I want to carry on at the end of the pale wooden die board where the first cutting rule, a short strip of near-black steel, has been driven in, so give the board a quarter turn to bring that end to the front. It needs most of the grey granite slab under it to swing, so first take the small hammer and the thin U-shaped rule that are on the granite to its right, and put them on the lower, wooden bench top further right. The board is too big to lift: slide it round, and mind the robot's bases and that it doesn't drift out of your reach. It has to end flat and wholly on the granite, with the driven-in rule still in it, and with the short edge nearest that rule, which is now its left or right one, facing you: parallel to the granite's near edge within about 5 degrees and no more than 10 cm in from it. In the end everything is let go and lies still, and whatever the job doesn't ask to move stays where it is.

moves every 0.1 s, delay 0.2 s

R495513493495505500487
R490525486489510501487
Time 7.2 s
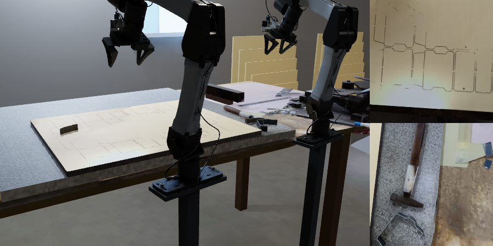C517 R593538632471589534579502562092 L455535525472588538581500559092

R490524486489511501494
R490523486490514501485
R489526485490516501486
R490524485491515500493
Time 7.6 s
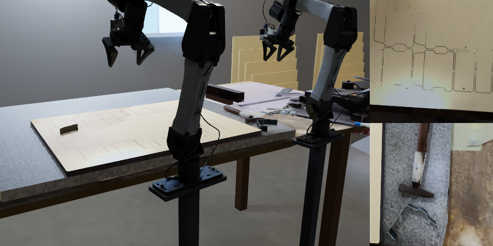C517 R591545628473593525583508556076 L455535525472588538581500559092

R490524485491516500485
R489526484491518499486
R490524485492516499494
R490525485492517497487
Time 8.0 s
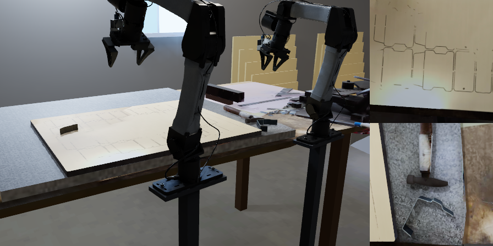C517 R587555623478596516589513543055 L455535525472588538581500559092

R488528485492518496487
R489528486493517495494
R489531486493518494500
R490530486494518493500
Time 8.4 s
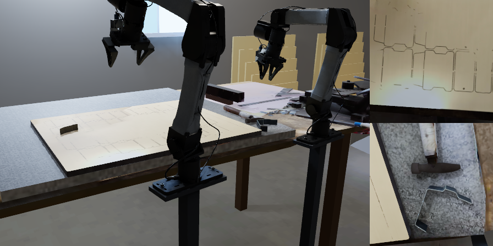C517 R583564616484598509595513529039 L455535525472588538581500559092

R491529487494517493500
R494520492496514495500
R495517494498512496500
R494515494499510496500
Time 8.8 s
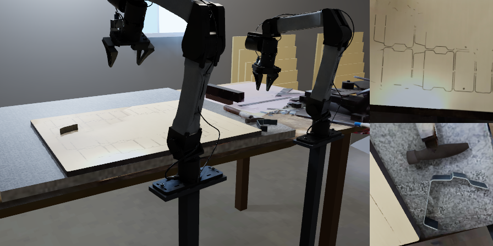C517 R580574611492600503599508514039 L455535525472588538581500559092

R495515494499509496500
R496514495499508496500
R497511497500507496500
R497510497500505496500
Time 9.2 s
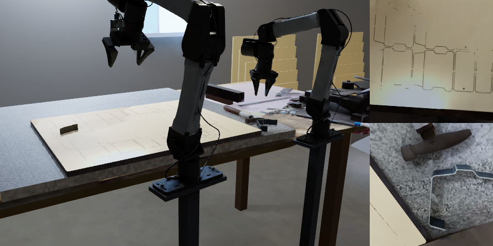C517 R578578608495600500600505505039 L455535525472588538581500559092

R497510498501505497500
R497510498501504497500
R497509498500504497500
R498507499500503497500
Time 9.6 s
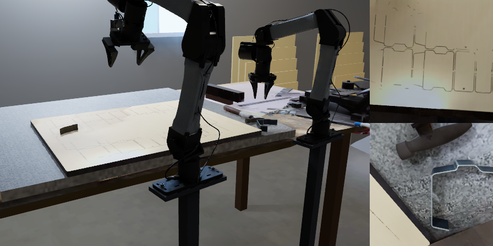C517 R577581607498600499600502500039 L455535525472588538581500559092

R499505500
R499503501
R499502501
R499502501
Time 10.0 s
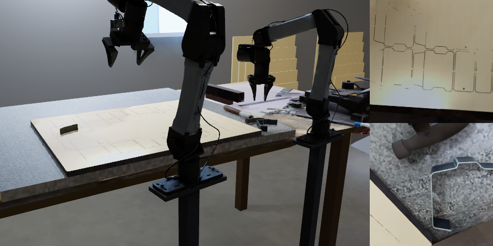C517 R577582606500600498600500497039 L455535525472588538581500559092

R499502501
hold
hold
hold
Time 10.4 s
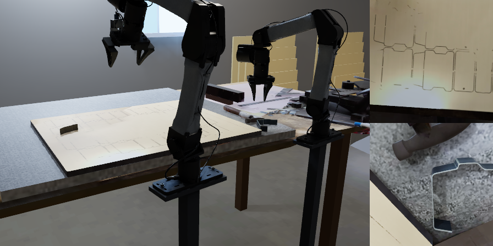C517 R576583607500600499600500496039 L455535525472588538581500559092

hold
hold
R500515500
R500530500
R503539498
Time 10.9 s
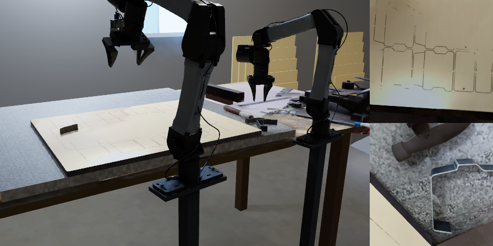C517 R576583607500600500600500496039 L455535525472588538581500559092

R503530497
R503525498
R501523499
R502523499
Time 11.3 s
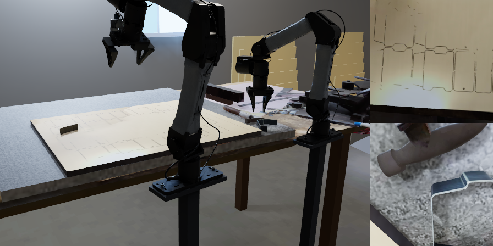C517 R576595607501600500600499496039 L455535525472588538581500559092

R502519498
R501512499
R501510500
R500509500
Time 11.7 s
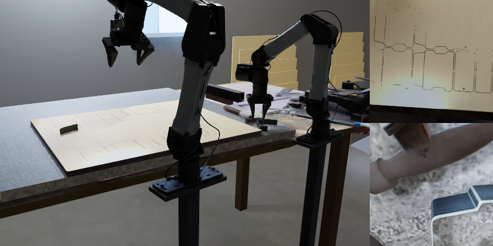C517 R577602607501600499600499496039 L455535525472588538581500559092

R501509499
R501506499
R501506500
R500507500
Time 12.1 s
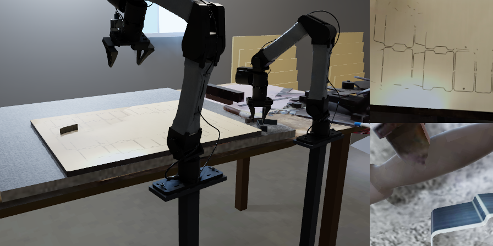C517 R577606606501600499600499496039 L455535525472588538581500559092

R500508500
R501506500
R501502500
hold
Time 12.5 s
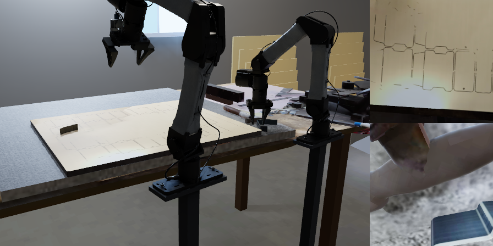C517 R577608607501600499600499496039 L455535525472588538581500559092

hold
R500500500500500501461
R500500500500500501461
R500499500500500500486
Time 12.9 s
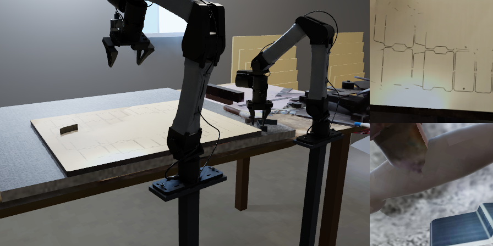C517 R577608606501600499600499496027 L455535525472588538581500559092

hold
hold
hold
hold
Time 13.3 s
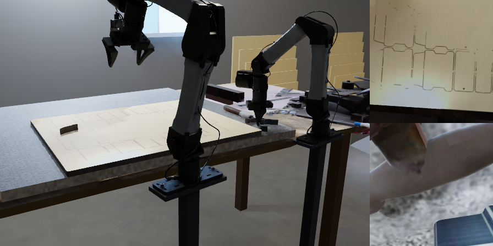C517 R577609606501600499600499496002 L455535525472588538581500559092

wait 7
R498499501
R498499501
hold
hold
hold
hold
hold
R508483507501501501499
R517466513501503501499
R525470522502504502499
R527482530503504504499
R534497528501503501499
R526501517
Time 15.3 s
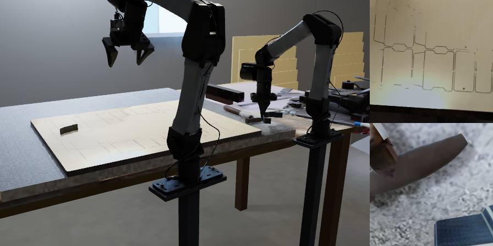C517 R582601611500600500600500491002 L455535525472588538581500559092

R527502515500500500499
R531502517500501500499
R538503520499503499499
R528503512
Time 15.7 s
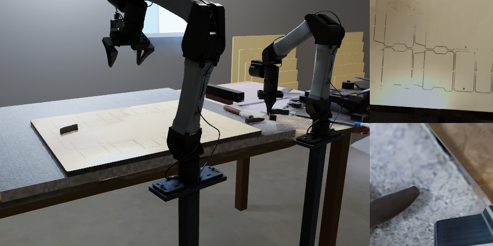C517 R591600619500600500599500485002 L455535525472588538581500559092

R528503513499500499499
R531504516499501499499
R537504521499502500499
R526504516
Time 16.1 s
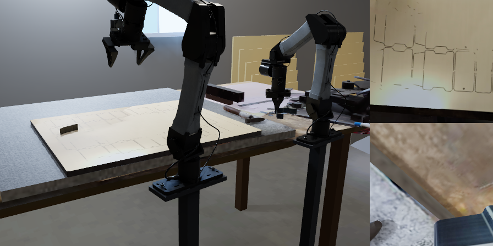C517 R601600625500600500598500479002 L455535525472588538581500559092

R525504518500500500499
R527504522500501500499
R534504527500503500499
R524503520
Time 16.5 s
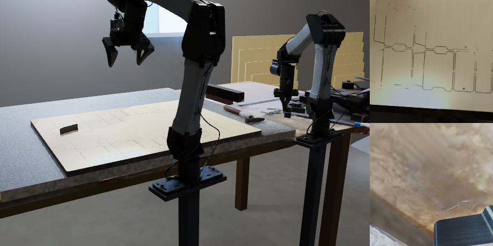C517 R610601631500600499597499474002 L455535525472588538581500559092

R524503520501500500499
R528503522501501500499
R535504527500503500499
R526504520
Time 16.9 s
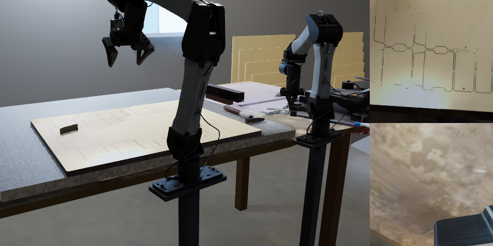C517 R619601638500600499595500469002 L455535525472588538581500559092

R525511518500501500499
R526516518500502500499
R528518520
R521514514500501500499
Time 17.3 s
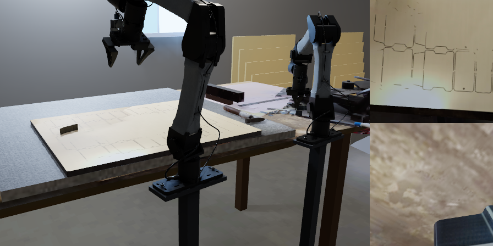C517 R628603645500600500594500465002 L455535525472588538581500559092

R511516508
R505518504
R504522500
R503523494497500501499
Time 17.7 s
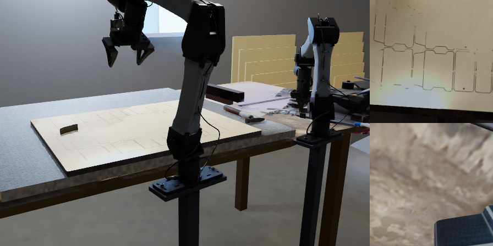C517 R634607650500600501593500462002 L455535525472588538581500559092

R503520490495500501499
R503519489495500501499
R502518490496500501499
R502518490497500501499
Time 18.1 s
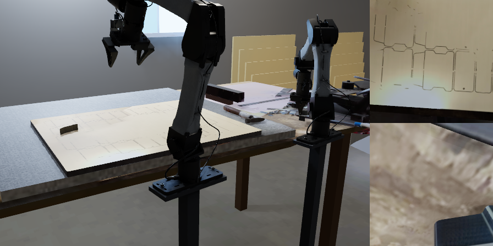C517 R634610652500600502593501463002 L455535525472588538581500559092

R502519489497500501499
R502519490496500501499
R502518489496500501499
R502516490496500501499
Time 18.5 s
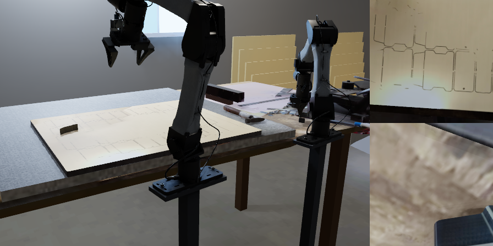C517 R634613652500600503593501463002 L455535525472588538581500559092

R502513490497499501499
R502512490497500501499
R502511490496500501499
R502511489496500501499
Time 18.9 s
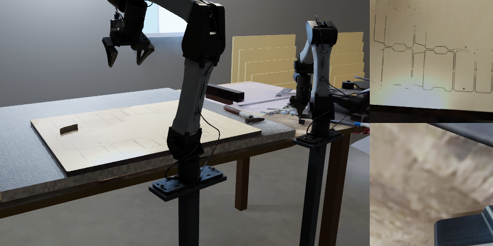C517 R634614652500600503593501463002 L455535525472588538581500559092

R502511490496500501499
R501509491
R500505495
R500502498
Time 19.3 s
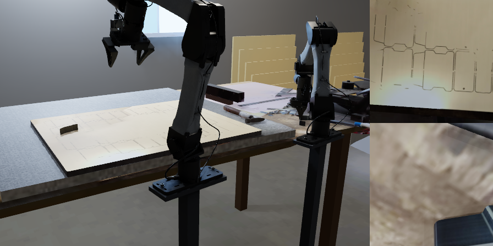C517 R635616650500600500593500462002 L455535525472588538581500559092

R500502498
R500502498500500500529
R500502498500500500529
R500501499500500500517
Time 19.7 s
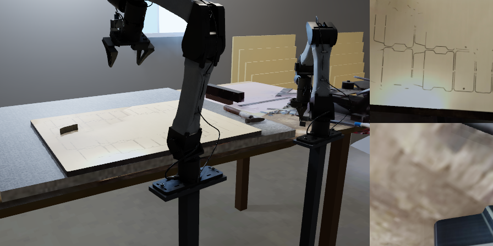C517 R635616650500600500593500463007 L455535525472588538581500559092

R500498502
R500498502
R500498502
R500498502
R500498502
R500486502
R500473502
R500461504
R501451512505500499500
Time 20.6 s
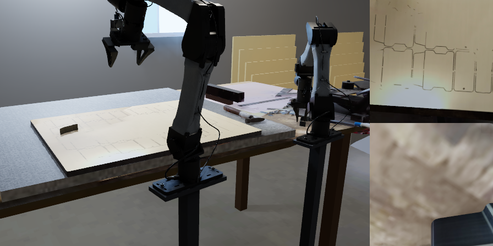C517 R634617648500600497593499463029 L455535525472588538581500559092

R501448514507500499500
R501450512506500499500
R486461506506495499508
R472470503506489500508
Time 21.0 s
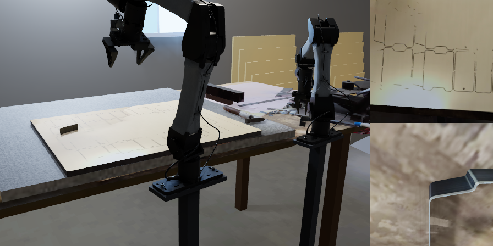C517 R634606647499600495593499463029 L455535525472588538581500559092

R461475498504485500500
R470481498503489500500
R470482498503489500508
R466481496503487500508
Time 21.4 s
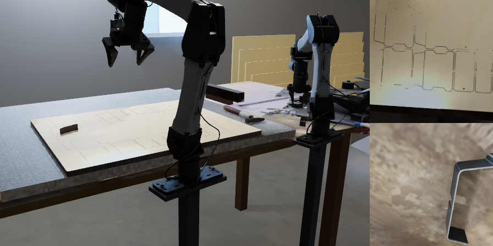C517 R628599647500600497596499471037 L455535525472588538581500559092

R457479494504484500500
R469480498504489500500
R470480498504489501507
R467479497504488501507
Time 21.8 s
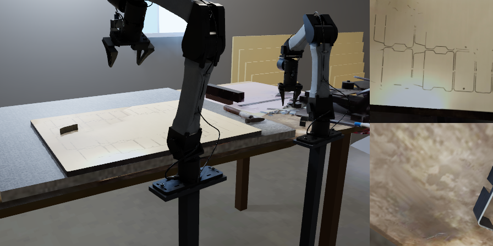C517 R616597644500600496599499487044 L455535525472588538581500559092

R458477496504484501500
R455475496505483501507
R455476497505484502507
R455477495504484502500
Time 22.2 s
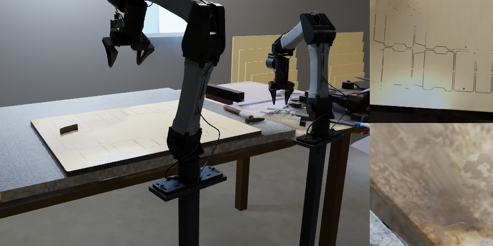C517 R605594642501600496600499502053 L455535525472588538581500559092

R468481497503489501500
R468483496503489501500
R465484495502488501500
R459484493501486501500
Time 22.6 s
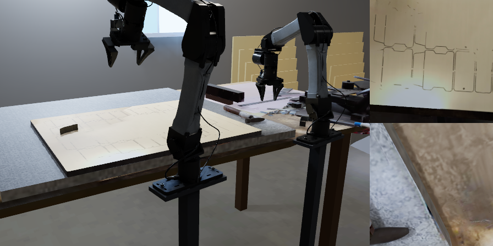C517 R593589640500600499598500518058 L455535525472588538581500559092

R466488495501489500500
R471490495500491500500
R474491496500492500500
R475491496501492500500
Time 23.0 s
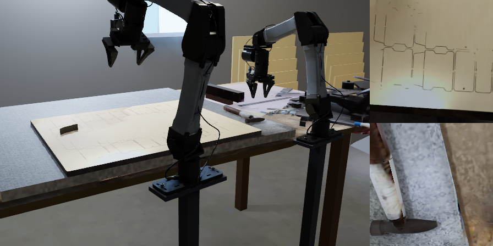C517 R582586638500600500595500531058 L455535525472588538581500559092

R478491496501493500500
R482492496500494500500
R485493498500496500500
R486493498500496500500
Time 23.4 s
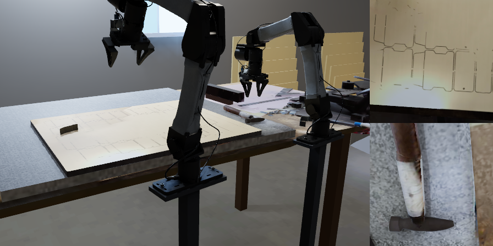C517 R575585636500600500593500538058 L455535525472588538581500559092

R487493497500496500500
R486493497501496500500
R487494497501496500500
R489495498500497500500
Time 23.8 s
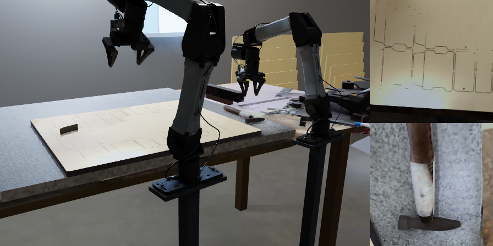C517 R572584636500600500591500541058 L455535525472588538581500559092

R493495499
R495495499
R495495499
R495495499
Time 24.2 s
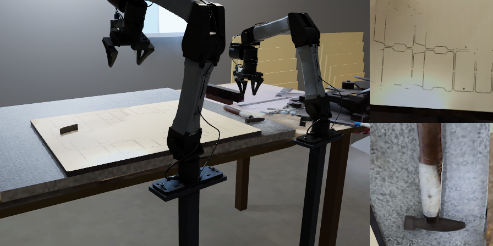C517 R570583636500600500591500542058 L455535525472588538581500559092

R495495499
R496497499
R497499499
hold
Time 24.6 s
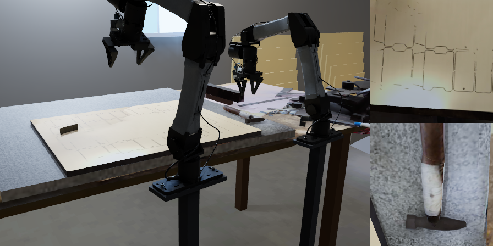C517 R569582636500600500590500543058 L455535525472588538581500559092

hold
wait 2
R501515501
R501530502
R504544500
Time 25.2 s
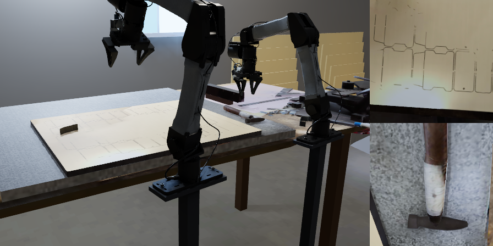C517 R569582635500600500590500543058 L455535525472588538581500559092

R508539496497500497500
R509536496497500497500
R507532498
R507531498
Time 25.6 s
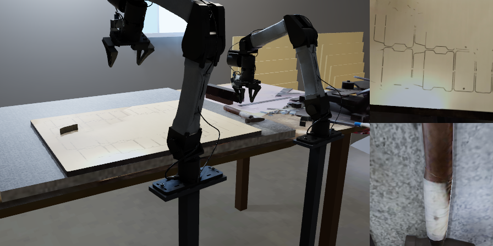C517 R568592636499600500590500544058 L455535525472588538581500559092

R508529497
R508522497
R508519497
R508517498
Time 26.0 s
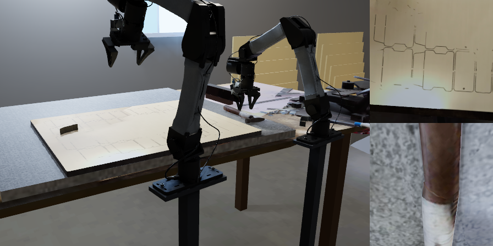C517 R568600636499600500590500544058 L455535525472588538581500559092

R508517497
R508516497
R508515497
R507515497
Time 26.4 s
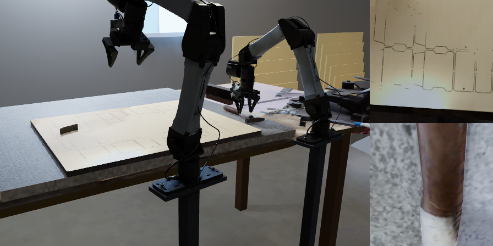C517 R568603636499600500590500544058 L455535525472588538581500559092

R508516497
R508514497
R508511497
R507509497
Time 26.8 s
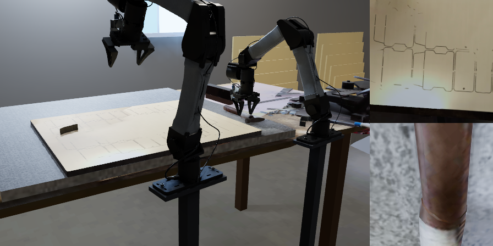C517 R568606636499600500590500544058 L455535525472588538581500559092

R507508497
R507508497499500499460
R508508498499500499460
R506505498499500499463
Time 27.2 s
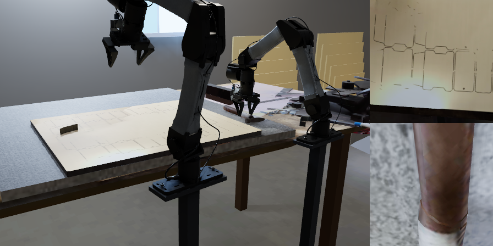C517 R568607636500600500590500544047 L455535525472588538581500559092

R504505497499500500474
R504505497499500500474
R504505497499500500474
R504505497
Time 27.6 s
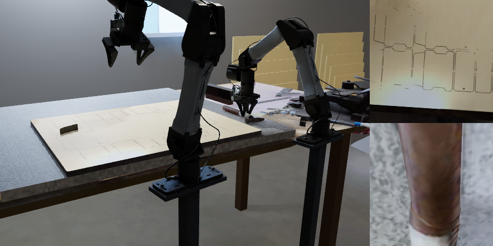C517 R568607636500600500590500544027 L455535525472588538581500559092

R504505497
R504505497
R504505497
R504505497
R504505497
R504505497
R504505497
R505490497 L490493498503500499500
R506475496 L480486496507500497500
R505460498 L473479496510501497500
R501460502502500502490 L482483500509504498500
R509463507506500506490 L482489502512506498500
R522466505506499506490 L478494501514506498500
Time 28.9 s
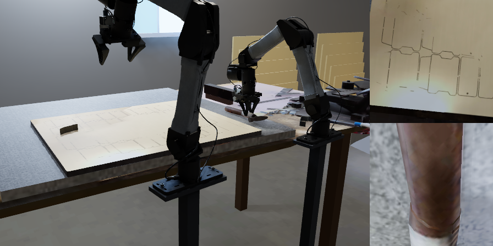C517 R571604633505600495589498545027 L448533522473587541578495562092

R535469500505499505490 L471496500515506498500
R541479495503498503490 L471502502516507500500
R542487492502497502490 L473506503516508501500
R543491491502496502490 L477513502515508500500
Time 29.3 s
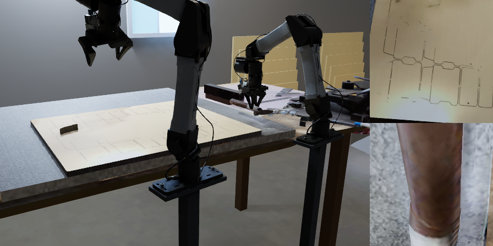C517 R579598634502600498590499544027 L439533520475583550578486561092

R530491493503496502490 L486514504511508498500
R529490495504496503490 L487520504511507498500
R532491496504496503490 L486522503511506500500
R540492494503497503490 L484527500512505499500
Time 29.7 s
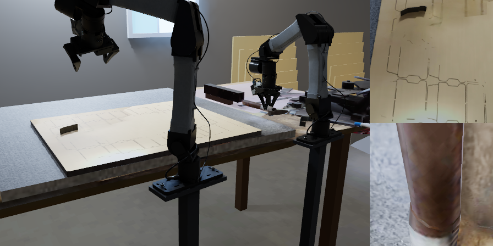C517 R592597631503600496589499545027 L431536519476576560580481557092

R529492497504497503490 L490520501510505499500
R528493497504495502490 L490523501509505499500
R532495496504495502490 L489526502510505500500
R539496494504496502490 L487532500510505499500
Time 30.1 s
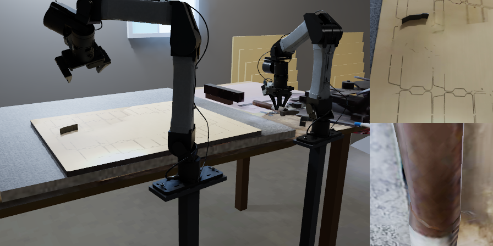C517 R603597629502600496589500545027 L425543518476571566581477554092

R529495496504496502490 L492526500508504498500
R522506498504495502490 L492527501508504499500
R521518498504495501490 L490528501509504501500
R523524495502496501490 L489534499510504499500
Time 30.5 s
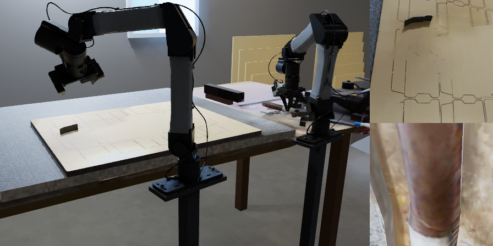C517 R615598627501600496589501546027 L420552518477566572583475550092

R515524495501497501490 L490540498510504498500
R506523498502497501490 L490540499510504499500
R501522498 L493536500509504500500
R501516497 L493536500509504499500
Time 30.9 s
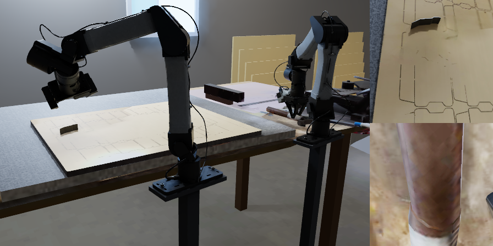C517 R621607626500600499587500549027 L414563517476560576584473547092

R501510498 L493536499509504500500
R501506500 L494535499509504499500
R501504500 L500525500508503498500
R501503499 L501519500507503499500
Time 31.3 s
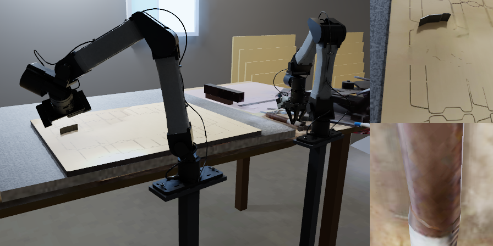C517 R621613626500600499586500550027 L409575516476555580585472544092

R501503499 L500516500507503500500
R501502500 L499518500506503500500
R501502500 L501519500506502499500
R501502500 L502515500505502499500
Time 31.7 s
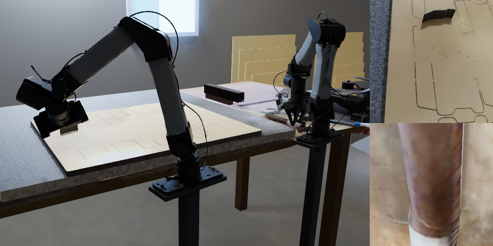C517 R621614626500600499586500550027 L408582516477552583586471542092

L503512499505502499500
R501502500 L502511499505502499500
R501502499 L502512499505502499500
R501503499 L503513499505502499500
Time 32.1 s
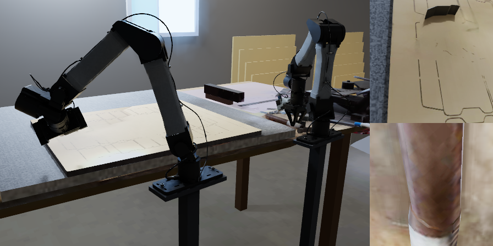C517 R621615626500600499586500550027 L406586516477550584586471541092

R501503499 L503511499504502499500
R501503499 L504507499504502499500
R501503499 L504504500503502499500
R501502499 L504503500503502499500
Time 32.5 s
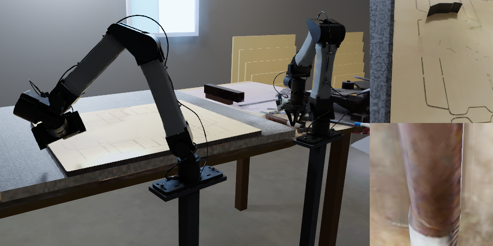C517 R621615626500600499586500550027 L406589516478549584587470540092

R501502499 L504503500503501499500
R501502499 L504503500503501499500
R501502499 L504503500503501499500
R501502499 L503502500
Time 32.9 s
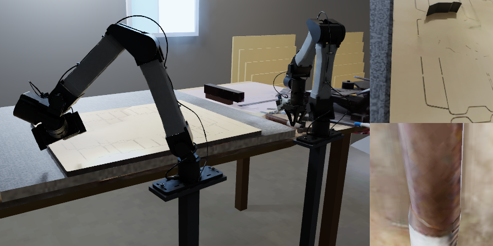C517 R621615626500600499586500550027 L406589516478548585587470540092

R501502499
R501502499
R501502499
R501502499
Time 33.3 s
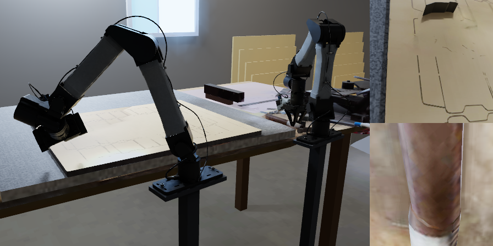C517 R621615626500600499586500550027 L407589516479546586587468538092

R501502499500501500524 L499512499
R501502499500501500524 L499524499
R501502499500501500519 L501532499
L502533499
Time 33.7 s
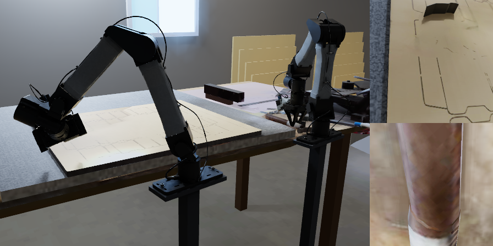C517 R621615626500600500586500550039 L406591516478546586587470538092

R501487500 L501525500
R500474500 L501519500
R500462503 L502512501
R498454515507500501500 L502507501
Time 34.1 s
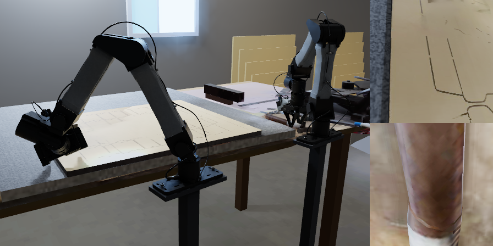C517 R621615624501600496587501550049 L406601515479546586587469538092

R498453516507500501500 L502505501
R498454513506500501500 L502504502
R499466511506500500500 L504504503
R499478511506500500500 L505504504
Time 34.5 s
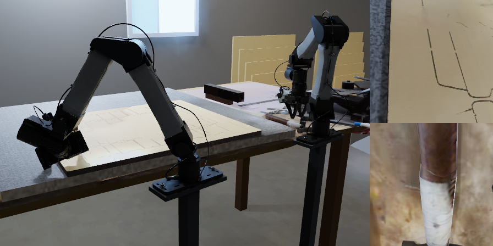C517 R621604623501600495587502550049 L407603515479546586587469538092

R499487508504500500500 L507502506
R499489506503500501500 L507500507
R499489507503500501500 L508499506
R499489507503500501500 L509499506499499497500
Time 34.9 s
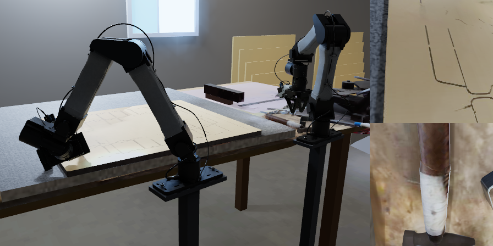C517 R621599625501600497587501550049 L408604515478545587588471538092

R499491506503500500500 L512500507499499494500
R499494503 L515501508499499492500
R500496501 L522505510501500487500
L529511511502501483500
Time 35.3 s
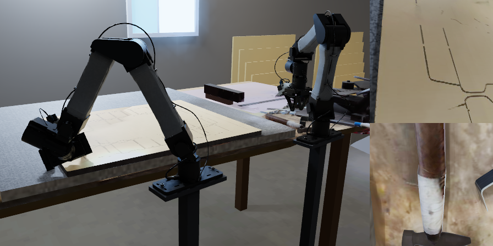C517 R621597626500600499587500550049 L410604516478544587588470537092

L535514512503502480500
L542517512504502476500
L545516511504502476500
L549517510504501475500
L553516507504500475500
L557516505505500476500
L559515504505499476500
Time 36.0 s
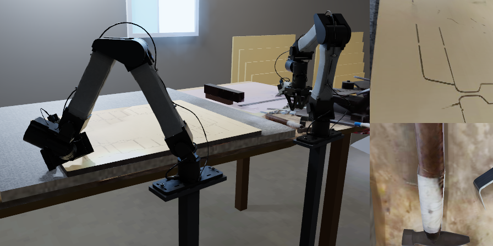C517 R621597626500600499587500550049 L411604516478544587587469538093

L560515504505499477500
L562514504506499476500
L500500500500500500500
L500500500
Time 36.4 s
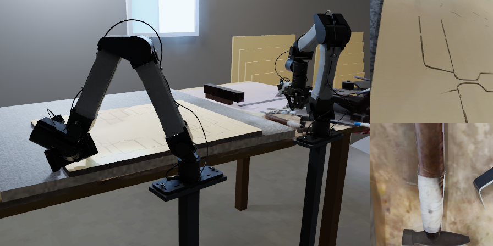C517 R621597626500600499587500550049 L414604513474545585586472541093

L498502506
L498502506
L498502506
L499503505
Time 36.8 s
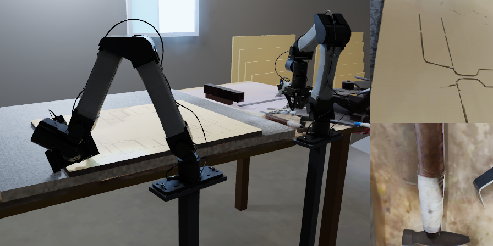C517 R621597626500600499587500550049 L414605512473545585586472542093

L499503505
L499503505
L506505507500501493500
L514506508501502489500
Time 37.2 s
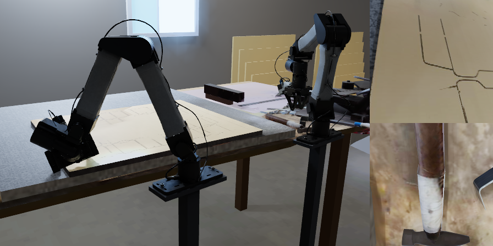C517 R621597626500600499587500550049 L414604512474544586587472541093

L521508510502503486500
L528511512503504484500
L536514513504504481500
L544517514506504478500
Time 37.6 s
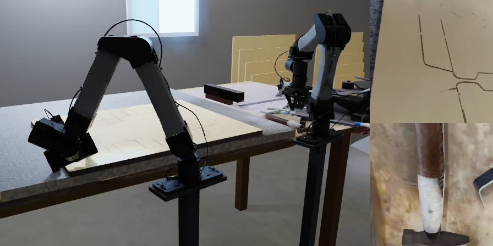C517 R621597626500600499587500550049 L414604513476545586585468541093

L548517513506503478500
L551516512507502478500
R496497501501504499500 L555516510507501479500
R492493501502508499500 L559515507506501479500
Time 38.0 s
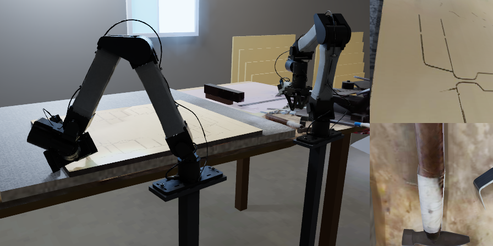C517 R621597626500600499587500550049 L414604513476546586585467541093

R489490502502511499507 L564514505506500477500
R488489503503513498507 L566513503507499477500
R488490503503514498506 L566513504508499478500
R488490502503515498500 L565512504508499478500
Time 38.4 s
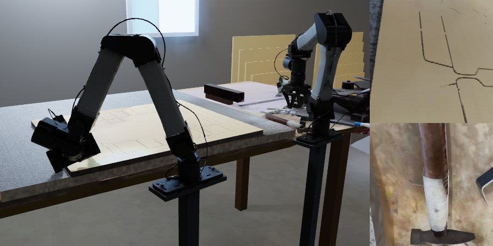C517 R619594626500600501590499544054 L416604511474547584585470543093

R488490502503515498505 L565512505508499477500
R487490502503515498500 L566511505508499477500
R487491501504515498505 L565511506507499477500
R487492500504516498500 L565511506507499478500
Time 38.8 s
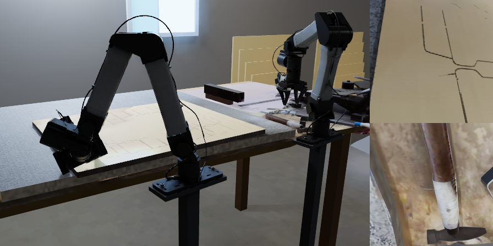C517 R614591627502600503594497533061 L422604508471548583583470546093

R488492499504516498505 L563511506507499479500
R488492499504516498500 L562511506507499479500
R487493498505516498505 L561511506507499480500
R487494498505516498500 L561510506507499480500
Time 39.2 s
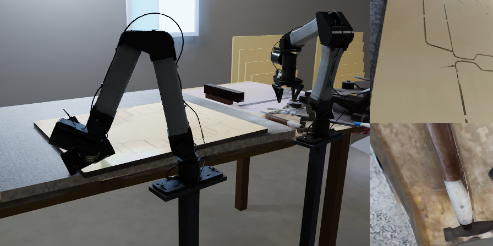C517 R609588626503600506598496521067 L427604506469550581581469550093

R487494497505516499505 L561510507507499480500
R488494497505516499500 L560511507506500480500
R488495496505516499505 L560511507506500480500
R488496495505516500500 L559511507506500481500
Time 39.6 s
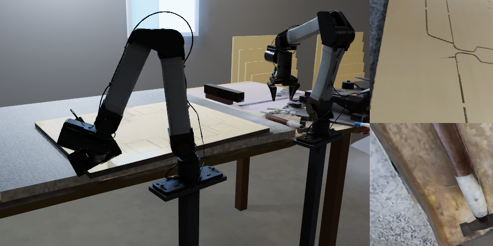C517 R604586625505599509600495508074 L433604504468552579579469553093

R488496495506516500505 L559512507505499481500
R488497494506516500500 L559512507505499480500
R488498492506516500505 L559512507504499480500
R490500491505516500500 L558513507504499480500
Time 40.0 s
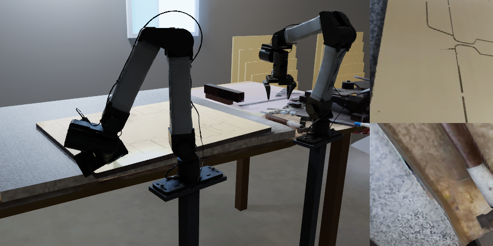C517 R599584623505599513600496495080 L438604501468555577578469555093

R491501491505516501506 L557513507503499480500
R491503490505516501500 L557514506503499480500
R492505488505515501500 L557514506502499480500
R494508487505515501500 L557514506502500480500
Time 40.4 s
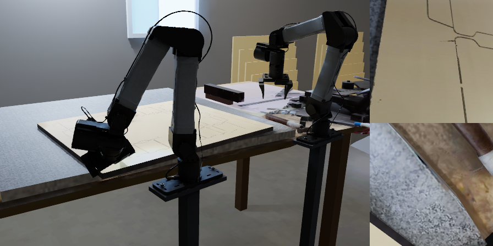C517 R594583620504598517599499483087 L443604499469559575576468557093

R495510487505516501500 L556514506501500480500
R495511488505516501500 L555514505501500480500
R496511488505516501500 L553514504500500480500
R498512487504516501500 L551513503499500481500
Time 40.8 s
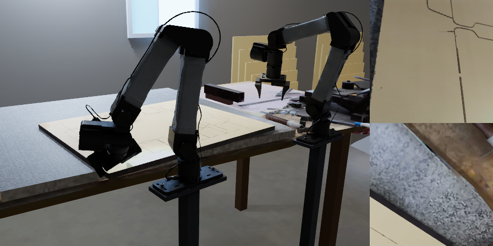C517 R590583615502598522596504471088 L448604497471562573574467558093

R498512487505515502500 L549513502498500481500
R498513487505515502500 L547512501497500481500
R499514487505515502500 L547512501496500481500
R501515488505515502500 L547511501496500481500
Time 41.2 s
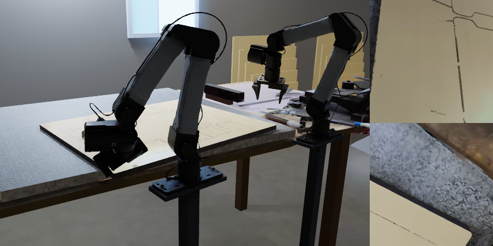C517 R587584610501597525591509460088 L453603495474566571573466559093

R502515488505515503500 L547511500495500480500
R502514488505514503500 L547511500496501480500
R503512492504511501500 L542511502497500482500
R504512494503511501500 L540512502497500483500
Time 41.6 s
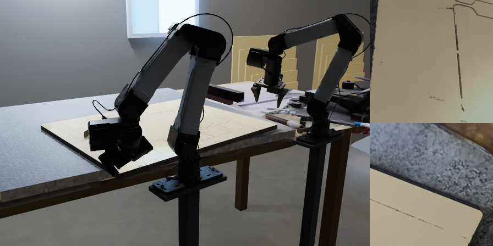C517 R585586606499596528586515451088 L458603494478571567572465560093

R505513494504510501500 L540512503498500482500
R505513493504509501500 L540512503498500482500
R505511496503507500500 L539512504498500482500
R505510498503507500500 L538512505499499482500
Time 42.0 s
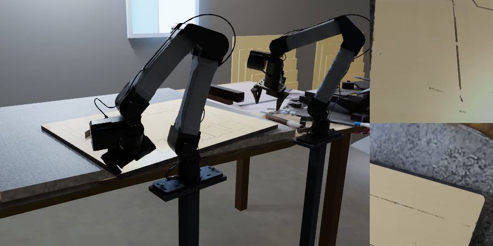C517 R584588602498595530580520444088 L460603492480573566572466560093

R504511497503507500500 L537512505499499482500
R504512494503507500500 L537512505499499482500
R505512495504507500500 L537512505499499482500
R506510498503505499500 L537512505499498482500
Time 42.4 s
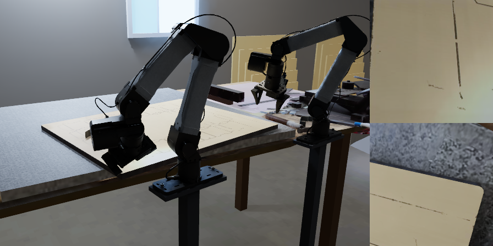C517 R584589601497595531576523439088 L461603492481573565573466560093

R506509501503504498500 L537512506500498482500
R506508502503502497500 L537512506500498482500
R506508501503501497500 L537512506500498482500
R505509501502501497500 L536512506500498482500
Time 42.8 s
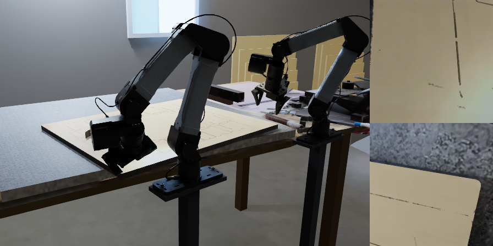C517 R584590599496595532573525436088 L461603492481574565573466560093

R506509501502501497500 L537512506500498482500
R505506501502501497500 L537512506500498482500
R503504501 L536512506500498482500
R501503501 L536512506500498482500
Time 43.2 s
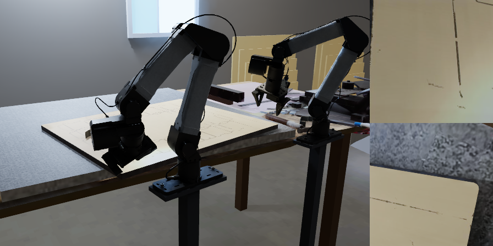C517 R584591599497594534573525436088 L461603492481574565573466560093

R501503500 L536512506500498482500
L537512506500498482500
L537512506500498482500
L537512506500498482500
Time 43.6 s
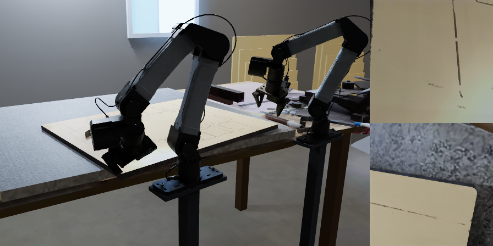C517 R585592600499594535573525436088 L461603492481574565573466560093

L536512506500498482500
R499500501 L529510505500499486500
R498500502501500499500 L521509505500500490500
R498499502 L509505501500500496500
R498498502 L499502497499500501500
R498497501 L498498496
R498497501 L496493494
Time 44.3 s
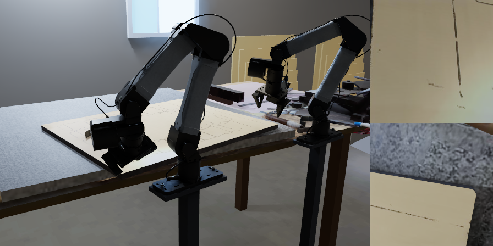C517 R585592600501594535573523436088 L461603492481574565573466560093

R498497501 L485491504499499502500
R498497501 L474491513499498504500
R498497501 L467492523499496505500
R498498501 L466492528501493504500
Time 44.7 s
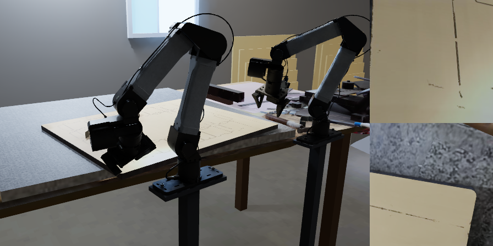C517 R585592600501594535573524436088 L460603493483574565573466559093

R498498501 L471492526501491501500
R498507501 L475495526502490499500
R498515501 L474497527500490499500
R502521500 L476500524500490498500
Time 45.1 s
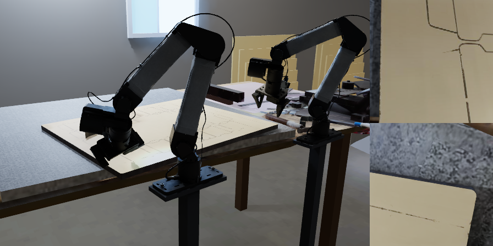C517 R585592600500593536573524436088 L449601502477572565576472558093

R508529497499500496500 L475500523499489498500
R508531497499500496500 L470499524499489500500
R509524497499500496500 L475496517499491501500
R509521498499500496500 L481499506499492501500
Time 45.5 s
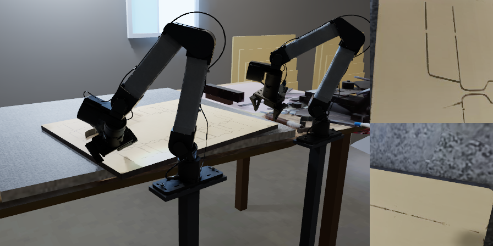C517 R582597601497593537572528437088 L443603513474572565574471561093

R507519499499500497500 L486502499499494502500
R507519499499500496500 L490503499499496503500
R507517500499500496500 L494503500499497503500
R505513502499500497500 L498502502499497503500
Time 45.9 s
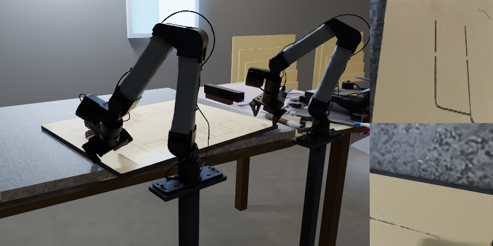C517 R582603601497593537572527437088 L439605516472572564570470565093

R505510503499500497500 L503503502498497501500
R505508503499500496500 L506502501498497501500
R504506504499499496500 L506501501498497501500
R502504506499499497500 L507500501498497500500
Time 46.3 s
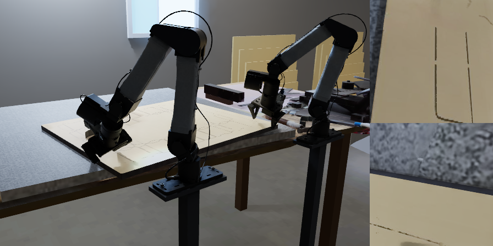C517 R581605601497593537572527437088 L438605517470571564571471565093

R499501507 L507500501498497500500
R497498507 L512500502500499498500
R495495507501499501500 L517501503501500496500
R493492509503500502500 L527504506504502491500
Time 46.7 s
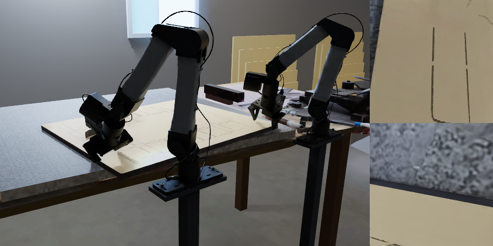C517 R582606603500593536573525436088 L438605518469572562570473566093

R491489511505500503500 L537508508506504487500
R490487513506500504500 L544509510508505483500
R489486516508501505500 L551511511510506480500
R489485518508501505500 L552508511510507480500
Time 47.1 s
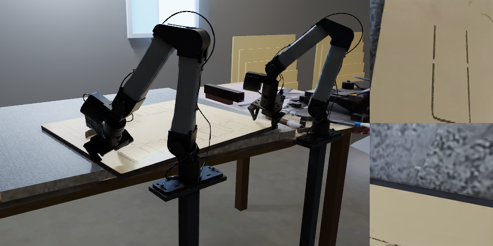C517 R582606603500593536573524436088 L438605518468573561569474567093

R490485520509502504500 L554506511510507479500
R491485523510502504500 L556504510510508479500
R492485525511502503500 L557502510509509479500
R493486526511502502500 L559501511509510479500
R494487527511502502500 L560500512509511480500
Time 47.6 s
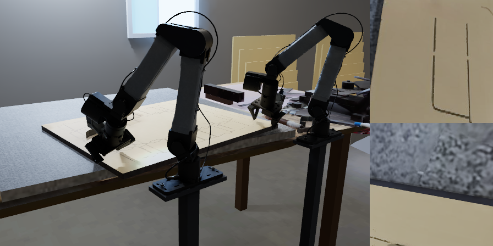C517 R582606604501593538572525436089 L441605516471575560569473567093

R494488526511502501500 L560500512508511480500
R494488525511502501500 L560500512508511480500
R494488525511502501500 L561501512508511479500
R495488525510502501500 L562501512508510479500
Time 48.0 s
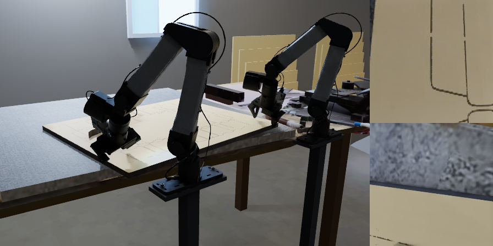C517 R583606608503591542572527436089 L447605515477578558569472566093

R495488525510502501500 L562502512507510478500
R494489525510501501500 L562501512507509478500
R494489524510501501500 L562502512507508478500
R494489523510501501500 L562502511506507478500
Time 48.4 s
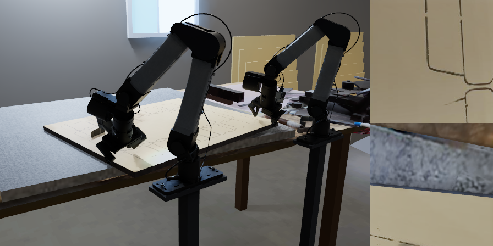C517 R584605612506589546572528436089 L452604513483582555570471565093

R494489522510501501500 L561502511506507477500
R494490522510501501500 L561502510506506477500
R494491522510501501500 L561501511506505476500
R494491522509502501500 L562501511506505476500
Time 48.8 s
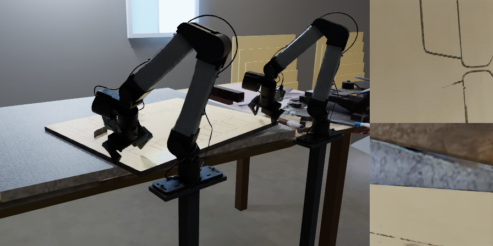C517 R585605615508586550572530438089 L458604512489586550571472564093

R494491521509501501500 L561500511506504476500
R493491520509501502500 L560500511506503475500
R493491520509501502500 L559499512506501475500
R492491519509501502500 L558498512505501475500
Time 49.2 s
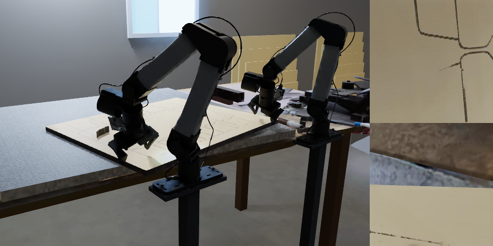C517 R586605619511583555572531439089 L463604511494589546572472564093

R492492518509501502500 L558498512505500474500
R492493517508501502500 L557497512506500474500
R492493515506500503500 L552497513507500476500
R491493514506500503500 L551497514508500476500
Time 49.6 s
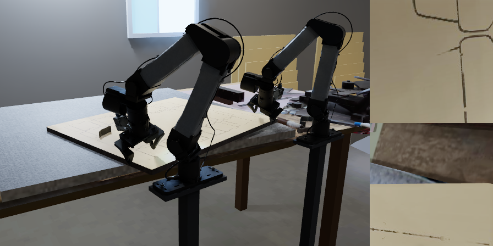C517 R586604622513579560573533440089 L468604511499592540570472566093

R491494514506500504500 L551496514508500476500
R491494514507501504500 L552496514508500476500
R491494512506501504500 L550496514509500477500
R491494512506501504500 L549496514509500476500
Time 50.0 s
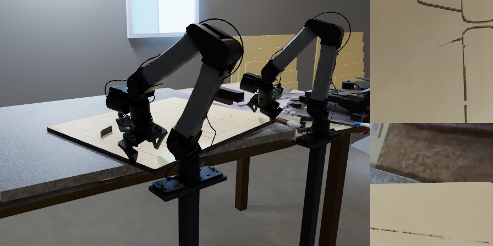C517 R586604624514577562574533441089 L471604511502593536568473568093

R491494512506500504500 L550496514509500476500
R491494512505500504500 L549496515509500476500
R490494510504500505500 L547496515510500477500
R490494509504500505500 L546495515511501477500
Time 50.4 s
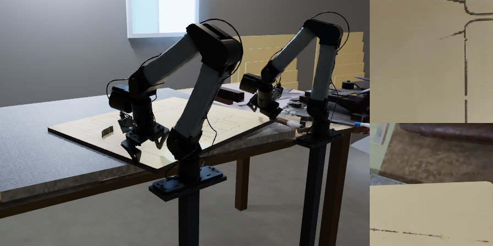C517 R587604626515575564574534442089 L473604510504594533566473570093

R490494508504500505500 L545495515512501477500
R490494508504501505500 L544495515512501478500
R490494508503501506500 L544495515512501478500
R490494508503501506500 L544495515512501478500
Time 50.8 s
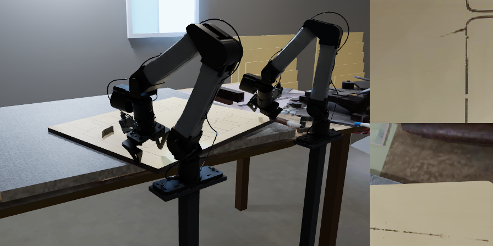C517 R587604626515575564574535442089 L474604510504595532566473570093

R490494508503501505500 L544495515512501478500
R490494508503500505500 L543495515512501478500
R490494508503501506500 L544495515512501478500
R494495506503500503500 L533499511509500484500
R498495505502500500500 L522502506506499489500
R506499502501500497500 L509501502503499495500
R514502500501501494500 L495500499501499502500
R516498498501501494500 L493492496
R518494495501500494500 L493485494
R516493495503501494500 L489469495502500503500
R513494496505501494500 L483456500503501506500
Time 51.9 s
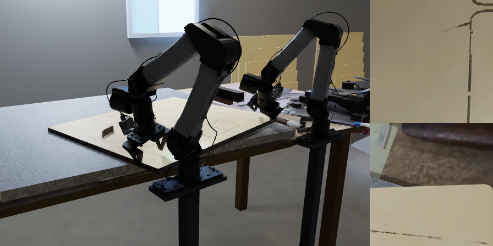C517 R588603626517574565575534442089 L475605509508595530564472571093

R511497496506501492500 L482452502504501508500
R509499498509502490500 L484466503504501509500
R507501501512502487500 L488480502503501508500
R506501503514503487500 L492489501502500506500
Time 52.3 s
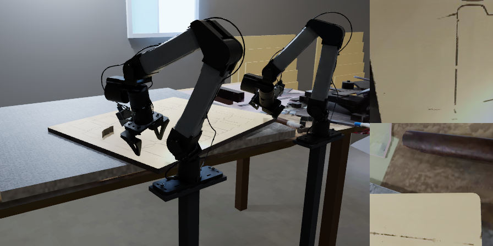C517 R589601625520570569576533444089 L474594508510595530563471572093

R504497505515503488500 L492490500502500506500
R503498505512503493500 L492490501502500506500
R502501504508502497500 L492490501502500506500
R501503504505501499500 L493492501502500505500
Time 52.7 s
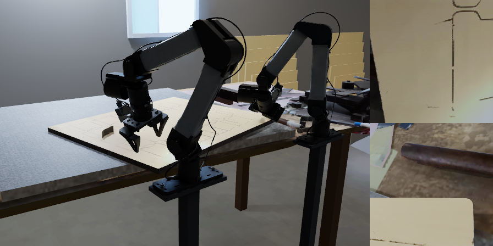C517 R590603625529560575580528447089 L473593508509595530564471571093

R500505503 L495496500501500503500
R500505503 L498499499
R500505503
R499503504
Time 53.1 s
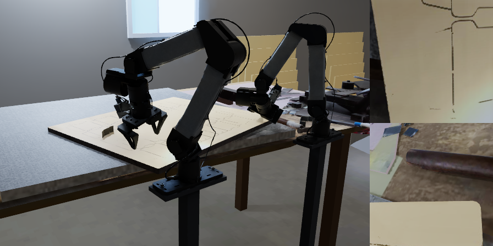C517 R590603627531554578579531447089 L472591508505595532565473571093

R497500506
R496498507
R495498507
R494496507501500499500
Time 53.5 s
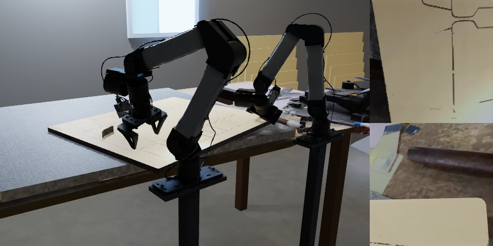C517 R588604627530554578579531448089 L472591508504595532566473570093

R491494507501500501500
R482488509504500507500
R472483511506500512500
R465478514508500516500
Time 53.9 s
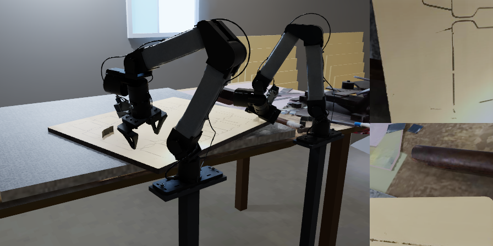C517 R588604627531554578580530448089 L472591508504595532566473570093

R458473516509500520500
R454471519510500521500
R449469521510501522500
R446469524510501521500
R443470527511501521500
R440470529511500521500
R438470529511500522500
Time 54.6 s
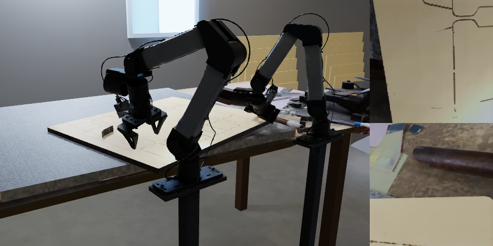C517 R587604629532555577580529447090 L472591508504595532566473570093

R437471529511500522500
R436471528511500522500
R435472527510499522500
R435473526509499523500
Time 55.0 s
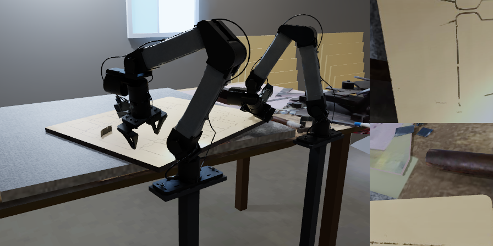C517 R583604633534553578580528446090 L472591508504595532566473570093

R434473526509499524500
R434474525509498524500
R433474524508498524500
R433475524508498524500
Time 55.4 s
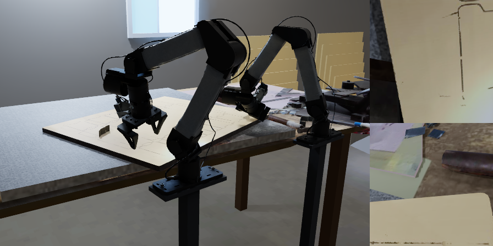C517 R579604638536551578580527446090 L472591508504595532566473570093

R432475523507497524500
R432475522507497525500
R432476521506497525500
R432477521506496525500
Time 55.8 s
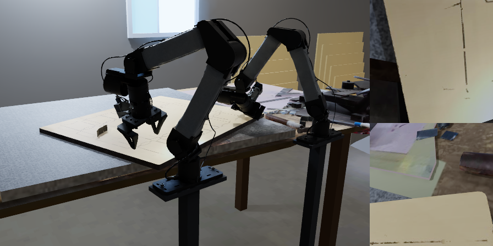C517 R575603642537550579580526446090 L472591508504595532566473570093

R431478520506496525500
R431479519505496524500
R500500500500500500500
R500500500500500500500
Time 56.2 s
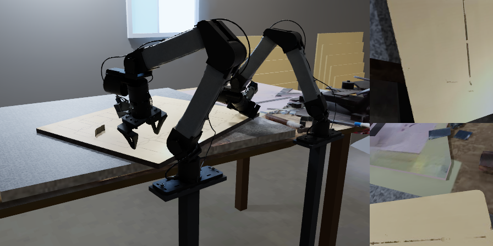C517 R571603646537549579580526446090 L472591508504595532566473570093

R499499499
R498499499501500503500
R498499499501500503500
R491497500501500508500
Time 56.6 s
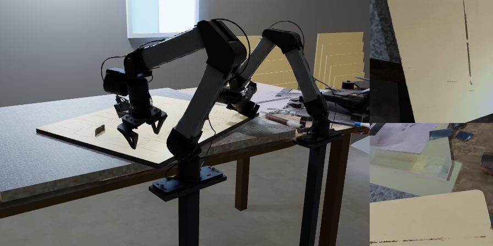C517 R571604646538548579581524446090 L472591508504595532566473570093

R483495502502499512500
R476493503502499516500
R469490504503499520500
R460485505504498525500
R452480506505497529500
R448479508505497530500
R445478510505497531500
R443478511504497529500
R439478513504497529500
R435479516503497529500
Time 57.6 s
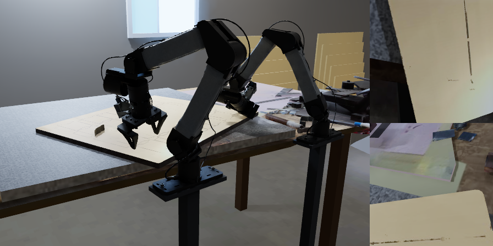C517 R570603647537548580580527447090 L472591508504595532566473570093

R431479518503496529500
R430480517503495528500
R429481516503495527500
R429482514502494527500
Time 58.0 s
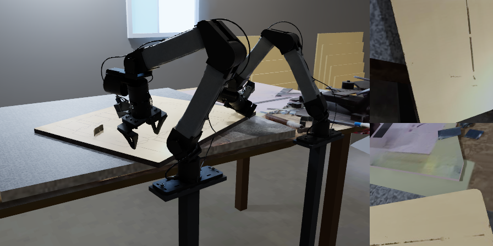C517 R568603650537549579579529445090 L472591508504595532566473570093

R428484513501494527500
R428484512501493527500
R428485511501493527500
R427486511500493528500
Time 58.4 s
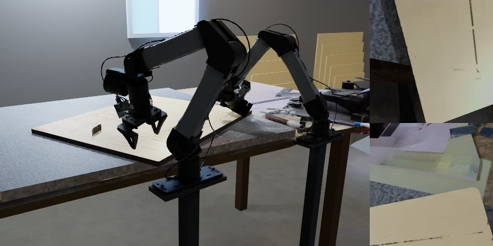C517 R564603653537548579579528446090 L472591508504595532566473570093

R500500500500500500500
R500500500500500500500
R498500498500500503500
R498500498500500503500
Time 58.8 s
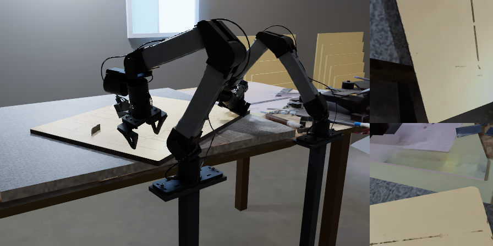C517 R562603655538549579580526446090 L472591508504595532566473570093

R498500499500500503500
R489500499500499508500
R481500499500498512500
R473499500500497516500
R465499500499496520500
R456495500499495525500
R447490500500494529500
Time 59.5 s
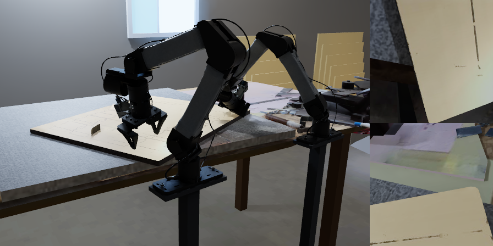C517 R562603655537548580580526446090 L472591508504595532566473570093

R443489501499494530500
R440489502498494531500
R437490503497494531500
R434490505496493531500
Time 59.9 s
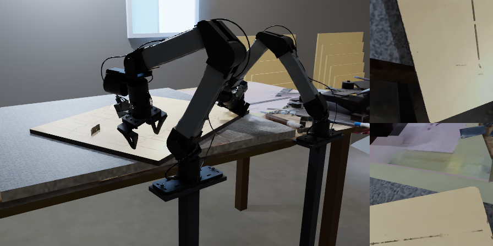C517 R561603655536547580580528447090 L472591508504595532566473570093

R429490508496493531500
R425491510495492531500
R428491507496492530500
R429492505496492529500
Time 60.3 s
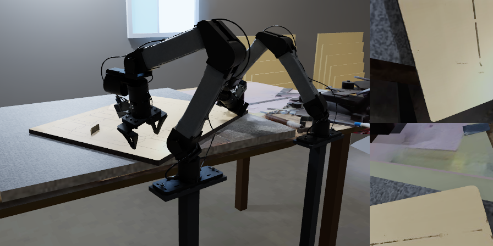C517 R560603657536549580580529447090 L472591508504595532566473570093

R428492504496491528500
R425492505495491528500 L496496505500497502500
R427492503496491529500 L496496505500497502500
R426492502495490530500 L493492510499494504500
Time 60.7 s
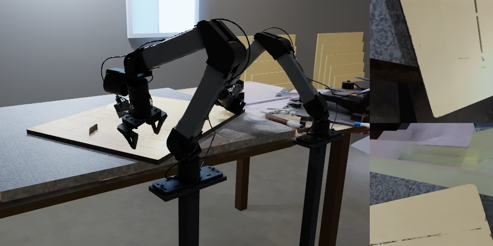C517 R557603660535551579580528447090 L472591508504595532565473571093

R425492502495490529500 L491490514499492505500
R426493500495490529500 L491491512500493505500
R425493501495490529500 L490491511500491505500
R428493497495490529500 L493494508500493503500
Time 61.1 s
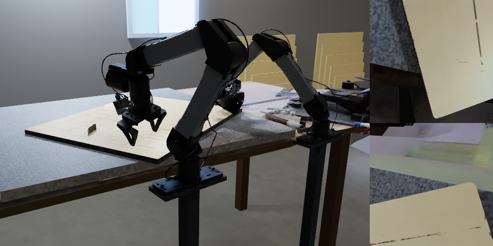C517 R554604662534552578580528447090 L470589510500595531563476574093

R426493498495490529500 L491493512500492504500
R428493496495490529500 L493495509500494504500
R425494498495490529500 L492493512500493505500
R428494496495490529500 L494495508500494503500
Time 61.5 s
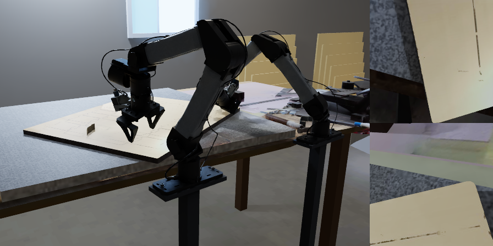C517 R552604664533553578580528447090 L468587513494595531559478578093

R425494497495489529500 L491493511501493505500
R428493495495490529500 L493495508500494504500
R425494497495489529500 L492494512500493505500
R427493495495490529500 L493495509500494504500
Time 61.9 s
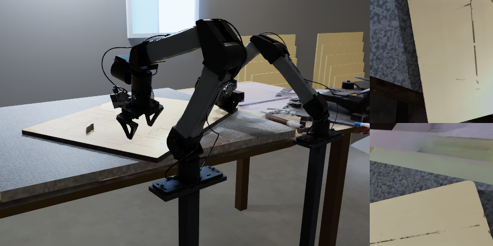C517 R550604666532554578581528448090 L467586515489595531556480581093

R425493496495489529500 L493495509501492504500
R427493495495490529500 L495497506501494503500
R425493496495489529500 L495497508501493504500
R427493494495490529500 L496497506501494504500
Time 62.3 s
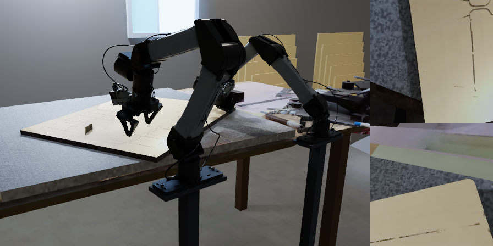C517 R547604668531554578581527448090 L465584517484594530552482583093

R425492495495489529500 L496496508501493505500
R428492493495490530500 L496497505501494504500
R426492494495489529500 L496498507501493505500
R428492493495490529500 L497499505501494504500
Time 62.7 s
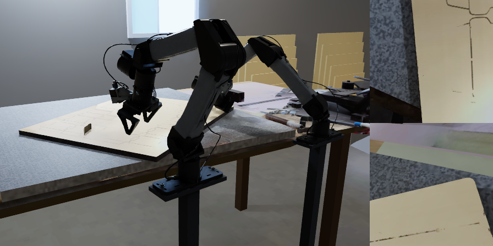C517 R545604669530555577582527449090 L464583519480593530548483586093

R425492495495489529500 L497500505501493505500
R428491493496490529500 L498502503500494503500
R426491494496489529500 L498504504501493504500
R429491492496490529500 L499505502500494502500
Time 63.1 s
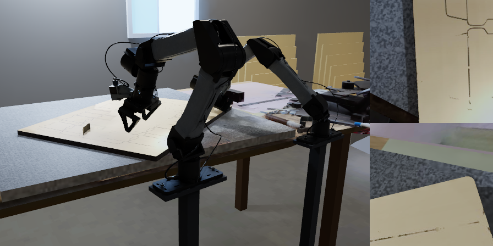C517 R543604671529556577582527449090 L463582521474592531545483588093

R426491494496489529500 L500507502500492503500
R428491492496489528500 L502509499499494502500
R426491493496489528500 L501509500500493503500
R425491494495489528500 L499511502500491504500
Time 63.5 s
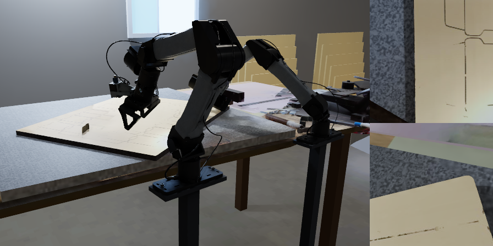C517 R540604673528557577582527450090 L462581523469590531541483590093

R427491493496489528500 L500511502500493503500
R426491493496488529500 L499513501499491503500
R426491494495488528500 L497514502500490503500
R428491492495488527500 L498514501499492502500
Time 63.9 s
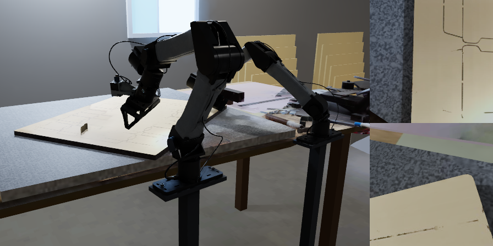C517 R538605675527558577583527451090 L461581525463587532536482592093

R427490493496488528500 L498516500499492502500
R426491493496488527500 L498518503499491503500
R428491491496488527500 L500517501499493502500
R428490492496488528500 L499519500499492502500
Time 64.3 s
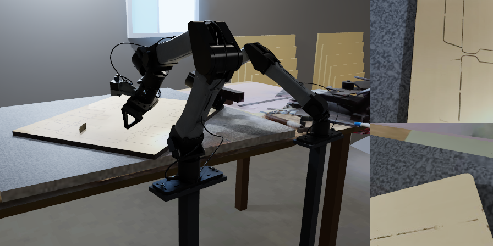C517 R535605677525559577583527452090 L459581528456584532530480593093

R427490492496488527500 L497519502500491504500
R429489491496488527500 L499518500499493503500
R428489491496488527500 L499520499498492502500
R433490488495488526500 L499517498498494502500
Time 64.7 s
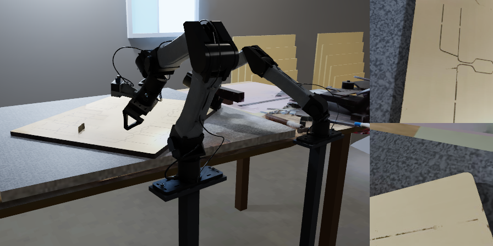C517 R531605680523559577584528453090 L458583531451581533525477594093

R433490488495488526500 L499518499499493502500
R434490487495488525500 L499519499499493502500
R434490487496488525500 L499519499499493502500
R436490485496488525500 L500520499499494503500
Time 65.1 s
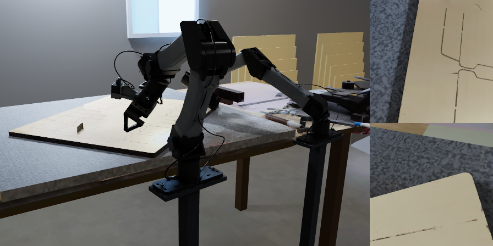C517 R529605682522560577584529454090 L457584532446578532521475595093

R438490484496488525500 L500519498499494503500
R438491484496488525500 L500519498499493503500
R438491484496488525500 L500518497498494502500
R438491484496488525500 L501516495497496501500
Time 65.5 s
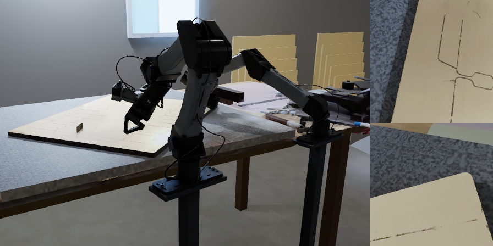C517 R528605682521560577584529454090 L456586535442575532517473595093

R439491484496488525500 L502514493497497500500
R439491483496488525500 L503513494497498500500
R439491483496488525500 L503513494497499500500
R439491483495489525500 L504513494497499500500
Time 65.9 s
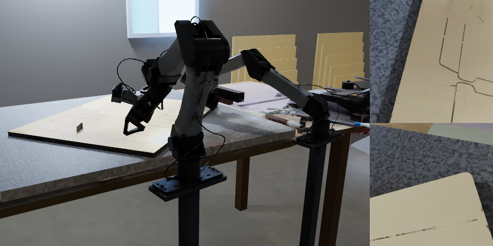C517 R528605683521560577584529454090 L455587535440574531514472595093

R440491483495489524500 L503511495497499500500
R439490483496489525500 L502505498
R440490483496489525500
R440490483496489525500
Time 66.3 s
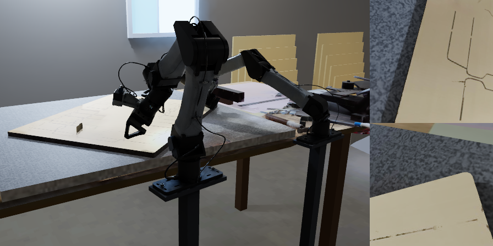C517 R528605683521560577584529455090 L456590534440575528513474596093

R440491483496489525500
R440491482496489525500
R440491482496489525500
R455492486497492519500 L493501504500501500500
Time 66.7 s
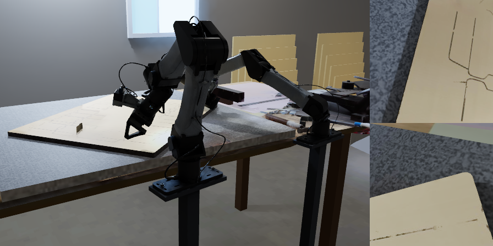C517 R528605683521560577584529455090 L456590534439575528513475596093

R469494490498495512500 L487500508500502500500
R483496494499497507500 L489501506
R496497498500500502500 L493497505500503499500
R498497498501500501500 L496494506501503499500
R500494496 L497493507502503499500
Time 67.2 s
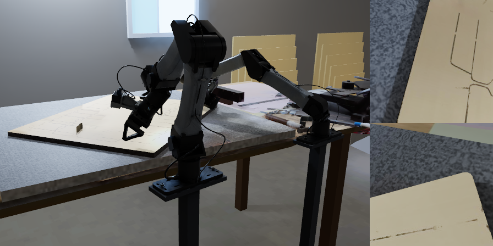C517 R528605683521560577584529455090 L454592534439575527513476596093

R503490495 L497493507
R505486494495497504500 L496492506
R506482493491494505500 L497492506
R503483495487490507500 L498493506
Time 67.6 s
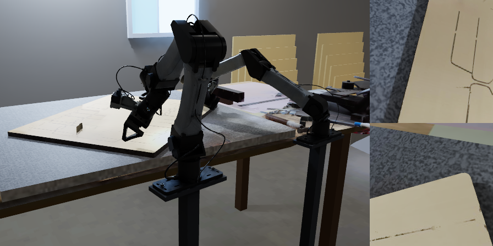C517 R528605682521559578584530455089 L454592534440575527514476596093

R501485497484487507500 L499496504
R501490500482486507500 L499509502
R502496500480485506500 L499522500
R502498497480485505500 L501533496
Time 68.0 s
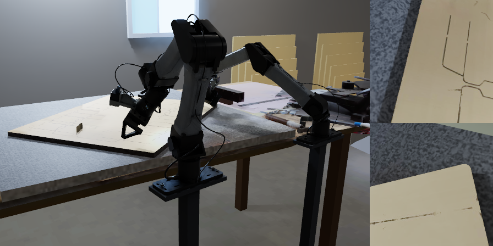C517 R527602680510569572585531458089 L453591536441575530515474595093

R498495497482485506500 L506543488495499498500
R495493499488489507500 L507540487494499497500
R494495500494492506500 L507534488495499498500
R495497501497495504500 L507526491496499498500
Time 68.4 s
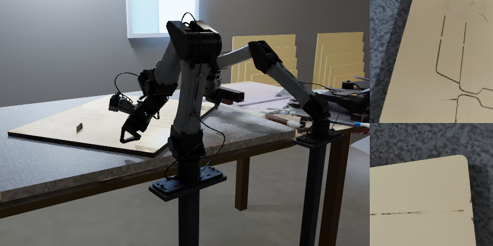C517 R529605679503581559589525461089 L451595539439572533516471594093

R496498501498496502500 L508523492496499498500
R497499502498497501500 L508518494496499499500
R495499504 L508515494497499499500
R494498505 L509512496497498499500
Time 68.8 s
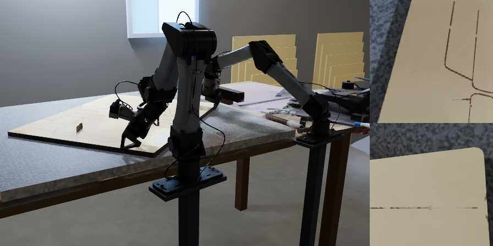C517 R527606679496583555589528464089 L451602539440573531516472595093

R495503504 L508509497498498499500
R494507504498498499500 L508508498498498500500
R493506505 L508505501
R493505506 L510504504500499498500
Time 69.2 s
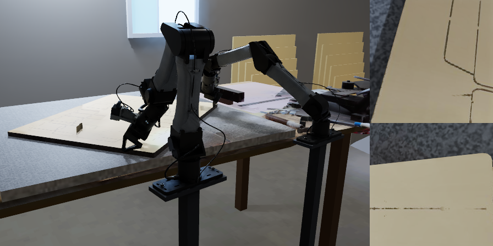C517 R526603680496583555589528464089 L452604540440574531516474595093

R492503506 L513503508502501496500
R492503507500498503500 L519503515505504492500
R492502507501498504500 L526503521508508489500
R493502508501498504500 L532503526511510486500
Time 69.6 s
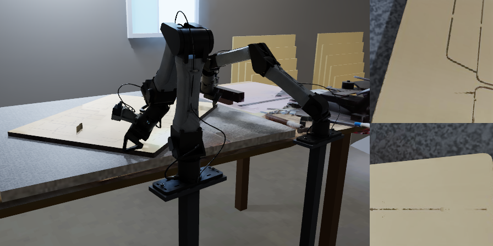C517 R526603680498584554590526464089 L453604540439574528515476596093

R494502509502498505500 L540502530513513483500
R494503512502498505500 L544502532514514484500
R495503513502498505500 L549501534515515484500
R495503514502497504500 L554504533515514486500
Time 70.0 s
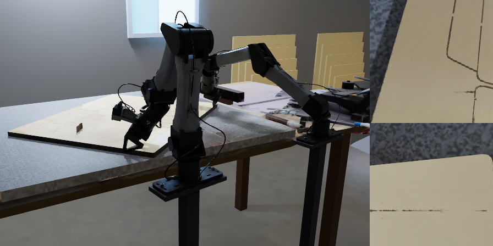C517 R526604681498584555590526464089 L453604540440574528515476596093

R496505515502496503500 L556505532514513487500
R498510514502496501500 L557507529514512488500
R500514512501495499500 L558509528513511488500
R500515511501495499500 L558509526513510488500
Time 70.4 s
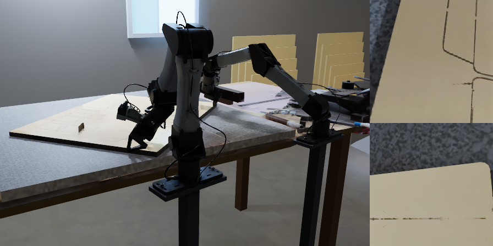C517 R527603685496582558588529464089 L457604541438572530519476595093

R499515511501495499500 L557509525512509487500
R499514510501495499500 L555503532515508487500
R499513510502494499500 L554496538517508487500
R498513510502494499500 L554495539517508487500
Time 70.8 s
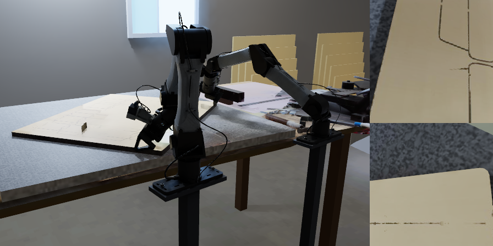C517 R527603689496579561589531466089 L463604542434568531521477595093

R498512508501494499500 L553494540517507487500
R497510508501494499500 L553494540517507487500
R497510509502494499500 L553493540518506487500
R497509509503494499500 L553492541518506486500
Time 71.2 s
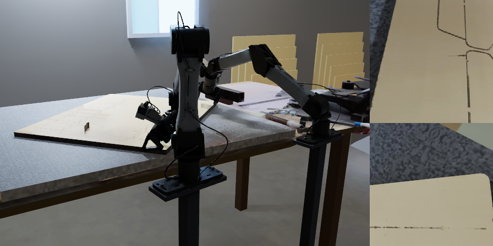C517 R528603693495576565590532470089 L469604543430564531522477595093

R497509509503494499500 L552492540518505486500
R497509508502494499500 L552491540519504486500
R497508508502494500500 L552491540519503486500
R496509508503493500500 L552491539519503486500
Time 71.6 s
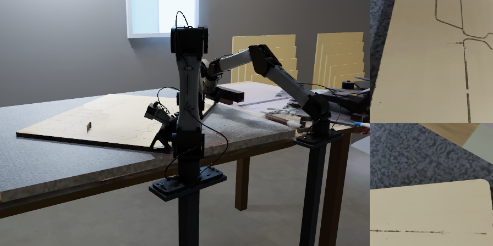C517 R528603696494572569591533473089 L476605544427561531522478595093

R496510507502493500500 L551490539519502486500
R497509505502493499500 L550489538519502486500
R496508505501493500500 L549489538520501486500
R496508505501493500500 L550488538520501486500
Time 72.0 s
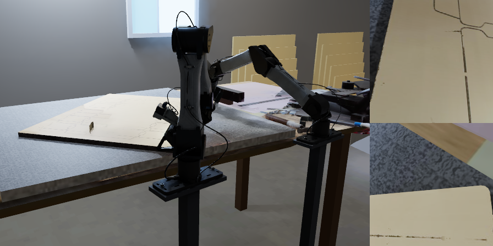C517 R528603700493567574591534477089 L482605545426559531523479595093

R496507505502493500500 L550487538520500486500
R496507506502493500500 L550486538520500486500
R496507505502492499500 L549486537520500486500
R495507502500493500500 L543486536520500486500
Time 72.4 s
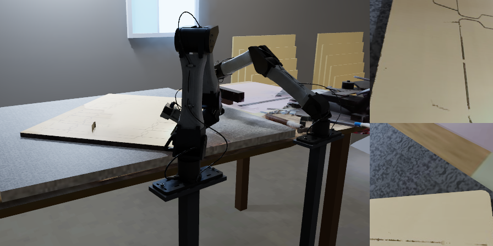C517 R529603703492564577591535480089 L487605546425558530522479595093

R495508500500493499500 L541486535520500487500
R495508500499493500500 L540486535520501487500
R495508500500493500500 L542486535520501487500
R495508500499493500500 L541485535519501487500
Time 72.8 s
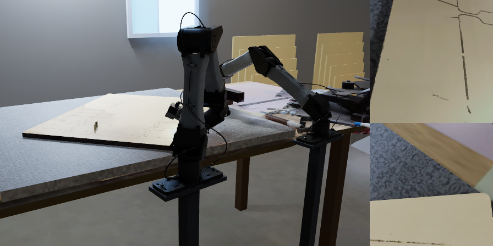C517 R529603705491560579592536483089 L491605547425559530521478595093

R495508500499493500500 L541486535519501487500
R495508500499493500500 L540485535519501488500
R495509499499494500500 L539485534519501488500
R495509498498494500500 L537485534519501488500
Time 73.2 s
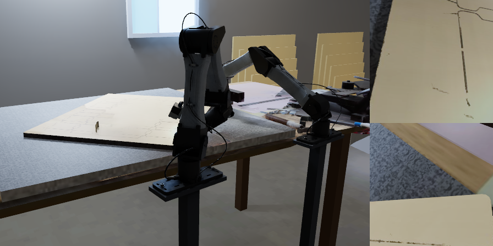C517 R529603707490558581592536486089 L494605548425559530520477595093

R495509497498494500500 L535485533519501488500
R495510496497494500500 L534485533519502488500
R494510496497494500500 L534485532518502488500
R494509496497494500500 L532485532518502489500
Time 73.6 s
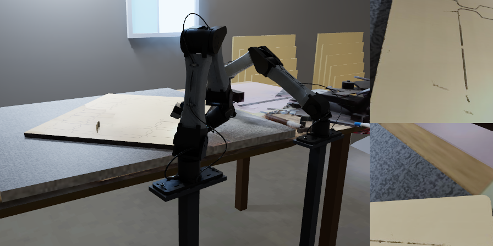C517 R529602707489556582592537487089 L496605549425559530520477595093

R495509496497495500500 L532485532518502488500
R495508496497496501500 L532485532518502488500
R495506496497497501500 L532485532518502489500
R495505496498498501500 L532485532518502489500
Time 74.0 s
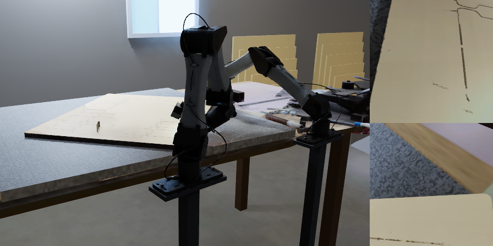C517 R529603707488557581593536489089 L496605549425559530520476595093

R495504497 L532485532518502488500
R495504497 L532485532518502488500
R495500498 L521489522514500492500
R495497499500499500500 L510493511510499496500
R495496499 L510493511510499496500
R501496501501501499500 L502495502506499500500
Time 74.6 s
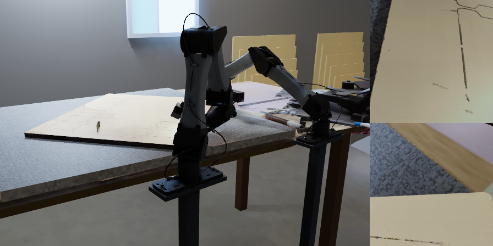C517 R529604707487558581593536489089 L496605549425559530520476595093

R506496502501503498500 L494497493502498504500
R510490501501502498500 L493493490502499503500
R513483500 L493489487502499503500
R515467500501503499500 L486488489503498504500
R517451502502504499500 L478489490503497506500
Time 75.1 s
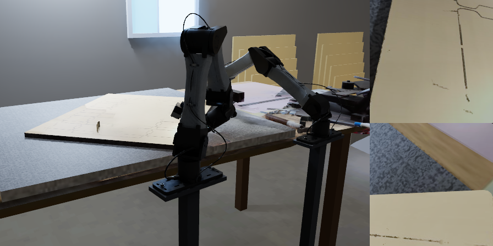C517 R529604707486559580593535490089 L496605549425559530520476595093

R518440505504505499500 L474493491501497507500
R515442509507506501500 L465494495500497510500
R513449512509506501500 L458494499500497512500
R512460512508506500500 L464494495497498512500
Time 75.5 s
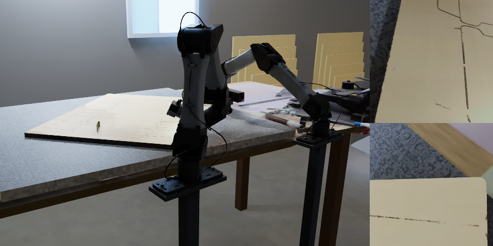C517 R530601703485564576594533491089 L491603549424558530516472595093

R513465511507507500500 L466493495495498512500
R513466511507507500500 L465495497496498512500
R513465511507507500500 L472501494496498511500
R512466511508507500500 L483507491494500509500
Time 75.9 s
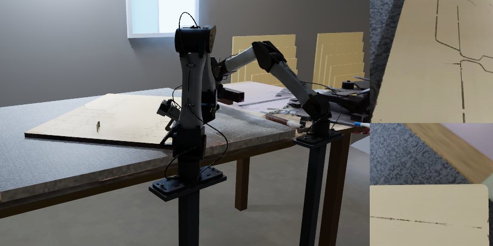C517 R529598703484563576594534492089 L481602552420553529514470594093

R511471510507506500500 L493509491494500508500
R510483508505505499500 L496510491496500506500
R507496504502503498500 L497508493497499505500
R503505501 L498505495497499504500
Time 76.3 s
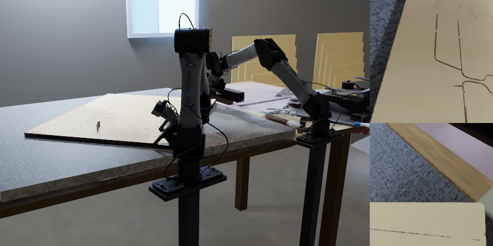C517 R531589705486558580593536490089 L476603553418549528515472595093

R500507499 L499503498498499503500
R499507499 L500501501
R499507499 L501500502
R499507499 L502499505
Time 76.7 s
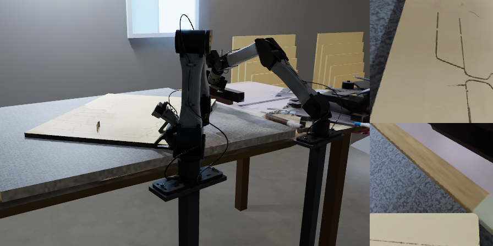C517 R533588706489557582593535488089 L476605553417548527515474595093

R499507499 L504498508502500500500
R499507499 L507496511504501499500
R499507499 L514496518508503495500
R499507499 L519495525512504491500
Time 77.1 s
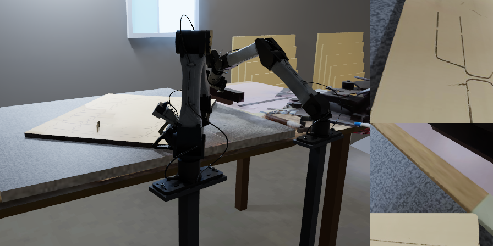C517 R533588706489557582593535489089 L476605553416548525515477596093

R499506499 L526494532514505488500
R499506499 L532492538517507486500
R499506499 L537491541518508485500
R499506499 L542490544518509484500
R499506499 L547490544518509484500
R499506499 L551489545519509483500
R499506499 L555488546520508483500
R500505500 L557487546520508483500
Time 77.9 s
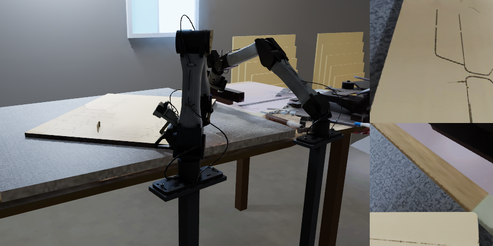C517 R533588706489557582593535489089 L477605553417549525516478596093

R500505500 L558486545521507483500
R500504500 L558485544521507483500
R499502499 L558485544521506483500
L557484543521506483500
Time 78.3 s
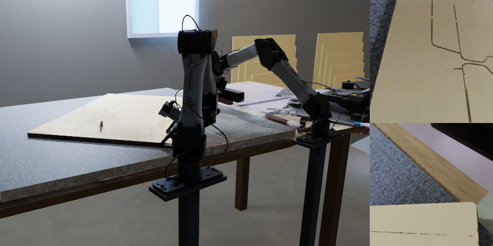C517 R533589706489557581593535489089 L483605555419552527519479596093

L557484542521505483500
L557483542521505483500
L556483541521505483500
L556483541521505483500
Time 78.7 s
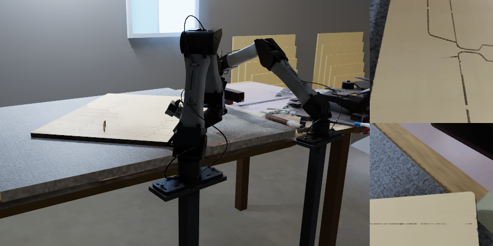C517 R533589706489557581593534489089 L489605556421554529520478595093

L556482540520505483500
L557482540520504483500
L557482540520504482500
L556481540520504482500
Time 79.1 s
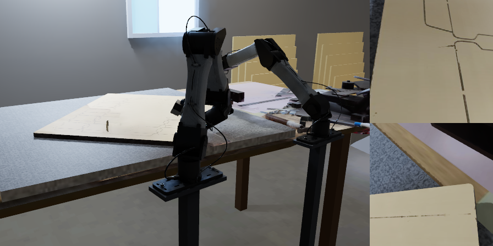C517 R533589706489557581593534489089 L495605558423556531522478595093

L556481540520504482500
L556481539519504482500
L557481539519504481500
L557480539519504481500
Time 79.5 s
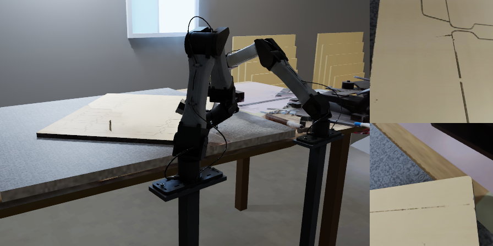C517 R533589706489557581593534489089 L500604560426560532522477595093

L558480539519504481500
L558480539519504481500
R500494493497500501500 L557479539518504480500
R500488486494500501500 L557479538518503480500
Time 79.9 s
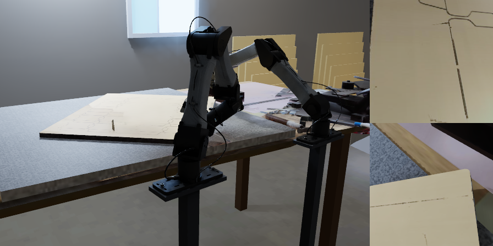C517 R533589706489557581593534489089 L506604562431564533523476595093

R498479481493501502500 L557479538518503480500
R494463481495501505500 L557478538518503480500
R488457481497501508500 L555478537517503481500
R485457479497500509500 L555478537517503480500
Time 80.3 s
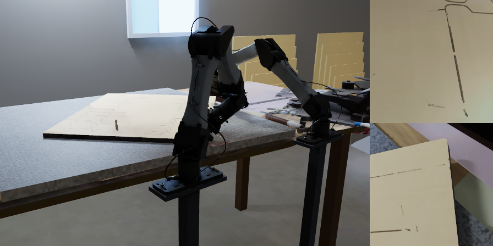C517 R536595701494568574595526484089 L512604564436569533523475594093

R485459477497501509500 L557477539517503479500
R486459476497501509500 L559476539517503478500
R486463479498501509500 L556476538518502479500
R487467483500501510500 L552476537518502481500
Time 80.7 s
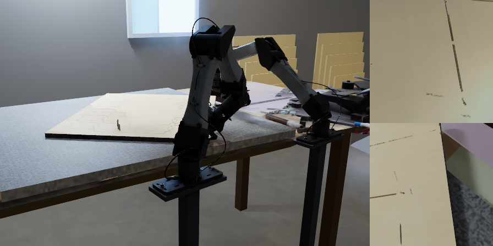C517 R535595694496575565595522480089 L516604566441574533522476595093

R488470488501501509500 L547476535518501483500
R492471491501501507500 L544476534518501484500
R494476490501501506500 L543476533518501485500
R493477491501500506500 L543476533518501485500
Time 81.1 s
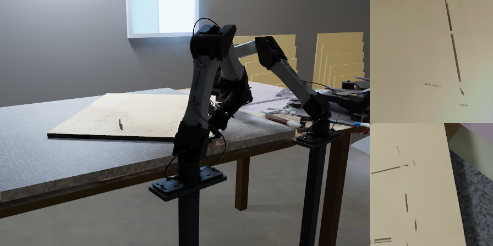C517 R533594689495578562594524477089 L519604567445577533521475594093

R493478490501500505500 L542476533518501485500
R493480488500500505500 L542476533518501485500
R494482488500500504500 L542476533518501485500
R495483488499500504500 L542476533518501486500
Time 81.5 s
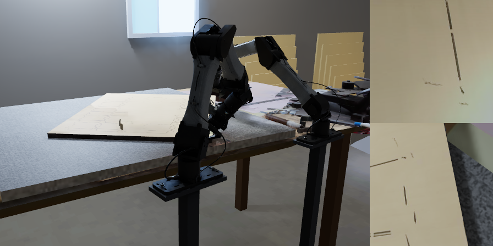C517 R533595688495579560594525476089 L520604567445577533521475594093

R496481490500500504500 L542476533518501486500
R496480492501500504500 L542476533518501486500
R496479493502499504500 L541475533518501486500
R496478494502499503500 L541476533518501485500
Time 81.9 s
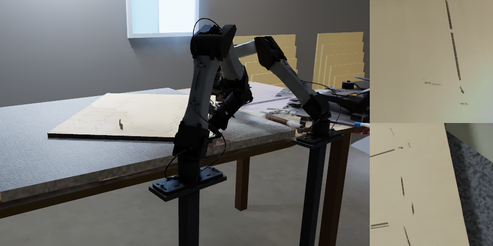C517 R532596686495581559594524475089 L520604567445577533521475595093

R495476495502499504500 L541476532518501485500
R494474496503499504500 L541476532518501486500
R495476497503500504500 L541476532518501486500
R497483498502500503500 L540476532518501486500
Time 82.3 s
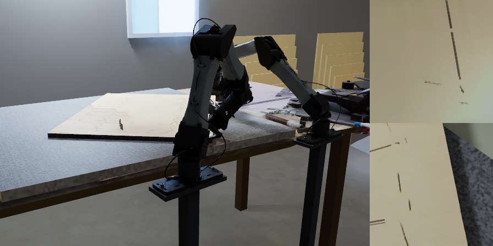C517 R532597685495581558594524475089 L520604567445577533521475595093

R500494499 L541476532518501486500
R502503500 L541476532518501486500
R502506500 L541476532518501486500
R502506500 L540476532518501486500
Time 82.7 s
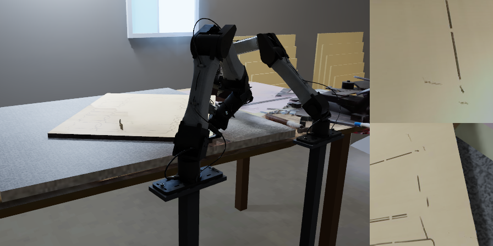C517 R531589684491579560593529476089 L520604567445577533521475595093

R502505500 L540476532518501486500
R502505500 L540476532518501486500
R501504500 L540476532518501486500
R501503501 L540476532518501486500
R501502501 L540476532518501486500
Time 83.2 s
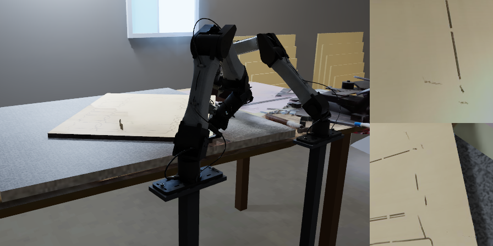C517 R531590684491580560593528476089 L520604567446577533521475595093

R501502501 L540476532518501486500
L540476532518501486500
R501502501 L540476532518501486500
L540476532518501486500
L540476532518501486500
L540476532518501486500
L540476532518501486500
L540476532518501486500
L540476532518501486500
R500504502500500498500 L530482523514500490500
R501506505499500496500 L519489514510499493500
R501506506500500496500 L516491512509499494500
R498504507 L507496503504499498500
R499503505 L498501493500499502500
R499501505 L499494490
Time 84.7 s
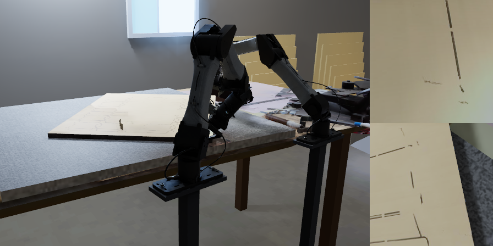C517 R531591684493581558593526475089 L520604567446577533521475594093

R499501505 L499487486
R499501505 L499473487
R500500504 L500459489
R500500503 L501454493504499499500
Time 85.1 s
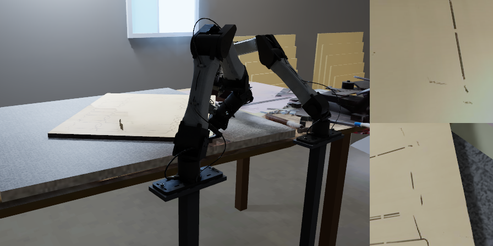C517 R531592684493581559594525476089 L520603566445577531521477595093

L490463501503501496500
L476475503499503494500
L463484502494506493500
L468490499494506496500
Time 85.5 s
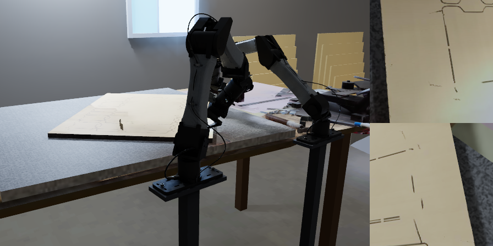C517 R531592685494580560594525476089 L518592564446578531521476595093

L469495496492509496500
L467498494491511496500
L460498495491511495500
L470498493492510496500
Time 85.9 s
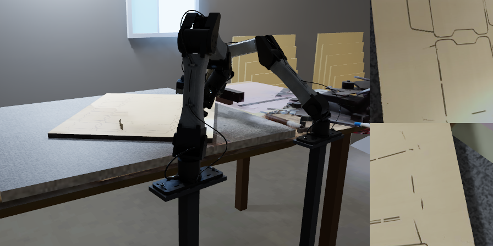C517 R531592685494580560594525476089 L507587568453583530522477595093

L472499494493511495500
L471499496494512494500
L463497498495512494500
L474496497496511495500
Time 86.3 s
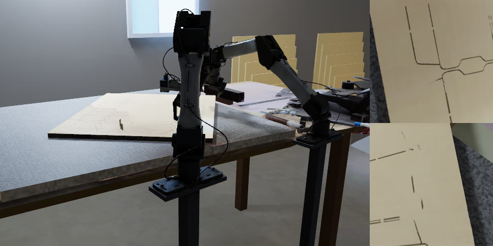C517 R531592685494580560594525476089 L494586568460587528526482595093

L476494501499513495500
L473491505502514495500
L464489507503515495500
L474488505503513496500
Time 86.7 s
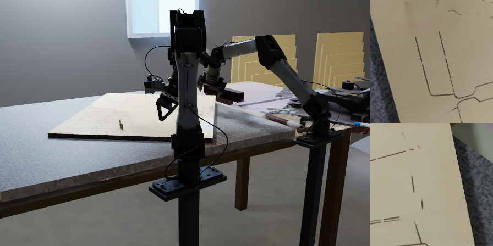C517 R531592685494580560594525476089 L484587568467591526532485594093

L476489507504515497500
L474492508505515497500
L465493509505515497500
L474497507503513497500
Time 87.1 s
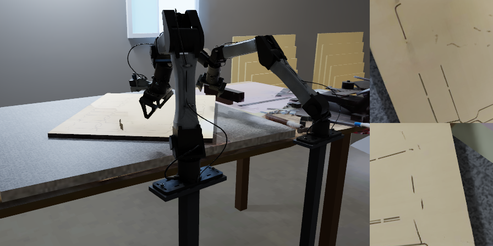C517 R531592685494580560594525476089 L470584569475591532541480589093

L476502508503515497500
L474503509504516497500
L466502510506517498500
L475501508505514498500
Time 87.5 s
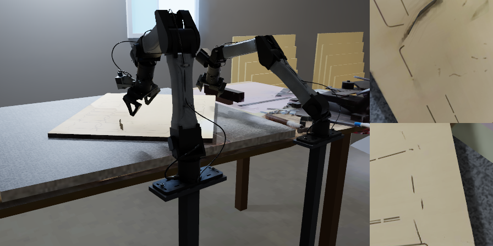C517 R531592685494580560594525476089 L458582571481590539549475583093

L477502509506516499500
L474502511508517500500
L466503511509517501500
L476503507507514500500
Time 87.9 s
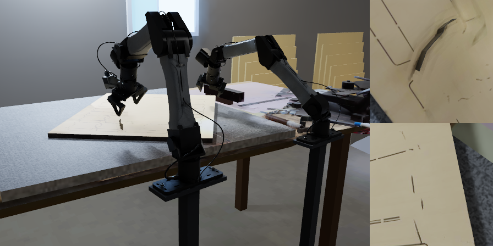C517 R531592685494580560594525476089 L446582573486588546558469575093

L478504509507515501500
L475502511509516502500
L467502512511516503500
L465505509511516504500
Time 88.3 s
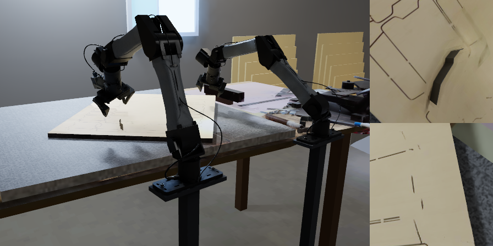C517 R531592685494580560594525476089 L436583574491584553566466567093

L466505511512517505500
L470505511512518505500
L469505512513518506500
L468505512514517507500
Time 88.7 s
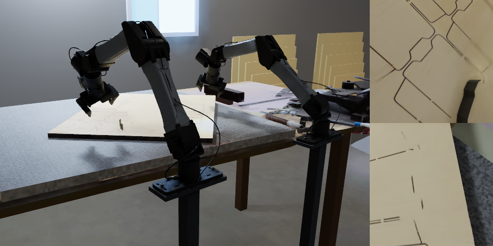C517 R531592685494580560594525476089 L420584577494577564577463552093

L473505511513515507500
L473506510512515507500
L471506511513515507500
L473506510512514507500
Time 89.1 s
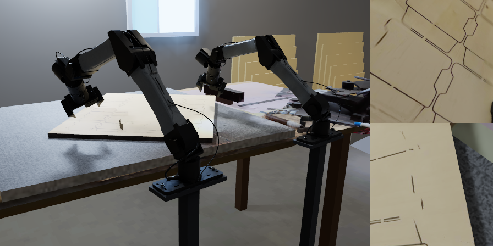C517 R531592685494580560594525476089 L407585579497568573586465537093

L473509508513513508500
L474508508513513509500
L477508508512512508500
L489506506509509504500
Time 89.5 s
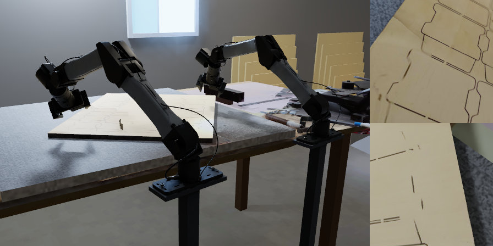C517 R531592685494580560594525476089 L395587581498558581593471523093

L492505506508508503500
L492504507507507503500
L491505506507507503500
L493509503506506502500
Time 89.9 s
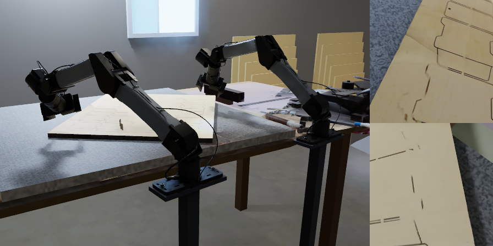C517 R531592685494580560594525476089 L388588582500551586596477514093

L495510502505505500500
L496509503504505500500
L497507503504504500500
L498508503504504500500
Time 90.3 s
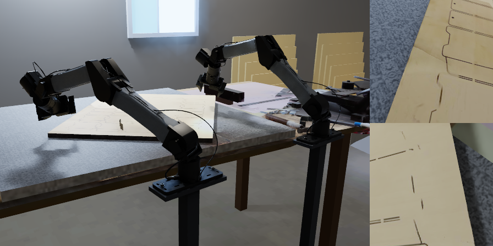C517 R531592685494580560594525476089 L383588583501546589598481509093

L497509502503504499500
L499509502503504499500
L502509501502503498500
L505509500501502497500
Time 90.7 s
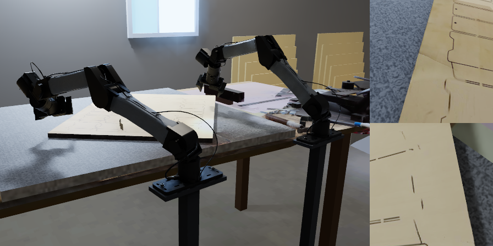C517 R531592685494580560594525476089 L381588584501543590599484506093

L505508501501502497500
L505509501500502497500
L505509501500502496500
L504509500500502497500
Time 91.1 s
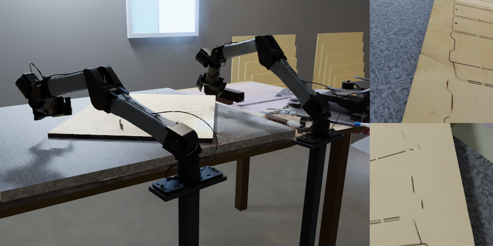C517 R531592685494580560594525476089 L380588584502542591599485505093

L503507501
L502502500
hold
L500498500
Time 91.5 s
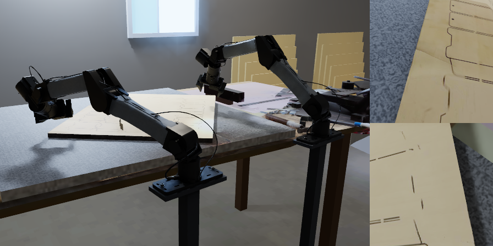C517 R531592685494580560594525476089 L381591584504542590598483504093

hold
L499498500
hold
hold
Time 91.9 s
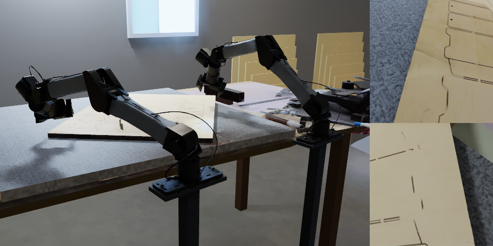C517 R531592685494580560594525476089 L381590584505542591598482503093

hold
R499511498499502500500 L498512501499498499500
R499523496499504500500 L496523502499497498500
R499531497499504500500 L497532502498497496500
R503537496499503499500 L500544500495498492500
R505536494498502497500 L502543499495498492500
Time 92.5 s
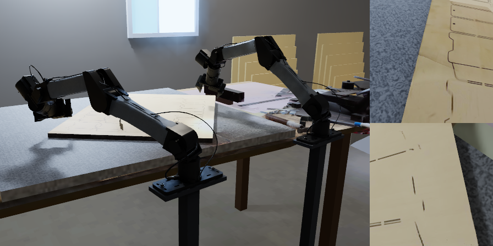C517 R530594686494580560593527475089 L380590585503541591599486503093

R505532494498501496500 L501533500496498495500
R502524495499501497500 L501516500497498497500
R501519495 L502509501497498498500
R499515495499501497500 L504509501496498497500
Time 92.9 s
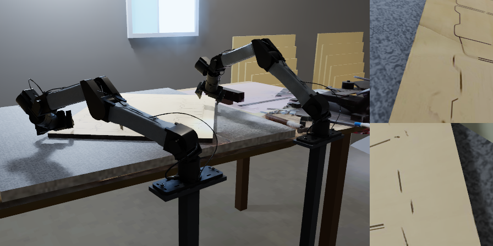C517 R530602686494580560592527473089 L381602585506544590598479504093

R498513494499500497500 L506509500496498496500
R495509495 L508508500496498496500
R492501496 L510507500496498497500
R492500497 L510499501497498499500
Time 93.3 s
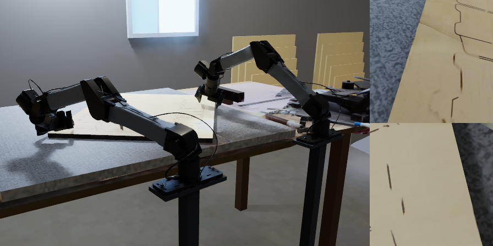C517 R530606686495580559593526473089 L381603584506544589597477504093

R492500497 L511497500497498498500
R490497497501500500500 L509498499496497497500
R486494497501499502500 L509499500496497496500
R478489497502497507500 L510504499496497494500
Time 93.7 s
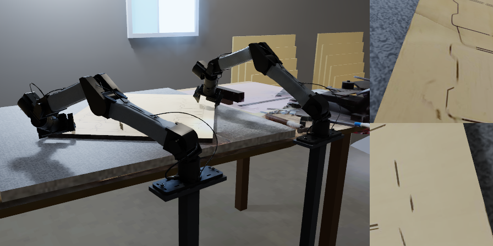C517 R528606686495581559593525473089 L383605583507544589597477504093

R469484496503495511500 L511509498495498491500
R463480496503493514500 L512513497494498488500
R457477496504492517500 L512516496494498487500
R455477496505490517500 L513517496496498487500
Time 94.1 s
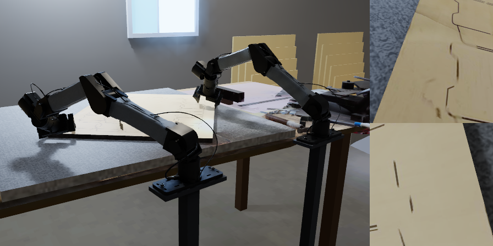C517 R528606686496581558593524472089 L383605583506545589597478505093

R453478496505488517500 L514518497497499487500
R450480497506485517500 L517520497497500485500
R448483496505483517500 L519522497497501484500
R447486494504481516500 L523520496498502483500
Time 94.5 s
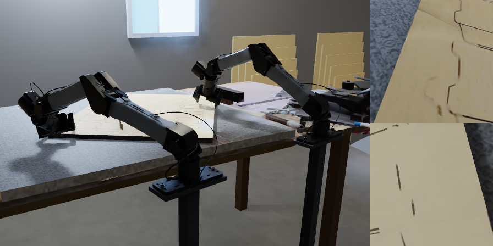C517 R528606687496579561593524474090 L383605583505547588597477506093

R500500500500500500500 L500500500500500500500
R500500500500500500500
R491493497501498504500
R494494497500498503500 L502502500
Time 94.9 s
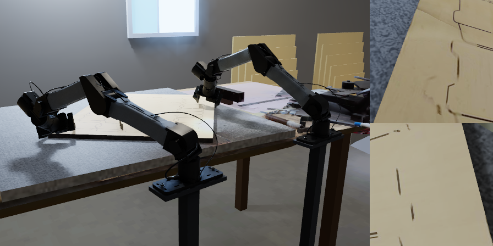C517 R528606688497578562594524475089 L383605582506547588597476506093

R497496498 L502502500
R497496498 L502502500
R484489496501495507500 L510504499499501495500
R470482495501491511500 L517507497498501492500
R467479494501490513500 L518509497498501491500
R463476493501489514500 L519512497498501489500
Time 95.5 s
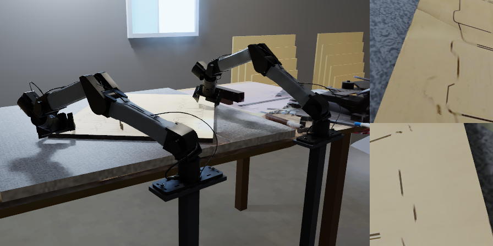C517 R527606688496578563594524476089 L383605582506547588597476506093

R460475493501488516500 L519514497497501487500
R457473492502488518500 L520516496497501486500
R455473491501487519500 L520517496497501485500
R454473490501487519500 L520518495497500484500
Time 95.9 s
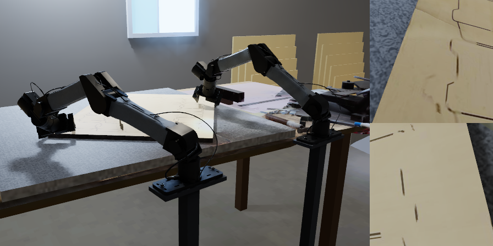C517 R527606688496578563594524477090 L383605582506547588597478505093

R451474490501486520500 L521520495497500483500
R449475489501485520500 L522521494497501481500
R448477490502484519500 L524522493497502480500
R447479489501482519500 L525523494498503481500
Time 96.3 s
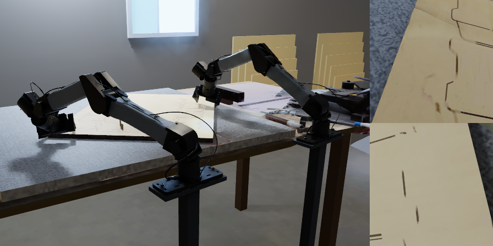C517 R527606689495577564594525478090 L383605582506547588597478505093

R447481488502481517500 L527522496499504481500
R446483488502480517500 L529521497500505481500
R446485487501480516500 L534522496499505479500
R447488486500480516500 L538524495499506478500
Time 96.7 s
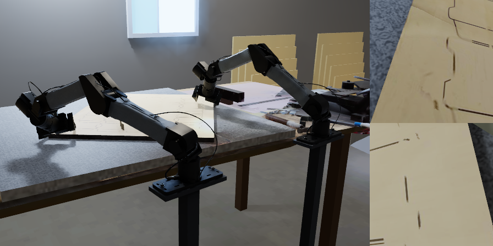C517 R526606691492574567595526482090 L384604580509548587596474504093

R449484487501480516500 L541524495499506478500
R450482487502480515500 L544523495499506476500
R453482486501481514500 L546521496499507476500
R455483486500482514500 L548519496499507476500
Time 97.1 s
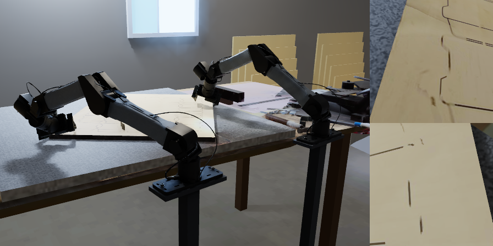C517 R525606693489572569595527486090 L385604578512546588596473501093

R458485485500483513500 L549518497499507476500
R461487485500484512500 L550517497498507475500
R461487482499484512500 L547518500498506476500
R464488481498485511500 L545515502499507477500
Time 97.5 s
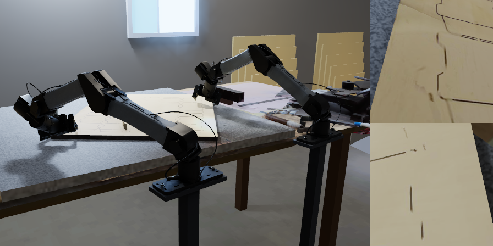C517 R525606696487570571595528490090 L388604576515546588596472498093

R466489481497486511500 L544512503500507477500
R468490482497486511500 L544512504500507477500
R469491481496487510500 L544515505500507477500
R471492481496487510500 L545518505500507476500
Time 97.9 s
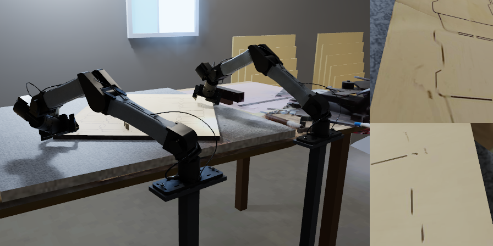C517 R525605697486568572595529492090 L389604575517546587596472496093

R471492480495487510500 L544518505500506477500
R471493480495488510500 L543518506500506477500
R471493480495488509500 L543519506500506476500
R471493480495488509500 L543519507500506477500
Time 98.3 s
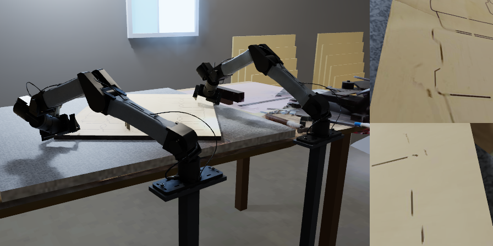C517 R525605698485567573595529493090 L390604574519547586596471495093

R471493479495488509500 L542518507500505477500
R470492479495488509500 L541518508500505477500
R470493479495488509500 L542519508500505476500
R470493479495488509500 L541519508500505477500
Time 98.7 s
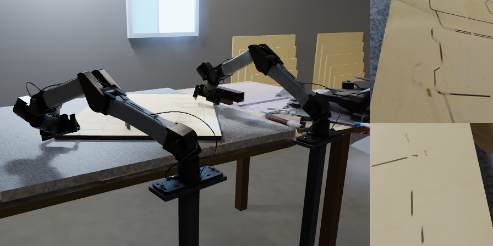C517 R526605698485567572595530493089 L391604574519547586595471495093

R471492479495488509500 L541519508500505477500
R470492479495488509500 L542519508500505477500
R470493479495488509500 L541519508500505477500
R475492482496490507500 L531513506500504483500
R479492485497492505500 L520508504500502489500
R487492489498494504500 L507503500500500495500
R495492493499497502500 L494498495499498500500
R496492493499497502500 L492497495499498501500
R499488493499497502500 L492493498
R503485493499497502500 L489490499
R505483479501498501500 L489490514501498503500
R507481466504500500500 L491491528502496504500
R505482456506501499500 L497495537501495502500
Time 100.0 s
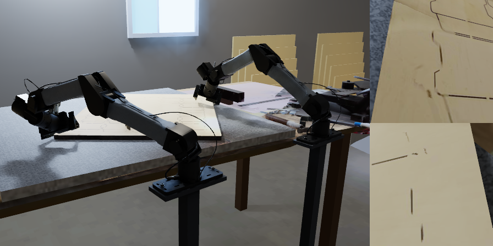C517 R526605697484567572595530493089 L389602574519548585595469496093

R501483451508503499500 L505499541499494499500
R500482456508504499500 L509502539498495497500
R504483458509506499500 L508506524497496495500
R507482459510507499500 L502507509497496496500
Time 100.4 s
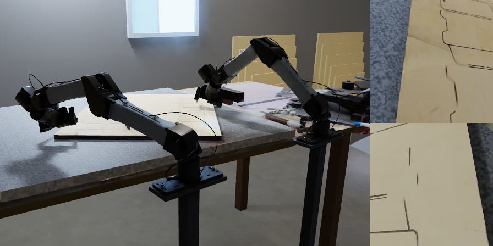C517 R526605684484565574596529496089 L387598584513545588597475498093

R508482462510507499500 L497506503498497499500
R507482461510507499500 L494504500498497501500
R508482460511507499500 L495504501498497501500
R509482470509506500500 L495502501499497501500
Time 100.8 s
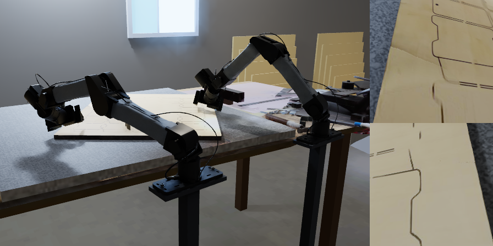C517 R526606671487560579596527495089 L390599589515546587596471499093

R508487484506505501500 L495507501
R509492495505505502500 L498513500
R508494499504504502500 L502516499
R506497499503503501500 L505519498
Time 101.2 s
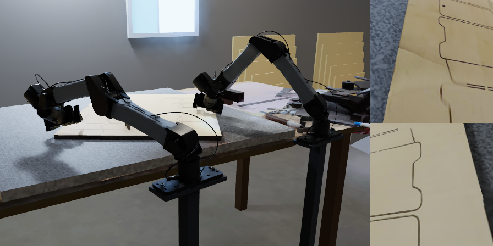C517 R526606662490555583597525495089 L388599589512546588596473501093

R503498498 L509517497498500497500
R501500497 L510509498
R499499497 L511501499
R496498497 L513500499497500498500
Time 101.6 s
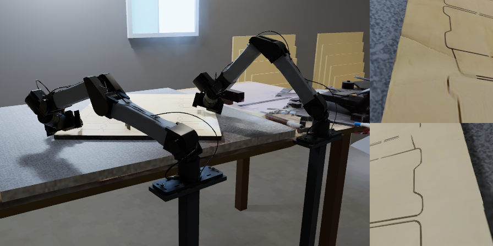C517 R526605663490553584596528493089 L388604589512546588596473501093

R494497497 L514499499497500497500
R492497496 L513499498497500498500
R489497494500499501500 L515501498497500496500
R486497492499498503500 L517503499497500494500
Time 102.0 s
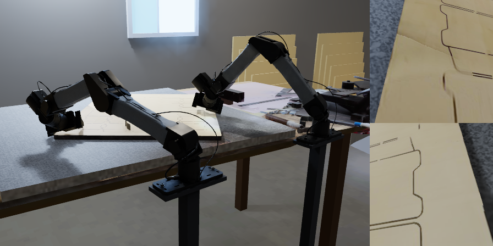C517 R525605663492553585596526492089 L390604588512546588596473501093

R483498488498496504500 L520507500497501492500
R479499485498494506500 L524512500496502489500
R476499482497493507500 L527515500496503486500
R474501479496492507500 L531518500496503484500
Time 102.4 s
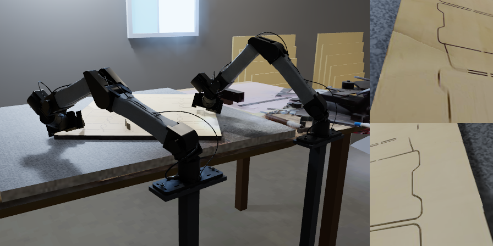C517 R525605664494553585597525491089 L391604588512546588596473501093

R472501477496491507500 L533520500496504482500
R471502475495490508500 L536522499495504480500
R470503473494490508500 L537523499495504478500
R469503471494489509500 L538524498495504477500
R469504470493488509500 L539524496495505477500
R470504468492488509500 L540524493494505476500
R471505467492488509500 L541523489492505477500
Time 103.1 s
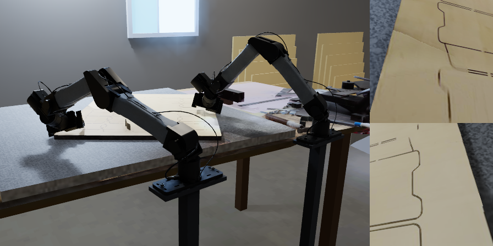C517 R525605664494553585597525491089 L391604588511547588596473502093

R473505466491487509500 L542522485491505477500
R474505465490487509500 L543521482489505478500
R475506464489487509500 L543520478488504477500
R476506464489487509500 L544521478487504478500
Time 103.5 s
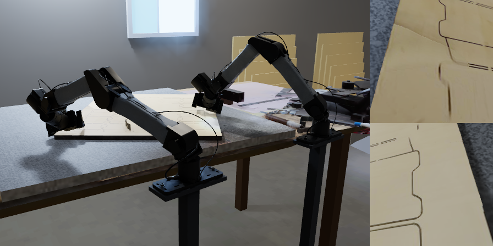C517 R526605663494553585596525492089 L391604585512551585596473503093

R475505463488486509500 L545521478487504478500
R476505463488486510500 L545521478486504478500
R500500500500500500500 L500500500500500500500
R500500500500500500500 L500500500500500500500
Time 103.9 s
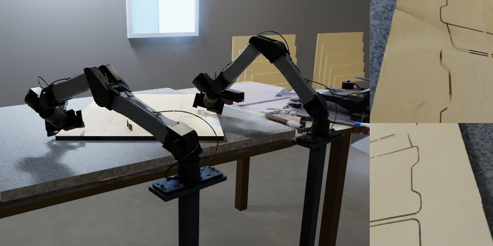C517 R526605662493554584597525492089 L392604581513557581596473504093

R497499499 L501502506500500497500
R496500498 L506503505499501496500
R496500498 L503502505
R496500498 L505502503
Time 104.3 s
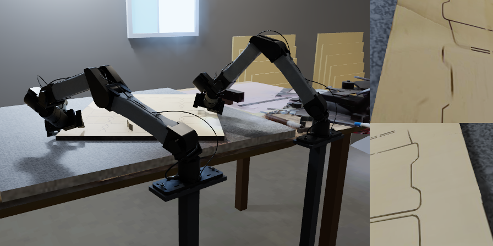C517 R526605662492555583596525493089 L392604580513559580596471505093

R496500498 L505502503
R487500494498498502500 L518507503500504494500
R479501489497497504500 L531511504499508490500
R477501487496496506500 L534514504499508488500
R475501484496495508500 L534517505499507487500
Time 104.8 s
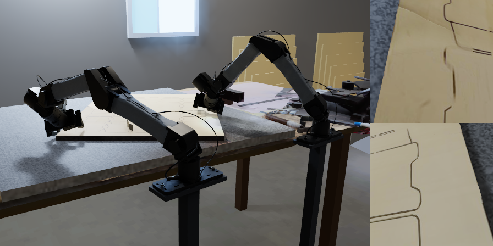C517 R526606662493556583597524492089 L392604580514559580595471505093

R474502482495494509500 L537519506499506484500
R472503480495493509500 L540522506498506481500
R471503478494492510500 L542523505498506479500
R471504477494491510500 L544524505498506478500
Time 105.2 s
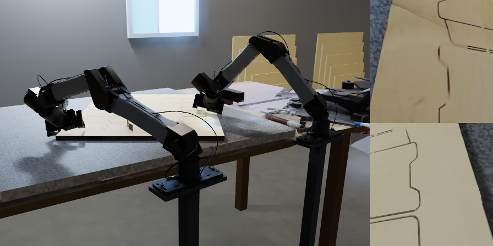C517 R526606662494556583597523492089 L393604580515559579596472503093

R471504475493491510500 L546526503498506477500
R471505474493491510500 L548526500498505476500
R473505473493490510500 L550526497498505476500
R474505472492490510500 L550524494498505476500
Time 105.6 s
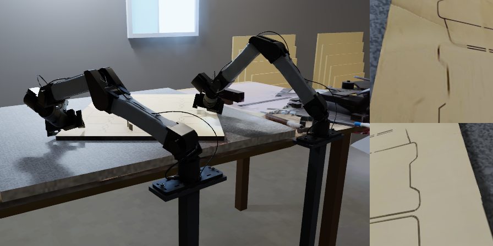C517 R526606662494556583597523492089 L393604580516559579596472502093

R476506471492490510500 L552523490497505475500
R478506471492489510500 L554523486497505473500
R479506470491489510500 L556522483497504472500
R479506469490489509500 L557521482497503471500
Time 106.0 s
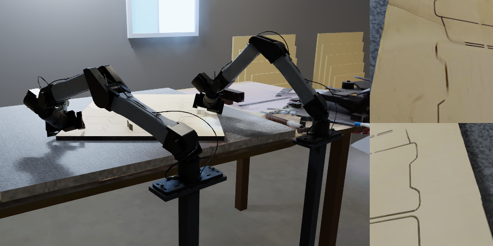C517 R527606662494556583597523492089 L393605579515558580597475499093

R479507469490488509500 L557522483497503471500
R479506468490488509500 L557521484497503471500
R480506468489488509500 L557521484497503471500
R480506468489488509500 L558521483497503471500
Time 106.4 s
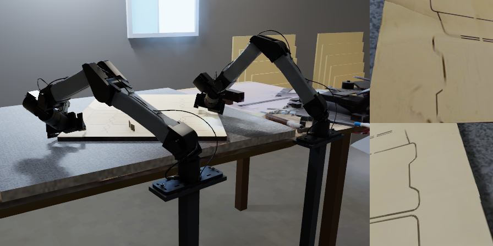C517 R528606661493556583597524492089 L396605575517557581597475498093

R480506468489488509500 L559521484497503471500
R481506468489488509500 L559521484497503471500
R481506468489488509500 L559521484497503472500
R481507468488488509500 L559521484498502472500
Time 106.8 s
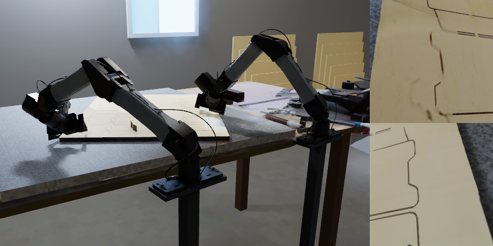C517 R529606660491557582597524493089 L398605571518555581596473497093

R481507468488488509500 L559522484498502472500
R481507468488488509500 L560521484497502472500
R481507468488488509500 L560521484497502472500
R500500500500500500500 L500500500500500500500
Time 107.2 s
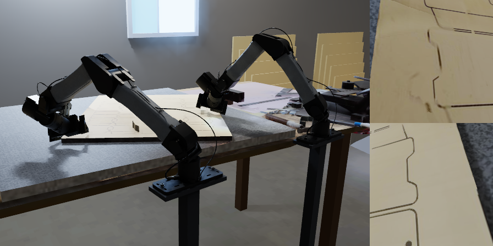C517 R530606659490558581597525494089 L400605568518554582596473496093

R500500500 L500500500500500500500
R498500499 L503502501499500497500
R497500498 L503503501
R497500498 L503503501
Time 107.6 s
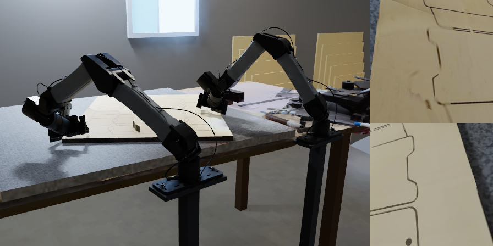C517 R530606659489559580597525494089 L401604567519553583596473496093

R501499498 L500502500
R504499498 L496501500
R507492498 L494494501
R509485498 L494487501
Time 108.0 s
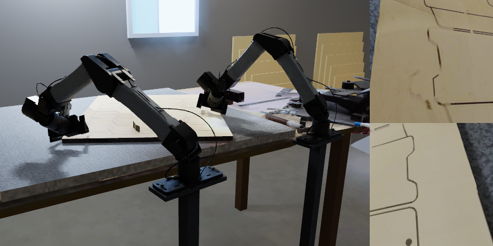C517 R530606659490559580597525494089 L400604567519553582596472496093

R510466498 L495469501
R511447498 L495451501
R506446512504499503500 L493458517503501505500
R500453527510500505500 L492470531504500508500
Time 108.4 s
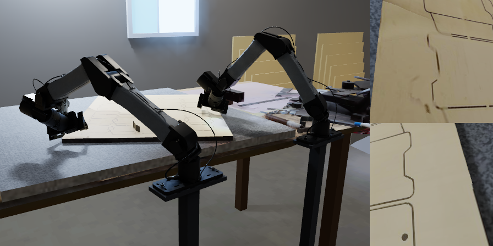C517 R531605658490562578597522494089 L400600567522554581594466497093

R502470529509500502500 L495483532503500505500
R507483518506500498500 L503495538501500501500
R506489509504500497500 L503501538501499501500
R505492504502500498500 L501501534
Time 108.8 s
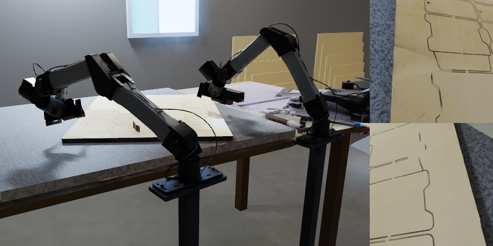C517 R530594663487556582596528496089 L397591574518552583596473496093

R505493504 L500498522
R505492504 L498495519501498501500
R505492504 L497495518
R505493504 L497495517
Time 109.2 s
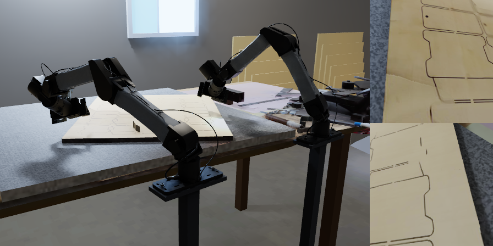C517 R530593664487556582596526498089 L397592584518552584596473496093

R504493503 L500497517501499501500
R503493502 L502498515
R502493501 L501497513
R502493501 L500497513501500502500
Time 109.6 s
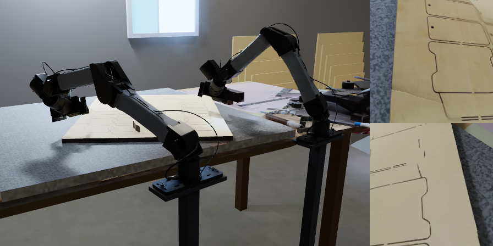C517 R531593665487556582597525498089 L396592589516551584597474497093

R501493501 L500497512
R501494500 L501497512
R501495500 L502498509
R501497500 L503498506
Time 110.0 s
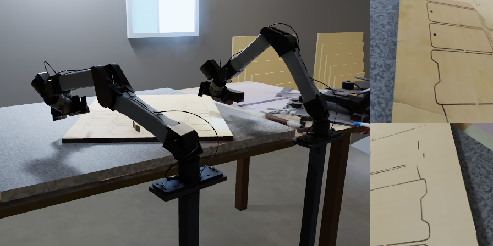C517 R531593665488555582597525497089 L395591592515550585597475498093

L503498504
L502497503
R500502499 L502497503
R500502499 L502497503
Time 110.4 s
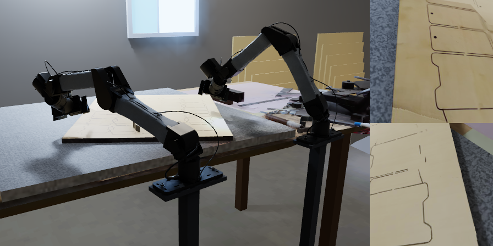C517 R531591665488555583597526497089 L395592593515551585597475498093

L503498503
R500502499 L502500502
hold
R500502499
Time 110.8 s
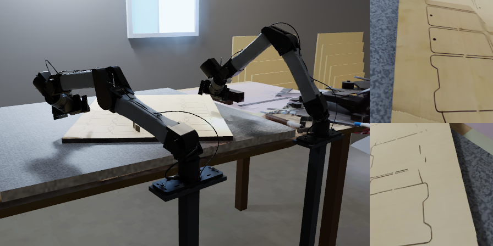C517 R531591665488555583597526497089 L396591594515551585597476497093

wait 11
R503513500501501499500 L499509500501499500500
R505525500501502498500 L498518501
R506535500500502497500 L501526499
R505544499499501496500 L500522500498499498500
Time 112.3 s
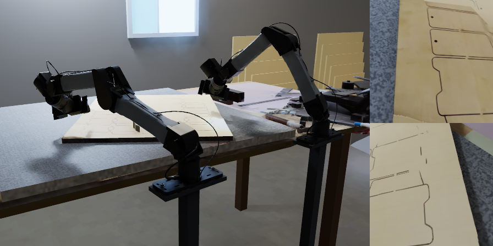C517 R531591666487553584596527497089 L395593595514550585597477497093

R504546498498500495500 L502522500498499498500
R504542497497500495500 L502524500498499497500
R502533498497500496500 L503522499497499496500
R500527498498500497500 L505520499496500496500
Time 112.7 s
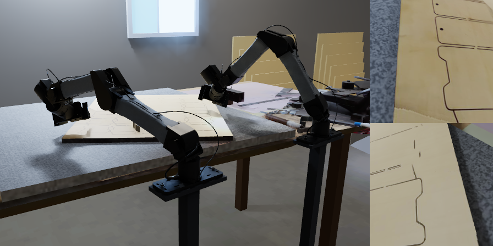C517 R532598666488552585596528497089 L395598595514550585597477498093

R498524498498500497500 L507516500496500496500
R496521498498500497500 L508508502497500497500
R494517499 L508500503
R491513499 L510498503
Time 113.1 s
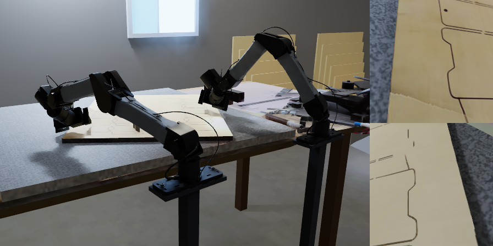C517 R532602666489553584596526496089 L396604594515553584596472500093

R488509499 L512498502
R487509498 L514497502
R486509496499499500500 L518498502498501496500
R485511494498498500500 L520499503498502494500
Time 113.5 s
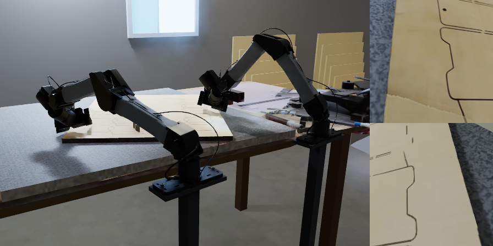C517 R531603666490553584597526496089 L397604594515552584596474499093

R484513491497496501500 L524503503498502491500
R482514488496495502500 L528506503498503489500
R479515485495493502500 L531509503497504486500
R476516483495492503500 L533511504497505485500
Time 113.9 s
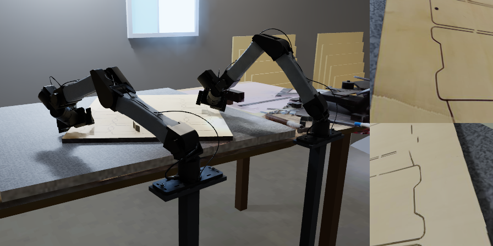C517 R529603666490553584597526496089 L399604594516552584596472499093

R474517481494491504500 L536513504497505483500
R473518478493490504500 L540515504497506481500
R473518477493490504500 L542516504498506479500
R472519475492489505500 L544517503498507478500
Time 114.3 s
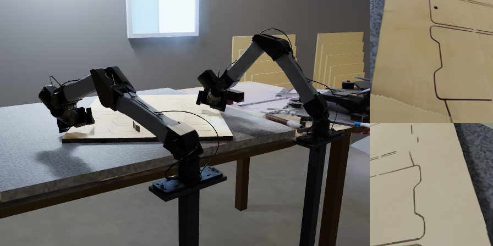C517 R529603666490553584597526496089 L399604594516553583596471499093

R472519474492489505500 L546518501497507477500
R473520473491488505500 L547519500497507476500
R474520473491488505500 L548519496497506476500
R476520472490488505500 L549519493497506476500
R478519473490488504500 L550517490497506476500
R480517474491488504500 L551517487497505475500
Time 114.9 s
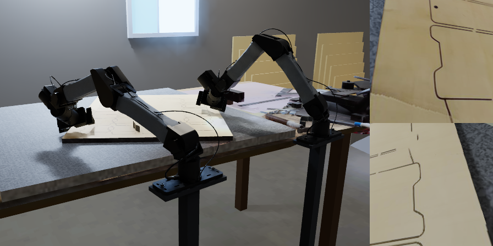C517 R529604665489554583597526496089 L399604594516553583596472499093

R480514475491488505500 L552517486497505475500
R481511476492489505500 L553517487496505475500
R482510477492489505500 L554517487496506474500
R500500500500500500500 L500500500500500500500
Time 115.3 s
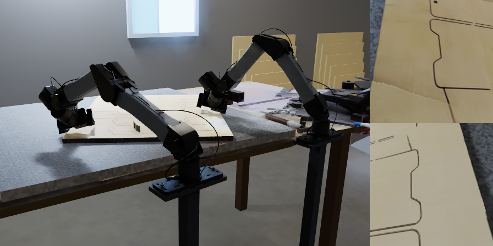C517 R530606664487556582597525498089 L400604591515554583596473500093

R500500500 L500500500500500500500
R498500499 L504503501
R497501499 L504504500
R497501499 L504503501
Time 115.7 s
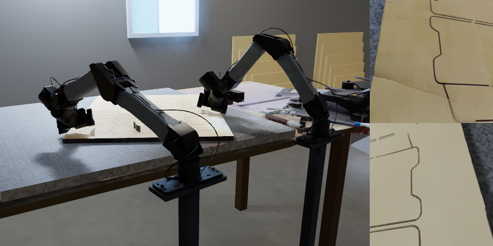C517 R530606663486557581597526498089 L400604591515554583596473500093

R501500499 L503498500497503499500
R504499499 L502492499495506500500
R507492499 L508495501497507499500
R509485499 L516499505502507499500
R507470499 L521501507503507496500
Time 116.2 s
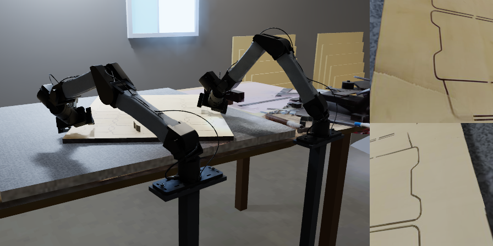C517 R530606663486557581597526498089 L400604590517559579596471501093

R505459500 L527503507503507493500
R503458501 L528502509503507492500
R499470504501498503500 L534503510503508489500
R496481505501498503500 L539504511503509486500
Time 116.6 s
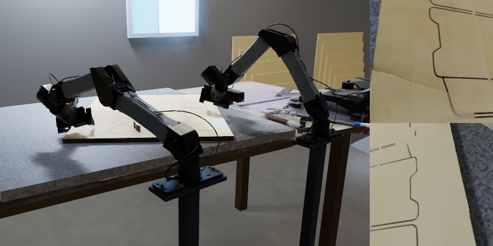C517 R533598661487558581597524498089 L400604589518559578596472500093

R496490504 L543505512503510485500
R495492504 L547505513503510483500
R495492504 L549505513503510481500
R495492503 L551504513503511480500
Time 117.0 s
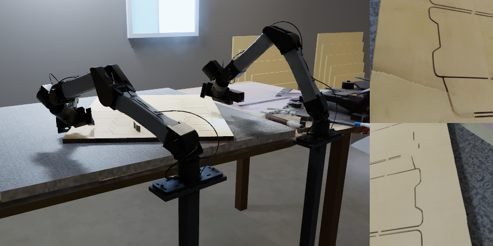C517 R533594662487557581597525498089 L400604589518560578596472500093

R496493503 L553504512503511479500
R498495502 L555503511503511479500
R499496501 L557503508503510478500
R499497500 L559502505503510478500
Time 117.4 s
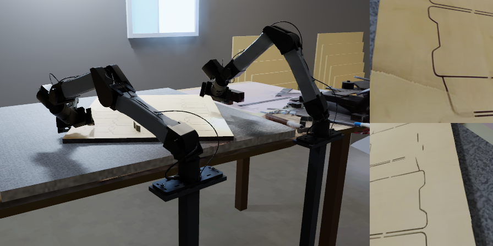C517 R532593662485557581597526499089 L400604589518560578596472499093

R499498500 L561501502502509478500
L562499500501509477500
L562498499500509476500
L562500498500508476500
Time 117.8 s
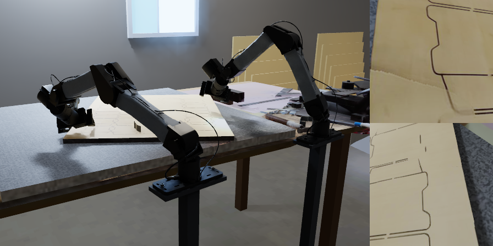C517 R532592663485557581596526500089 L401605588517559579597474498093

L562499498501508477500
L562499497501508477500
R504496490 L561499497501507477500
R507491479501501500500 L561499497501507477500
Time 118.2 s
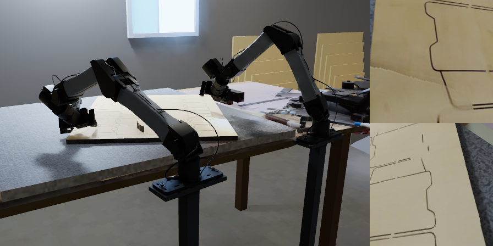C517 R532592663485557581596526500089 L404605586518561578596473498093

R512489472 L562499496501507476500
R513493465500503498500 L562499495501507476500
R515500464500503497500 L562499495501507476500
R516503465501504498500 L562499495502507476500
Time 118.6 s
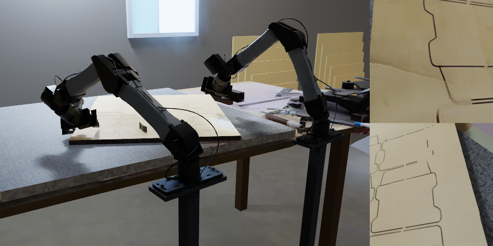C517 R533586658483556581596528501089 L406605583518561577596473499093

R518504466501504498500 L561499495502506477500
R518503466501504498500 L562499494502506477500
R518504466502504498500 L563499494502506476500
R518506466502503498500 L563499494502507476500
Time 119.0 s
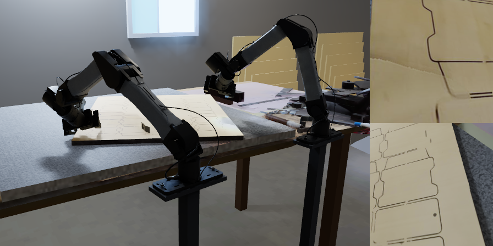C517 R536583647484556581596527501089 L409605581517561577596474499093

R519508466502503498500 L563499494503507475500
R520508466502503498500 L564499493503507476500
R519509466503503498500 L565499492503507475500
R519510467504503498500 L565499492503506475500
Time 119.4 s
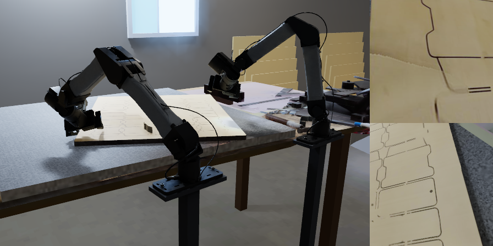C517 R540581636484555582596526501089 L411605578517561578596474500093

R519512467504503498500 L565499493504506476500
R520513468504503498500 L565499493504507476500
R520514469504502499500 L566499492504507475500
R519515469504502500500 L566499492504507475500
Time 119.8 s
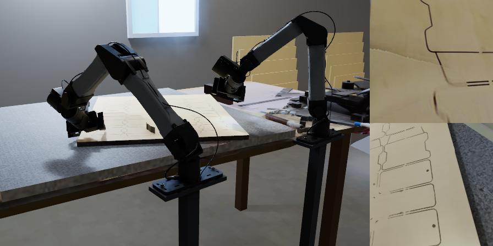C517 R543581626483554582597525503089 L414605576516560578597475500093

R520516469504501499500 L566499492505507475500
R519516470504501500500 L567499491505507475500
R518516473505501500500 L566498493505507475500
R517516478505501500500 L564498494504507474500
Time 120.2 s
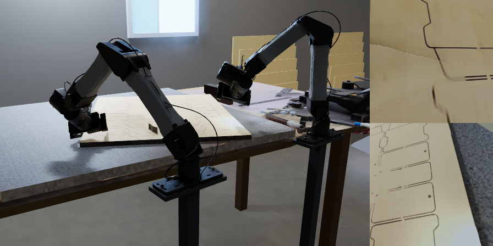C517 R547584614481553583597525506089 L417605573514559580597475501093

R516515482505501500500 L563498496504508474500
R514512490504502500500 L561498497504508475500
R513511492504502499500 L560498498504508475500
R513511493504501498500 L559498498504508475500
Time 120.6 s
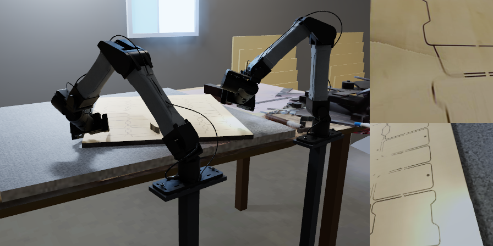C517 R549587606479551583596526508089 L418605572514558580597475502093

R513513492504501498500 L559498499504509475500
R513513492504501497500 L559498499504509475500
R513512493504500497500 L559498499505509475500
R512513493504500497500 L559498499505508475500
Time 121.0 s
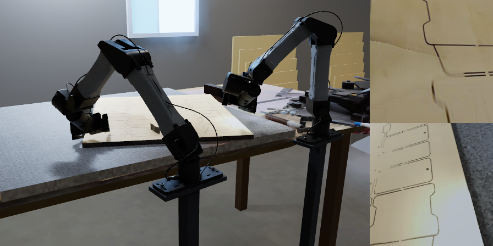C517 R550587603478550584596528508089 L419605571514558580597475502093

R512514493504500497500 L559498498504509475500
R511512496504501497500 L559498498504509475500
R511512499504501496500 L559498499504509475500
R511511501505501496500 L559498499504509475500
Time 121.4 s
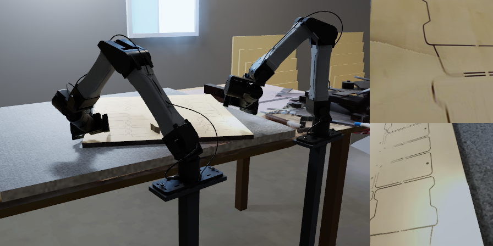C517 R551588600476550583595529510089 L419605571513558580597475502093

R511511501505501495500 L559498499504509475500
R511512501504501494500 L559498499504509475500
R510512501504500495500 L559498499504509475500
R508510501503500496500 L559498499504509475500
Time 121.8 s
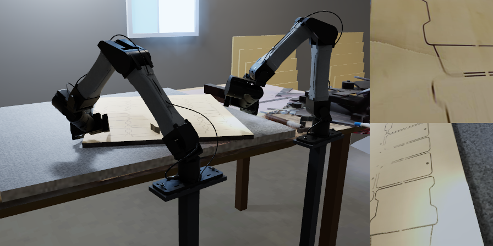C517 R551588600476549584595530509089 L419605571513558580597475502093

R505507501502500497500 L559498499504509475500
R500502500 L559498499504509475500
L559498499504509475500
L559498499504509475500
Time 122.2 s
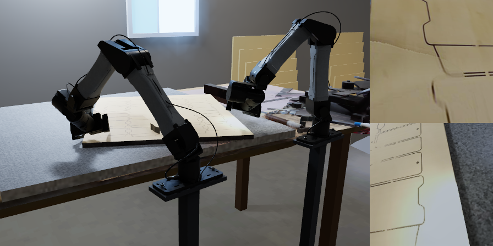C517 R554591600479548585596525510089 L419605571513558580597475502093

L559498499504509475500
L559498499504509475500
R501512490 L546498500503507480500
R502524481501501499500 L532498502503505486500
R503522483 L532498502502505486500
R501518492500503503500 L519497500502503491500
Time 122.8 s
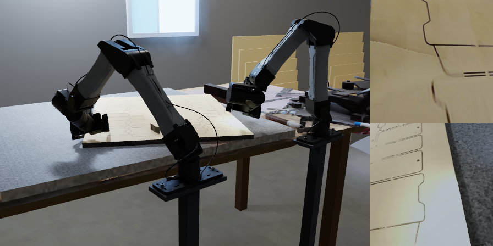C517 R554593598479547585596524511089 L419605571513558580597475502093

R497513499499503506500 L505493499502500496500
R498512501499502503500 L501492498502500498500
R501514501 L499486498502500497500
R500514501 L496479498502501497500
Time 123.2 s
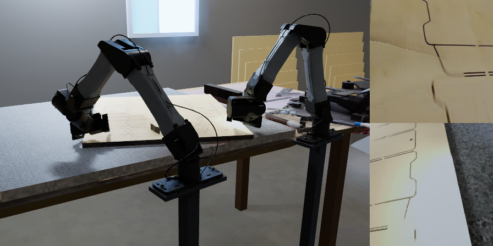C517 R554600595480547586596524510089 L419605571513558580597475502093

R499512501 L496465500502501498500
R499509501 L495453501504501500500
R499506501 L494447502505502502500
R497504500 L495452503507502504500
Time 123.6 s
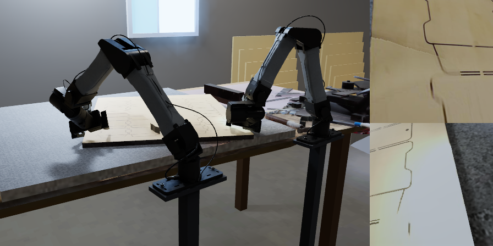C517 R554604595480547586596525509089 L419602570516561578595469504093

R495504500 L495457504508502506500
R492504499 L497466503507502506500
R490503499 L497470502506502506500
R488503498 L498472501506502505500
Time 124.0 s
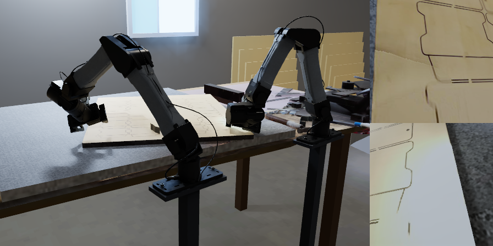C517 R554604595480545587597524510089 L418597570518560578594467504093

R486503497497501502500 L497471502506502505500
R483501495495501505500 L497474501506501505500
R480499493494501507500 L497482501504501504500
R476499490492501510500 L498493499
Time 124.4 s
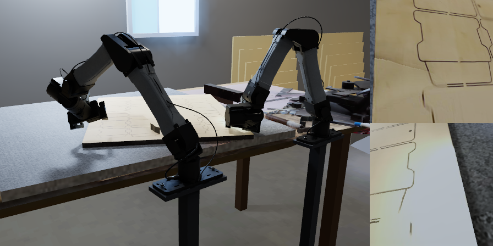C517 R553604595481544588597520512089 L418593571517558579595469502093

R474498487490500512500 L499502500
R474499485489500513500 L500505500
R471498482488499515500 L500505500
R469497479487499516500 L500505500
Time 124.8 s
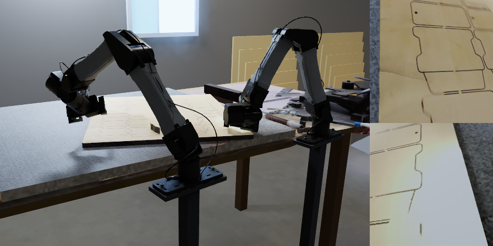C517 R551603595480544588597521512089 L417588571516556581596472500093

R467497477485499517500 L500505500
R466497476484499518500 L500505500
R464495474484498519500 L500504500
R461495470483498519500 L500504500
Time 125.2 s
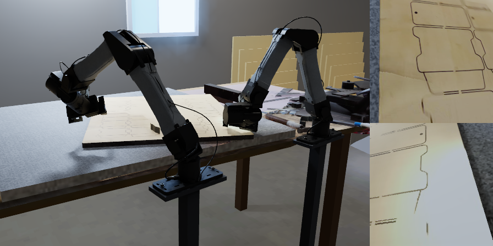C517 R550603594478543588597522513089 L417588571516556581596472500093

R459494467483497520500 L500504500
R457493463482496520500 L500504499
R455492459482496520500 L500504500
R452492454482495520500 L500504500
R450491449482494521500 L500504500
R449490448481494522500 L500504499
R449489447481494522500 L500504499
R449488448480494521500 L500504500
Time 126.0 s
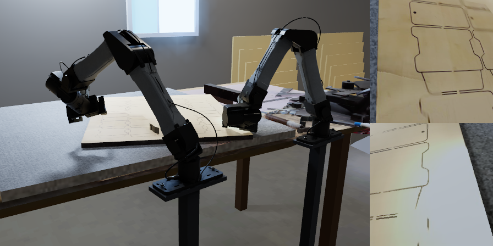C517 R549603592478543588597521514090 L417588571516556581596472500093

R449488447480494521500 L500504500
R450487448480494521500 L500503499
R450487447480494521500
R451486448481494520500
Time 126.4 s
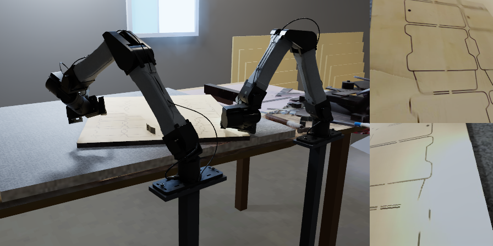C517 R547603588475545586596522516090 L417589571516557581596472500093

R450485447481495520500
R451484447480495520500
R451484447480495521500
R451483448480495520500
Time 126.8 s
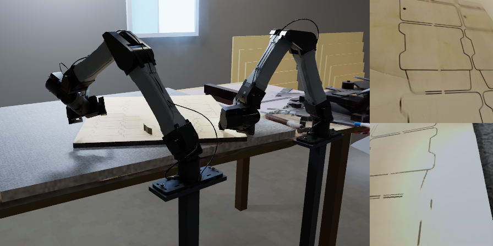C517 R544604583473547584596522518090 L417589571516557581596472500093

R451483448480495520500
R451483447479495520500
R452482446479495519500
R452482446479495519500
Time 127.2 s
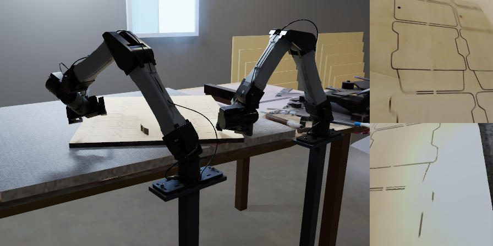C517 R542604580472550582596523519090 L417589571516557581596472500093

R452481446479495519500
R452481446479496519500
R452480446479496519500
R451480446478496519500
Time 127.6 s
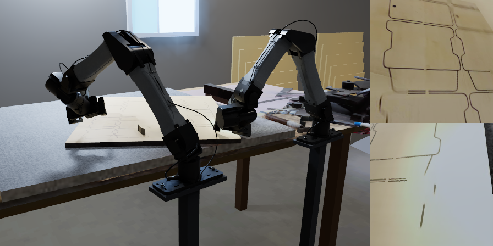C517 R539604576471554579595523519090 L417589571516557581596472500093

R451480446478496519500
R452479446478496519500
R452479446478496519500
R452479447478496519500
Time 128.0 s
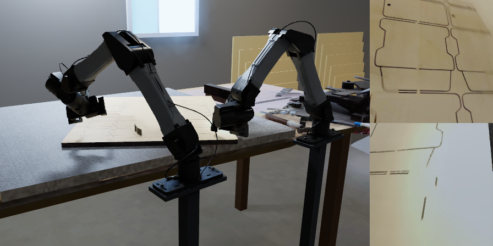C517 R536604572471557577595523519090 L417589571516557581596472500093

R452479448477497518500
R452478448477497518500
R452479448476497518500
R452478449476497518500
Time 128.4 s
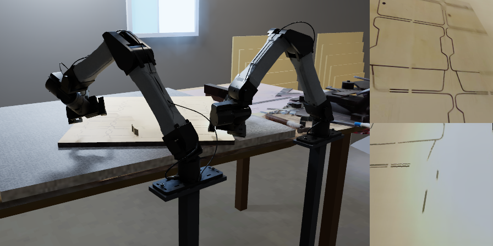C517 R534604569471561573596523518090 L417589571516557581596472500093

R451478449477497518500
R451478449476498518500
R450477450476498518500
R450476450475498518500 L493495502502500501500
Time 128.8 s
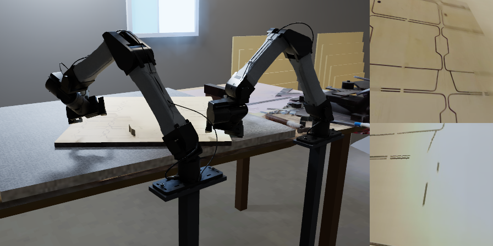C517 R531604566472566570596523517090 L417589571516557581596472500093

R450475451475499518500 L485489504504501502500
R450475451475499518500 L477483507506502504500
R450475452475499518500 L474478508508504505500
R449474452475499519500 L474479510509505506500
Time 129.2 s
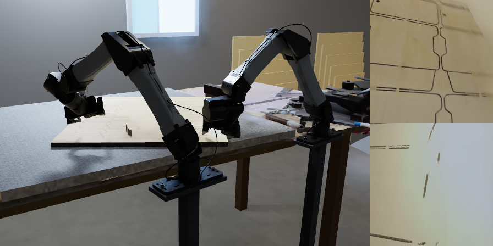C517 R528605562473571565596523515090 L414589571515557581596473501093

R449473453475499519500 L474483511511506507500
R448473453475499519500 L475487511511506507500
R448472453474500518500 L476489510510506506500
R448471454474500519500 L476494510510506506500
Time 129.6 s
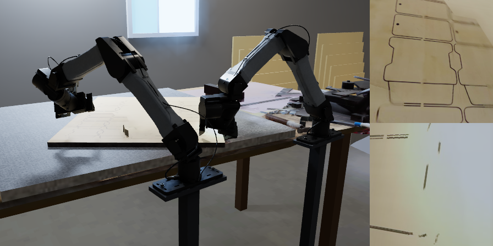C517 R525605559474576560596524513090 L405585573514552584598479497093

R448470454474500519500 L476497510511506506500
R448470454474500519500 L478502510511505506500
R450470457477500519500 L487501507508504503500
R450469458476500520500 L486499507508504504500
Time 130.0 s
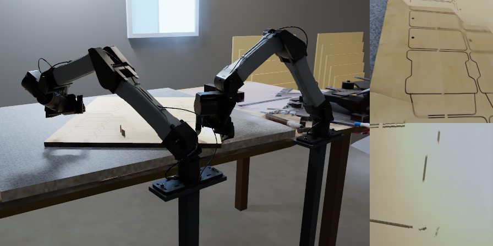C517 R522605556475581553597523510090 L395585575514546587599486492093

R451468459477500520500 L485498509509505505500
R451468460477501520500 L485501508508504505500
R451468460478501520500 L489506505507504503500
R452468462480500520500 L494503504505503502500
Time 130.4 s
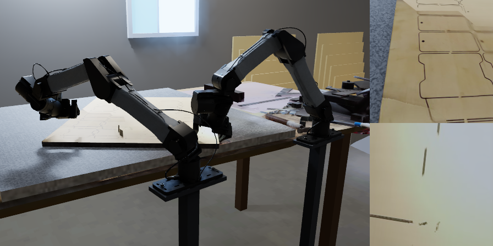C517 R520605554476584549597524508090 L390588577514542590599492489093

R453467462480500520500 L495499504505503502500
R453467462481500520500 L495495505506503503500
R453467462481500520500 L494496505506503503500
R453467462481500521500 L494499504505503502500
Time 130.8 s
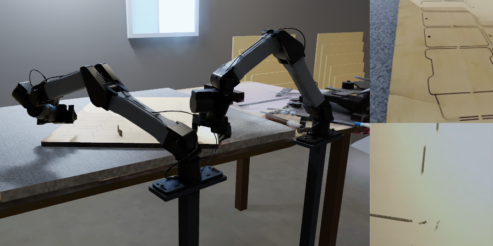C517 R520606554477585547597523507090 L387592578514540591599493487093

R453467462481500521500 L494501504505503502500
R453467462481500521500 L495501503505502502500
R453467462481500521500 L497499503504502501500
R454466464482501521500 L499496503503502500500
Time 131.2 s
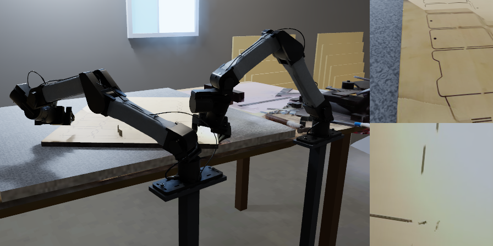C517 R520606554477585547597523507090 L384593579514538591599496486093

R454466464482501521500 L501496502503502500500
R454466464482501521500 L501495502503502500500
R454466465482501521500 L502495502503502500500
R454466465482501521500 L502495502503502500500
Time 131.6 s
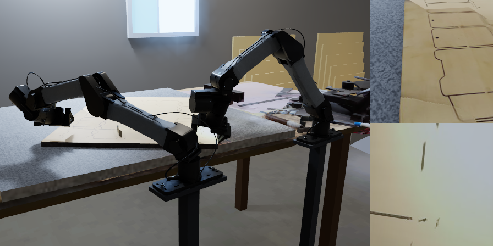C517 R520606553477586546597523507090 L383594579514537592599497486093

R454466465482501521500 L501496501
R454466465482501521500 L500497501
R454466465482501521500
R454466465482501521500
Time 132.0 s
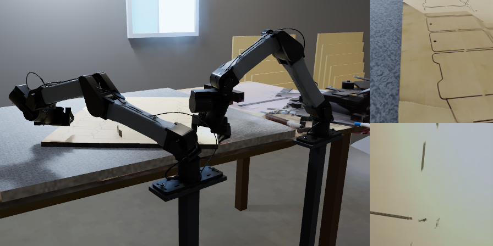C517 R520606553477586546597523507090 L384593579515535592599497485093

R454466465482501521500
R454466465482501521500
R466475469485500516500 L500498502496495496500
R478484474488499510500 L500495504492491491500
R477484474488499511500 L501495504492491491500
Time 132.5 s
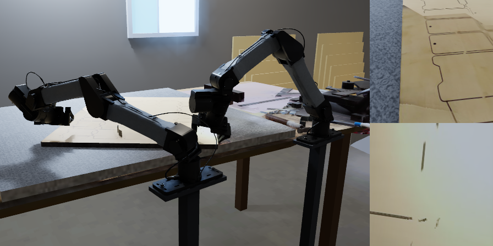C517 R520606553477586546597523507090 L384592579516535593599498484093

R487491479490499506500 L501485506491489490500
R498498485493499501500 L502479507489487489500
R501491485492499501500 L501485508491489491500
R504484484492499502500 L502493509493493495500
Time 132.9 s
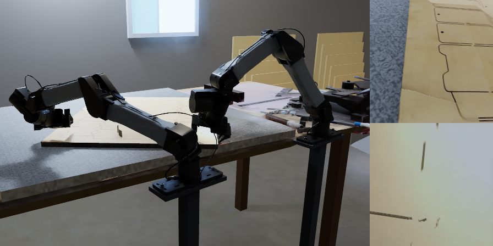C517 R520606553477586546597523507090 L383597579512540591599486493093

R505469486493500502500 L502499507495496498500
R505453492494500502500 L501504506496497499500
R500444493494500504500 L501507505496498499500
R492452492493500507500 L502512505496498498500
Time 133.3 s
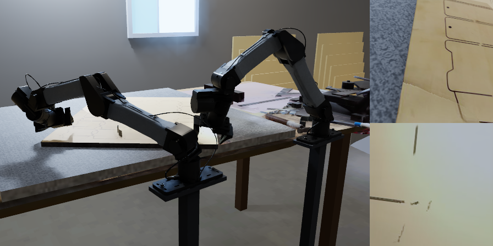C517 R522605551479587544598520507089 L383598579510544589598479500093

R492467492494500507500 L503516506496498497500
R496480494495500504500 L505517506496498497500
R498484494495500503500 L506516506496499497500
R498484494495500503500 L509512506495499496500
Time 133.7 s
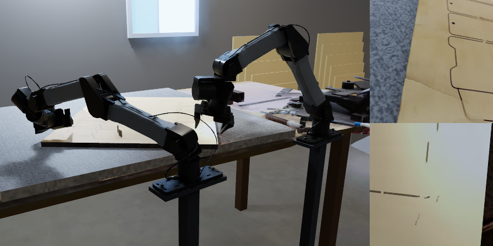C517 R522596550477587543597522506089 L382600579509545589598478501093

R498484495495500503500 L512512506494499495500
R497484495496500503500 L513509506495499496500
R497487496497500503500 L514508505495499497500
R498493498 L514504504496499497500
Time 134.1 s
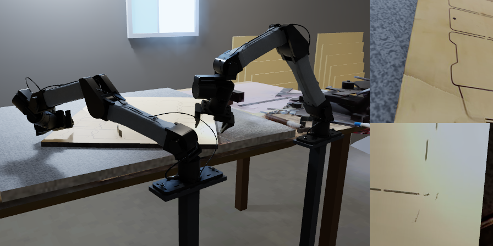C517 R522594549477588541597523506089 L383602580510547588597476502093

L513494504496499499500
L515495505496499497500
L517495506497500496500
L520498508497501493500
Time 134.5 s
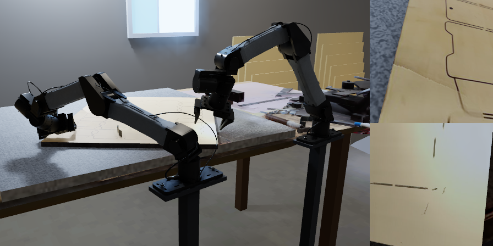C517 R521592549475588539597525505089 L385604579511547587597474501093

L523501509497502491500
L526502509497502489500
L528504510498503488500
L530505510498503486500
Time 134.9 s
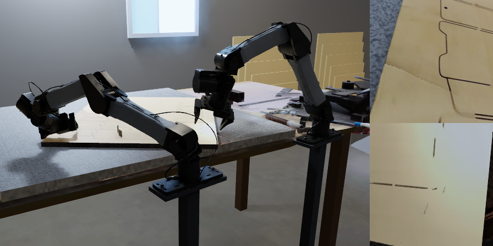C517 R521592549475588539597525505089 L387604580513547587596473501093

L533506510498504484500
L535506510498504483500
L536506510498505482500
L537505509498505481500
L539505507499505481500
L539504504500505482500
L541504501500505481500
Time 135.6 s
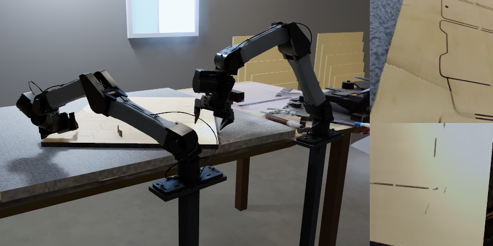C517 R521592549475588539597525505089 L387604579513548587596472502093

L543503498499505481500
L544502495499505480500
L544503493499505479500
L544503493499505479500
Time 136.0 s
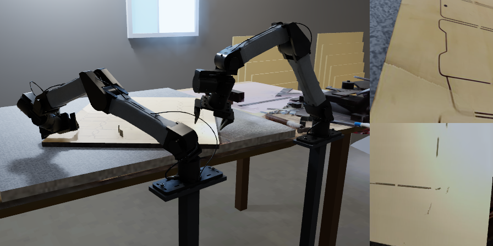C517 R521592549475588539597525505089 L388604579512548587596473501093

L545503492499505479500
L545503492499504479500
L545503492499504479500
L545503492499504479500
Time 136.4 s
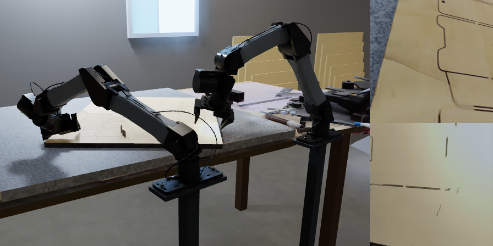C517 R521592549475588539597525505089 L390604576514549586596472500093

L545503492498504479500
L545503492499504480500
R502497511501499501500 L545502492499504480500
R504494522502499502500 L545502492499503480500
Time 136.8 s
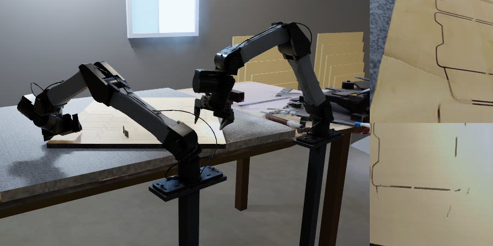C517 R521592549475588539597525505089 L393604573515550586596471500093

R509491531503498503500 L545502492499503480500
R509487538504498504500 L545502492499503480500
R509486540505498503500 L544502492498503480500
R510489540506498502500 L545502491498503480500
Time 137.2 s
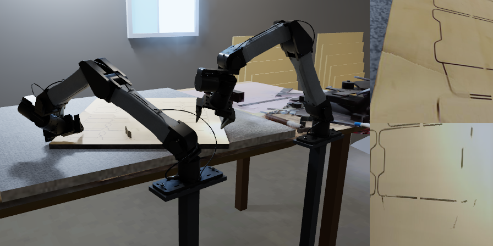C517 R522591553472588539596528506089 L395604570516550585596471499093

R510492539507498501500 L545502491498503481500
R511493539507498501500 L545502491499503481500
R511493539507498501500 L545503491499502481500
R512494540507498501500 L545503491498502481500
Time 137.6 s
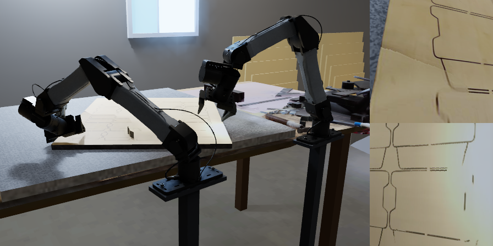C517 R524587564469585542595532507089 L397604567517550585596470499093

R512495540508498501500 L546503490498502480500
R512496539508498500500 L545503491498502481500
R513497539508498500500 L546503491498502481500
R513498539509498500500 L546503490498502481500
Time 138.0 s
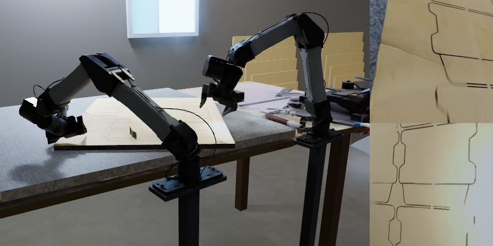C517 R526585575465582546593535508089 L400604564517551584596471498093

R514498539509499499500 L546503490498502481500
R514499539509499498500 L546503490498502481500
R514501539509499498500 L547503491498502481500
R514502538510499498500 L547503490498502481500
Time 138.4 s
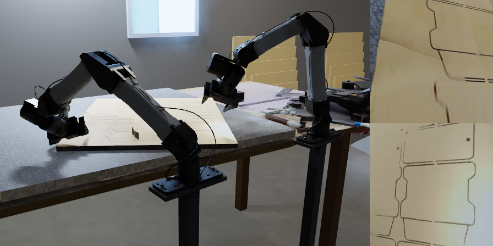C517 R528584587463577551592537510089 L402604561518551584596470498093

R515503538510500498500 L547503490498501481500
R515503538510500497500 L547503490498501481500
R516504538510500497500 L548503490498501481500
R516504537510500496500 L548503491498501481500
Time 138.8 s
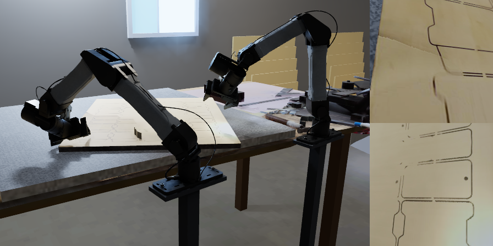C517 R530584598462572558592538512089 L404604559518551584595470498093

R516505536510500495500 L548504491497502481500
R516506537510500495500 L548504491497502482500
R517508536510500495500 L548504490498502482500
R517509536510500494500 L549504489498501481500
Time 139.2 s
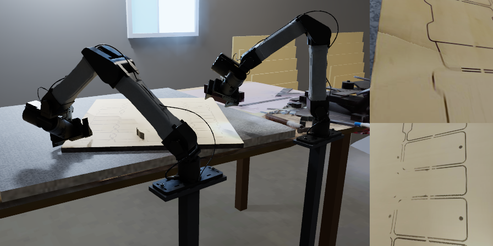C517 R532584610463567564592538513089 L407604556518552584595470498093

R517510535510500494500 L549504490498501482500
R517512535510500493500 L549504490498501482500
R518516531509501492500 L548504492497501482500
R517518527508501490500 L546504493497501482500
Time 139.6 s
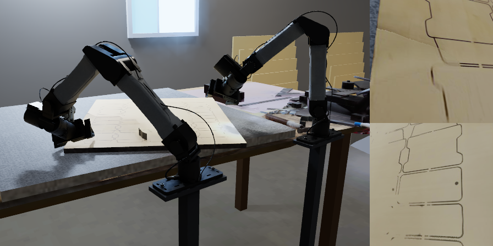C517 R534585621463560571591538515089 L409604553517552584595470499093

R516521522506500490500 L545504495498501482500
R514520514504500491500 L544504496498501481500
R513518512503500491500 L543504496498501481500
R511517511503500493500 L542504497498501481500
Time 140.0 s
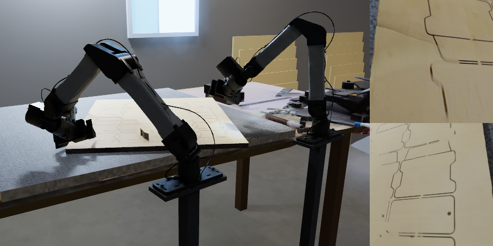C517 R537586630465554577592535517089 L411604552517552583596470499093

R511517512503500493500 L542504497498501481500
R512518511502501493500 L542504497498501481500
R512518511502501493500 L542504497498501481500
R512517511502501494500 L542504497498501481500
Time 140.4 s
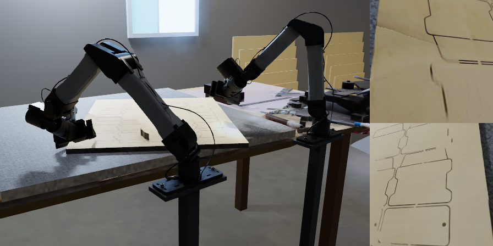C517 R537586633466552578593533518089 L411604552517553583596471499093

R512517510502501493500 L542504497498501481500
R512517507501500493500 L543504497498501481500
R511516504500500494500 L542504497498501481500
R510515503500500495500 L542504497498501481500
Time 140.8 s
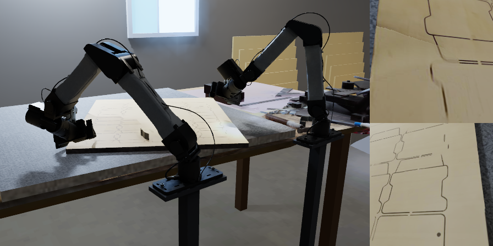C517 R538587635467551580593531518089 L411604552517553583596471499093

R509514502500500496500 L542504497498501481500
R509514502499500495500 L542504497498501481500
R509515502499501495500 L542504497498501481500
R507512501499500496500 L542504497498501481500
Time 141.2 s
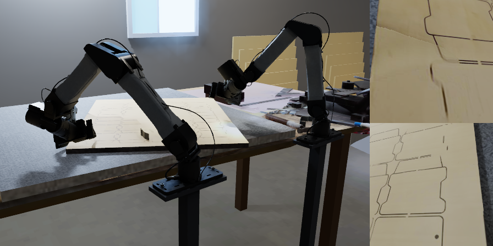C517 R538588636468550580593530519089 L411604552517553583596471499093

R505508500 L542504497498501481500
R502503500 L542504497498501481500
L542504497498501481500
L542504497498501481500
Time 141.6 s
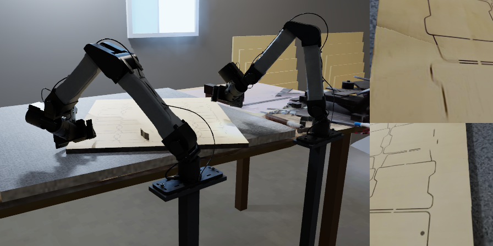C517 R541591636470552580595527518089 L411604552517553583596471499093

L542504497498501481500
R499510498500501501500 L542504497498501481500
R499521495 L542504497498501481500
R502530495 L542504497498501481500
R503531496 L542504497498501481500
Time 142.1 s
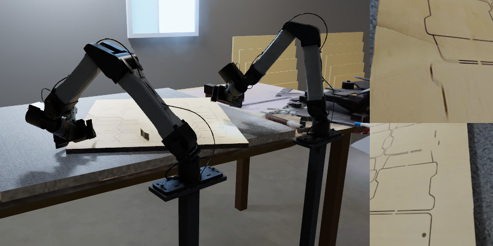C517 R540592637469551580594528518089 L411604552517553583596471499093

R501524497 L542504497498501481500
R499519497 L542504497498501481500
R498513497 L542504497498501481500
R496509497 L542504497498501481500
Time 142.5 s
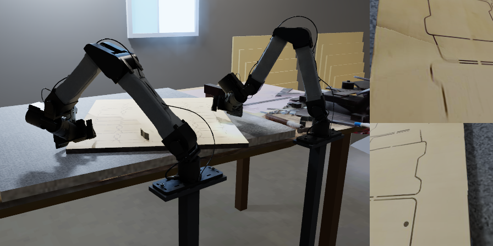C517 R541602636471552580595526518089 L411604552517553583596471499093

R494505496 L542504497498501481500
R492502496 L542504497498501481500
R489499496 L542504497498501481500
R486498496 L542504497498501481500
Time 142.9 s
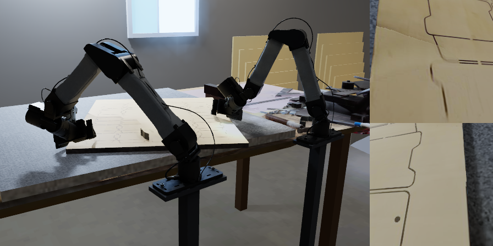C517 R541606636472552580595525517089 L411604552517553583596471499093

R484497496 L542504497498501481500
R483497495 L542504497498501481500
R482495493498499504500 L542504497498501481500
R481494491498498505500 L542504497498501481500
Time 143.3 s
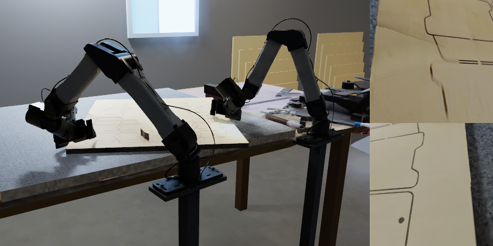C517 R540606636473552581596524517089 L411604552517553583596471499093

R482493490497496506500 L542504497498501481500
R483492490497495506500 L542504497498501481500
R485492490496495506500 L543505496497502480500
R485491490496495507500 L543506496497503479500
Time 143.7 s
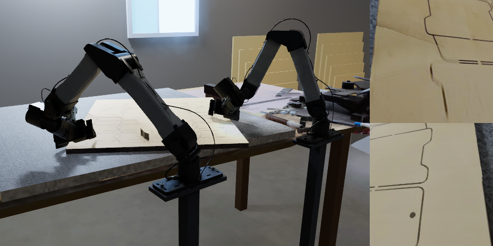C517 R538606635472552581595525517089 L411604552517553583596471499093

R488491490496495506500 L545505493497502480500
R490491490495495506500 L546506492497501481500
R493491490495495506500 L547505490498500482500
R495491490495495506500 L550504486497500481500
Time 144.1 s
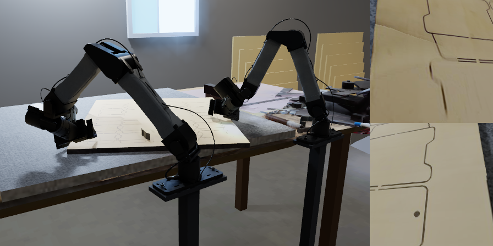C517 R537605635471552580595526518089 L412604551519553583595469498093

R495491491495496505500 L551504486497499481500
R495491492495496505500 L551504487497499481500
R495491492495496505500 L551505487497499481500
R495491492495496506500 L552505487497499481500
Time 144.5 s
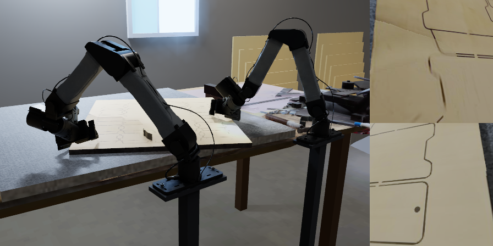C517 R539606634470554579595526518089 L414604548518553583595469499093

R495491491495496506500 L552505488497500481500
R495491491495496506500 L552505488497500481500
R495491492495496505500 L552506488497500481500
R495491492495496505500 L553506488497499481500
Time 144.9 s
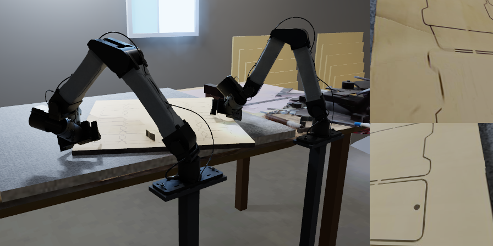C517 R540606634470556577595526518089 L417604545517553583595469501093

R494491492495496505500 L554506488497499481500
R494491492495495506500 L554506488497499481500
R494491491495495506500 L554506488497499481500
R494492491495495506500 L554506488497499480500
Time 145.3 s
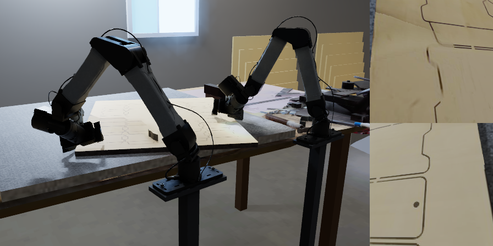C517 R542606633470558576595526518089 L420604542515554583595470502093

R494492491495495505500 L554506489497499480500
R494492491495495505500 L554507489497499481500
R494492491495495505500 L555507489497500481500
R494492490495495505500 L556507488497499480500
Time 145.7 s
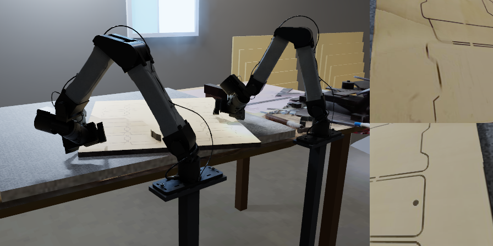C517 R543605633469559575595527519089 L423604539514554583595470504093

R494492490495495505500 L556507488497499480500
R494492490495494505500 L556508488497499480500
R493492490495494505500 L556508489497500480500
R493492490495494505500 L556508489497500480500
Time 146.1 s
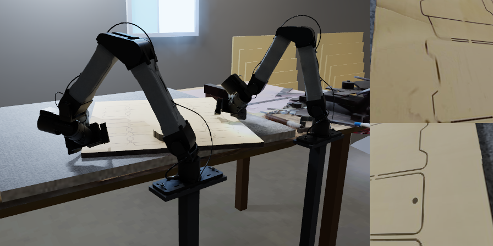C517 R545605633469560573595527519089 L426603536513555583595470505093

R493492490495494504500 L557509489497499480500
R494492490495494504500 L558509488497499480500
R494492490495494505500 L558509489497499480500
R493492490495494505500 L558509489497499480500
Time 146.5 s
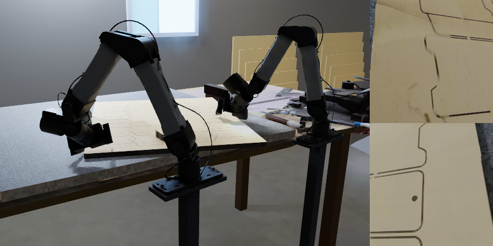C517 R546605633468562572594527519089 L429603533512555583595470507093

R493493490495494505500 L559510489497499480500
R493493489495494505500 L559510489497499480500
R493493489495493505500 L559510489497499479500
R493493489495493504500 L559510489497499479500
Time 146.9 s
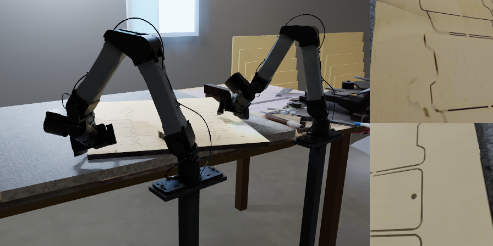C517 R547605632468563571594527519089 L432603531510555583595470508093

R493493488495493504500 L560510490497499479500
R493493489495493504500 L561511490497499479500
R492493489495493505500 L561511490497500479500
R492493489495493505500 L561511490497500478500
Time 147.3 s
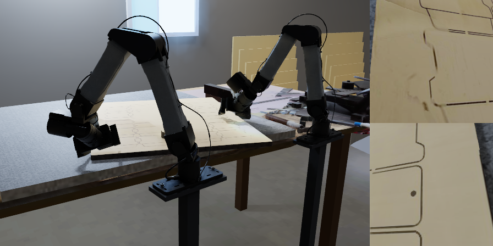C517 R549606632467564569594527520089 L435603528509556583595470510093

R492493488495493505500 L562511490496500478500
R493493488495493505500 L563511490496499478500
R493493488495493505500 L563512490496499479500
R492493488494493505500 L562512490497499479500
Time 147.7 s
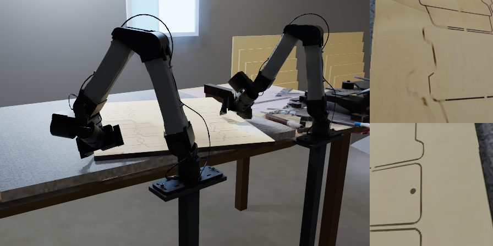C517 R550606632466565568594527521089 L438602526509556582595469511093

R492493488494493505500 L562513490497499478500
R492493488495493505500 L562513491497499478500
R492493487495493505500 L562513491496499478500
R492494487495493505500 L563513491496499478500
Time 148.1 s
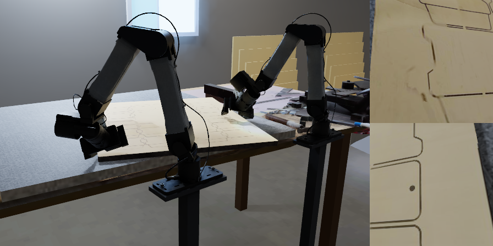C517 R552606632466567566594527521089 L441602524508557582594469512093

R492493488494493505500 L563513491496499478500
R492494488494492505500 L564513491496499478500
R492494487494492505500 L564514491496499478500
R492494487495492505500 L563514491496499478500
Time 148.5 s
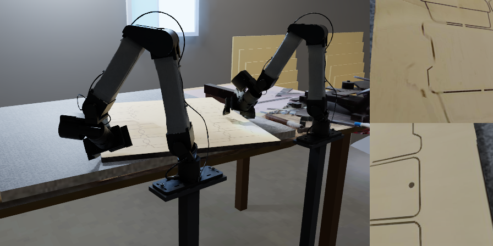C517 R553606631465568565594527522089 L445602521506557582594469514093

R491494487495492505500 L563514491496499478500
R492494487494492505500 L564514492496499478500
R492494487494492505500 L564515492496500478500
R491494486494492505500 L564515492496500478500
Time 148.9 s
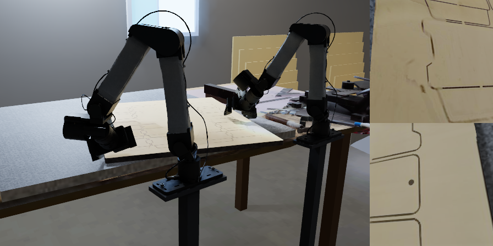C517 R555606631465569563594527523089 L448602519505558581594469516093

R491494486494492505500 L564515492496499478500
R492494486494492505500 L564515492496499478500
R490494487495493506500 L562515494496499478500
R490494487495493506500 L560516495496500478500
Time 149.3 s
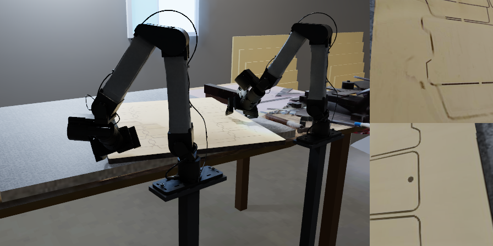C517 R556606631464570562593527524089 L451602517504559581594470517093

R490494487495493506500 L561516495496500478500
R490494486495492506500 L561516495497500478500
R490495487495493505500 L561516495497499477500
R490495487495493505500 L561515495497500477500
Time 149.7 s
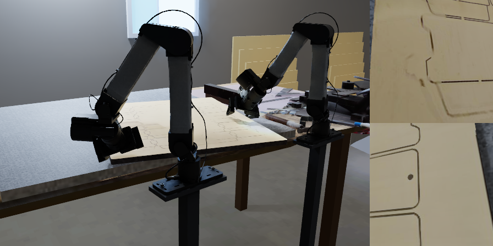C517 R557606631463571561593527525089 L453602516503559581594470518093

R489494487495493505500 L560516496496500477500
R489494487495493506500 L559516496496500477500
R488494487495493506500 L557516497496500477500
R488495487495493506500 L557516498497500477500
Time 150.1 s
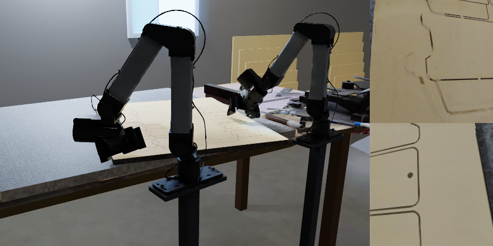C517 R558606631463571560593527525089 L455602515503559581594470519093

R488494487495494506500 L556516498497500477500
R488495487495494506500 L556516498497500477500
R488495488496494505500 L556516498497500477500
R488495488496494505500 L556516498497500477500
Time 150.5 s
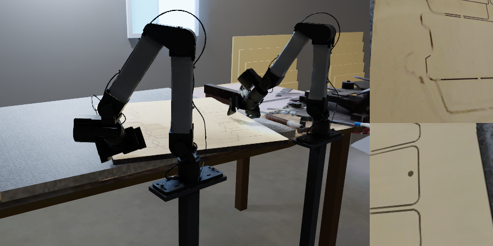C517 R558606630463571559593527526089 L455602515503559580594470519093

R488495488496494505500 L556516498497500477500
R488495489496495505500 L556516498497500477500
R488495490496495505500 L556516498497500477500
R488495491496495505500 L556516499496500477500
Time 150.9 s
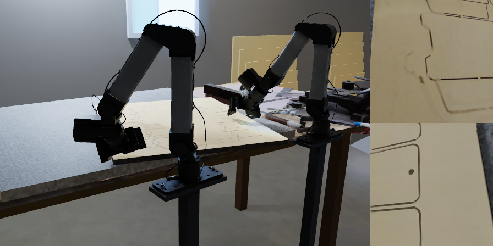C517 R558606630462572559593527526089 L455602515503559581594470519093

R488496491497495505500 L556516499496500477500
R487496491497495505500 L556516498496500477500
R488496491497495505500 L541513499497500483500
R487496491497495505500 L526510500497500489500
R487496491497495505500 L525510500497500489500
R488496491497495505500 L512507499497500495500
R488496491497495505500 L500504497497499500500
R488496491497495505500 L497497496497499500500
R487496491497495505500 L494490496497500500500
R487496491497495505500 L493469496497500500500
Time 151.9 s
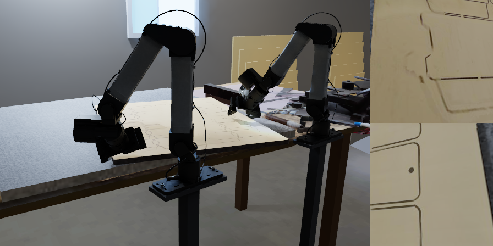C517 R558605630462572558592528526089 L455602515503559580594470519093

R488496491497495505500 L492454496497500502500
R487496491497495505500 L504460505492506507500
R487496491497495505500 L517473514487513510500
R488496491497495505500 L532487520482517507500
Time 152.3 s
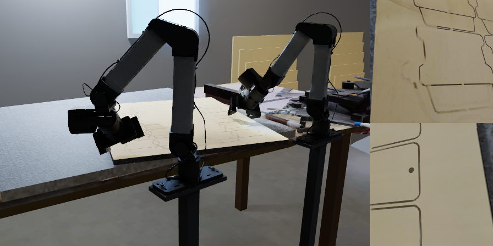C517 R558605630462572558592528526089 L454592514506560580592465519093

R487496491497495505500 L535493520480517505500
R487496491497495505500 L522496510485509504500
R488496491497495505500 L521497510485508505500
R487496491497495505500 L526496513484511506500
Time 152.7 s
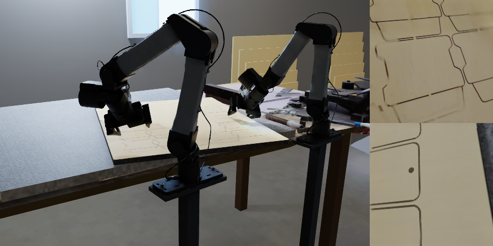C517 R558605630462572558592528526089 L463586522517571569596473503093

R488496491497495505500 L522495511487509506500
R488496491497495505500 L521495510488509508500
R487496491497495505500 L527496511487511509500
R487496491497495505500 L521496508489509508500
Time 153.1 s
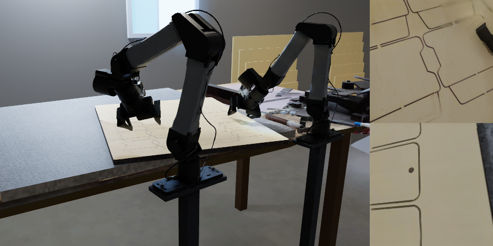C517 R558605630462572558592528526089 L471585528524579557597476492093

R487496491497495505500 L522495506489508509500
R487496491497495505500 L527496507488511510500
R487496491497495505500 L522496505491508509500
R488496491497495505500 L521496504492508511500
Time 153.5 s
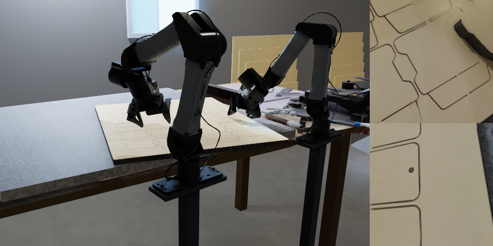C517 R558605630462572558592528526089 L480584532528586544596480479093

R488496491497495505500 L527496504491511512500
R487496491497495505500 L522495503493509511500
R487496491497495505500 L521496502494509512500
R487496491497495505500 L526497501492511514500
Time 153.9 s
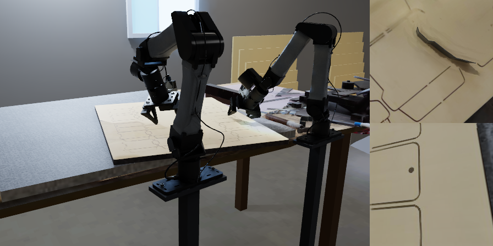C517 R558605630462572558592528526089 L491584536528591531592484465093

R487496491497495505500 L521497500494508512500
R487496491497495505500 L520499499494508513500
R487496491497495505500 L524501497493509515500
R487496491497495505500 L520500498495507513500
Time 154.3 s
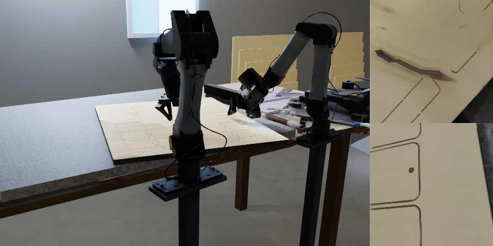C517 R558605630462572558592528526089 L501583537524595522587489452093

R487496491497495505500 L520501498496507515500
R487496491497495505500 L523501497496510517500
R488496491497495505500 L531502497495513520500
R488496491497495505500 L531503499497512521500
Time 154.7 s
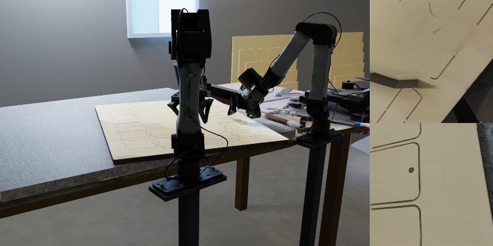C517 R558605630462572558592528526089 L511584537517598513580494440093

R487496491497495505500 L516501501500506517500
R487496491497495505500 L515501504501504517500
R487496492497495505500 L520501508502506519500
R487496492497495505500 L520501508502506517500
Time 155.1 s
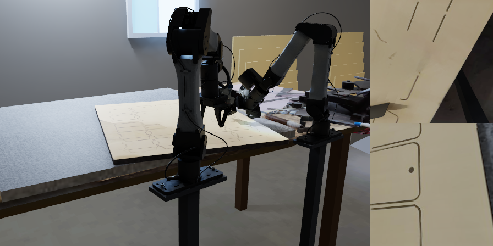C517 R558605630462572558592528526089 L523586536504600504568501427093

R487496491497495505500 L520503510503505517500
R487496491497495505500 L520501512505504517500
R487496491497495505500 L522502514505505517500
R487496492497495505500 L511500509505502513500
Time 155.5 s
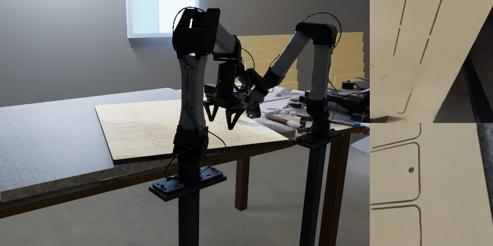C517 R558605630462572558592528526089 L533588539491600502560507420093

R487496491497495505500 L507498509506501512500
R487496491497495505500 L506496508506501511500
R487496492497495505500 L510498509506502511500
R487496492497495505500 L507499507506502510500
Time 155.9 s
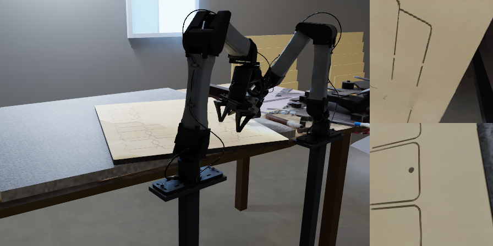C517 R558605630462572558592528526089 L540590541480598503554513417093

R487496491497495505500 L505498507506502509500
R487496491497495505500 L503496506506502508500
R487496491497495505500 L503496506506501508500
R487496492497495505500 L503496505505501508500
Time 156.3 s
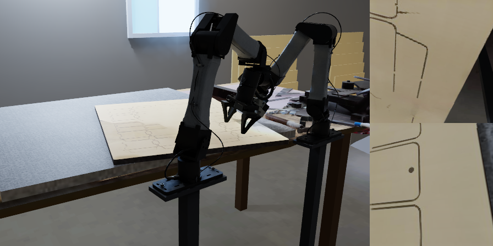C517 R558605630462572558592528526089 L544591543475597504550517415093

R488496492497495505500 L503497505505501507500
R487496491497495505500 L502496505505501506500
R487496491497495505500 L499495504505501505500
R487496491497495505500 L498495503505500505500
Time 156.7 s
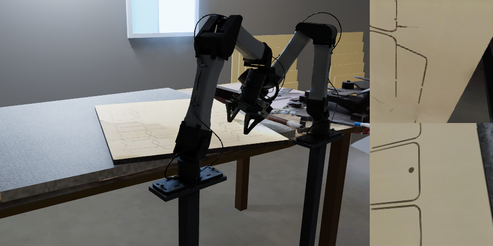C517 R558605630462572558592528526089 L546591544471596505548519414093

R488496492497495505500 L497495502505500505500
R487496492497495505500 L497495502505500504500
R487496491497495505500 L496495502505500504500
R487496491497495505500 L496495502505500504500
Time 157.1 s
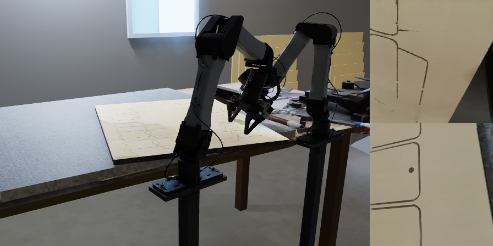C517 R558605630462572558592528526089 L547592544470595505548520414093

R487496492497495505500 L497495501504500503500
R487496492497495505500 L497496500503500502500
R487496492497495505500 L498497500
R487496491497495505500 L498497499
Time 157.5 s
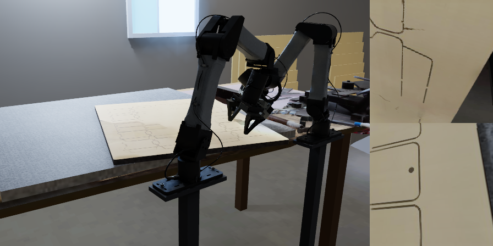C517 R558605630462572558592528526089 L546591545467594508547524415093

R488496491497495505500 L499498499
R487496491497495505500 L499498498
R487496491497495505500 L499498498
R488496492497495505500 L499498498
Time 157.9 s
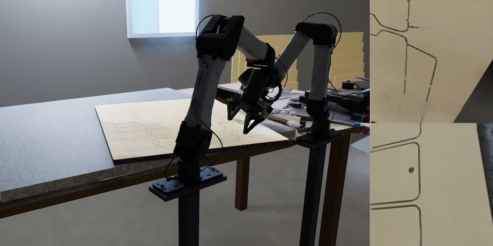C517 R558605630462572558592528526089 L546591545466594509547525415093

R487496492497495505500 L499499498
R487496491497495505500 L499501498
R487496491497495505500 L499502498
R487496492497495505500 L500502498
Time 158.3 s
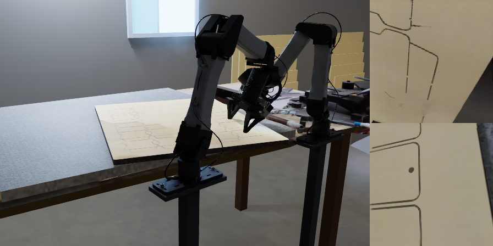C517 R558605630462572558592528526089 L546590545467594510547526416093

R487496491497495505500 L500501499
R487496491497495505500
R487496492497495505500
R487496492497495505500 L500512499
R487496491497495505500 L500524499500501500500
R487496491497495505500 L500530499
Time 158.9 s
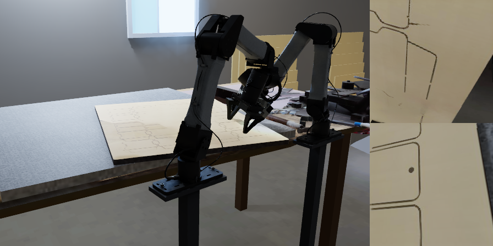C517 R558605630462572558592528526089 L546590545466594509547525415093

R487496492497495505500 L500530499
R487496492497495505500 L500527500
R487496491497495505500 L500525501
R487496491497495505500 L500522503497501502500
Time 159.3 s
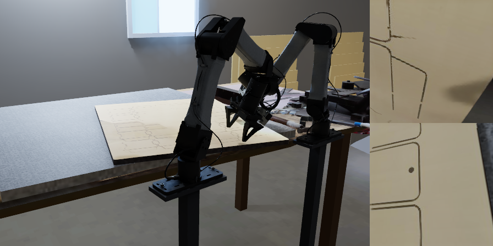C517 R558605630462572558592528526089 L545598544468594511547526416093

R488496491497495505500 L499521503497501502500
R487496492497495505500 L498517505497501502500
R487496491497495505500 L497514507498501502500
R487496491497495505500 L497512508498501502500
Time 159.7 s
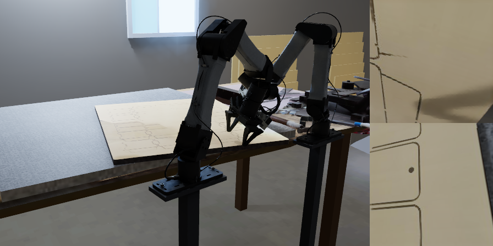C517 R558605630462572558592528526089 L546601545468594511547526415093

R487496492497495505500 L496510510
R485494492497495506500 L495509512
R483491492498495506500 L496507514
R479488492498494507500 L497504517501500501500
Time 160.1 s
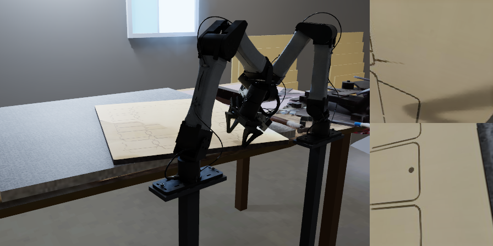C517 R558605630462572558592528526089 L545603545467594510545525415093

R476485492499494508500 L498500520503500502500
R473482493500493509500 L498497525507499502500
R469479493500493510500 L497495529510498503500
R466476493501492511500 L495494529511498504500
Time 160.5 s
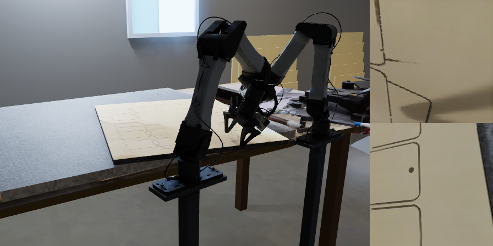C517 R558605630462572558592528526089 L544602547466594511545526415093

R463473493502492512500 L494491533513497504500
R460470494502492513500 L492489538515496505500
R457467494502491514500 L491486542518496505500
R454466496502490515500 L490485546518495506500
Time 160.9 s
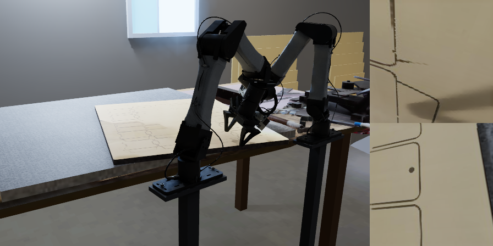C517 R558605629462572559593527526089 L544602547466593512545527415093

R451464498502490516500 L489483549519495506500
R449464501502490516500 L489483551520494506500
R447464505502490516500 L488483554520494505500
R445463509502490516500 L487482557520493505500
R443463512502489516500 L486482559520492505500
R442462514501489517500 L486481561521492506500
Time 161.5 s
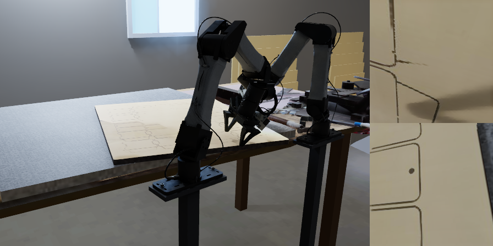C517 R558606630463572559593526526090 L544602548466594511545526415093

R441462513502488517500 L485481562522492506500
R441462512502487517500 L485480562522493506500
R441462512502487516500 L485479562523493506500
R441462512502486516500 L485479562523493506500
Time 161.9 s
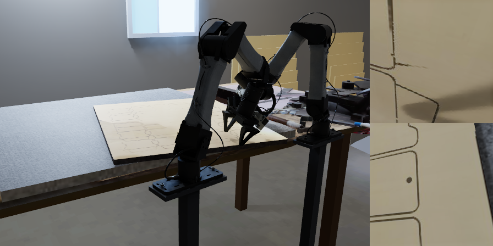C517 R556606634465573559593526524090 L544603550466594509547525415093

R440462511502486517500 L484479562523493506500
R440463511502486517500 L484479563523492506500
R440463511502486517500 L484479563523492506500
R440463510502486517500 L484479563523492506500
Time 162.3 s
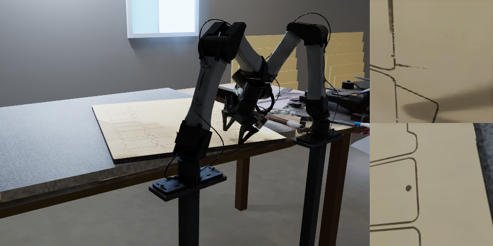C517 R554606638465573558594525525090 L543603552467594509548525416093

R439463510502486517500 L484479564523492506500
R438463510502486517500 L483479564523492506500
R437463510502485517500 L483478565524492506500
R437463509502485517500 L483478565524492506500
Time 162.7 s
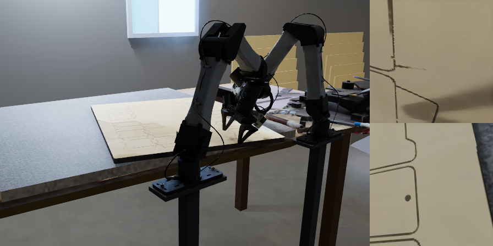C517 R552606642466574558594525524090 L543603554467594508548524416093

R440464507502485516500 L484478564523493506500
R442465506502486516500 L484478563523493506500
R442465506502486516500 L485478563523493506500
R442466507502486515500 L485478563523492506500
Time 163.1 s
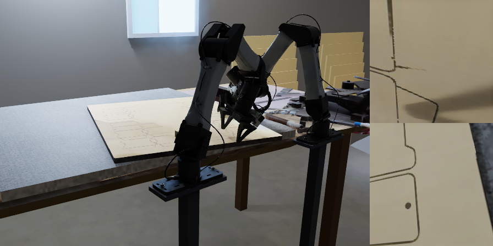C517 R548606646464573557593526525090 L542602557466594508549525417093

R443467507502486515500 L485479564523492506500
R444467506502486515500 L485479563523492505500
R445468506502486514500 L485479563523492505500
R446468506502487514500 L485479563523492505500
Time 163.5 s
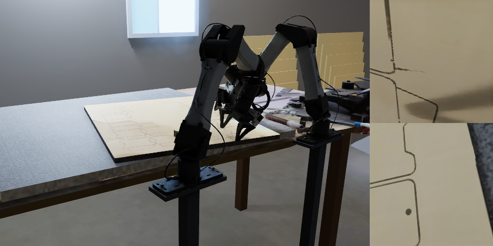C517 R545605650463573557593527526090 L541602560465593508549525417093

R446468506502487514500 L486478563523492505500
R447469506502487514500 L486478564524492504500
R447469506503487513500 L486478564524492504500
R447470506503487513500 L486478564524492504500
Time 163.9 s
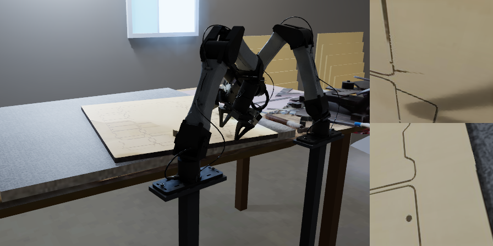C517 R542605653462573556592528527090 L541602562465593507550525417093

R448471506502487513500 L486478564524492504500
R449472506502488512500 L486478564524492504500
R449472506502488512500 L486478564524492504500
R449473506502488512500 L486478565524492504500
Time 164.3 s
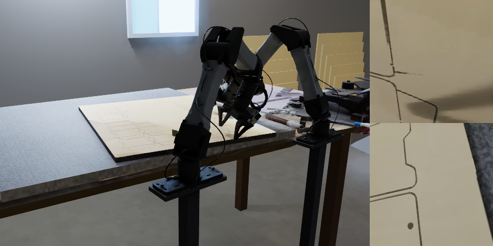C517 R539604657461573556592528528089 L541602565465593507550525417093

R450473506502488512500 L486478565524492504500
R451474505502488512500 L487478565524492504500
R452475505502488512500 L487478565524492504500
R452475504502488512500 L486478565524492504500
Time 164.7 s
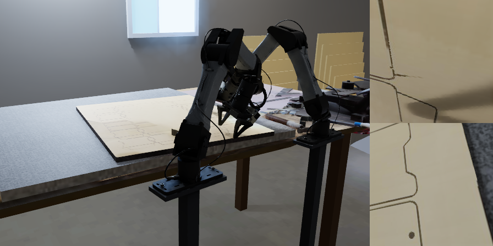C517 R536604660460573555592528528090 L540602567464593507551526418093

R452476504502489511500 L486478565524492503500
R452477504502489511500 L486478565524492503500
R452477504502489511500 L485478565524492503500
R452477503502489511500 L485478564524491504500
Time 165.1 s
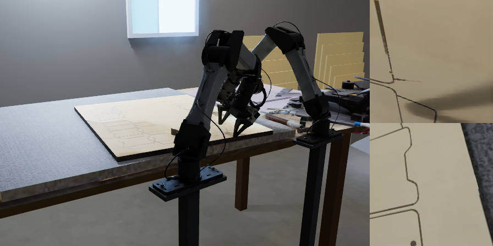C517 R533604665459573555591529529089 L541602570464593507550525417093

R452478502502488511500 L484478564524491504500
R452479502502488511500 L483478564524491504500
R451479501502488511500 L482478564524491504500
R451479501502488510500 L481478564524492504500
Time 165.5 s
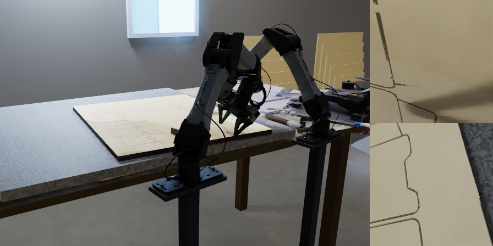C517 R531603669459572555591529529089 L541602573464593507551525418093

R451480500501488510500 L481478563524492504500
R451480499501488510500 L480478563523492504500
R451480499502488511500 L479479563523491505500
R450481498502488511500 L479479562523491505500
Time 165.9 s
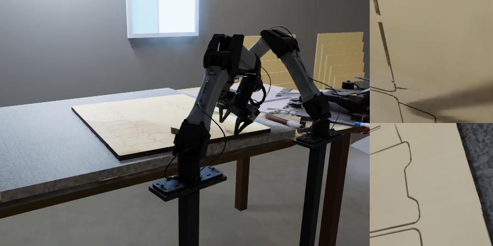C517 R528603673459572556591529530089 L542602576465594507551525418093

R451481497501488510500 L478479562523491505500
R453482494501488510500 L478479559523491505500
R454482492501488510500 L477479558523492505500
R454483492501488510500 L477479558523492505500
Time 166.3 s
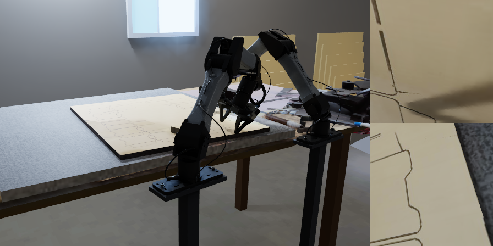C517 R526603677459572556591529530089 L543602579465594507551525418093

R453483492501488510500 L477479558523492505500
R453483492501488510500 L476480558523491505500
R453483491500488510500 L476480558523491505500
R455484489500488510500 L476480556523491505500
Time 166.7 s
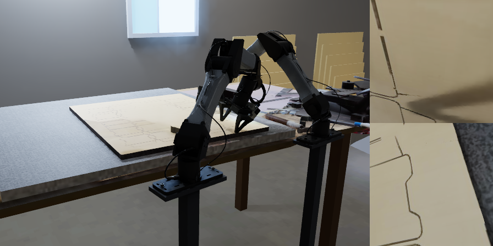C517 R524603679459571556591529530089 L543602581466594508551525418093

R456484487500488510500 L475480554523491505500
R457485485500488510500 L475480553522491505500
R458485485500488510500 L475480552522491506500
R458485485500488510500 L475480552522491506500
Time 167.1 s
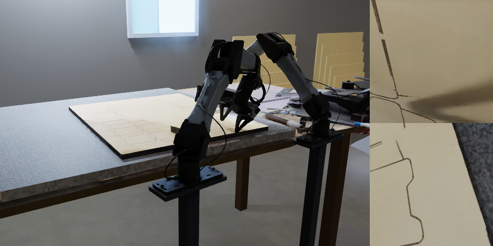C517 R523603681458571556591529530089 L544602583466594508551525418093

R458486484500488510500 L475480552523491505500
R458485484500488510500 L474480552523491505500
R458485484500488510500 L474480552523491505500
R458486485500488509500 L474480552523491505500
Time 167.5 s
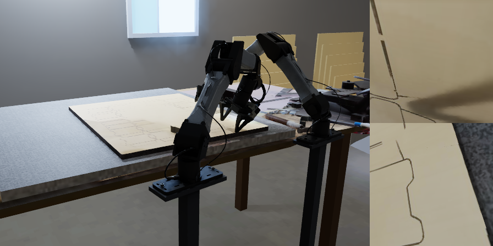C517 R523602681458571556591529530089 L544602583466594507551525418093

R458486485500488510500 L474480552523491505500
R467491488500491507500 L481487540518493504500
R476496491500494504500 L488493527513496503500
R481498493501496503500 L492496521511497503500
R492502499501499501500 L497502509505498502500
R503507506501502498500 L503508496500499501500
R506508507501503497500 L503508493499499500500
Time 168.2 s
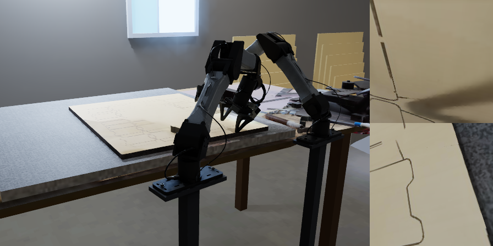C517 R523602681458571556591529530089 L544602583466594508551525418093

R509498509501503497500 L503498491
R513489511502503497500 L507484492
R514473512502503498500 L509465494
R513454514504503499500 L508452495503499498500
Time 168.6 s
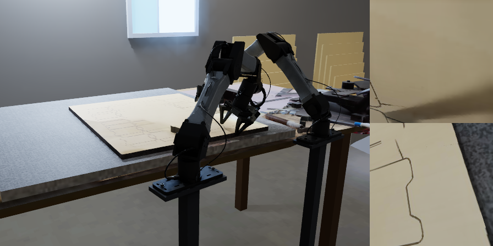C517 R524603680459572556591529530089 L544604580464593505551524418093

R509443517506503501500 L508456504505499496500
R506438521509503503500 L508467509507499495500
R506446520509503503500 L506478507505499496500
R508460517507504501500 L505485505504499497500
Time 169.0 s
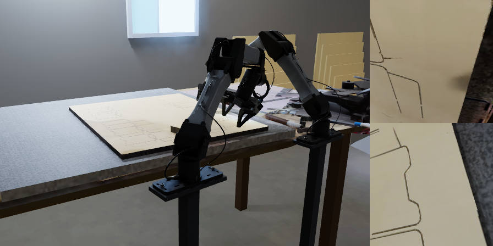C517 R525598679460576551591528530089 L545594577463593504550523417093

R509469515505504500500 L505487506504499497500
R509471515505504500500 L505487506504499497500
R508469516506504500500 L506486506504499497500
R508468517507504500500 L506487506504499497500
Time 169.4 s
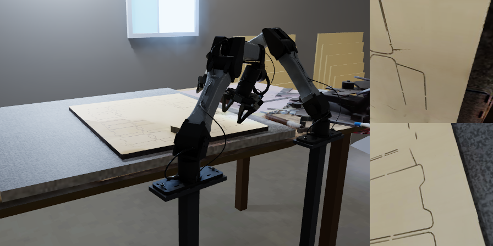C517 R525591679459575552591528531089 L545591577464593505551524417093

R508467517507504501500 L505489505504499497500
R509469516507504501500 L505491505503499497500
R509471515507504500500 L504491505503499497500
R509473515507504500500 L505491505503499497500
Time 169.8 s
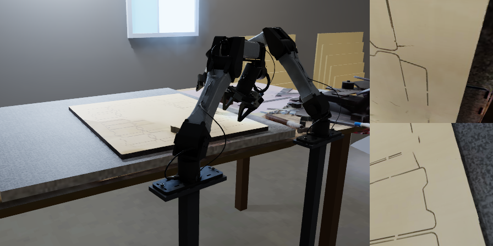C517 R525589679459575552591528531089 L545589577464593505551524417093

R509474515507504500500 L505492505503499497500
R509475515507504500500 L505493505503499497500
R509475515507504500500 L505494505503499497500
R508478514506504500500 L504495504502499498500
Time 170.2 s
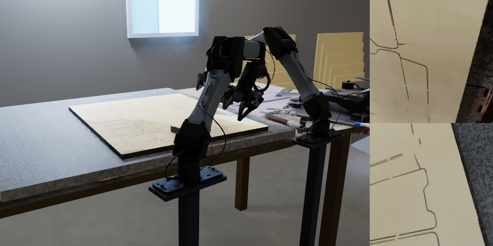C517 R525588680459575552591528531089 L545589577464593505551524417093

R507485510504503500500 L503497502
R504495505502502499500
R502503502 L500503499
R501505500 L500503499
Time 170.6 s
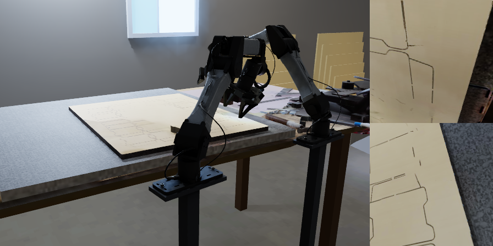C517 R526581683459571557591528530089 L546586579466594508552526419093

R500504500 L500503499
R499504499 L500503500
R499504499 L500503500
R499504499 L500503500
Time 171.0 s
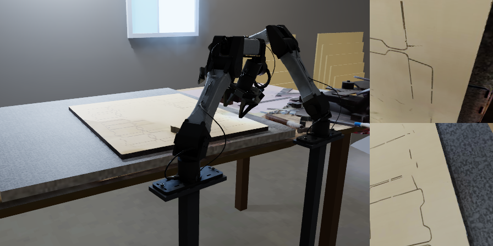C517 R527581684460571558592527530089 L546586579466594508552526419093

R499504499 L500503500
R499504499 L499503500
R499504499 L500503500
R499504500 L500502500
R499504499 L499502500
R499504499 L500502500
R500504500 L500502500
R500504500 L500502500
R500503500 L500502500
R500503500 L500502500
R500503500
R499503500
R499503500
R500503500
R500503500
R499503499
R499503499
R500503500
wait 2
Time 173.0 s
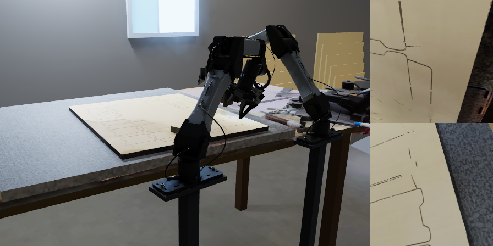C517 R527582684460571558592527530089 L546587579466594507552526419093

hold
hold
hold
hold
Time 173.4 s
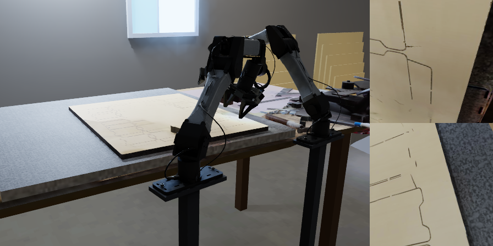C517 R527582684460571558592527530089 L546587579466594507552526419093

done
